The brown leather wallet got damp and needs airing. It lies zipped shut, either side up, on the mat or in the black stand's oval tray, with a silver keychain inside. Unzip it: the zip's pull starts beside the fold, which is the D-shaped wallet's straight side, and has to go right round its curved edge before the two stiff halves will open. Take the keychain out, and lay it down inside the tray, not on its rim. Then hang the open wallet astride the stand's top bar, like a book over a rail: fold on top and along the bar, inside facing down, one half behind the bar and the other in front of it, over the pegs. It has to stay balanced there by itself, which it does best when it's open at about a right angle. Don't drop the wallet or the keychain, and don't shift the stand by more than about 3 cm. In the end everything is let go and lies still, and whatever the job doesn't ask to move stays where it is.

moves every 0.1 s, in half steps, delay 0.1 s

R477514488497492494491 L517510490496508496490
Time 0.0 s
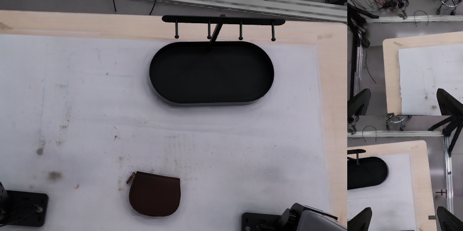C574 R596639312506588547599499490092 L420637328503587549600502490092

R452528476497484488491 L536520479489518493490
R437532467498478482495 L552528471487524489495
R461512471503488484500 L546516480493522491500
R466512473503490484490 L550512478493522489491
R459522471502488482490 L556514471491526487491
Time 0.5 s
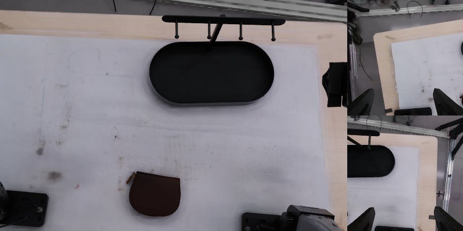C574 R585645308504589544600493504081 L424642324510590541598497482081

R445530467500484480495 L565520464489530485495
R470514475503494484500 L550510474495524488500
R472514478505496484491 L552508473495524488490
R464522475504492482491 L558512469493524487490
R449528468502486480495 L565518462489528485495
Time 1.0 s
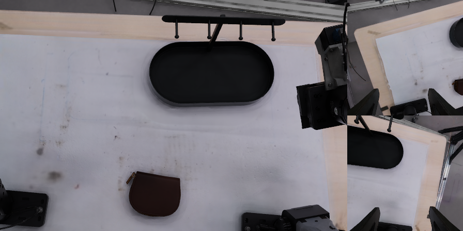C574 R574652302507590542597483520068 L433647320520593531595489470067

R472514480505496486500 L550510472493522489500
R474514480507496485490 L550510472493522487491
R466520475504492482490 L555514467489524487491
R451528468502486480495 L565520460485528485495
R474518480505496486500 L550512472491520489500
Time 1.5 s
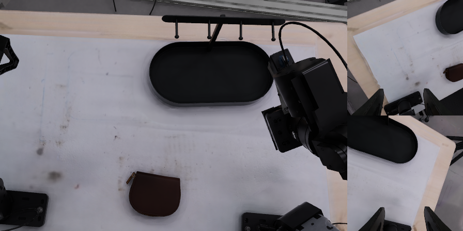C574 R562658295510590542590473535056 L442651314529594519589481458056

R473522484505498486491 L550514472489520487490
R462526479505494484491 L556520469485522487491
R447534472502488480495 L565524462483526485500
R471522484503496486500 L550518472485520489500
R471520484505496486490 L550518472485518487490
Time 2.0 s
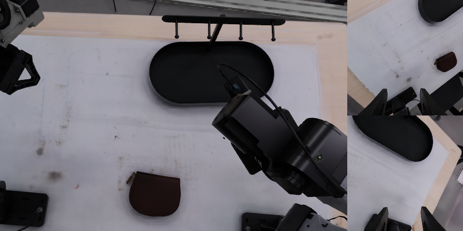C574 R551665289514589542581465547047 L451655309536593506581472448046

R460522481505490484490 L556522469483520487490
R445534473502484480495 L567528462479524488495
R467524485503492486500 L550520474483518489500
R467522485505492488491 L552520475483516489490
R456524482505488488491 L558522473483518487490
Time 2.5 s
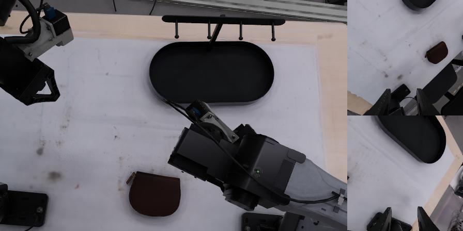C574 R541671284519589542571458556035 L459660303539592491573463442034

R442532475502482482495 L569528464479522488500
R459520488505488488500 L550518474483514489500
R453518488505488492490 L552516471481514490491
R440516485505484494490 L560520469479516490491
R426524478503480490495 L571528462475520488495
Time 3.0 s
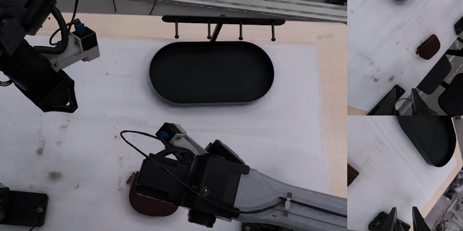C574 R533678278525587543558451566021 L468665298539589476563455437021

R443510489506486495500 L552520471479512492500
R441510489506486495491 L552518469479512492491
R432512484504484496491 L559520467477514492491
R420524477503478490500 L571528460473518492495
R440514485503484494500 L554518469479510492500
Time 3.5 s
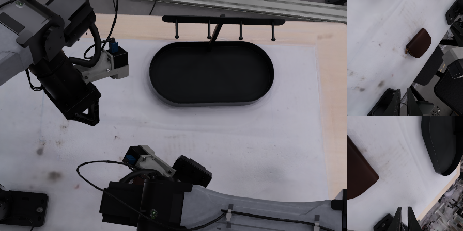C574 R522685273528585544543447573010 L478671292537584459554445436010

R438514485501482494490 L553516467479510492490
R430516482501480494490 L559518463475512494491
R420526475499474488500 L572528456471516494500
R442518483501480492500 L558516471479510494500
R440518485499480492500 L562510473479510492500
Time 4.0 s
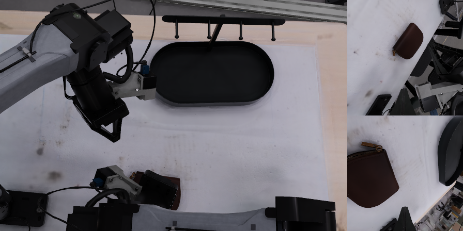C574 R509692267531583547527445579000 L488679285530576442547435440000

R433518486499476490500 L572510470477512492500
R426526482497472486500 L579520463473516494500
R442530501496470480500 L577532457473516494500
R454528520496470480500 L571536458473516494500
R461524532496470482500 L565536460473516492500
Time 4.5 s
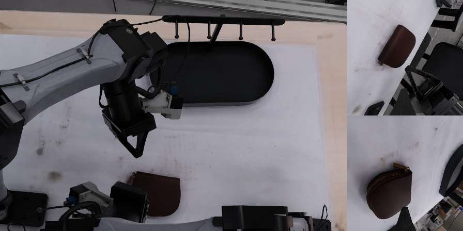C574 R499699265531582548513446583000 L498686279522567429544428445000

R469512531499478488500 L552520473481510490500
R478506542501482492500 L540518476485508489500
R482504546502486496500 L534516479489506489500
R484506550502488496500 L532522479489506491500
R490508547503488494500 L531522481491504493500
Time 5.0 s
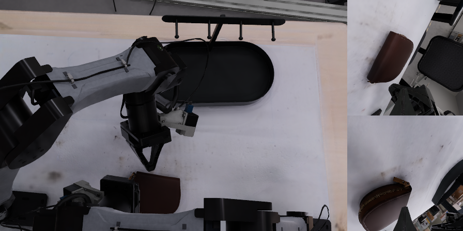C574 R496702271532581549499449586000 L504694274516558420540423451000

R491508539503490494500 L529516483493504493500
R495506533503490494500 L525512486493502493500
R495506531503492494500 L525510486493502493500
R496506528504492496500 L523510488493502493500
R496508528504494496500 L523510486493502493500
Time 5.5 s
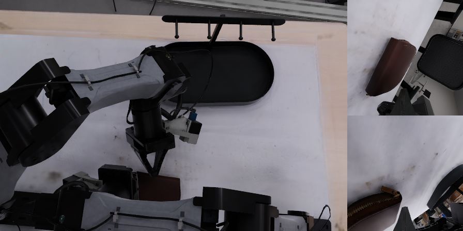C574 R495704275532581549495450586000 L506698272514556419540421453000

R498508528503494494500 L523510488493502493500
R502508524503496494500 L523506490495502492500
R502506518504496496500 L521502492495502492500
R499502514 L520498494497502492500
R501502514 L520496496497500492500
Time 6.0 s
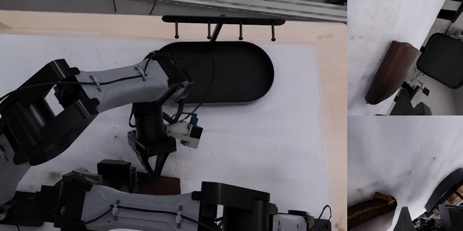C574 R495705277531581550492450586000 L506700271513555417540421454000

R501502514 L520494494497500492500
R501502512 L520494494497500492500
R503502510 L516496495497500494500
R503502506 L510498497
R502502504 L506500499
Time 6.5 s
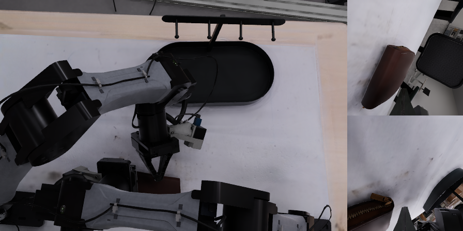C574 R495704279531580551491449585000 L508699270514554417538419454000

hold
hold
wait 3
R496508502502504504500 L501508490
R492514505507506507500 L502514480500500498500
R498516504506508505500 L493516466498502504500
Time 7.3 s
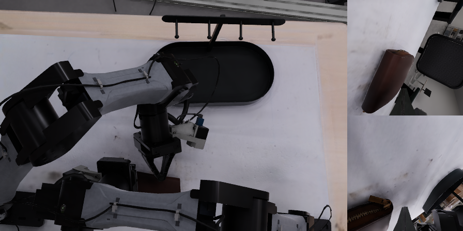C574 R495705279531580552491448585000 L510700270516554417534419453000

R504514502506508503500 L478514460493502511500
R504508502504506504500 L479506468493500513500
R502512500504504504500 L484508481495498508500
R500514500 L487512491497496506500
R500512500 L487512493497496508500
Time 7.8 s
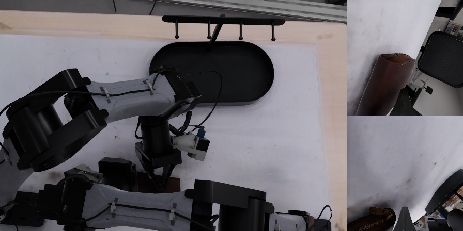C574 R495709280531579553494446584000 L510703265513553416533418453000

R500512498 L485514493499498510500
R500512498 L484518495499498510500
R500508498 L484516495499498510500
R500504498 L480520496501500512500
R500504498 L480522498503500512500
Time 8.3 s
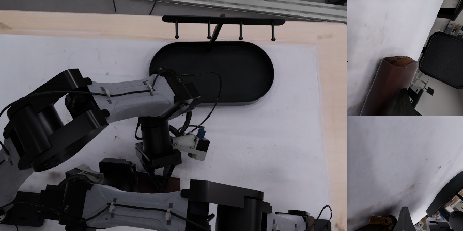C574 R495711280531578554494445583000 L510704265514554417532418453000

R500504496 L478524498503500512500
R500502496 L478522496501500514500
R500502496 L476520496501500514500
R500502496 L476518496501500514500
R500502496 L476518496501500514500
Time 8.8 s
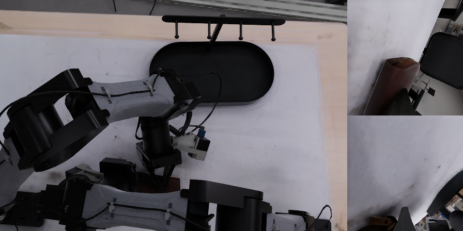C574 R495711280531578554495444583000 L510705265514554417531418452000

R500502496 L476518496501500514500
L476518496501500514500
L476518496501502514500
L480516500503502512500
L482518502505504510500
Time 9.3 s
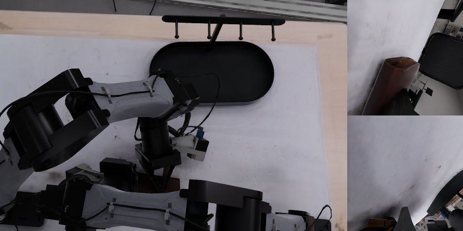C574 R495711280531578554496444583000 L510705265515553416533418454000

L482518502505504510500
L482518502505504510500
L482516502505504510500
L482516502505504510500
L482516502505504510500
L482518502505504510500
L482518502505504510500
L482516502505504510500
L482516502505504510500
R500500498498502500500 L475546512515510511500
R502502496496502498500 L470574523527514512500
R500502496 L464584527531516515500
R498504478488502501500 L464580525530516518500
R499504462480502502500 L464580525530516520500
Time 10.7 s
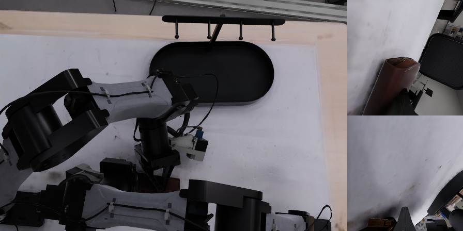C574 R495711280531578554496445583000 L510705265516553416533417454000

R496504454474502502500 L464580525528516520500
R491502447470504505500 L464578525530516520500
R489500439474504502500 L464578525530518518500
R486498433478504502500 L462580527530518520500
R484500429486502501500 L462580529530518520500
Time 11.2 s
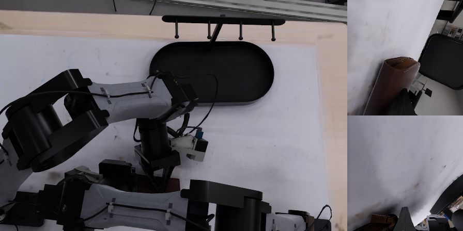C574 R495710277532581549497450586000 L510705264516552416533417455000

R482506427492500503500 L462580529532518519500
R481510423494500505500 L463580531532518519500
R483514417492500505500 L461580534532516519500
R480520409483500510500 L461580535532516519500
R478526406471500515500 L461580535532516519500
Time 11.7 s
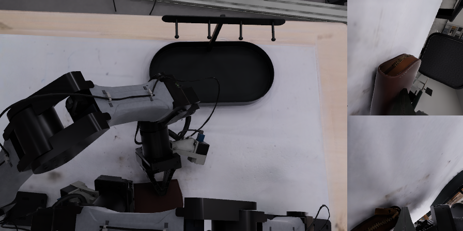C574 R493709270532579552494447584000 L510705263516551416532416455000

R481530401458500524500 L459580538532516519500
R490526403448498527500 L459580540532516521500
R513502423450496526500 L459580540532516521500
R526498433450494526500 L459580540532516521500
R546496450462492521500 L459580540532516519500
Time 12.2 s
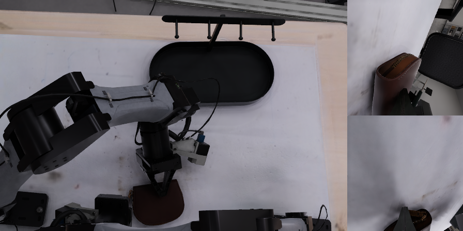C574 R491713257512593535502465594000 L511705262516551416532416455000

R559494465473492514500 L459580540532516519500
R568492476486492503500 L459580540532516521500
R579492485493494493500 L459580540534516521500
R574494496501496486500 L455580540534516521500
R559498505503498486500 L451580538534518525500
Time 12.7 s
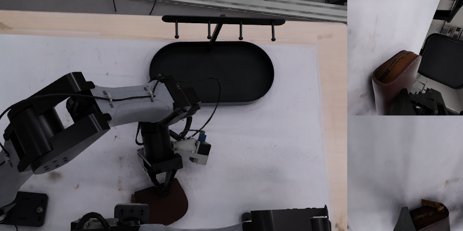C574 R497712250500598522501478598000 L512705262518550415529415456000

R547498512505500488500 L449580539534518527500
R545500514507500487500 L453566532528516526500
R543500514507500487500 L454556528524514526500
R542500516507500487500 L456548526520512524500
R542500516507500487500 L460542524518510523500
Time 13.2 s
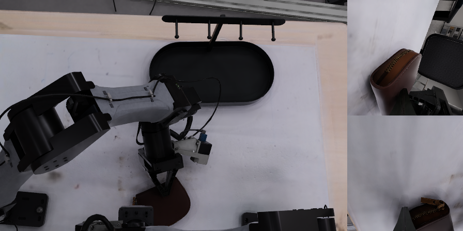C574 R498712249500598521501479598000 L512705263518550416529415456000

R542500516507500487500 L462536521516510521500
R542498516507500487500 L464532519514508521500
R542498516507500487500 L465528517514508519500
R540500517507500487500 L471522515512506517500
R534500517509500489500 L473516512509506515500
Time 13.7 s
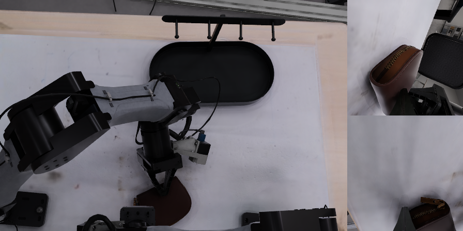C574 R499712249501598520500480598000 L511705263517551415531416456000

R530498520509500489500 L475516514509506515500
R520498518509500493500 L477518514509506513500
R506496518508500499500 L481518514509506509500
R499496516508500501500 L483518514509504509500
R497496516508500501500 L483518514509504509500
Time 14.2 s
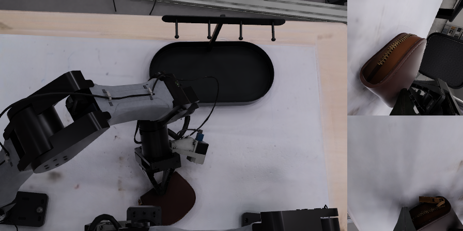C574 R503712249506598521499479598000 L510705263515551415533417456000

R497496516508500501500 L481518514509506509500
R497496516508500501500 L483518514509506509500
R497496514508500501500 L483518512509506509500
R495494514508500501500 L485516511509506507500
R495494514506500501500 L485516511509506507500
R495494514506500501500 L485516511509506507500
R495494512506500503500 L485518509509506507500
R495494512506500503500 L485518509509506507500
R495494512506500503500 L485518509509506507500
R493494513506500503500 L485516511509504507500
R493494513506500503500 L485516511509504507500
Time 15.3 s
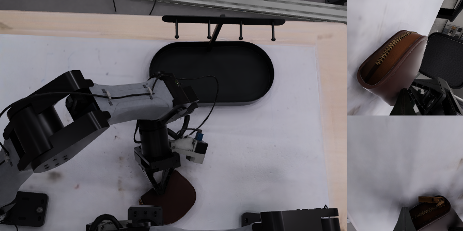C574 R504713250507597522499478598000 L510705263515551416534417456000

R493494513506500503500 L485516509509506507500
R492496503502500502500 L492506505504502504500
R491496493500500500500 L500494500500500500500
R485478487 L499472506
R474460482 L497452512
R449460486499488506500 L504450518510510471514
R431468486493476507500 L522450522519520438507
R435480490490464501500 L528448524523526414506
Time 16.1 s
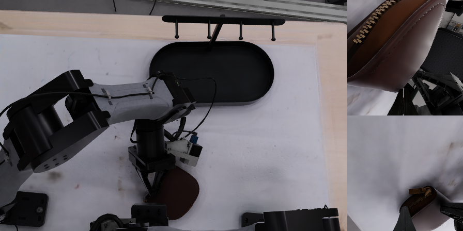C574 R506707252515595528493473596000 L506704263509554416532419451008

R441488491490458497500 L524450522526532405500
R443488495490456497500 L519448516524534404508
R442488497490454495500 L519446514524536402505
R444490499488452495500 L519446514523536400508
R444492499488452495500 L521448514523538400506
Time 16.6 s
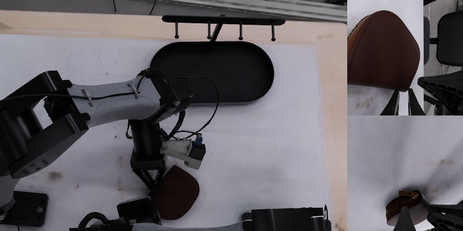C574 R504706256518593532469475592000 L506704266517560422486423437015

R448494500488452495500 L521448514521538398508
R448496500490452495500 L521446512521540398505
R452498502489452493500 L523446510521540396508
R452498502489452493500 L525444510521540394506
R452498504489454493500 L525444510521540394500
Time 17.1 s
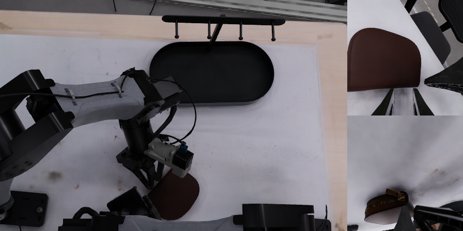C574 R502705261521590537440482578000 L505706268528561426434457439029

R452500504489454493500 L525446510521540394500
R455500496488466499500 L525442508513528417500
R457500486488478505500 L524438504505516439500
R456500480487488509500 L526438504500506456500
R456500478487494511500 L524442504497502464500
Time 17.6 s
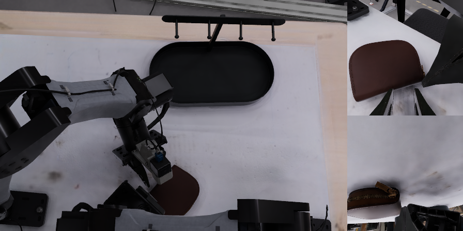C574 R502705265522589541426488566000 L505707269534557425414486450029

R456502476487496513500 L524442504495500468500
R456502476487498515500 L524442504495498470500
R466504477489498511500 L522448504496496474500
R476504478489500507500 L518462500494498482500
R486504483492500505500 L510478499493498491500
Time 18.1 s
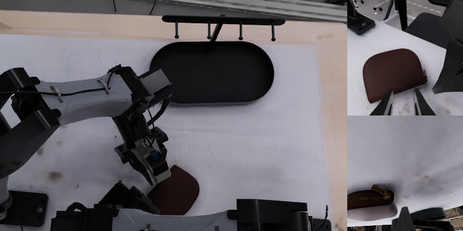C574 R498704264518590539425487565000 L507701270540554426413497451029

R493504489494500503500 L506490499496498496500
R495502492 L506496501
R498500496
hold
hold
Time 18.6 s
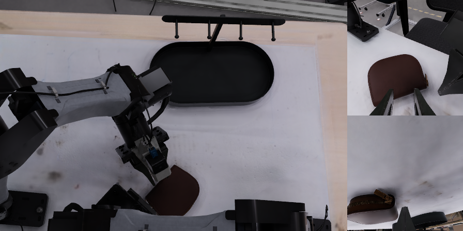C574 R497705263517592536425488565000 L508699270542550424413499451029

hold
R490504503507486509500 L543504506502478498500
R480510506512474521500 L583506511503458494500
R518514502513470511500 L543516466487460513500
R556502503512474499500 L491534416471470537500
R549498508510484497500 L470548430473482538500
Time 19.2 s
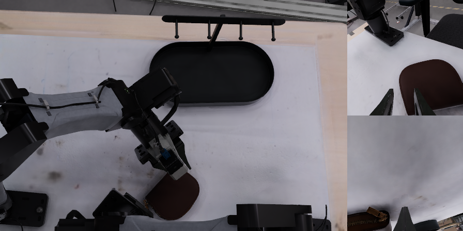C574 R494710261505592539420480557000 L520699272560548436422516439029

R531502511508490499500 L477544462483486532500
R519506512508496499500 L487534487492490519500
R519506512508498499500 L489532489495496514500
R515500511506500499500 L485536489497498516500
R517498511506500497500 L483542489502498518500
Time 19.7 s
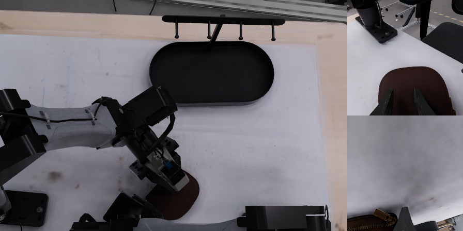C574 R497712261502591541417479552000 L518703266559548436426503433029

R517496511506500497500 L479550492502496520500
R517496511506500497500 L477556492502496524500
R517496511506500497500 L477552490502498522500
R517496511506500497500 L479546488500498518500
R515494509 L481542486499500516500
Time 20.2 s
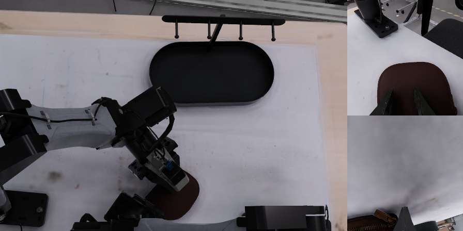C574 R498712262503591541416480551000 L518705267559552438427502432029

R508492505 L481540486497500516500
R504492504 L483538485497500514500
R500494502 L483538485497500514500
L483538487497500514500
L483536487499500514500
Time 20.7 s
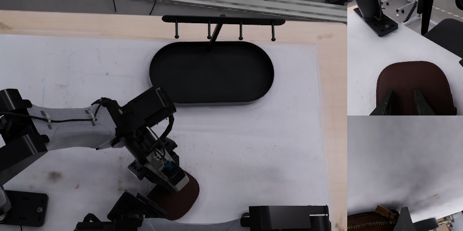C574 R499712263503590543416479551000 L517705267559552438427500431029

L485534489501500512500
L483534489501500512500
L483534489501500514500
L483534489501500514500
L485534489501500512500
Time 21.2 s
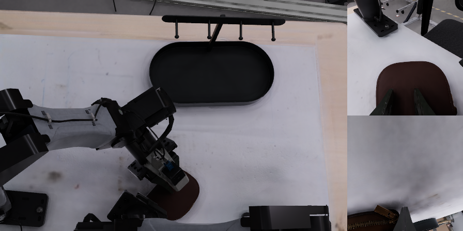C574 R499712263503590543416479551000 L517705267559552438427500431029

L485532489501500512500
L483534487499500514500
L483534489499500514500
L483534489499500514500
L485534489501500512500
R508498495498500500500 L484538499503500516500
R513498491496500498500 L481546508504498518500
R517500486494498497500 L481550508506498520500
R519504484492498495500 L477556508508498521500
R520506480491498493500 L477554508510496521500
R522508478489498491500 L477554508510496521500
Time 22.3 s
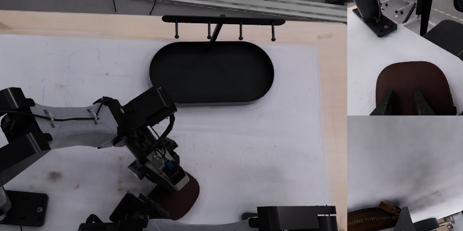C574 R500711261502591541416479551000 L517705267558551437426500432029

R522508476489498491500 L477554508508496521500
R524508472489498491500 L477554508510496521500
R525510470489498491500 L477556510510494521500
R527512470491498493500 L477556510510494521500
R529512467492498495500 L477556510510494521500
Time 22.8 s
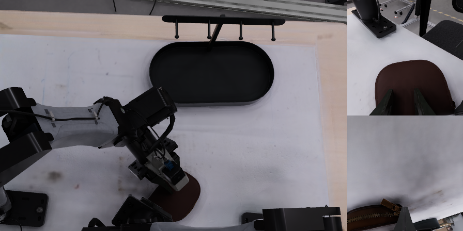C574 R501710259502591540415480549000 L517705266558551436426500433030

R531514467494498495500 L477556512510494523500
R526514474494500495500 L477554512510494523500
R520516480494502495500 L479550512510494519500
R517516485494502495500 L481544512510494517500
R515516485494502495500 L483538510507494515500
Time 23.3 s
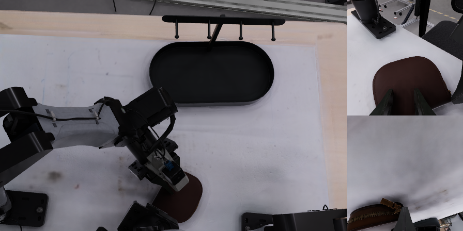C574 R504709257500591540414480547000 L518705266558550435425500433030

R515516485494502495500 L487534509507496513500
R515516487494502495500 L487530509505496514500
R513516487494502495500 L487530509505496514500
R511514489494502495500 L487530509505496514500
R507512491494502495500 L489530509507496513500
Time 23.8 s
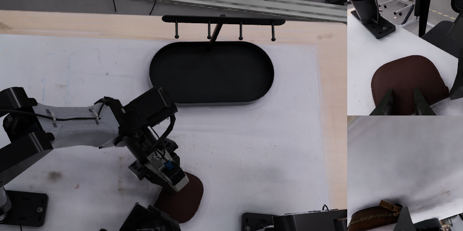C574 R504710256501592540414480547000 L517705266557550435425500433030

R507510493495502494500 L489530509507496513500
R505510494496500496500 L489530509507494511500
R504510496 L489530509507494511500
R504508496 L489530509505494512500
R502506498 L489530509505494512500
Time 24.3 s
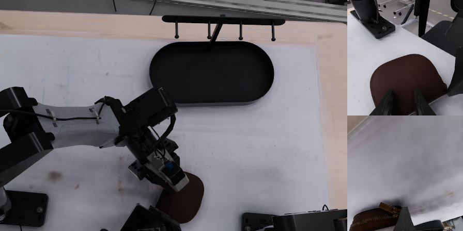C574 R505711255502593537414483549000 L517705266557550435425499434030

R496500504 L489528509505494512500
R495496506 L489528509505494512500
R495494506 L489528509505494512500
R495494506 L489528509505494512500
R495496506 L489528509505494512500
R495494506 L489528509505494512500
R495496506 L489528509505494512500
R496496504 L489528509505494512500
R496496504 L489528509505494512500
R494496503503492506500 L481546510510492517500
R492496499501486508500 L475564512514490525500
R496494498501486506500 L467578517517488531500
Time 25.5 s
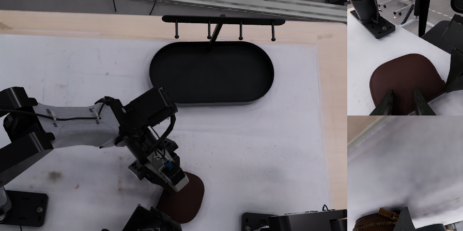C574 R506712254503593537414484548000 L517705266557550435425499434030

R500490498498492504500 L462590521521486536500
R503490494498494504500 L458598524521486538500
R509490491496496502500 L454604524524486542500
R513490489494496501500 L454602524524486542500
R515490487492498501500 L456600524524486540500
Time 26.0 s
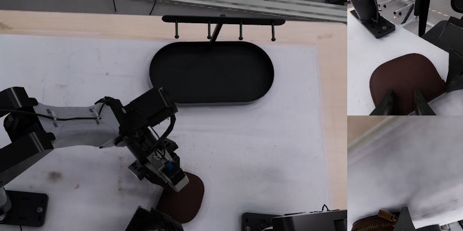C574 R506713254500593537412482544000 L517705266557550435425499434030

R519490484492498499500 L456600524524486540500
R523492482492498497500 L456600524524486540500
R524494480490498497500 L456600524524486540500
R526494478490498497500 L456598524524486540500
R528494477490498497500 L456598524524486540500
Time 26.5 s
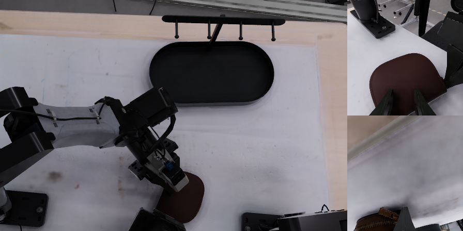C574 R508712253499593537411482542000 L517705266557550435425500434030

R530496475490498499500 L456598524524486540500
R526498478490500499500 L456600524524486540500
R523498482490502499500 L456600524524486540500
R513500489490502497500 L462586521521488534500
R507500493490504497500 L469572519519488529500
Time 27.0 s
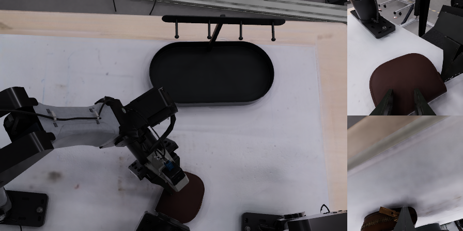C574 R509711252498593537410482541000 L517705266557550435425500434030

R505500492490502499500 L473564516516490525500
R505500490490502499500 L477558514514490523500
R505500490490502499500 L479552514512492521500
R505500490490502499500 L481548512510492519500
R505500490490502499500 L485542511510492517500
R505500492490502499500 L485538509507494515500
R505500492492502499500 L487534507507494513500
R505498492492502499500 L489528507505494512500
R503498494 L489530507505494512500
R502498496 L489530507505494512500
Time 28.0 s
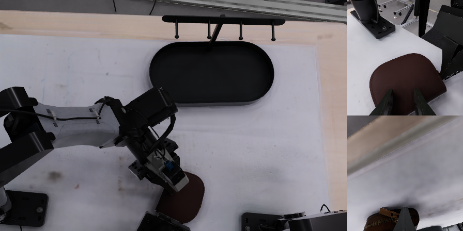C574 R510712251500594533410485542000 L518705266557550435425500434030

L489530507505494512500
L488530505505494512500
R498496502 L488530505505494512500
R496496504 L489530507505494512500
R496496504 L489530507505494512500
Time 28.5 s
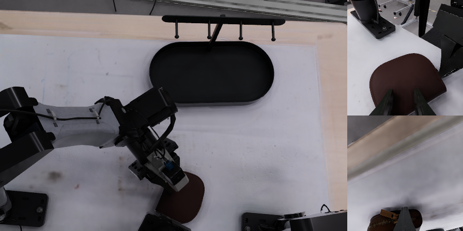C574 R511712250500595532411486542000 L518705266557550435425500434030

R496496504 L488530505505494512500
R496496504 L488530505505494512500
R496496504 L488530505505494512500
R496496504 L489530507505494514500
R496496504 L489530507505494512500
R496498504 L489530507505494512500
R500498504512500497500 L477558512512492523500
R504498504521498492500 L465584517519488534500
R510498499517488490500 L458596520521486538500
R511506493511476489500 L454606524524486542500
R517510490505470488500 L456604524524486542500
R523510488503464486500 L456602524524486542500
R531510487501460486500 L456600524526486540500
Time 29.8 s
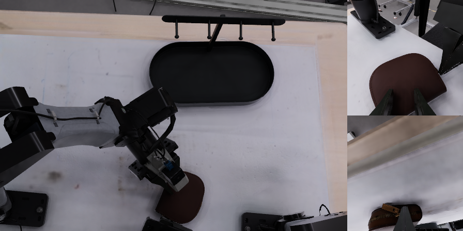C574 R512710250500593538407487533000 L518705266557550435425500434030

R535510485501460486500 L456598524526486540500
R537512487501460488500 L456600524524486540500
R539516489501460488500 L456602524524486542500
R533512491499460494500 L456600524524486542500
R525508492498460500500 L456598524526486540500
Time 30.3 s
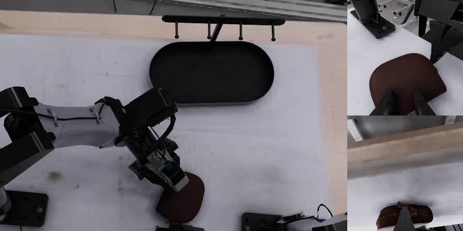C574 R518711248496593537401492511000 L518706266557550435425500434030

R521504492496464504500 L456598524526486540500
R523504492497468506500 L456600524524486540500
R523506492495476510500 L456602524524486542500
R526506494493482513500 L456602524524486542500
R526508496489486513500 L456600524524486540500
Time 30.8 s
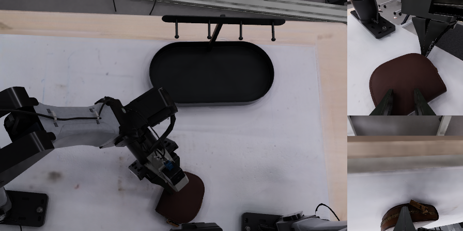C574 R523710248482593532402483494000 L518706266557550435425500434030

R526508498487488513500 L456598524526486540500
R524508498483488512500 L456598524526486540500
R522510502481488512500 L456600524524486540500
R520510502479486510500 L456602524524486542500
R520510502477486508500 L456600524524486542500
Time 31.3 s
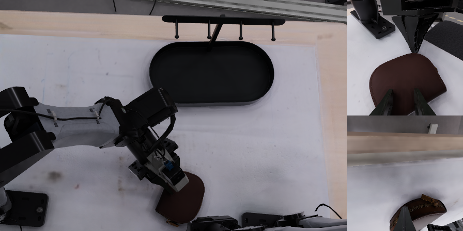C574 R528710249471593523404472493000 L518706266557550435425500434030

R516510503476484506500 L456600524526486540500
R514510501476484504500 L456598524526486540500
R512510503478484504500 L456600524524486540500
R511510507480486502500 L456602524524486542500
R506510499486486499500 L464588521521486536500
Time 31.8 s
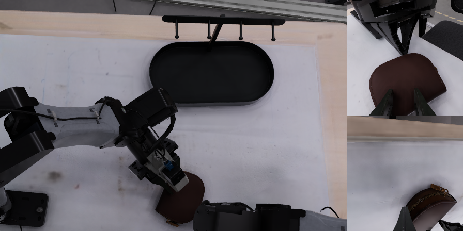C574 R532710254464593510407465497000 L518706266557550435425500434030

R503510490490486499500 L471574519519488531500
R503510484494488499500 L475566516516490527500
R503510488496492498500 L477558514514490523500
R503510490496496498500 L481552514512492521500
R503510492496496496500 L483548512512492519500
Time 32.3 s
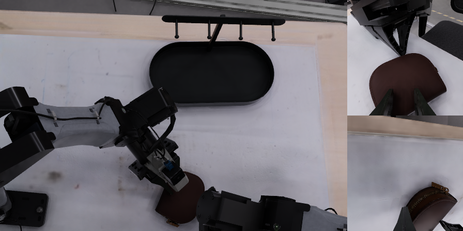C574 R532710254464593506407464494000 L518705266557550435425500434030

R501508494 L485544511510492517500
R500504496 L485540509507494515500
L487534507507494513500
L488530505505494512500
L489530507507494511500
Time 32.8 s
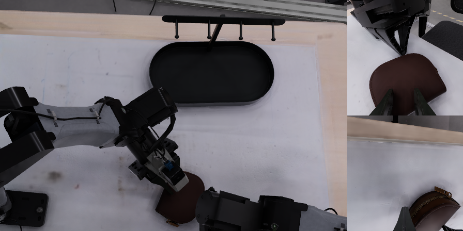C574 R532712253465594504406465493000 L518705266557550435425500434030

L488530505505494514500
L488530505505494514500
L489530507507494513500
L489530507507494513500
L489530507507494511500
L489530507507494511500
L489530507507494513500
L489530507507494513500
L489530507507494513500
L489530507507494511500
L489530507507494511500
L489530507507494513500
R502490498504504500500 L488530505507494513500
R506482495506506499500 L489530507507494513500
R495476488520512496500 L489530507507494513500
R475470484532516497500 L489530507507494513500
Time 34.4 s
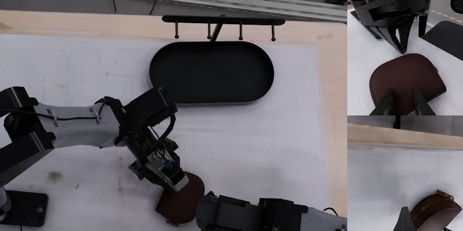C574 R533711250467594505406468490000 L518705266557550435425500434030

R461472485538526493500 L489530507507494513500
R461480495539536487500 L489530507507494513500
R456484506535550485500 L489530507507494513500
R449484508529558487500 L489530507507494511500
R443484513523562490500 L489530507507494513500
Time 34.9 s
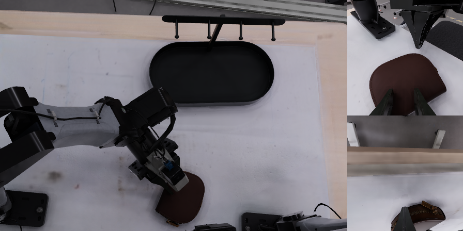C574 R527709244483595524402484494000 L518705266557550435425500434030

R443486515517562492500 L488530505505494514500
R443488519512558495500 L489530507507494513500
R446492521510554497500 L489530507507494513500
R450494528508552501500 L489530507507494511500
R452494530506550503500 L489530507507494511500
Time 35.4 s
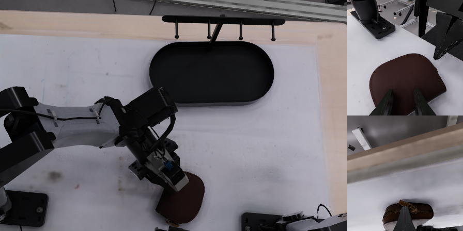C574 R516709246503594534404494527000 L518705266557550435425500434030

R457496536505540508500 L489530507507494513500
R459500538505530510500 L489530507507494513500
R476506528505518506500 L489530507507494513500
R485510517504510504500 L489530507507494513500
R493510513504506502500 L489530507507494513500
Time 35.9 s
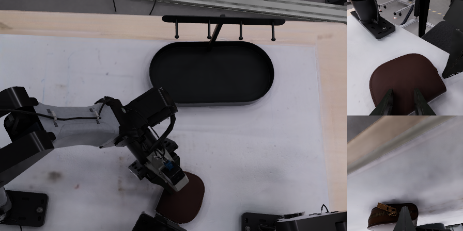C574 R510710251508594534411491545000 L518705266557550435425500434030

R497510512504504502500 L489530507507494513500
R501508512504504500500 L489530507507494513500
R505506512504504498500 L489530507507494511500
R507506511506504495500 L489530507507494513500
R507506511506504497500 L489530507507494513500
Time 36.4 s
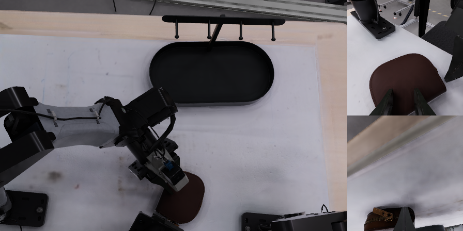C574 R508711251507594534412490546000 L518705266557550435425500434030

R507504511504504498500 L489530507507494511500
R507502511504504498500 L489530507507494513500
R505502512 L489530507507494513500
R505502508 L489530507507494513500
R505502506 L489530507507494513500
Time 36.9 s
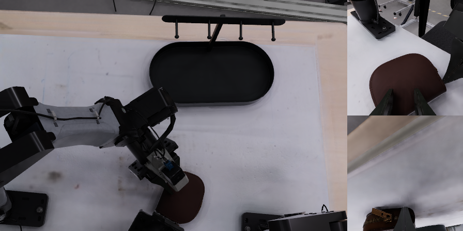C574 R509711252508593535412490547000 L518705266557550435425500434030

L489530507507494511500
L489530507507494511500
L489530507507494513500
L489530507507494513500
L489530507507494513500
L489530507507494513500
L489530507507494511500
L489530507507494513500
L483548510510492519500
R500502500 L475564512514490525500
L467578517517488533500
L462592519521486538500
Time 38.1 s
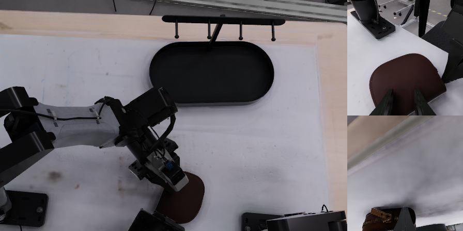C574 R509712252509593535412490547000 L518705266557550435425500434030

R508500495500498498500 L460598522524486540500
R515500491500496496500 L454604524524486542500
R517500486500490498500 L456604524524486542500
R519498484500486500500 L456602524524486542500
R523496482500480500500 L456600524526486540500
R526496480498476498500 L456598524526486540500
R526496480496472498500 L456600524524486542500
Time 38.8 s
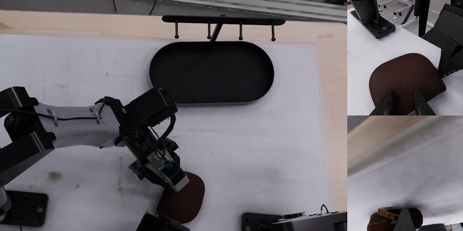C574 R512712251507592538410489543000 L518706266557550435425500434030

R530494479496470498500 L456602524524486542500
R534496479496470498500 L456600524524486542500
R534496479496470498500 L456600524524486540500
R536498481496468500500 L456598524526486540500
R539500483496466502500 L456598524524486540500
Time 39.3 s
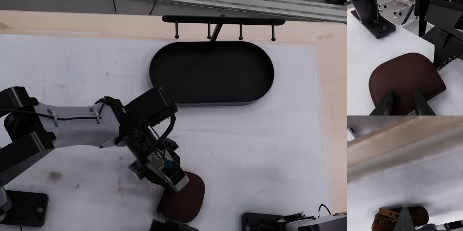C574 R515711249496592538405485526000 L518706266557550435425500434030

R541500484494464503500 L456600524524486540500
R541502484494464501500 L456602522524486542500
R543504488494464501500 L456600522524486542500
R543506490492462501500 L456600522524486540500
R548506494492464499500 L456600522524486540500
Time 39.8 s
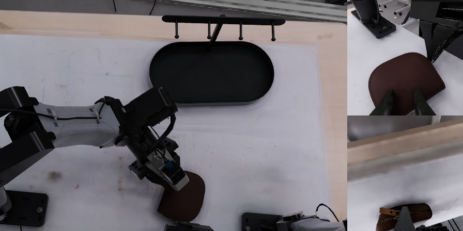C574 R519710248480592534403475508000 L518705266558550435425500433030

R550508496492464499500 L454600522524486542500
R540510497494474497500 L461588517521488536500
R530512495493484493500 L467574515517490531500
R524514496495490490500 L471566513514490527500
R522514496495494490500 L475558510512492525500
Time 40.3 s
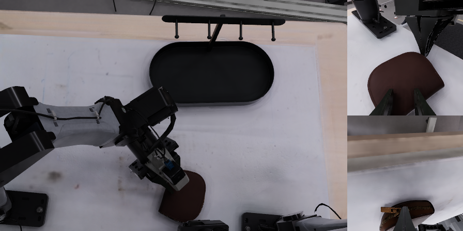C574 R523710248472591529404472496000 L518705267558550436425500433030

R522514496495494490500 L479552510510492521500
R522514496495496490500 L481548510510492519500
R520512496497496492500 L483544508508494517500
R518512496497498492500 L484538505507494515500
R516510495497498492500 L486534503505494516500
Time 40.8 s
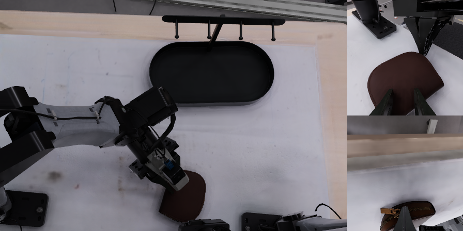C574 R524710248473592528404474494000 L518705267558550436425500433030

R510506495497500494500 L486530503505496514500
R508506495 L486530503505496514500
R506504495 L486530503505496514500
R502502496 L486530503505496514500
R482490500501500508500 L486530503505496514500
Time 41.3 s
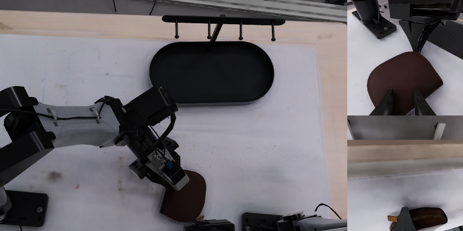C574 R528713247479594526402480494000 L518705267558550435425501433030

R478488500503500510500 L486530503505496514500
R480488500503500508500 L486530503505496514500
R482488502503500508500 L486530503505496514500
R480488502503500510500 L486530503505494514500
R478488500503500510500 L486530503505494514500
R480488502503500508500 L486530501505496514500
R482488502503500508500 L486530501505496514500
R480488502503500508500 L486530503505494514500
R480488502503500508500 L486530503505494514500
R480482500503500510500 L486530501505496514500
R480476498503500510500 L486530501505496514500
R478476500503500510500 L486530503505494514500
R476476500501502510500 L486530503505494514500
R472480500501502512500 L486530501505494514500
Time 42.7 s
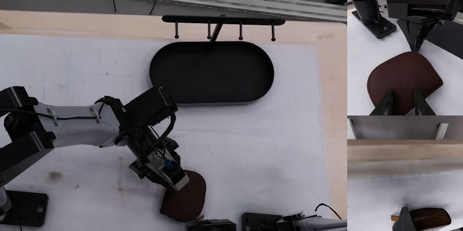C574 R529713248480594526402481494000 L518705267558550436425501434030

R470484501501500512500 L486530501505496514500
R470484501501500512500 L486530503505494514500
R474486500503500512500 L486530503505494514500
R474486500503500512500 L486530501505496514500
R474486500501500512500 L486530501505496514500
R474486500503500512500 L486530503505494514500
R474486500503500512500 L486530503505494514500
R478486500503500510500 L486530501505496514500
R482488502503500508500 L486530501505496514500
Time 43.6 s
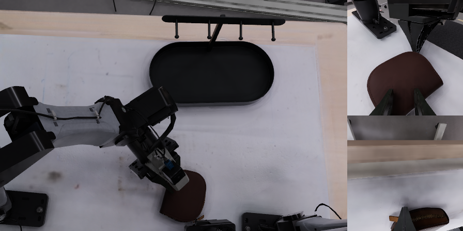C574 R528713247479594526402480494000 L518705267558550436425501434030

R484488501503502506500 L486530503505494514500
R486488503503502506500 L486530503505494514500
R486488503 L486530501505496514500
R488490501 L486530501505496514500
R492492499 L486530503505494514500
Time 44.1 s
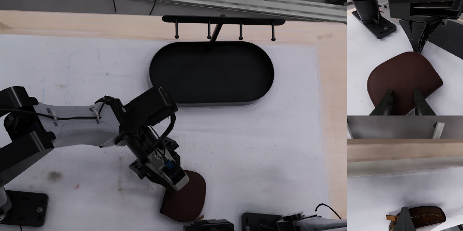C574 R527712248477594527403478494000 L518705267558550436425501434030

R496496500 L486530503505494514500
L486530501505496514500
L486530501505494514500
L486530503505494514500
R498500498496520502500 L486530503505494514500
R498500498494540505500 L486530501505496514500
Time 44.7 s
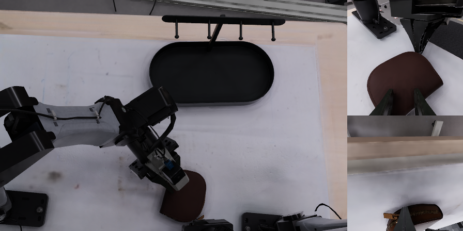C574 R526711248476593527403476496000 L518705267558550436425501434030

R500504498495558506500 L486530501505494514500
R504506500495568506500 L486530503505494514500
R506506501493568511500 L486530503505494514500
R504504502491564515500 L486530501505496514500
R506504501489560515500 L486530501505496514500
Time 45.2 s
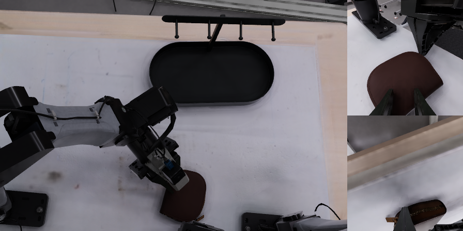C574 R524711247481593531409472529000 L518705267558550436425501434030

R508504501489558515500 L486530503505494514500
R508504503489558515500 L486530503505494514500
R508504503489558515500 L486530501505496514500
R508504503489556515500 L486530501505494514500
R508506503489556515500 L486530503505494514500
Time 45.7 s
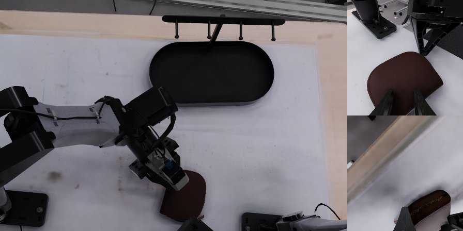C574 R524711247481593531428465560000 L518705267558550436425501434030

R510506503493542509500 L486530503505494514500
R510506503496526502500 L486530501505496514500
R510506503500514498500 L486530501505496514500
R510504503500506498500 L486530503505494514500
R508504503 L486530503505494514500
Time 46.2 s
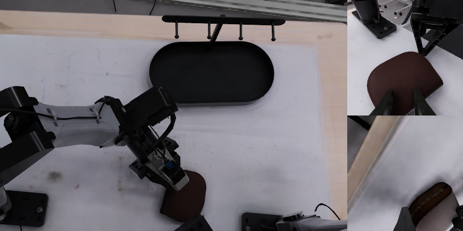C574 R525712247482593531444464575000 L518705267558550436425501434030

R508504503 L486530501505494514500
R508502503 L486530501505496514500
R508504503 L486530501505496514500
R506502501 L486530503505494514500
R506502501 L486530503505496514500
R504502502 L486530501505496514500
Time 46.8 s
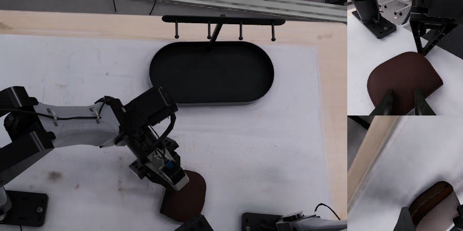C574 R525712247482593532445464575000 L518705267558550436425501434030

R504502502 L486530503505494514500
R504502502 L486530503505494514500
R504502502 L486530503505496514500
R504502502 L486530501505496514500
R504502502 L486530503505496514500
L486530503505494514500
L486530501505496514500
L486530501505494514500
L486530503505494514500
L479548508508492521500
L473568514512490527500
L465584517517488535500
L456600520520486540500
R506500499500492498500 L452606522522486544500
R512500501500484498500 L450612524524484546500
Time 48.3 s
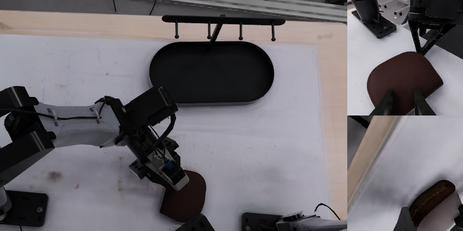C574 R526712247483593532444464575000 L518706267558550435425501434030

R516500503500478498500 L450608526524486546500
R516500505498476498500 L452606526526486544500
R514502505498476500500 L452604526526486544500
R515504507498474498500 L452604526526484544500
R517506511502470496500 L452604526526484544500
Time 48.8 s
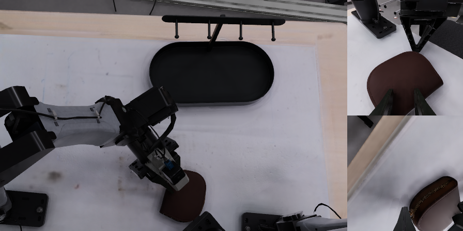C574 R529711248476593528435463566000 L518706267558550435425501434030

R521508514503464494500 L452606526524484544500
R521510516505458492500 L452606524524484544500
R524510518507454489500 L452604526524484544500
R524512520507454489500 L452606526524484544500
R524514522505454490500 L452604526524484544500
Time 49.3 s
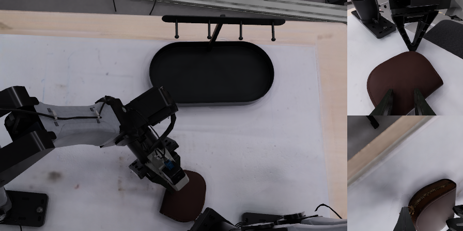C574 R530710249470593522422463551000 L518706267558550435425501434030

R520514518501454490500 L452606526524484544500
R517512515499452490500 L452606526524484544500
R513510511494456495500 L452604526524484544500
R506504503488460499500 L452604526524484544500
R504504500486462499500 L452604526524484544500
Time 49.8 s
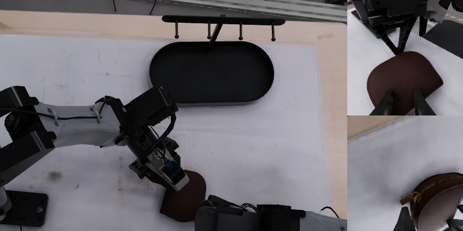C574 R534711256469593517412465532000 L518706267558550435425501434030

R502504498486462499500 L452606526524484544500
R502504500486468501500 L452604526524484544500
R502502502484476503500 L452604526524484544500
R499502494486482503500 L460590522521486538500
R497502486488486501500 L468576519519488532500
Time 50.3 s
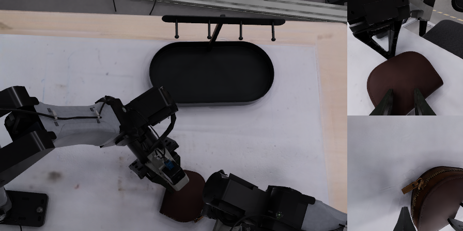C574 R536712260467594509409466523000 L518706267558550435425501434030

R495502484490490501500 L471566517515490529500
R497502488490494501500 L475562514512490527500
R497500488492496501500 L479554514512492523500
R495500490492496501500 L479550512510492521500
R495500492494498501500 L481546510508492519500
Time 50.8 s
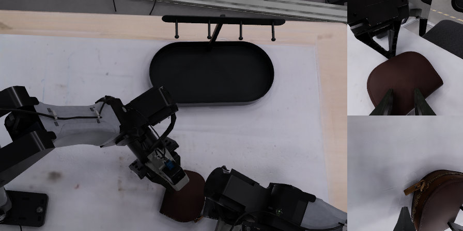C574 R536712259466594504408466519000 L518705267557550435425500434030

R495498494 L483542508508492517500
R494496499 L485536507505494516500
R496496500 L486532505505494514500
R496496502 L488530505505494514500
R496496502 L488530505505494514500
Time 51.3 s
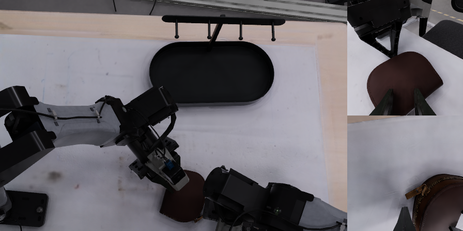C574 R536712258467594502408467519000 L518705267557550435425500434030

R496496502 L488530505505494514500
R496496502 L488530505505494514500
R496496502 L488530505505494514500
R496496502 L488530505505494514500
R496496502 L488530505505494514500
R498498502 L488530505505494514500
L488530505505494514500
L488530505505494514500
L488530505505494514500
L488530505505494514500
L488530505505494514500
L488530505505494514500
R502492500497510488500 L488530505505494514500
R502484496494520476500 L488530505505494514500
R495480490498528480500 L488530505505494514500
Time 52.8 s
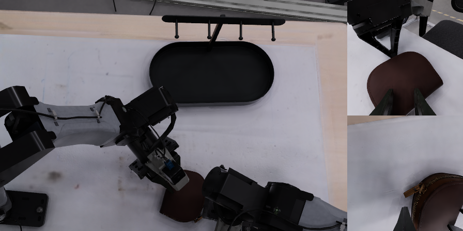C574 R536711258469595501407470521000 L518705267557550435425500434030

R491486487507532489500 L488530505505494514500
R490492483510550495500 L488530505505494514500
R492494483508566495500 L488530505505494514500
R491498485504586498500 L488530505505494514500
R487498489502596502500 L488530505505494514500
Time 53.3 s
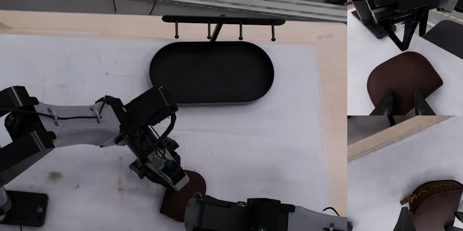C574 R533709252478597507411477540000 L518705267557550435425500434030

R483498491499604506500 L488530505505494514500
R479498494497608508500 L488530505505494514500
R478498496497608510500 L488530505505494514500
R476498498499608510500 L488530505505494514500
R474500502501602508500 L488530505505494514500
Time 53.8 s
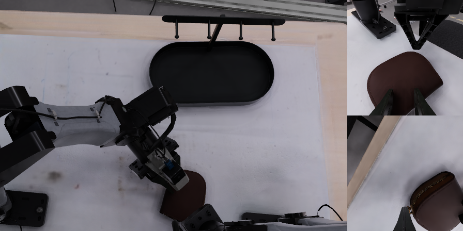C574 R528708247484597516449477583000 L518705267557550435425500434030

R470504507503596510500 L488530505505494514500
R481510508505566508500 L488530505505494514500
R493516509505536506500 L488530505505494514500
R499516508504516504500 L488530505505494514500
R503518508506506499500 L488530505505494514500
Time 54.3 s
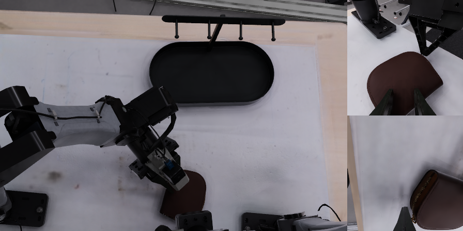C574 R523710246489597522490477597000 L518705267557550435425500434030

R511516509506504495500 L488530505505494514500
R513514509506502495500 L488530505505494514500
R513510509506500497500 L488530505505494514500
R513510509506500497500 L488530505505494514500
R513510509506500495500 L488530505505494514500
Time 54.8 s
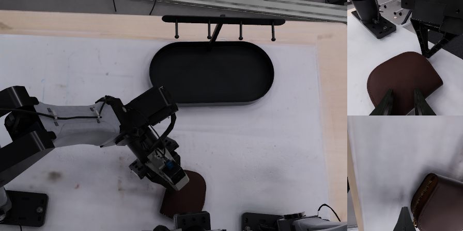C574 R522711246488597522493477597000 L518705267557550435425500434030

R513510509506500495500 L488530505505494514500
R513510509506500495500 L488530505505494514500
R510508505 L488530505505494514500
R506506503 L488530505505494514500
L488530505505494514500
L488530505505494514500
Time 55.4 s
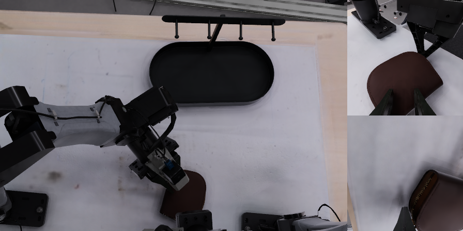C574 R524712248490597524492475596000 L518705267557550435425500434030

L488530505505494514500
L488530505505494514500
L481548510508492519500
L473566512512490527500
L463584517517488535500
R500500498500498500500 L456600520520486540500
R506500499500482498500 L454604524522484542500
R512500501500466498500 L450612524524484546500
R514498503500454496500 L450610524524484546500
R512492501498446498500 L450608524524484544500
R512492501498442498500 L452606524526484544500
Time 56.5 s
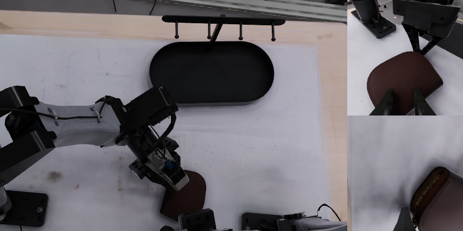C574 R527713248488596524475474593000 L518706267557550435425500434030

R512492501498440496500 L452606524526484544500
R512494503500438496500 L450606526526484544500
R515496507499436494500 L450606524524484544500
R517496513503436494500 L450606524524484544500
R519498514505436492500 L452606524526484544500
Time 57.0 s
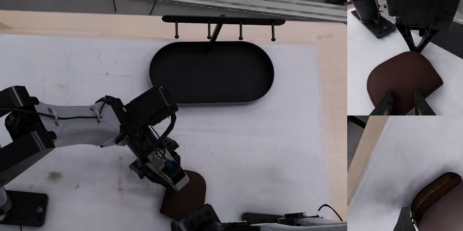C574 R529712248482597516444476579000 L518706267557550435425500434030

R520500518507438491500 L450606524526484544500
R520500520509440491500 L450606524524484544500
R520500524510440495500 L450608524524484544500
R521500528510442497500 L450606524524484544500
R519500531510446497500 L452606524524484544500
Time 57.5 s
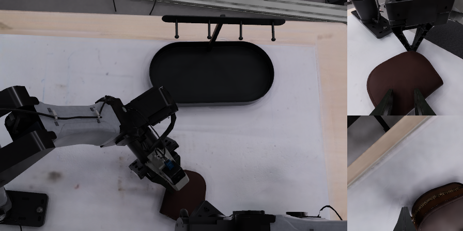C574 R531712249478597508419478554000 L518706267557550435425500434030

R517500533510448497500 L452606524526484544500
R517500537510456499500 L452606524526484544500
R516500541512462501500 L452606524524484544500
R516500545512472501500 L452606524524484544500
R514500549514482499500 L452604524524484544500
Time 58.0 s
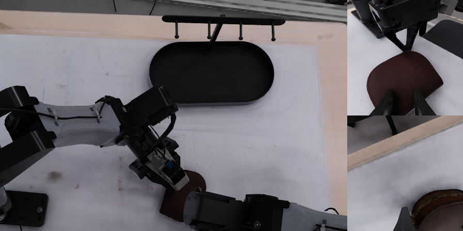C574 R532712251475597497409478534000 L518706267557550435425501434030

R512500547516490499500 L460590522521486538500
R510500543520496498500 L468576519519488532500
R510502541520500496500 L481550512512492521500
R507500540520502496500 L493524507505494510500
R507500540520504496500 L493526507505494512500
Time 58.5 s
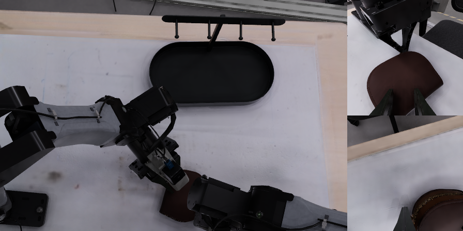C574 R533712252475596493407477527000 L518705267557550435425500434030

R505500538520506496500 L488530505505494514500
R505500538518506498500 L488530505505494514500
R505500536518506498500 L488530505505494514500
R505500536518506498500 L488530505505494514500
R505500534518504498500 L488530505505494514500
R505500534518504498500 L488530505505494514500
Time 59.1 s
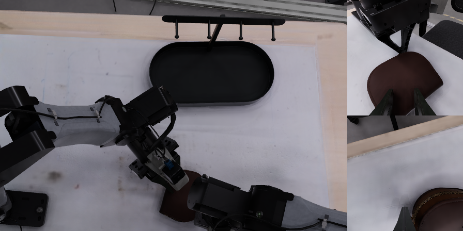C574 R534712252475597494406477527000 L518705267558550435425500434030

R505500534516504499500 L488530505505494514500
R505498534516504499500 L488530505505494514500
R505498532516504499500 L488530505505494514500
R503498532516504499500 L488530505505494514500
R503498532516506499500 L488530505505494514500
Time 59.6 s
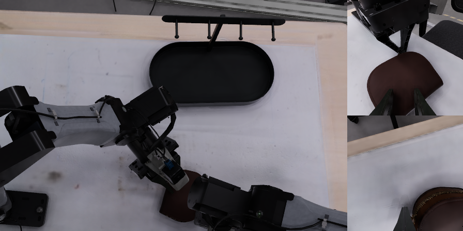C574 R534712253475597495406477527000 L518705267558550435425500434030

R503498532516504499500 L488530505505494514500
R503498530516504499500 L488530505505494514500
R503498530516504499500 L488530505505494514500
R503498530514504499500 L488530505505494514500
R503498530514504499500 L488530505505494514500
R503498530514504499500 L488530505505494514500
R503498530514504499500 L488530505505494514500
R502498528514504499500 L488530505505494514500
R502498528514504499500 L488530505505494514500
R502498526514504499500 L488530505505494514500
R502498526514504499500 L488530505505494514500
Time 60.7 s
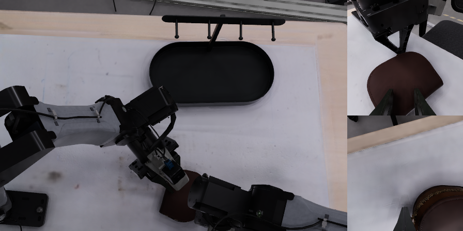C574 R534712253475597496406477527000 L518705267557550435425500434030

R502498526512504499500 L488532505505494514500
R502498524512504499500 L488530505505494514500
R502498524512504499500 L488530505505494514500
R500498524512504499500 L488530505505494514500
R500498524512504499500 L488530505505494514500
R500498522512504499500 L488530505505494514500
R500498522512504499500 L488530505505494514500
R500498522510504501500 L488530505505494514500
R500498522510504501500 L488530505505494514500
R500498520510502501500 L488530505505494514500
R500498520510504501500 L488530505505494514500
R500498520510504499500 L488530505505494514500
R500498520510504501500 L488530505505494514500
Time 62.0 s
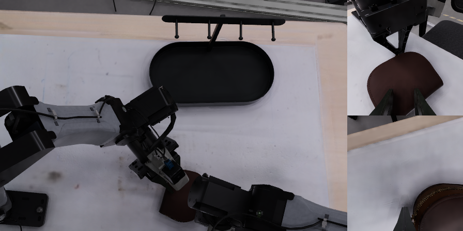C574 R534712254476597498406477527000 L518705267557550435425500434030

R500498520510502501500 L488530505505494514500
R500498520510502501500 L488530505505494514500
R500498518510502501500 L488530505505494514500
R500498518508502501500 L488530505505494514500
R500498518508502501500 L488530505505494514500
R499496516508502501500 L488532505505494514500
R499496516508502501500 L488530505505494514500
R497496516508502501500 L488530505505494514500
R497496516508502501500 L481550510510492521500
R497496516508502501500 L473568512512490527500
R497496514508502501500 L465584517517488535500
R497496514506502501500 L458600520522486540500
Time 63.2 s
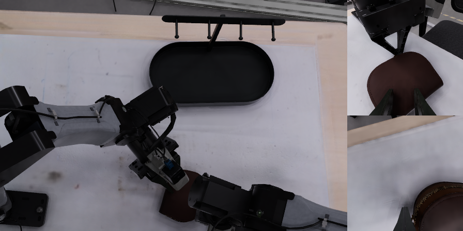C574 R535712255476597499406477527000 L518705267557550435425500434030

R498496518506500501500 L454604522524486542500
R496496524504496504500 L450612524524484546500
R498496528502494504500 L450610524524484546500
R499496530504492504500 L452608524526484544500
R499496532506492503500 L452606524526484544500
R499496534506492503500 L452606524526484544500
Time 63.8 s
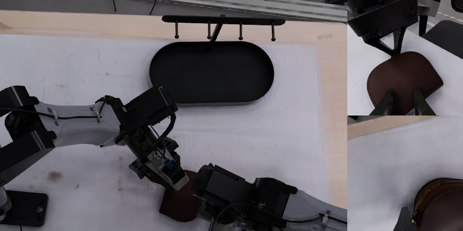C574 R535712257475597495406477525000 L518706267557550435425500434030

R499494534504492504500 L452606524526484544500
R499494530502490504500 L452606524526484544500
R496492528504490504500 L452606524524484544500
R494490529506490503500 L452606524524484544500
R494490529506496503500 L452606524524484544500
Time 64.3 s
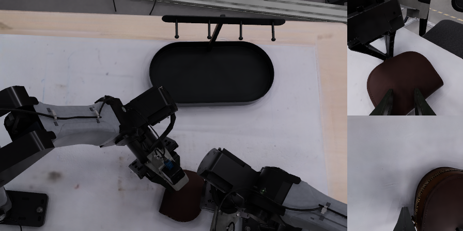C574 R536713261473596494406475522000 L518706267557550435425501434030

R495488531504502504500 L452606524524484544500
R494488529500506504500 L452606524524484544500
R492488529496508504500 L452606524524484544500
R489486517489510507500 L452606524524484544500
R487486509483510508500 L452606524524484544500
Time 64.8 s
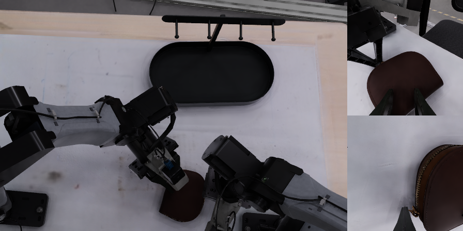C574 R538713268474597499407476528000 L518706267558550435425501434030

R482484506479512508500 L452606524524484544500
R480484502475512510500 L452606524524484544500
R478484498473512510500 L452606524524484544500
R476484498471512511500 L452606524524484544500
R475484492477508510500 L460592522521486538500
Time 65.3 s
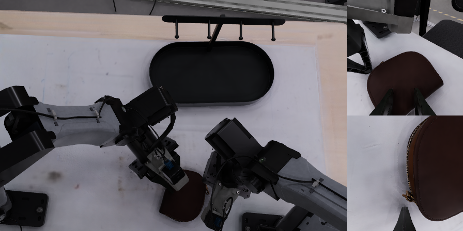C574 R539713272475597495410479538000 L518706267558550436425501434030

R477484488481504512500 L468576519517488533500
R479484484485500511500 L473566516515490529500
R478484482485500511500 L477560514512490525500
R478484482487500511500 L479556512510492523500
R479484484487500511500 L481550510510492521500
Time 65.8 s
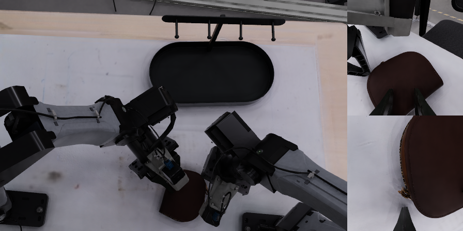C574 R538713273475597492411481542000 L518705267558550435425501434030

R479486486489500511500 L483548508508492519500
R481488488491498511500 L485542507508494517500
R487494489493498507500 L486538505505494516500
R491496493494498505500 L488532505505494514500
R496498496 L488530505503494514500
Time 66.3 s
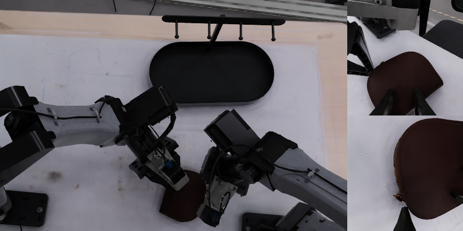C574 R536711272471595488412479542000 L518705267558550435425501434030

R496498496 L488530505503494514500
R496498496 L488530505505494514500
R496498496 L488530505505494514500
R498498496 L488530505505494514500
R498498498 L488530505505494514500
R496498498 L488530505505494514500
R496498498 L488530505505494514500
L488530505505494514500
L488530505505494514500
L488530505505494514500
L488530505505494514500
L488530505505494514500
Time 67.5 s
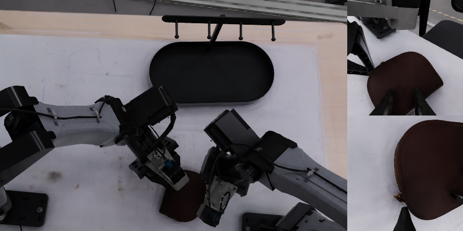C574 R536711271471595487412479543000 L518705267558550435425501434030

L488532505505494514500
R500496502 L494514503501496508500
R504492504 L500498498498498502500
R506480505 L500484500
R509472509 L500470500
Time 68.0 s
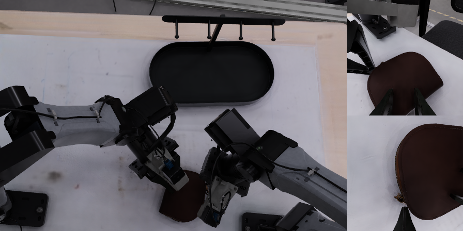C574 R536710270470594484412480543000 L518705267557550435425500434030

R513478513500530496500 L496468500500494502500
R517490513493562491500 L498468500502490498500
R525500506485586483500 L498466498501484494500
R530506499478600478500 L498464496499480494500
R536514493474608476500 L499462494498476496500
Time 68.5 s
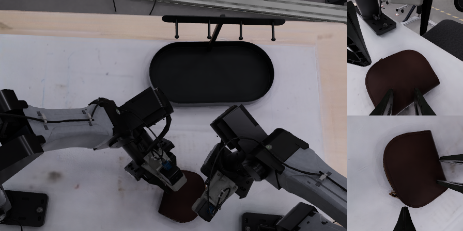C574 R535705271464592485426481564000 L515705267559553439429498430030

R539520487472612474500 L501462494496472496500
R539522485470614475500 L503462492494470495500
R537522485470614473500 L503460490494468495500
R537524487472614472500 L505460488492466495500
R537526489472616472500 L507460487492464495500
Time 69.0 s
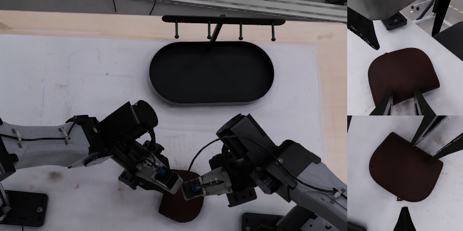C574 R536704265462592487482507598000 L514705267571555456447500415030

R532524499475622472500 L513460483491466493500
R529524508475626470500 L516460479493468491500
R526526504477624472500 L517462483493466491500
R524526504478622474500 L517464483493466491500
R524526504480622474500 L517466485493466491500
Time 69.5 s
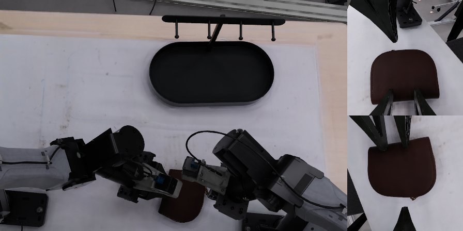C574 R536704261464593489540526588000 L514705265578556473467501406030

R525528508480622476500 L519468486493466489500
R523528510482622475500 L519470488493468489500
R521526512484622475500 L519472488493468489500
R519526514484622477500 L519476488493472491500
R518524519486622477500 L519478488493474491500
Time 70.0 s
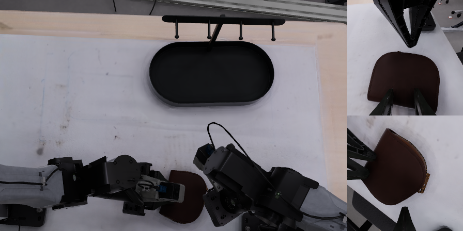C574 R534704257467594491586534539000 L516705263583555492489502401030

R516526523486622477500 L521482490493478491500
R514524525486622479500 L521484490495482490500
R515518529498592482500 L517484490495490492500
R517514533507560485500 L513484491495496492500
R517510535515536489500 L513482491495502492500
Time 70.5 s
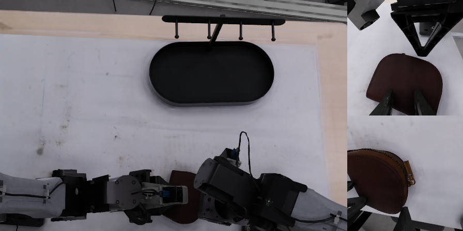C574 R533706255471596492594526477000 L518705262584554504503502400030

R515510535519522490500 L513484491495504492500
R515510535519516490500 L511484491495504494500
R515508535521512490500 L511484491495504494500
R517510531519508490500 L511484491495504494500
R514508527517506490500 L511484491495504494500
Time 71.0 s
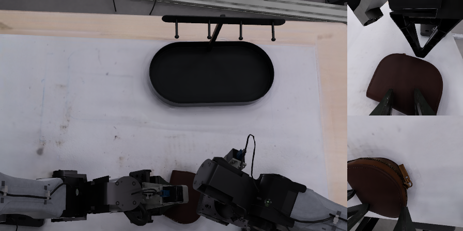C574 R533706257473596495591525467000 L518705262584554504504502400030

R514508521513502493500 L511484491497506494500
R513508513509502493500 L509484491497504494500
R509506507506500495500 L509484493497504494500
R508506503 L509486493497504494500
R506504499 L510486495
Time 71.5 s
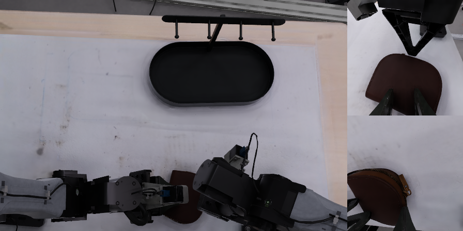C574 R534707260475597502591524467000 L518705262584553503504501400030

R504502498 L508488497
L506490499
L504492502
L502492502
L502496502
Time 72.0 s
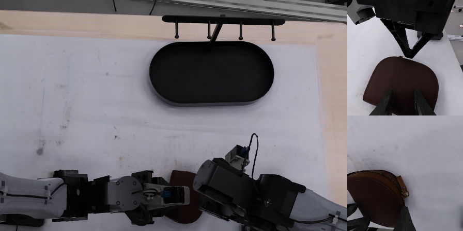C574 R535707260476597503591523467000 L519704261585552502502500400030

L500496502
hold
hold
hold
R505502492498504500500 L504502498
R509502485498510500500 L507506491
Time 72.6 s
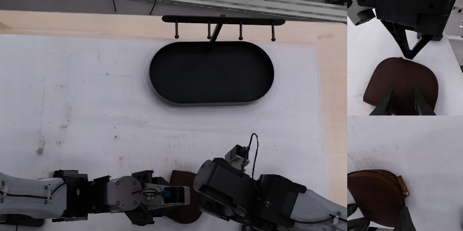C574 R535707260476597503591524467000 L519704261586552502502500400030

R509506487498510500500 L507512493
R505508494500510500500 L501522494
R502514500500508498500 L496526498501498508500
R498516504502506500500 L490528499501498510500
R498510504502506500500 L492524499503498508500
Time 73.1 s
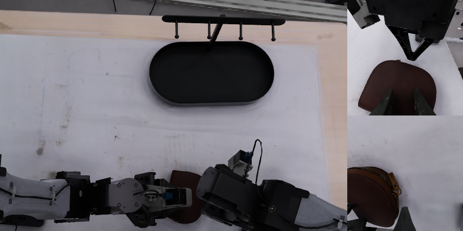C574 R536709258475597502591524465000 L521704260586550501502499400030

R500512504500506498500 L488528499503498510500
R498510504 L486532499503498512500
R498512504 L482532502501498512500
R498510504 L484532501501498512500
R498508504 L484530501501498510500
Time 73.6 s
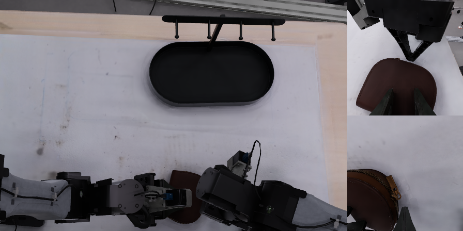C574 R536710258475597502590524465000 L520705260586551501502499400030

R498508504 L484530501501498510500
R498506504 L484530499501500512500
R500506504 L484530499501498512500
R500504504 L484528499501498510500
R498504504 L484528501501498510500
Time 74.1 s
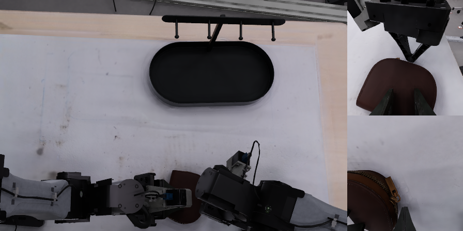C574 R536711258475597502590524465000 L520705260586551501502499400030

R498502504 L484528501501500510500
R498502504 L484526499501500510500
L486526499501500510500
L486526501501500510500
L486524501501500508500
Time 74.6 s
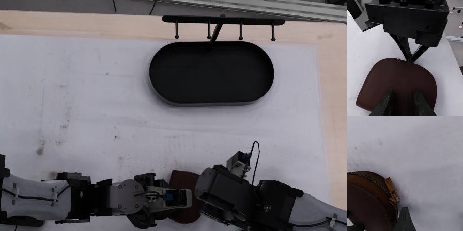C574 R536712258476597502590524463000 L520705260586551501502499400030

L486524501501500508500
L486526499501500510500
L484526499501500510500
L486524501501500510500
L486524501501500508500
L486522501501500508500
L486524501501500510500
L476538500501500514500
R498500500502498500500 L470548499500500518500
R499498506502494500500 L462558497500500522500
R501498514502492500500 L454568498500500526500
R504498522504490500500 L446578499500500528500
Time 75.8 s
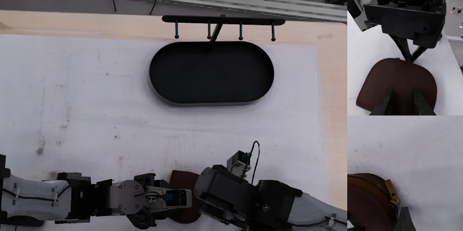C574 R536712259477597503590523463000 L521705260586551502502500400030

R504496526504486500500 L440588497499500532500
R502496526506484499500 L442582497499500532500
R498494524506482499500 L444576497499500530500
R494490521504474502500 L444576499499500530500
R492488521502468504500 L444576499499500530500
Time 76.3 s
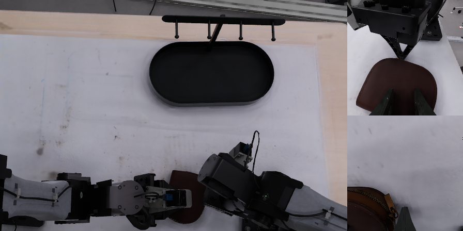C574 R539713263479598505592521468000 L521705260586551502502500400030

R488488519501460506500 L446576497499500530500
R485488515499454506500 L446576499499500530500
R483488514499448506500 L444576499499500530500
R483486514499446506500 L446576499499500530500
R481486514499442508500 L444576497499500530500
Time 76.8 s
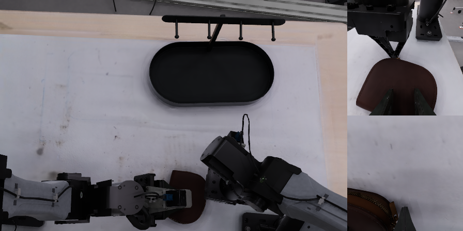C574 R539713267479598500597520487000 L521705260586551502502500400030

R481486514499442508500 L444576499499500530500
R481486512497440508500 L444576499499500530500
R479486510497438508500 L446576499499500530500
R477486510497438510500 L446576497499500530500
R477486510497438510500 L446576497499500530500
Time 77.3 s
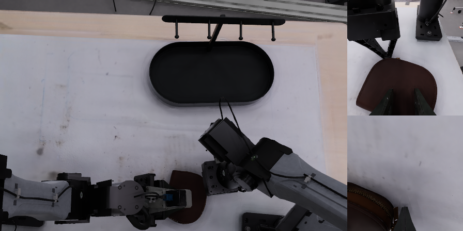C574 R538713271481598492596520518000 L521705260586551502502500400030

R477486510497440510500 L444576499499500530500
R475486510499440510500 L444576499499500530500
R475486510499442512500 L444576499499500530500
R475486512497444512500 L444576499499500530500
R479488508497462510500 L454562498500500524500
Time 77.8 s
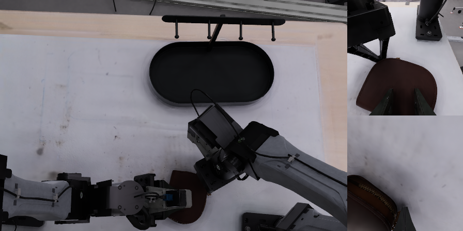C574 R536713273484598485584521550000 L521705260586551502502500400030

R480488504497476510500 L462552499500500520500
R484488499497488508500 L468546499500500518500
R486488499497494508500 L466550499500500520500
R486488499497496508500 L468548499500500518500
R488488499495496508500 L472542498499500516500
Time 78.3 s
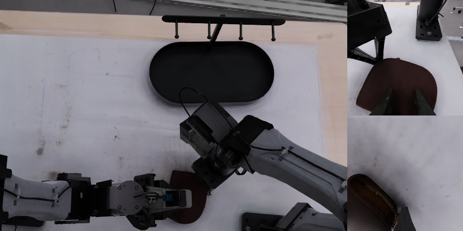C574 R535712274485597484578522559000 L521705260586551502502500400030

R488490499497498506500 L474538500499500514500
R492494499 L478532500499500512500
R496498498 L480528500499500512500
L484524499499500510500
L486522499499500508500
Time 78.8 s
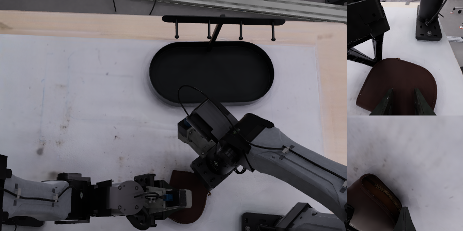C574 R533711274482597482576526560000 L521705260586551502502500400030

L486522499499500508500
L484522499499500510500
L484524499499500510500
L486522499499500508500
L486522499499500508500
L484522499499500510500
L484524499499500510500
L486522499499500508500
L484522499499500508500
L484524499499500510500
L484524499499500510500
L484522499499500508500
L484522499499500508500
R506496499498492498500 L484524499499500510500
R510490499494484497500 L484524499499500510500
R512490497496504496500 L484522499499500508500
R510492497500526500500 L484522499499500508500
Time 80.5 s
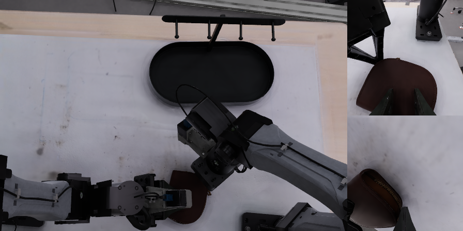C574 R534710273485596478575525561000 L521705260586551502502500400030

R511492491500546500500 L484524499499500510500
R517494485500556500500 L484524499499500510500
R518500478498562498500 L484522499499500510500
R518502478498564498500 L484522499499500510500
R516504479498566498500 L484522499499500508500
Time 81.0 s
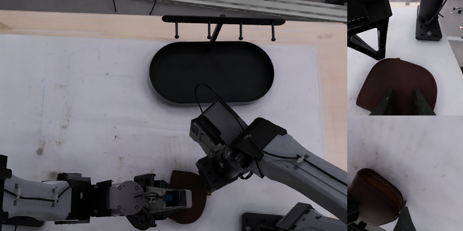C574 R536708272480597484588525540000 L521705260586551502502500400030

R516504479498564496500 L486522499499500508500
R516506471498578496500 L484524499499500510500
R515508465498592496500 L484524499499500510500
R515510463500596496500 L484522499499500508500
R511510465500592496500 L484522499499500508500
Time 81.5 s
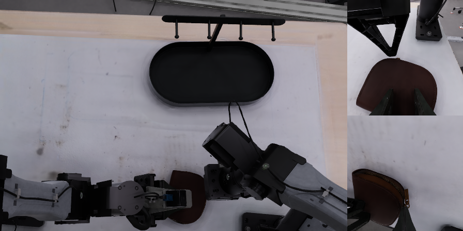C574 R536706265473596494596526495000 L521705260586551502502500400030

R507514469499574494500 L484524499499500510500
R502518472500558496500 L484524499499500510500
R505528486502540496500 L484522499499500508500
R508532497502526496500 L484522499499500508500
R514534505502516496500 L484524499499500510500
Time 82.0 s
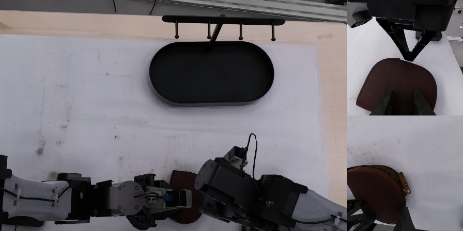C574 R534707259473596500591525468000 L521705260586551502502500400030

R518534502501508494500 L484524499499500510500
R516526501503504494500 L484522499499500508500
R516520501503504494500 L484522499499500508500
R514518503504504496500 L484524499499500510500
R514518503504502496500 L484524499499500510500
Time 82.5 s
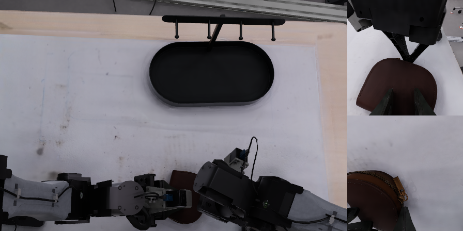C574 R534710259474597501590525464000 L521705260586551502502500400030

R514518501 L484522499499500508500
R516516501504502496500 L484522499499500508500
R512512501 L484524499499500510500
R506506501 L484524499499500510500
L484522499499500508500
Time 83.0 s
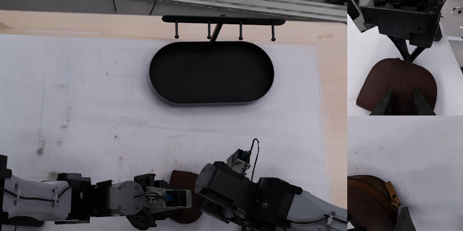C574 R536712259476597502590523464000 L521705260586551502502500400030

L484522499499500508500
L484524499499500510500
L484524499499500510500
L484522499499500508500
L484522499499500508500
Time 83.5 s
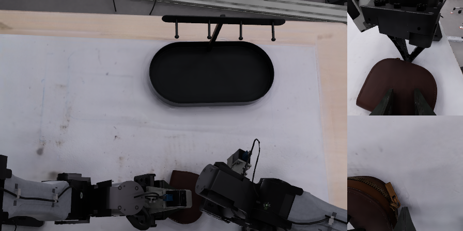C574 R536712259476597503590524464000 L521705260586551502502500400030

L476536500499500514500
R500500500500498500500 L468548499500500518500
R496498504502482496500 L462558499500500522500
R495498510503466492500 L454568498498500526500
R495498516503462490500 L446578499499500530500
R492492521503466494500 L438588497499500534500
R496492522506472495500 L440584497499500532500
R496492526508478497500 L444578499499500530500
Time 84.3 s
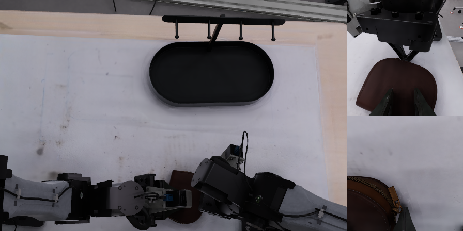C574 R537713260480598501596519478000 L521705260586551502502500400030

R497490532510480497500 L444576499499500530500
R497490538512480497500 L444576499499500530500
R495490539510476499500 L444576499499500530500
R491490533508470499500 L444576497499500530500
R491490533508466499500 L444576499499500530500
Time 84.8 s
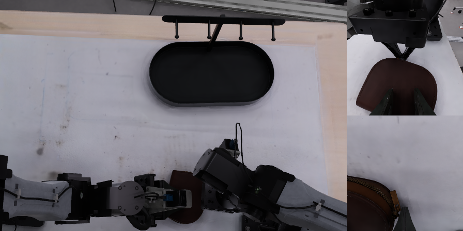C574 R538713262481598499598519491000 L521705260586551502502500400030

R489488535510464501500 L444576499499500530500
R487488537510462503500 L444576499499500530500
R487488537510462503500 L444576499499500530500
R485488537510462503500 L444576499499500530500
R483488540510460503500 L444576499499500530500
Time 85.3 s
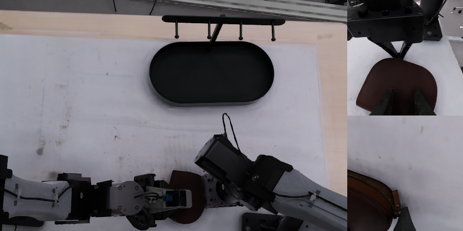C574 R538713264482598494598519511000 L521705260586551502502500400030

R481488540508460503500 L444576497499500530500
R479488540508460505500 L444576499499500530500
R479488536508472505500 L454562498498500524500
R479488534511484507500 L462552499500500520500
R479488532509492507500 L468546499500500518500
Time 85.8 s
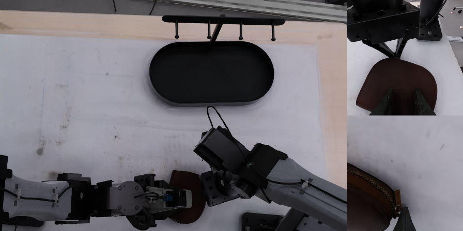C574 R538713266484598489594518530000 L521705260586551502503500400030

R479488530509496507500 L466550499500500520500
R479488530509498507500 L468548499500500518500
R479488530508500505500 L472542498499500516500
R479488530508500505500 L474538498499500514500
R478488526508500505500 L478532500499500512500
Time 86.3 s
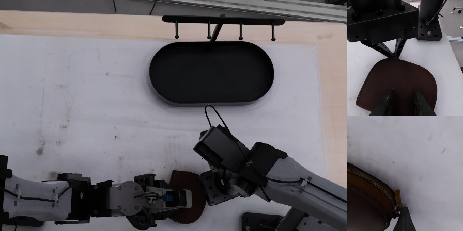C574 R538713266484598490593518532000 L521705260586551502503500400030

R480488524507500507500 L480528500499500512500
R480488524507500507500 L484524499499500510500
R480488522507498507500 L484522499499500508500
R481488516505498506500 L484522499499500510500
R488492505 L484524499499500510500
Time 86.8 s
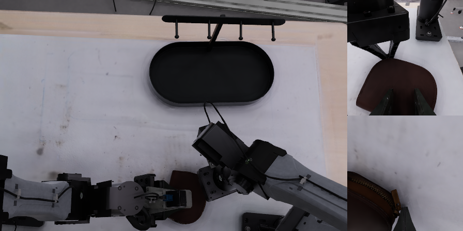C574 R537712270483598495593517533000 L521705260586551502502500400030

R494494497 L484522499499500510500
R497496492 L484522499499500510500
R497498492 L484522499499500510500
R497498492 L484522499499500510500
R497498492 L484522499499500508500
R497498492 L484522499499500508500
R497498492 L484524499499500510500
R497498492 L484524499499500510500
R497498492 L484522499499500510500
R497498492 L484522499499500508500
R497500494 L484522499499500508500
R498500496 L484524501499500510500
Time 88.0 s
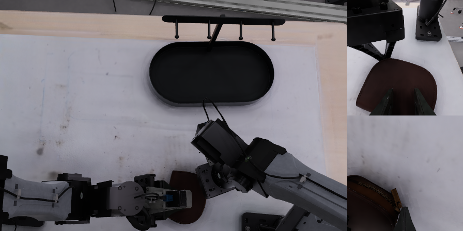C574 R536712271483598495593518533000 L521705259586551502502500400030

R498500496 L484524499499500510500
R498500496 L484522499499500510500
R498500496 L484522499499500510500
R498500496 L484522501499500508500
R500500496 L484522499499500508500
R500500496 L484524499499500510500
R500500496 L484524499499500510500
R500500496 L484522499499500508500
L484522499499500510500
R500500496498496502500 L478532500499500512500
R499500494498492502500 L472542500499500516500
R498500498498472500500 L468546501500500518500
R498502502496452500500 L466550499500500520500
R495504506496436500500 L464554499500500520500
R493504509496428502500 L462556499498500522500
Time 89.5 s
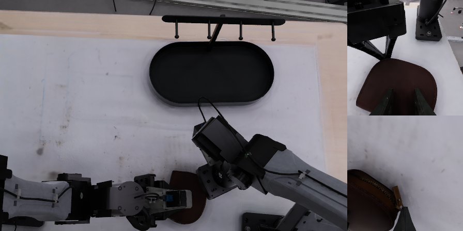C574 R536711270484598490588519543000 L521705259586551502502500400030

R487504515500432502500 L454566500498500526500
R483504517502438504500 L450572500498500528500
R480504520502444504500 L450572498498500528500
R477502518502448504500 L450572500498500528500
R475502518500450504500 L450572500498500528500
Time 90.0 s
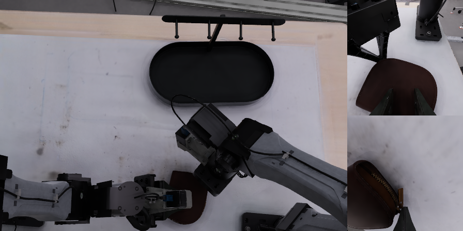C574 R536711272489598483567520572000 L521705259586551502502500400030

R473504518500452504500 L450572500498500528500
R475504514500452504500 L450570500498500528500
R479506512502452502500 L450570502500500528500
R481508510502454500500 L450572502500498528500
R483510510502454498500 L450572502500498528500
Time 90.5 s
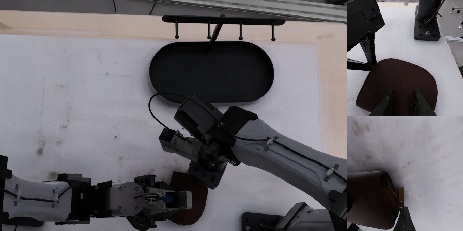C574 R531710275491597479542523588000 L521705259586551501501500400030

R485512509502460498500 L450570504500498528500
R485512507502464496500 L450570504500498528500
R485514507502470496500 L450572504500498528500
R484514505502474496500 L450572504500498528500
R486516505501478494500 L450572504500498528500
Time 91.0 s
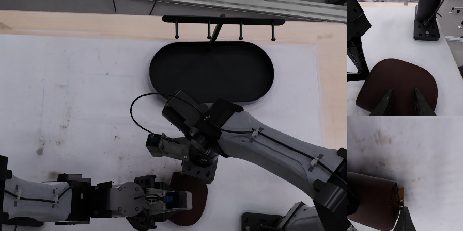C574 R527710277493597478524524594000 L521705259586551501501500400030

R486516505501478494500 L450570504500498528500
R492520503501480492500 L450570506500498528500
R500522504503480488500 L448570506500498528500
R507524511507484483500 L448572504500498528500
R505522516509486483500 L450570504500498528500
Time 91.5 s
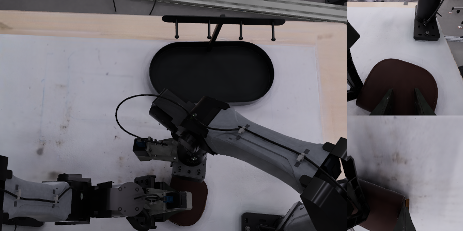C574 R521709276490596475513526596000 L521705259586551501501500400030

R514522517509490483500 L460556505500498522500
R521522514509494483500 L468544507499498516500
R527522514508496481500 L476532506499498512500
R527522514508496481500 L485520507501498508500
R527522514508496481500 L485522507501498508500
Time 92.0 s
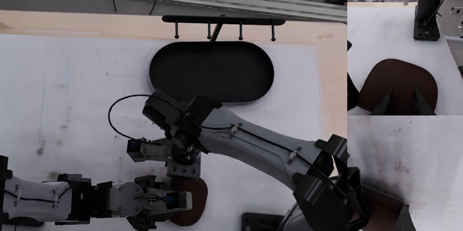C574 R518709276490596474509526596000 L521705259586551501501500400030

R529522514508496481500 L483522508501498510500
R527520514508498481500 L483524508501498510500
R525516514511498485500 L483522508501498510500
R519510516511498489500 L483522508501498510500
R515506515509500491500 L483522508501498510500
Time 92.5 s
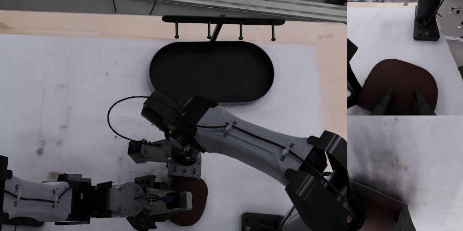C574 R520711276495596474509526596000 L521705259586551501501500400030

R513506511507500493500 L485522507501498510500
R513506511507500493500 L483522508501498510500
R513504511507500493500 L483522508501498510500
R511504509505500494500 L483522508501498510500
R511504509506500495500 L484522505501498508500
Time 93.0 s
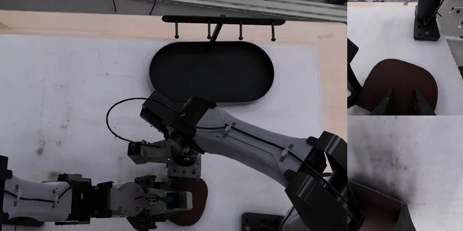C574 R520711276496597475508525597000 L521705259586551501501500400030

R511504509504500496500 L484522503501498508500
R511504507504500496500 L482522506501498508500
R508504503 L483522508501498508500
R499502492494502503500 L482522506501498508500
R493500485490502505500 L482522506501498508500
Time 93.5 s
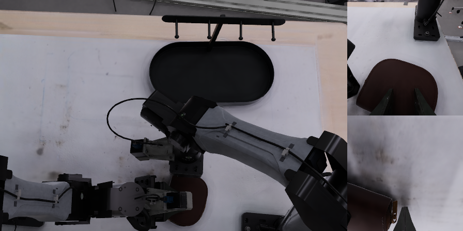C574 R523712280501598482508518598000 L521705259586551501501500400030

R491500485491502507500 L482522506501498508500
R491498485491502507500 L482522506501498508500
R493498487492502505500 L482522506501498508500
R493498493494502505500 L482522506501498508500
R496498496 L482522506501498508500
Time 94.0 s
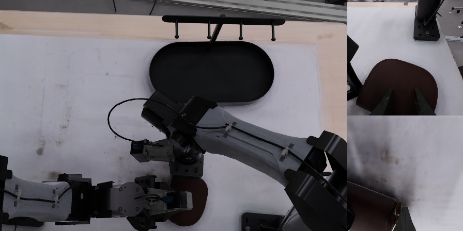C574 R522712278499598478509522597000 L521705259586551501501500400030

L482522506501498508500
L482522506501498508500
L482522506501498508500
R502492504502512500500 L482522506501498508500
R508482505502526502500 L482522506501498508500
R516480503504528502500 L482522506501498508500
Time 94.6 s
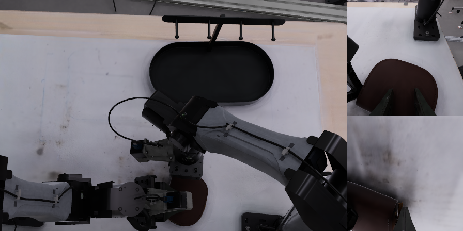C574 R522712278498597477511523597000 L521705259586551501501500400030

R520474500504526504500 L482522506501498508500
R518476498506522505500 L482522506501498508500
R520480496505522506500 L482522506501498508500
R522484496504522504500 L483522508501498508500
R520488494504524504500 L482522506501498508500
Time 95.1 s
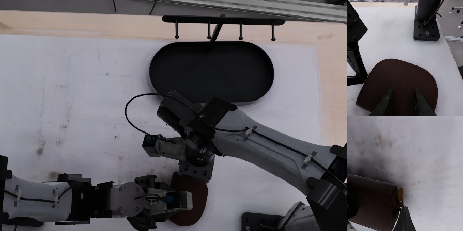C574 R527710277495597478525523594000 L521705259586551501501500400030

R516492495506528503500 L482522506501498508500
R512492495506530505500 L482522506501498508500
R510492497506528505500 L482522506501498508500
R504496500505520506500 L482522506501498508500
R498502502504512504500 L482522506501498508500
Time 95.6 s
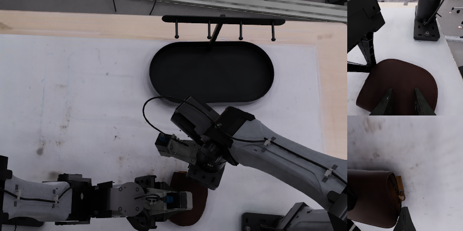C574 R532710274491598480540522589000 L521705259586551501501500400030

R494504505504506504500 L482522506501498508500
R496504504504504502500 L482522506501498508500
R498504502 L482522506501498510500
L482522506501498508500
L482522506501498508500
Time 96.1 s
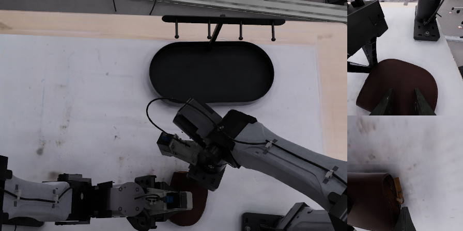C574 R531712274490598480542522588000 L521705259586551501501500400030

R496500504 L482522506501498508500
R496500504 L482522506501498508500
L482522506501498508500
L482522506501498508500
L482522506501498508500
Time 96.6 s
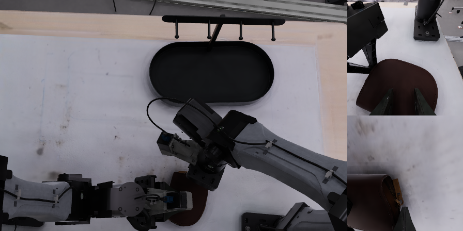C574 R531712274489598481543522588000 L521705259586551501501500400030

L482522506501498508500
L482522506501498508500
L482522506501498508500
L482522506501498508500
L482522506501498508500
L482522506501498508500
R496498502500492500500 L482522506501498508500
R492498503500484500500 L482522506501498508500
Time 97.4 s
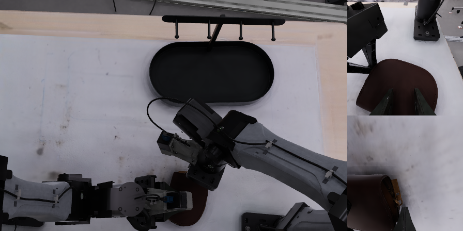C574 R531712274489598481543521588000 L521705259586551501501500400030

R486498505500478500500 L482522506501498508500
R482498506500476500500 L482522506501498508500
R477496508500478500500 L482522506501498508500
R477494508500480500500 L482522506501498508500
R477496510500482500500 L482522506501498508500
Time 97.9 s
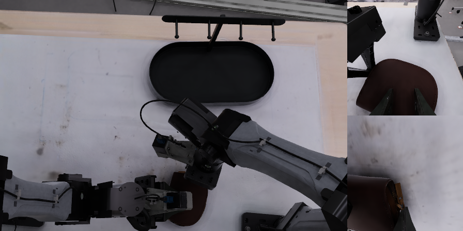C574 R530712275492598481534521592000 L521705259586551501501500400030

R475496510500482500500 L482522506501498508500
R473496508498484502500 L482522506501498508500
R468494507498484504500 L482522506501498508500
R464494505498484504500 L482522506501498508500
R464494503496484504500 L482522506501498508500
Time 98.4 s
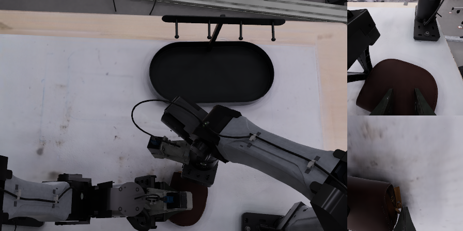C574 R529713276496598481529519594000 L521705259586551501501500400030

R468496503496484504500 L482522506501498508500
R464494503497484506500 L482522506501498508500
R460494503497486508500 L482522506501498508500
R458496504497488508500 L482522506501498508500
R462496501497490508500 L482524506501498510500
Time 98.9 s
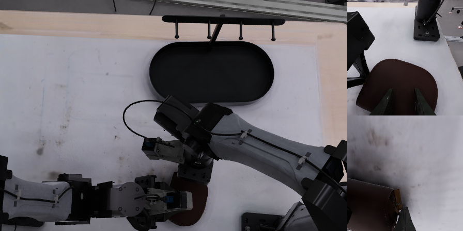C574 R527712277499598481523519595000 L521705259586551501501500400030

R466496499495492508500 L482524506501498510500
R470496499495494508500 L482522506501498508500
R470496499495494508500 L482522506501498508500
R472496498495494508500 L482522506501498510500
R472494498495494508500 L482524506501498510500
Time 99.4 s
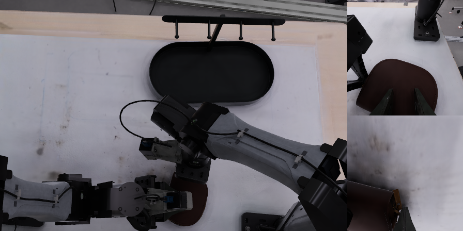C574 R526712277499598481522519596000 L521705259586551501501500400030

R476496496495496508500 L484522505501498508500
R482496496495496506500 L484522505501498508500
R488496495496498504500 L484522505501498508500
R489498493 L484522505501498508500
R493498493 L484522505501498508500
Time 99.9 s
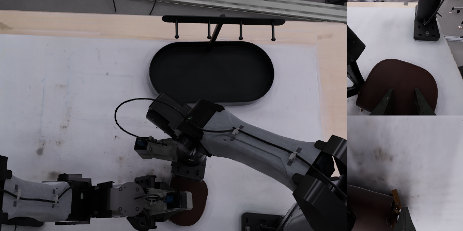C574 R523712278497598480519520596000 L521705259586551501501500400030

R494498495 L484522505501498508500
R494498495 L484522505501498508500
R494498495 L484522505501498508500
R495498494 L484522503501498508500
R495498494 L484522503501498508500
R495498494 L484522505501498508500
R495498494 L484522505501498508500
R495498494 L484522505501498508500
R495498494 L484522505501498508500
R498498496 L484522505501498508500
R498498496 L484522505501498508500
R498498496 L484522505501498508500
R498498496 L484522505501498508500
R498498496 L484522505501498508500
L484522505501498508500
L484522505501498508500
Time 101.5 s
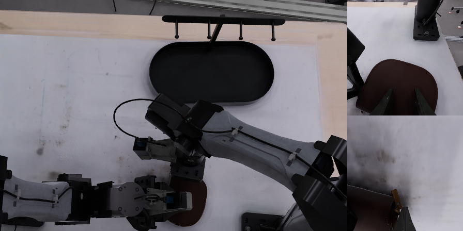C574 R523712277497598480519520596000 L521705258586551501501500400030

L484522505501498508500
L484522505501498508500
L484522505501498508500
L484522505501498508500
R508500501 L492508503500498504500
R512500505 L500494500502498498500
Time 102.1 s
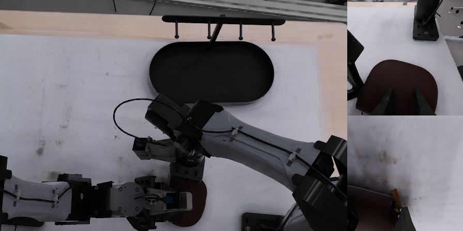C574 R522712277496598479519521596000 L521705258586551500501499400030

R523488512 L500480502
R536476521 L498466504
R552458526499486512514 L501462508497476508500
R569446526498474526506 L507460509491456513500
R581454527503464538506 L515458513489438511510
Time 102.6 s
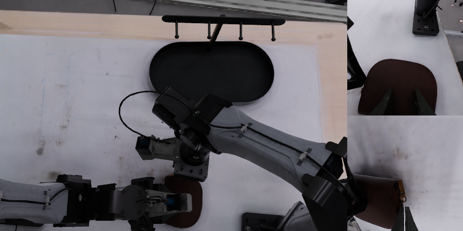C574 R523707276487595471515531594006 L518705258581559503504499400030

R592472516509460539500 L517456515487430509510
R604496497515458539513 L520456518487424507515
R605508489524460540510 L524454520486420503510
R605514485534462539515 L531456515486420501516
R601518481539464539511 L537456513486422499512
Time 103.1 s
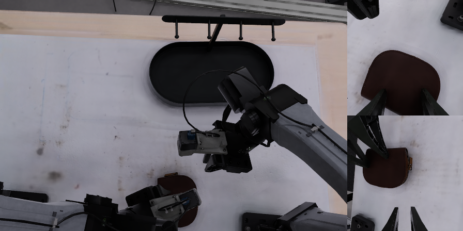C574 R535698277456584469488528595021 L516705258556578528542503409052

R604520477541468531511 L543458506486422495517
R606522471540472523506 L546462500486424495512
R580526477533476507500 L550466496485424493519
R554530479524476494500 L551472492485426493514
R540532478511482485500 L555478487485428491513
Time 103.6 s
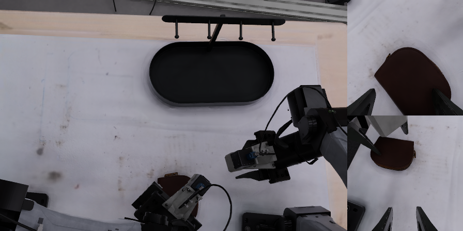C574 R548696276435574482475501597034 L516704260520587545577514438082

R540534476502490480500 L555484483485430493507
R540534476496496478500 L551486486487448485500
R540534476494498476500 L545488486488468479500
R537532483496498476500 L535488491490482479500
R533528489498496476500 L530482495494490482500
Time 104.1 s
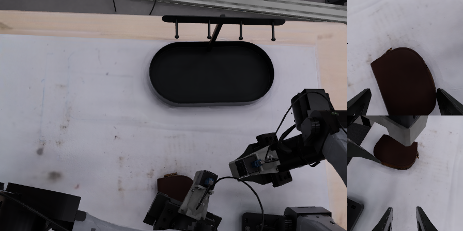C574 R549697275434573482471497596034 L520704258501589546592517465091

R527522492498496478500 L530480497495494484500
R524518494498498482500 L532480497497496484500
R518514494499498486500 L526484500497498488500
R512510497499500490500 L516490501497498492500
R506504499 L510492501
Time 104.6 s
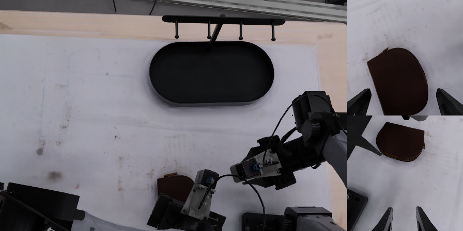C574 R552699273441578481469500595034 L522703257504590544594512468091

L506494499
L504496500
L504494500
L502494500
L502496500
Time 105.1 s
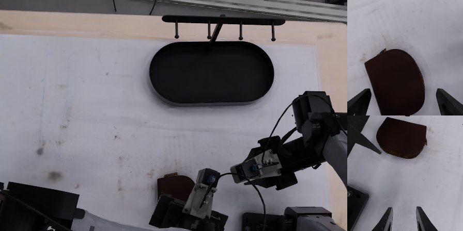C574 R553700273442579481469501595034 L523703257505590543594510468091

hold
hold
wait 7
L492498499496484500500
L484500497492468503500
L482502498488456503500
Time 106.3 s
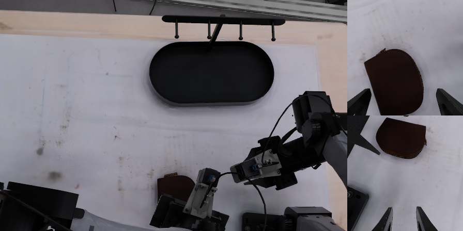C574 R553700273442579481470501595034 L523702257504590543595509471091

L484514497486452503500
L486526497486452503500
L486534495487454507500
L490540501493468507500
L497546506496482504500
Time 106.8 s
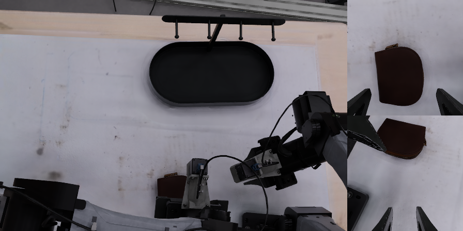C574 R553700273442579481470501595034 L522699258496594535600506496091

L495550508499492506500
L489552511501496508500
L477554508501496506500
L470552505502498504500
L460542501502498500500
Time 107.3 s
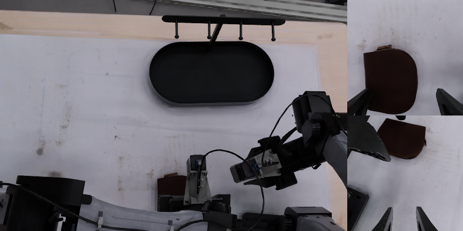C574 R553700273442579481470501595034 L525704259499594533600500502091

L456524502503498494500
L458518502
L460522503505498508500
L470524503503498510500
L472524502503500510500
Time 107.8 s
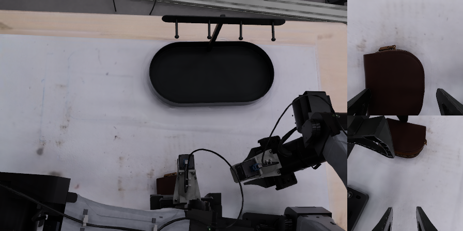C574 R553700273442579481470501595034 L522705260506594533600493502091

L472524502503500510500
L472524502503500512500
L474524502503500512500
L478522502503500512500
L478522502503500510500
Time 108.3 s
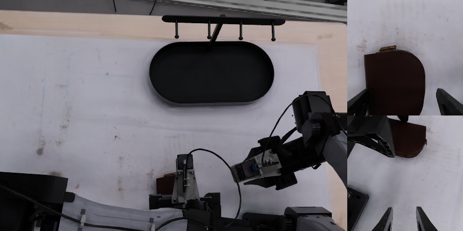C574 R553700273442579481470501595034 L522705260506594533600492503091

L480522502503500510500
L480522502503500510500
L482522500503500510500
L482522500503500510500
L482522500501500510500
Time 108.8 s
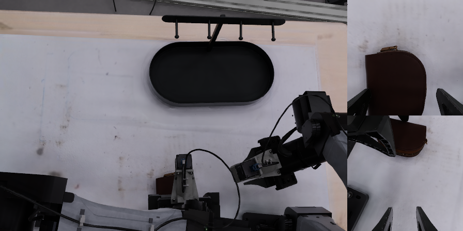C574 R553700273442579481470501595034 L522705260506594533600492503091

L482522500501500510500
L482522500501500510500
L482522500501500510500
L482522500501500510500
L482522500501500510500
L482522500501500510500
L492510499501500506500
L500496498500500500500
L496498498500500522500
L494500499500500542500
L514504495498500528500
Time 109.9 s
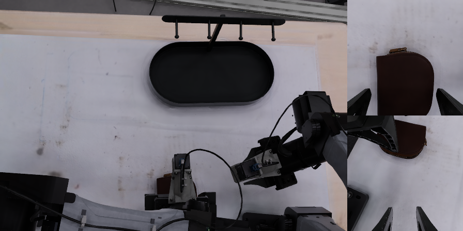C574 R553700273442579481470501595034 L517704261492593535600507503091

L525506492497502508500
L519504492
L515504493
L516502495
L514500495
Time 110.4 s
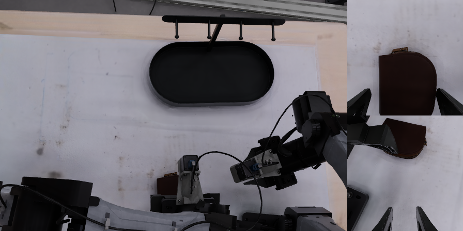C574 R553700273442579481470501595034 L519705260489593535599511503091

L510500495
L506500497
hold
hold
hold
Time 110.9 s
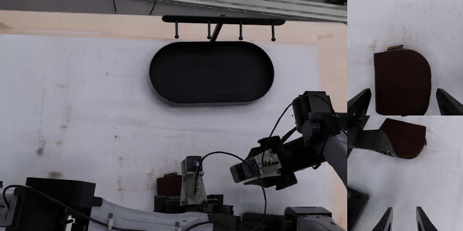C574 R553700273442579481470501595034 L521705259489593534599511503091

hold
L498506502500504500500
L494510503500508500500
L488510503500508498500
L478510502
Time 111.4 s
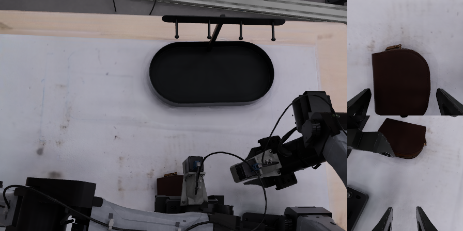C574 R553700273442579481470501595034 L521707259490594534599511500091

L480500502501502494500
L488490501501500488500
L492482503501500484500
L496478502500500482500
L496480502500500482500
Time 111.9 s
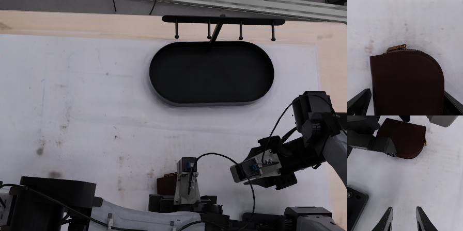C574 R553700273442579481470501595034 L518710260491594534600510499091

L494482503500500482500
L494482505503500484500
L494482505503500484500
L496480504503500486500
L494478505503500490500
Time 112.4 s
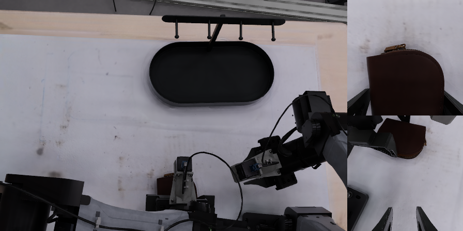C574 R553700273442579481470501595034 L518711260499595533600501499091

L496478504503500492500
L496478504503500492500
L496478504503500492500
L498482504503500494500
L500490502
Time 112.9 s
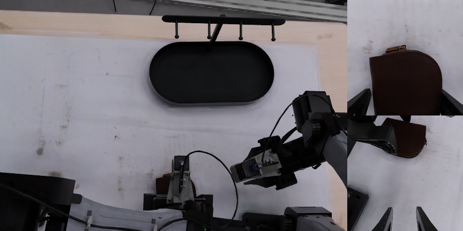C574 R553700273442579481470501595034 L518708260502594533600498499091

hold
hold
hold
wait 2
L500500498500500500495
L500500498500500500495
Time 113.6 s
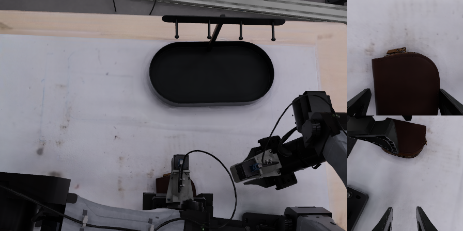C574 R553700273442579481470501595034 L518708261502594534600498499089

L500500498500500500495
L500500498500500500495
L500500498500500500495
L500500498500500500495
L498502500500508500508
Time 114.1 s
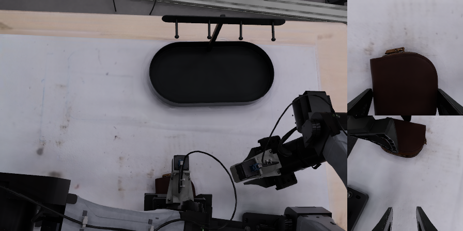C574 R553700273442579481470501595034 L518708260503594534600498498087

L500502502500516500500
L498502504498530502500
L499504506498544504500
L497504508501552506500
L495506510501558508500
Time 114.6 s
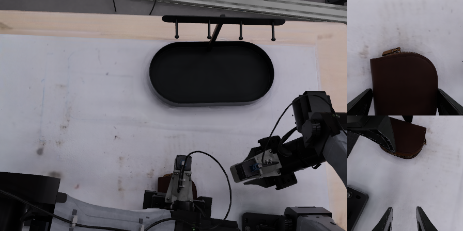C574 R553700273442579481470501595034 L519708260511594533598494483087

L495506512501560508500
L495506512499562508500
L493506515499562510500
L493506515499562510500
L495506512501562508500
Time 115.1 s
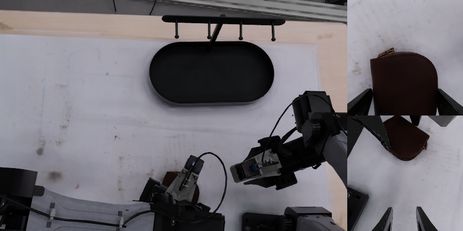C574 R553700273442579481470501595034 L518708261521593529588495453087

L497506510499562508500
L497506510499562508500
L497506510499562506500
L497506508499562506500
L497506508499562506500
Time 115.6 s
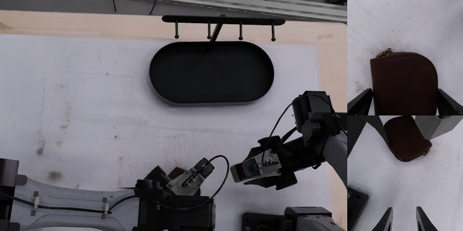C574 R553700273442579481470501595034 L518708263529594519564496423087

L499506506498560504500
L501504506498558504500
L500504502498542504500
L500504500496528502500
L500504500496516500500
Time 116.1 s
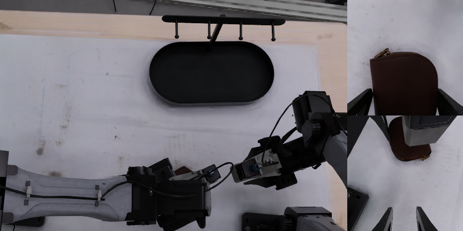C574 R553700273442579481470501595034 L517708264531594512541498409087

L500504502496510500500
L500504502496506500500
L500504504496504500500
L500504502
L500504502
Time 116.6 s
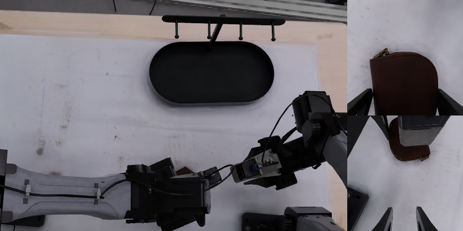C574 R553700273442579481470501595034 L517708264532594510537498407087

L500504502
L500504502
L500504502
L500504502
L500504502
L498496502490500497500
L498488502481500494500
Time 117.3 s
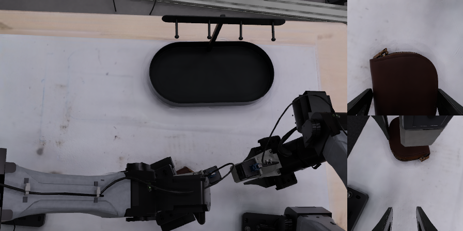C574 R553700273442579481470501595034 L518708264532594509536496407087

L496484502469500489500
L496480498461502485500
L494478499454502484500
L494478495452504484500
L497482486465506489500
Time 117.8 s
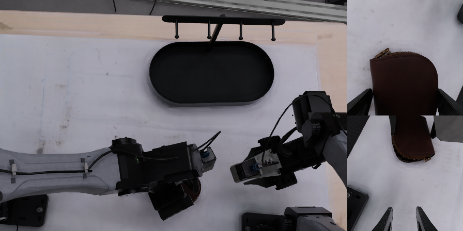C574 R553700273442579481470501595034 L517705267542590486538469413087

L498488482479508494500
L498490480490506497500
L498492480494506497500
L500492482494504499500
L498492482494504499500
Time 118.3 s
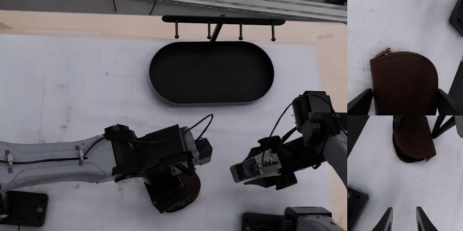C574 R553700273442579481470501595034 L517704267544588480536463414087

L499492486
L499494492
L499494494
L500496498
L502496500
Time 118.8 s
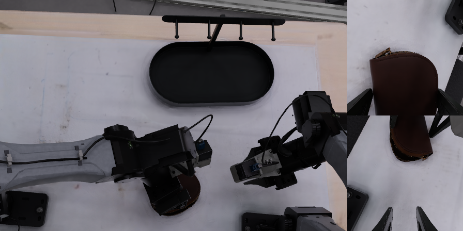C574 R553700273442579481470501595034 L517704266544587477535460415087

L502496500
L502496500
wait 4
L501494506481500492500
L499488512460500483500
L495484514440500475500
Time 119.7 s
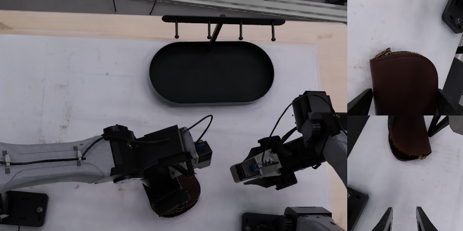C574 R553700273442579481470501595034 L517703266546584472534454418087

L493482517427502470500
L491486507421506469500
L490492501419510467500
L486494497419510469500
L486490499421510467500
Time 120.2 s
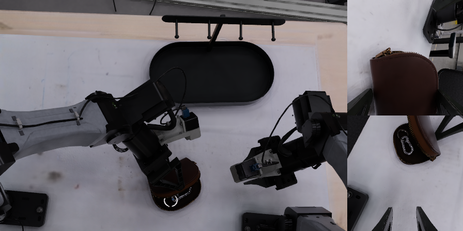C574 R553700273442579481470501595034 L516700272560559446526422444087

L488494495442508477500
L489496491461508485500
L491502491477506492514
L494506495486504495506
L494510499488502497500
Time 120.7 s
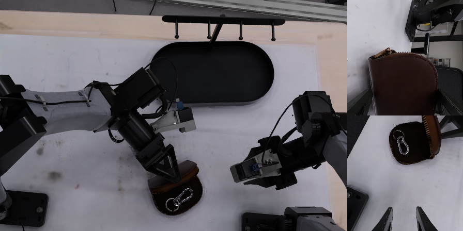C574 R553700273442579481470501595034 L516698272564536432515407465091

L492514503490500499500
L491512507490500499500
L489510511492502499500
L485506517492502499500
L488498529495500494500
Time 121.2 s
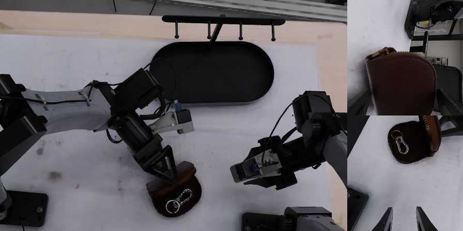C574 R553700273442579481470501595034 L513698271562535430517407469091

L487490539503500492500
L482490544507500493500
L479494534528494498495
L480496524548488502495
L477490514566484502495
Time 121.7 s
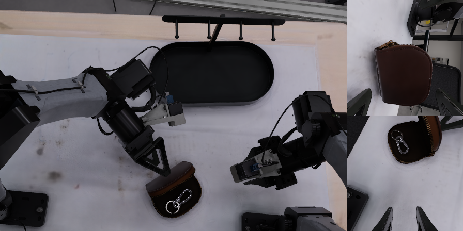C574 R553700273442579481470501595034 L509696275563539433518409463088

L477488514573482504495
L477496510573480508495
L477502512575478510495
L475502518577476509495
L476500524577474507495
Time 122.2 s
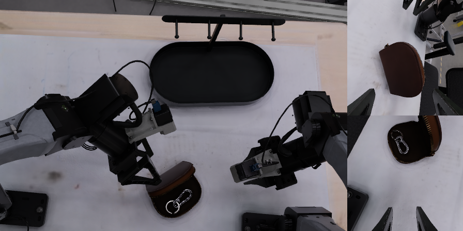C574 R553700273442579481470501595034 L505688274570564468517441421078

L476500528579470507495
L475502530581468507495
L475506530581466507495
L473508532583464505495
L474510528583464505495
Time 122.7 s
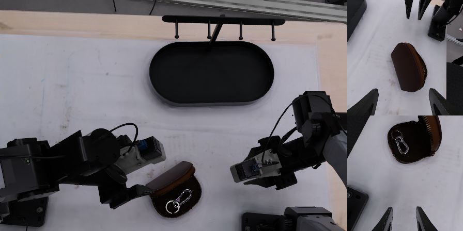C574 R553700273442579481470501595034 L501686270574567508523487404069

L472510526583462503495
L480508522582464501495
L483508517580466499495
L501522494564478500495
L514540473551490504495
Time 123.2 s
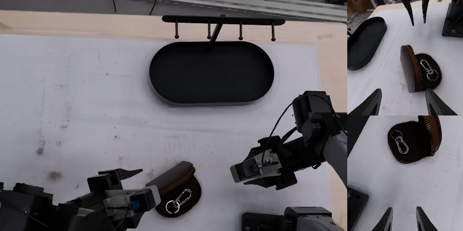C574 R553700273442579481470501595034 L502687265575554539529526408061

L509532485533492507495
L497522508523490508495
L494508519514488503495
L495508514510492503500
L497510512508494503500
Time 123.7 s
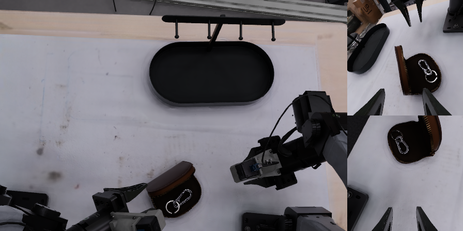C574 R553700273442579481470501595034 L503690261574548548530540413053

L499510510508494503500
L499508508506496503500
L499506506
hold
hold
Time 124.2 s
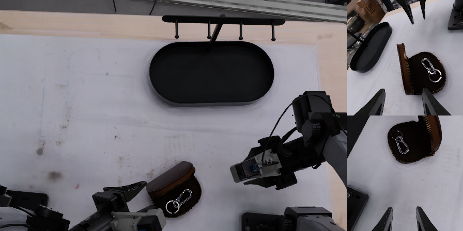C574 R553700273442579481470501595034 L503691262572547551532543416052

hold
hold
hold
L504498502491482491500
L510496503482462481500
L520496500485462485500
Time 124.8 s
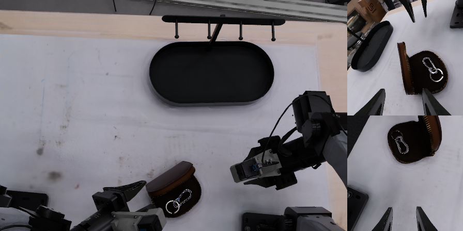C574 R553700273442579481470501595034 L503693262569548554534544417052

L534490495485470485500
L536494503491484491500
L537504511495494494500
L534500517495496492500
L528500520495496494500
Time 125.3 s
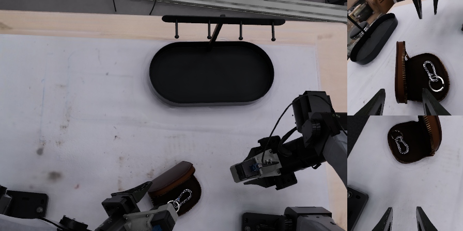C574 R553700273442579481470501595034 L507695263563548561546540421052

L519498510
L512498503
L510496499
L510496499
L510496499
L510496499
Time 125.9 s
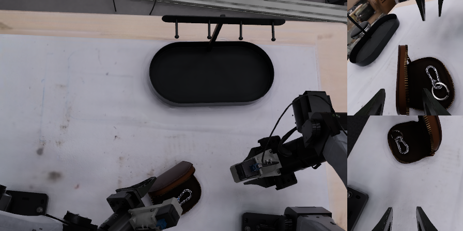C574 R553700273442579481470501595034 L509696265563547561548539421052

L510494499
L510492499
L508494499
L504496500
hold
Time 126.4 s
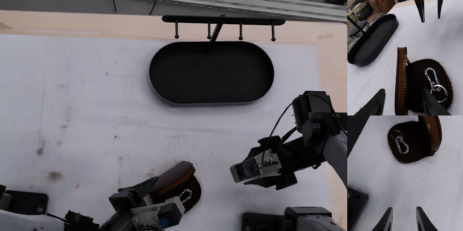C574 R553700273442579481470501595034 L510695265563548561548537420052

hold
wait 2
L500500500500500500475
L500500500500500500475
L500500500500500500489
hold
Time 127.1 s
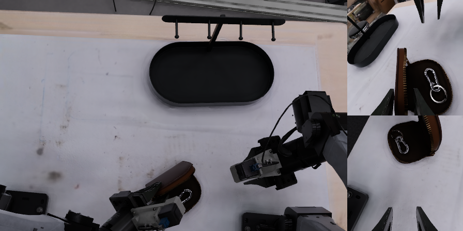C574 R553700273442579481470501595034 L510695265564548561548537420028

hold
hold
L500500500500500500482
L500500500500500500482
L500500500500500500491
hold
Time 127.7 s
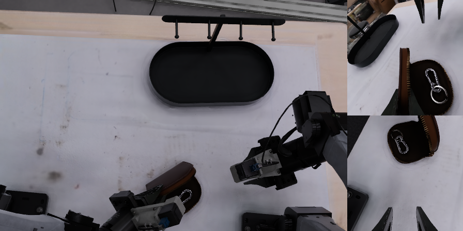C574 R553700273442579481470501595034 L510695265563548561548537421012

hold
hold
L500500498500500500488
L500500498500500500488
L500502498500500500490
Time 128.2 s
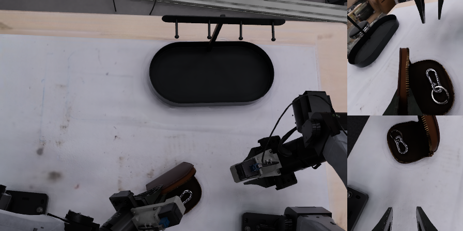C574 R553700273442579481470501595034 L510695265563548561548537421010

L500502498500500500490
L500500498500500500490
L502498496496502500490
L503496492494504501490
L500492496477506492490
L496490498460506483490
L488490505450506476490
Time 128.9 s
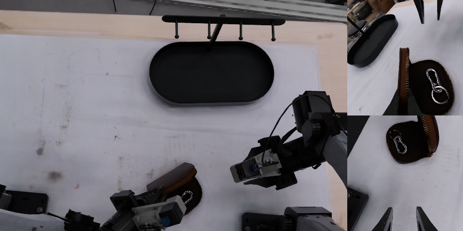C574 R553700273442579481470501595034 L511694265565551556547530417010

L479498510447504472490
L477506512447504472490
L477508510448504474490
L477512508448504474490
L478512504448504474490
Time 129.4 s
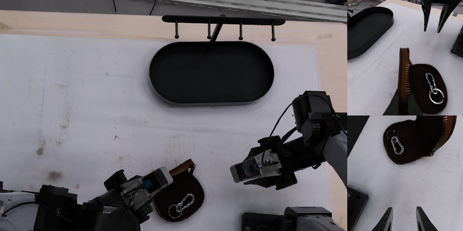C574 R553700273442579481470501595034 L509692269574553541550497414010

R477502494500494498500 L477516510452502474490
R453504488502488496500 L475518514456500474490
R438504483501486494500 L479514512472498482490
R436504477495492492500 L483508508487498491490
R436508475493494491500 L488502501496500496491
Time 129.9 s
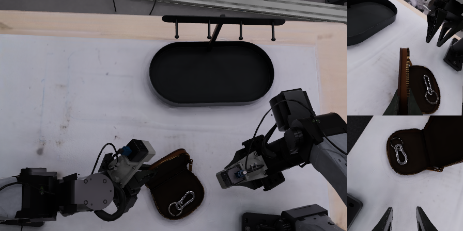C574 R543700272446581478457496590034 L506694274581549531550469419010

R438510477493496491500 L488502501
R440510479493496489500 L488502501
R440510481493496487500 L488502501
R437508485495496486500 L488502499
R435506492499494486500 L488502499
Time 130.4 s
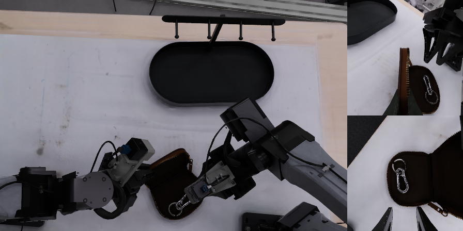C574 R530701267452583472447498585034 L506694274582549530550468419010

R458504498499500490500 L492502501
R480504506499506492500 L494502501
R495502508499506494500
R495500508
R495500506
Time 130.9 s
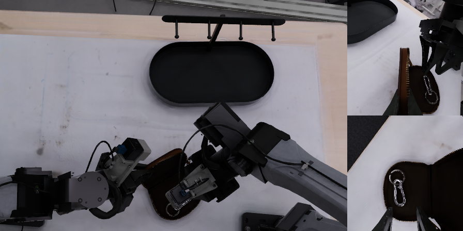C574 R524702266456585470445501584034 L505694274582549530549467419010

R497500506
R496500504
hold
hold
hold
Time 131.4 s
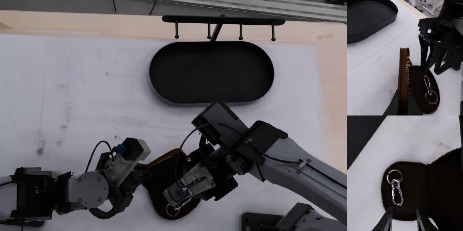C574 R524702266457585470446502584034 L504694274582549530549467420010

hold
R497510486505494494500
R492520473511488485500
R491528469511484485500
R496532476509488485500
R500530482507490487500
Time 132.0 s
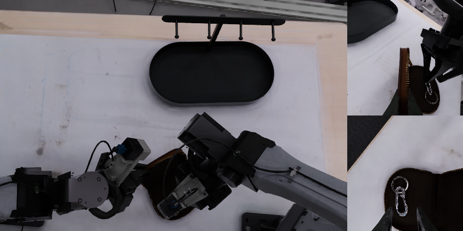C574 R521704262463588471439501579034 L504694274582549530549467420010

R505524486505494490500
R507524491501498494500
R507526493
R511528491498500496500
R515530487495498494500
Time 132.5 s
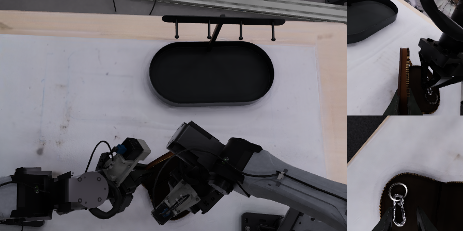C574 R519707261466590473436499577034 L504694274582549530549467420010

R517530486495498494500
R517528486496498496500
R519526486
R517522486
R517518486496498496500
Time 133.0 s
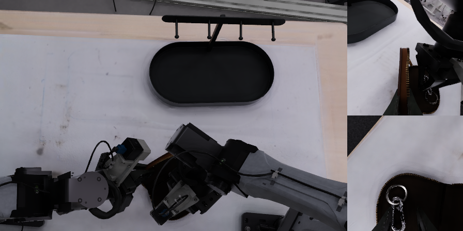C574 R519710261466590473436499577034 L504694274582549530549467420010

R517516486496498496500
R517516486
R517516486496498496500
R517516486
R517516488496500496500
R517514488495500494500
R517514488495500494500
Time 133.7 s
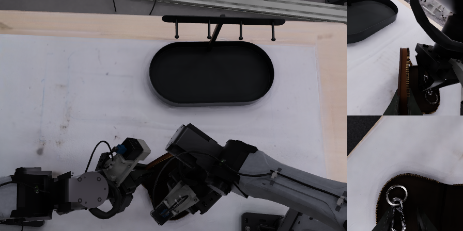C574 R519710261465590473436498577034 L504694274582549530549467420010

R517514488495500494500
R517514488495500494500
R517514488495498494500
R517514488495498494500
R517514488495500494500
R509504493495500494500
R500494498495500494500
R504492498
R506490497
R500486502
R496486504
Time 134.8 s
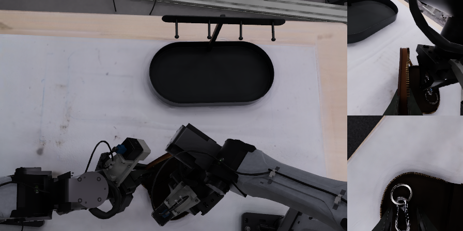C574 R520711260469590471436502577034 L504694274582549530549467420010

R494486505
R494486505
R494486505
R494486505
R492486505
R492488505
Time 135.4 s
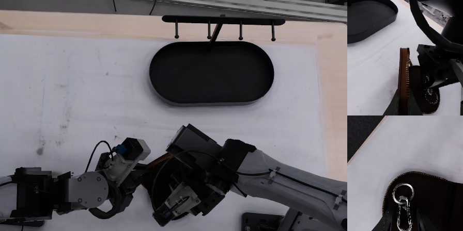C574 R520710260469590471436503577034 L504694274582549530549467420010

R492490505
R496494502
hold
hold
hold
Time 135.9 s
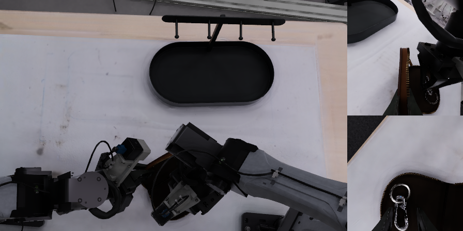C574 R519709261468590471436501576034 L504694274582549530549467420010

R502502496500498500494
R503506492500500500494
R505508494
R507512493
R509516491
R509518491
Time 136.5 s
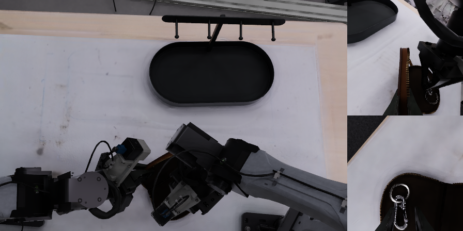C574 R519708261467590472435500576029 L504694274582549530549467420010

R511518491
R513518489
R513518489
R513518489
R513518489
R511514491
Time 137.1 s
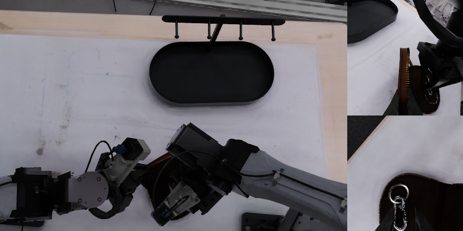C574 R519709261467590472435500576029 L504694274582549530549467420010

R506510495
R504506498
R502504498
R502504498
hold
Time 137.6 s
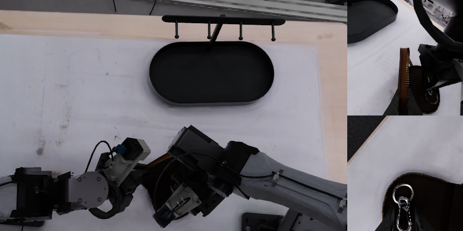C574 R520710260467590472436501577029 L504694274582549530549467420010

hold
hold
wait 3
R500502502
R500504502
R502504500500498500495
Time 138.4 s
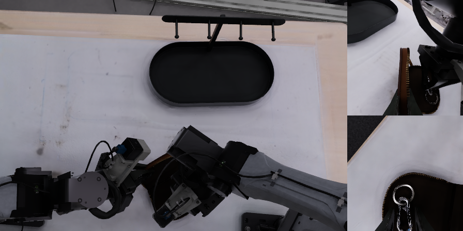C574 R520711260468590471436502577029 L504694274582549530549467420010

R502502500500498500495
R500500502500498502492
R500500502500500502492
R500500502500500502492
R500500500500498502492
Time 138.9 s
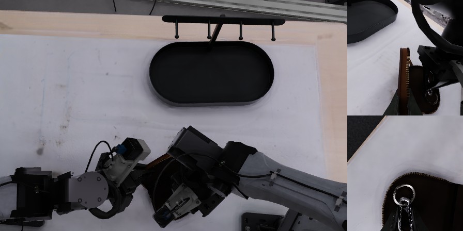C574 R520711259468590471436502577020 L504694274582549530549467420010

R500500500502498502492
R500500500502498500493
R500498502502500500495
R500498502502500500495
R500484502502500500506
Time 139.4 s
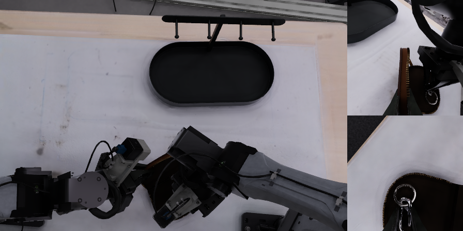C574 R520711259468590471436502576017 L504694274582549530549467420010

R502468500
R502446498
R494426501505500506500
R490408501505500508500
R490402497505500510500
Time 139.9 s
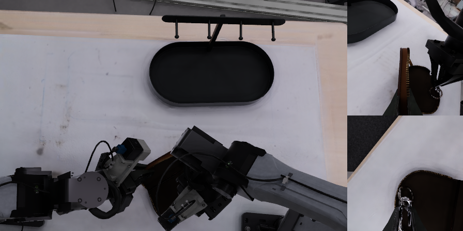C574 R523705257471591469435505576017 L504694274582549530549467420010

R486426499507502509500
R484452503505502508500
R488474503
R490478505
R488480505
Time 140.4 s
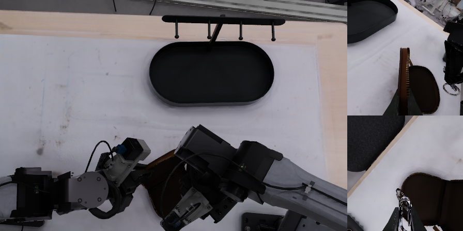C574 R523697256469590470434502575017 L504694274582549530549467420010

R488478505
R490484505
R496490502
R498496500
hold
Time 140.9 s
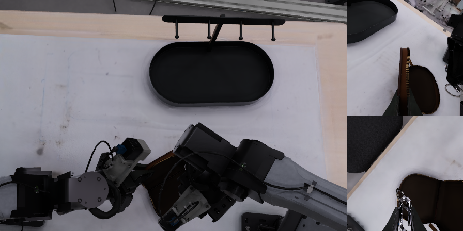C574 R522695257468590471435502576017 L504694274582549530549467420010

hold
hold
hold
R539492531516508499500
R577486560528518498500
R599484580540532495500
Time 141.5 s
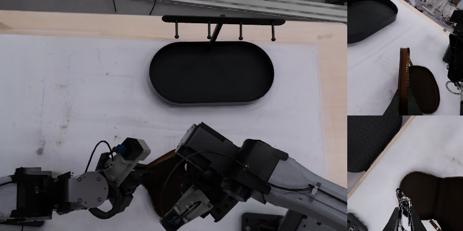C574 R526691261466591478440497580017 L504694274582549530549467420010

R607496579543540490500
R601506580539544485500
R596510584539546485500
R584514593537548485500
R577516598537548485500
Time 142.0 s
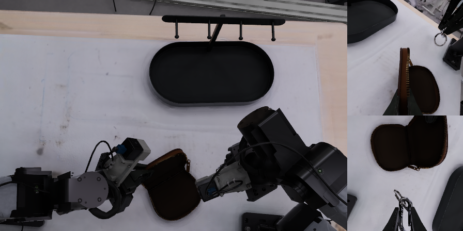C574 R542687277465593513466474590017 L504694274582549530549467420010

R569516604535550485500
R569518604533554485500
R563522603533554487500
R555530602531554487500
R539542601521542488500
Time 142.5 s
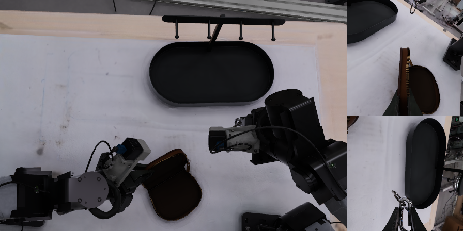C574 R551684301476582551495446584017 L504694274582549530549467420010

R527552604511532491500
R513562601501518492500
R502564594495510492500
R499562576495504494500
R500552566
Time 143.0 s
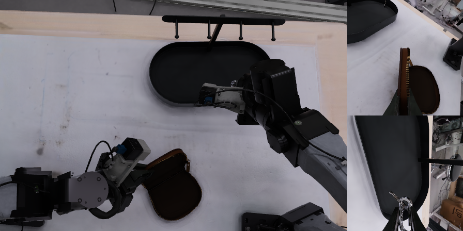C574 R551694325487578561507439579017 L504694274582549530549467420010

R504554552
R506560546
R507554536
R508546527
R510542521
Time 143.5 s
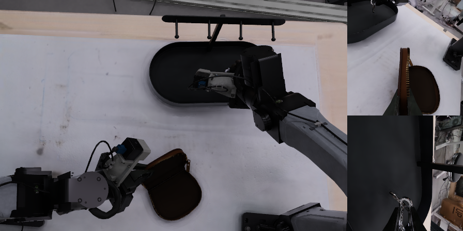C574 R551703333488578562507439579017 L504694274582549530549467420010

R512542519500498500500
R511534511
R510528501
R508524495496498498514 L502496502502498498491
R508522495496500498514 L502494504
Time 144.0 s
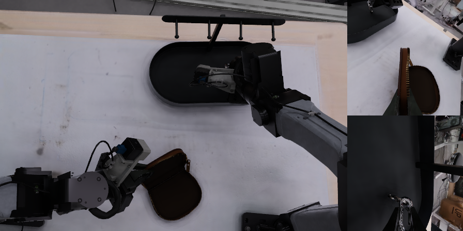C574 R551706337488576563508437577022 L504694274582549531550467420010

R510522495496500498508 L501446510514498501491
R510520495 L499400514526496504491
R508488473 L504366518551498506491
R504454453498498498500 L507362515569502510491
R513428439502494500508 L503386510578506521491
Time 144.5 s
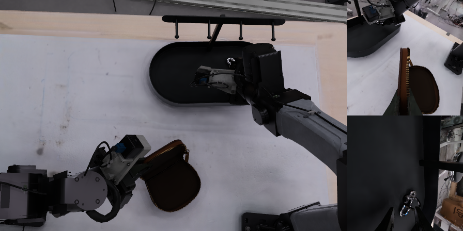C574 R553706335489579561508440579030 L504681276579548539552481417010

R519418436508492501508 L501398508581508527491
R540444432504490500508 L507404511581510529491
R556464433502488500505 L513410515581512529491
R571474438500488500507 L522426524581514531491
R569474438500486500505 L533442529582516537491
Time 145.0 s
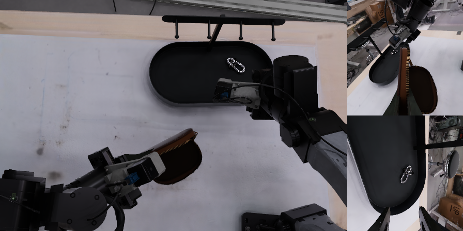C574 R561691323487577563507437578043 L505662278576536554546529416010

R575478437500494500500 L544456540582516537491
R583482437498502500500 L551462552579516535491
R552494455 L557470559579514535491
R514500479500494500500 L565476559580518537491
R493508489498490500500 L569478558577518535491
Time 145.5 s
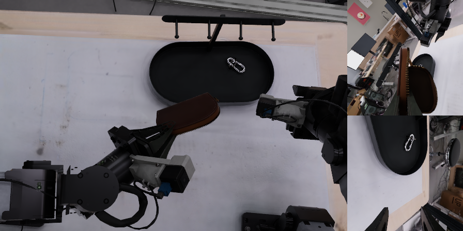C574 R578686313490577563510438578046 L514652290575518564535571439010

R493510489496494500500 L571478558577520535491
R495510490 L573478556577520533491
R497508492 L577476554577520533491
R497508492 L577476552579520531491
R497508494 L577476550579520531491
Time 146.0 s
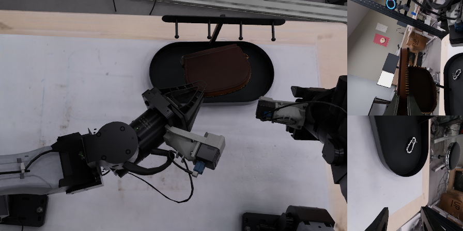C574 R578686313488577562508438578046 L526646306576498565521595478010

R499506494 L567478552579522529491
R500502496 L557480555579522529491
L539488561577520527491
L529496562577520527491
L518512567564514521491
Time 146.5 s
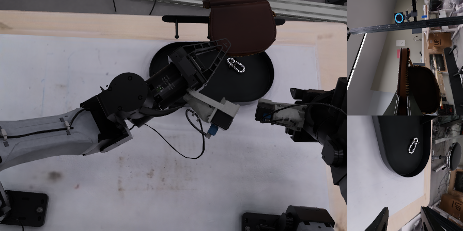C574 R578687312488578562507439579046 L534640325581478555507596528010

L508524572554508515491
L511526539533508511491
L515522511517508511491
L515506491510510505491
L515500487508510501491
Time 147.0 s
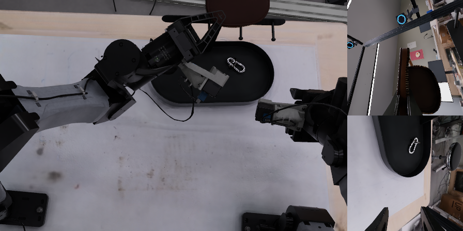C574 R578687312488578562507439579046 L533643336582473550501589546010

L513502491504508502491
L513504493502506502491
L510506495
L508508497
L506506497
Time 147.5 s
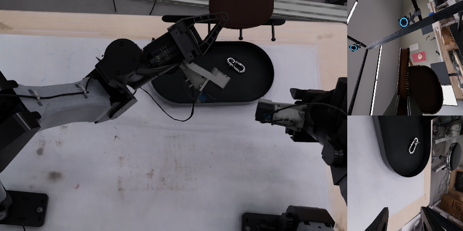C574 R577687312488578562507439579046 L534643335583472547502587549010

L504502498
hold
hold
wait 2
L502496498510502501491
L504496496518502504491
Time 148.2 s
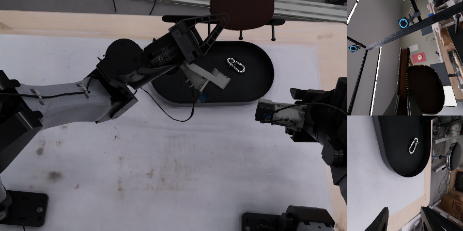C574 R577687312488578562507439579046 L534643335584472547502587549010

L502494500522502504491
L498494504522500502491
L495494508512498499491
L493498511502498496491
L482502506478500496491
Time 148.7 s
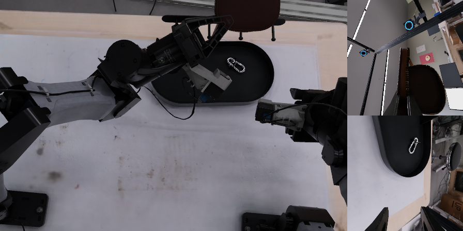C574 R577687312488578562507439579046 L536642334585467541503581558010

L476506498457502496491
L475516492445502495491
L471508484445500491491
L476524482455500492491
L483548483464500497491
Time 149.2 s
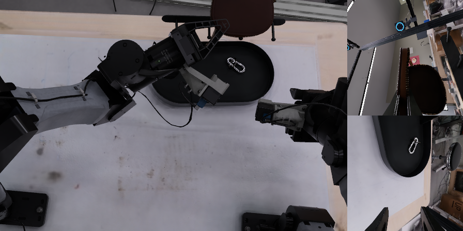C574 R577687312488578562507439579046 L535647333586479547503593535010

L483568491476498500491
L486576495486498501491
L488584501490498503491
L492596505491498507491
L490578503492496505491
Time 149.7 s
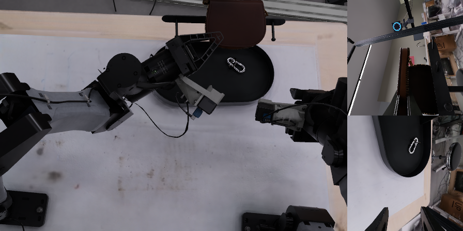C574 R577687312488578562507439579046 L534656332586480547505595531010

L488558501494496505491
L488542501492496505491
L488530501492496505491
L488526501494496505491
L486524501494496505491
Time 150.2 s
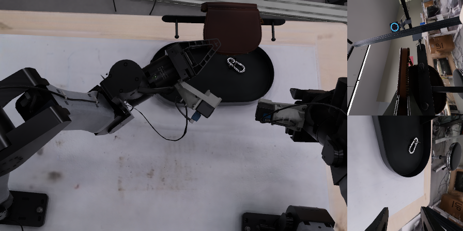C574 R577687312488578562508439579046 L534661332586480547505595531010

L488526501494498505491
L488526501494498505491
L490520501494498503491
L492512503
L494506505
L496502504
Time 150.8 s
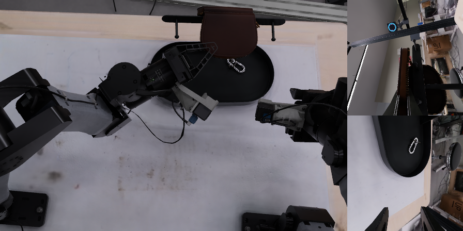C574 R577687312488578562508439579046 L533664331586483548503596529010

L496502502
hold
L498506502
L500510502
L500512502
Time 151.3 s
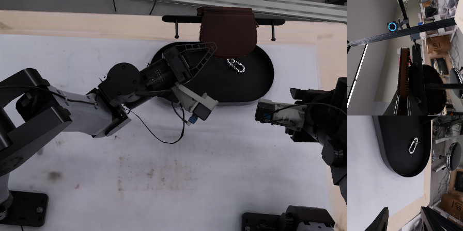C574 R577687312488578562508439579046 L533664331586482548504596528010

L500512502
L500514502
L500516502
L500516502
L500514502
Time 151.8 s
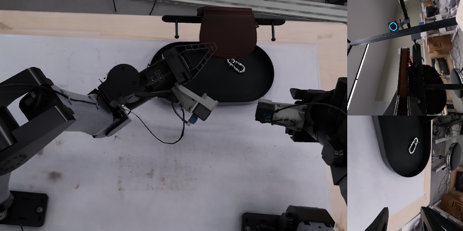C574 R577687312488578562508439579046 L533665331586481548505596529010

L500514502
L500514502
L500514502
L500514500
L500512500
L500512500
L500512500
L500510500
L500510500
L500510500
L500510502
L500510502
L500508502
L500508502
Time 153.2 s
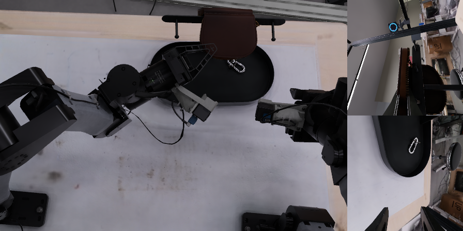C574 R578687312488578562508439579046 L533665331586481547505596529010

hold
hold
L498502502500498500514
L498502502500498500509
hold
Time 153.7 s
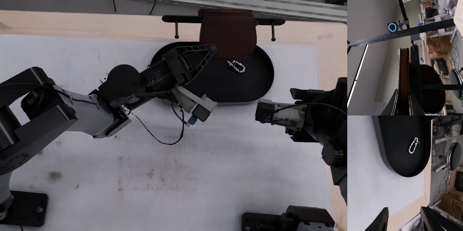C574 R578687312488578562508439579046 L533668331586484548502596527017

L500464500507500491500
L500462500507500491500
L500464500505500492500
L500468500505500494511
L500470500505500494512
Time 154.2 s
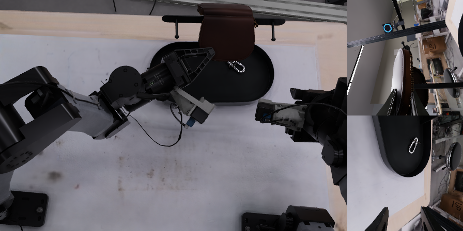C574 R578687312488578562508439579046 L533671331586487548501597526022

L502472500505500494525
L502474498505500494519
L502476498505500494509
L504478498504502496500
L480486482
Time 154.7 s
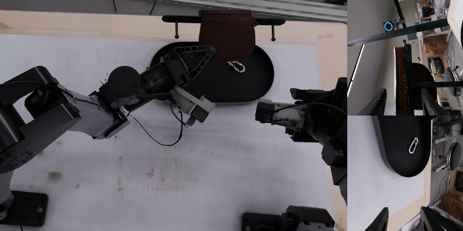C574 R578687312488578562508439579046 L532670332586485549501596526049

L459490463
L445492445502502500500
L446488434498502502500
L456478432
L466474433502502500500
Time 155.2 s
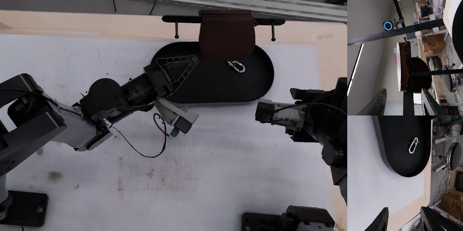C574 R578687312488578562508439579046 L522670324585487551500597525049

L479480438
L488488455
L491490463
L493490462
L493488460504504502500
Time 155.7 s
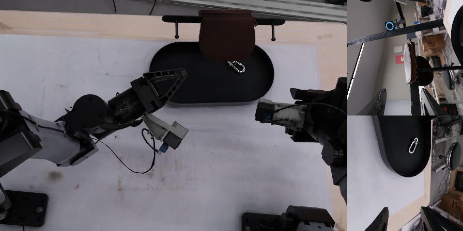C574 R578687312488578562508439579046 L518668317585487551500597525049

L493490464504504502500
L493494466502504504500
L495496466502504504500
L495494466504504504500
L497496468504504502500
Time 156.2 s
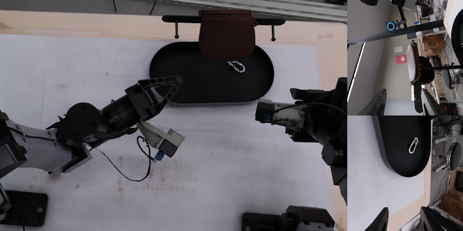C574 R578687312488578562508439579046 L516666314585486551501597525049

L498498474504504504500
L500500478502504504500
L502496480504506502500
L504498480504506502500
L504502480502506502500
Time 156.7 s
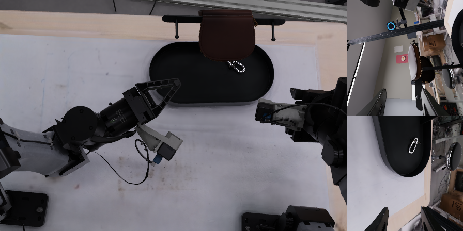C574 R578687312488578562508439579046 L515665312585486552500597525049

L504502480502506502500
L503500484
L501496490
L501494494
L502496496
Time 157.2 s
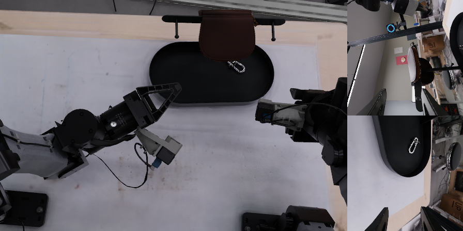C574 R578687312488578562508439579046 L515666310585487550500597526049

hold
hold
hold
hold
hold
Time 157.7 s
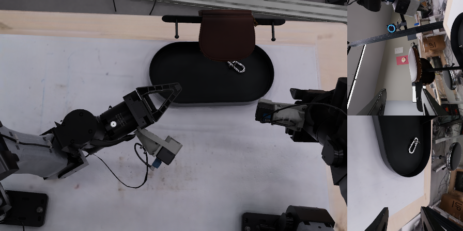C574 R578687312488578562508439579046 L515666310586487550500597526049

hold
hold
hold
hold
hold
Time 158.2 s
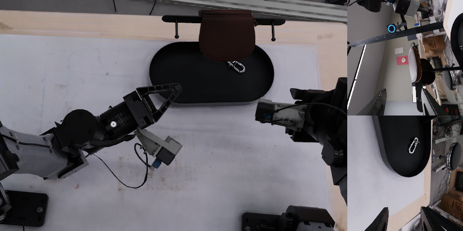C574 R578687312488578562508439579046 L516666310586487550500597526049

hold
hold
hold
hold
hold
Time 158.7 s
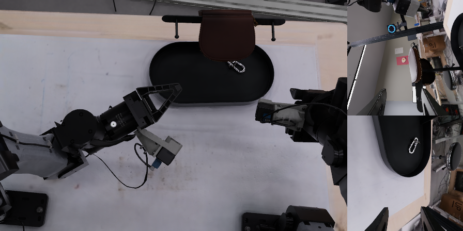C574 R578687312488578562508439579046 L516666310586487550500597526049

done
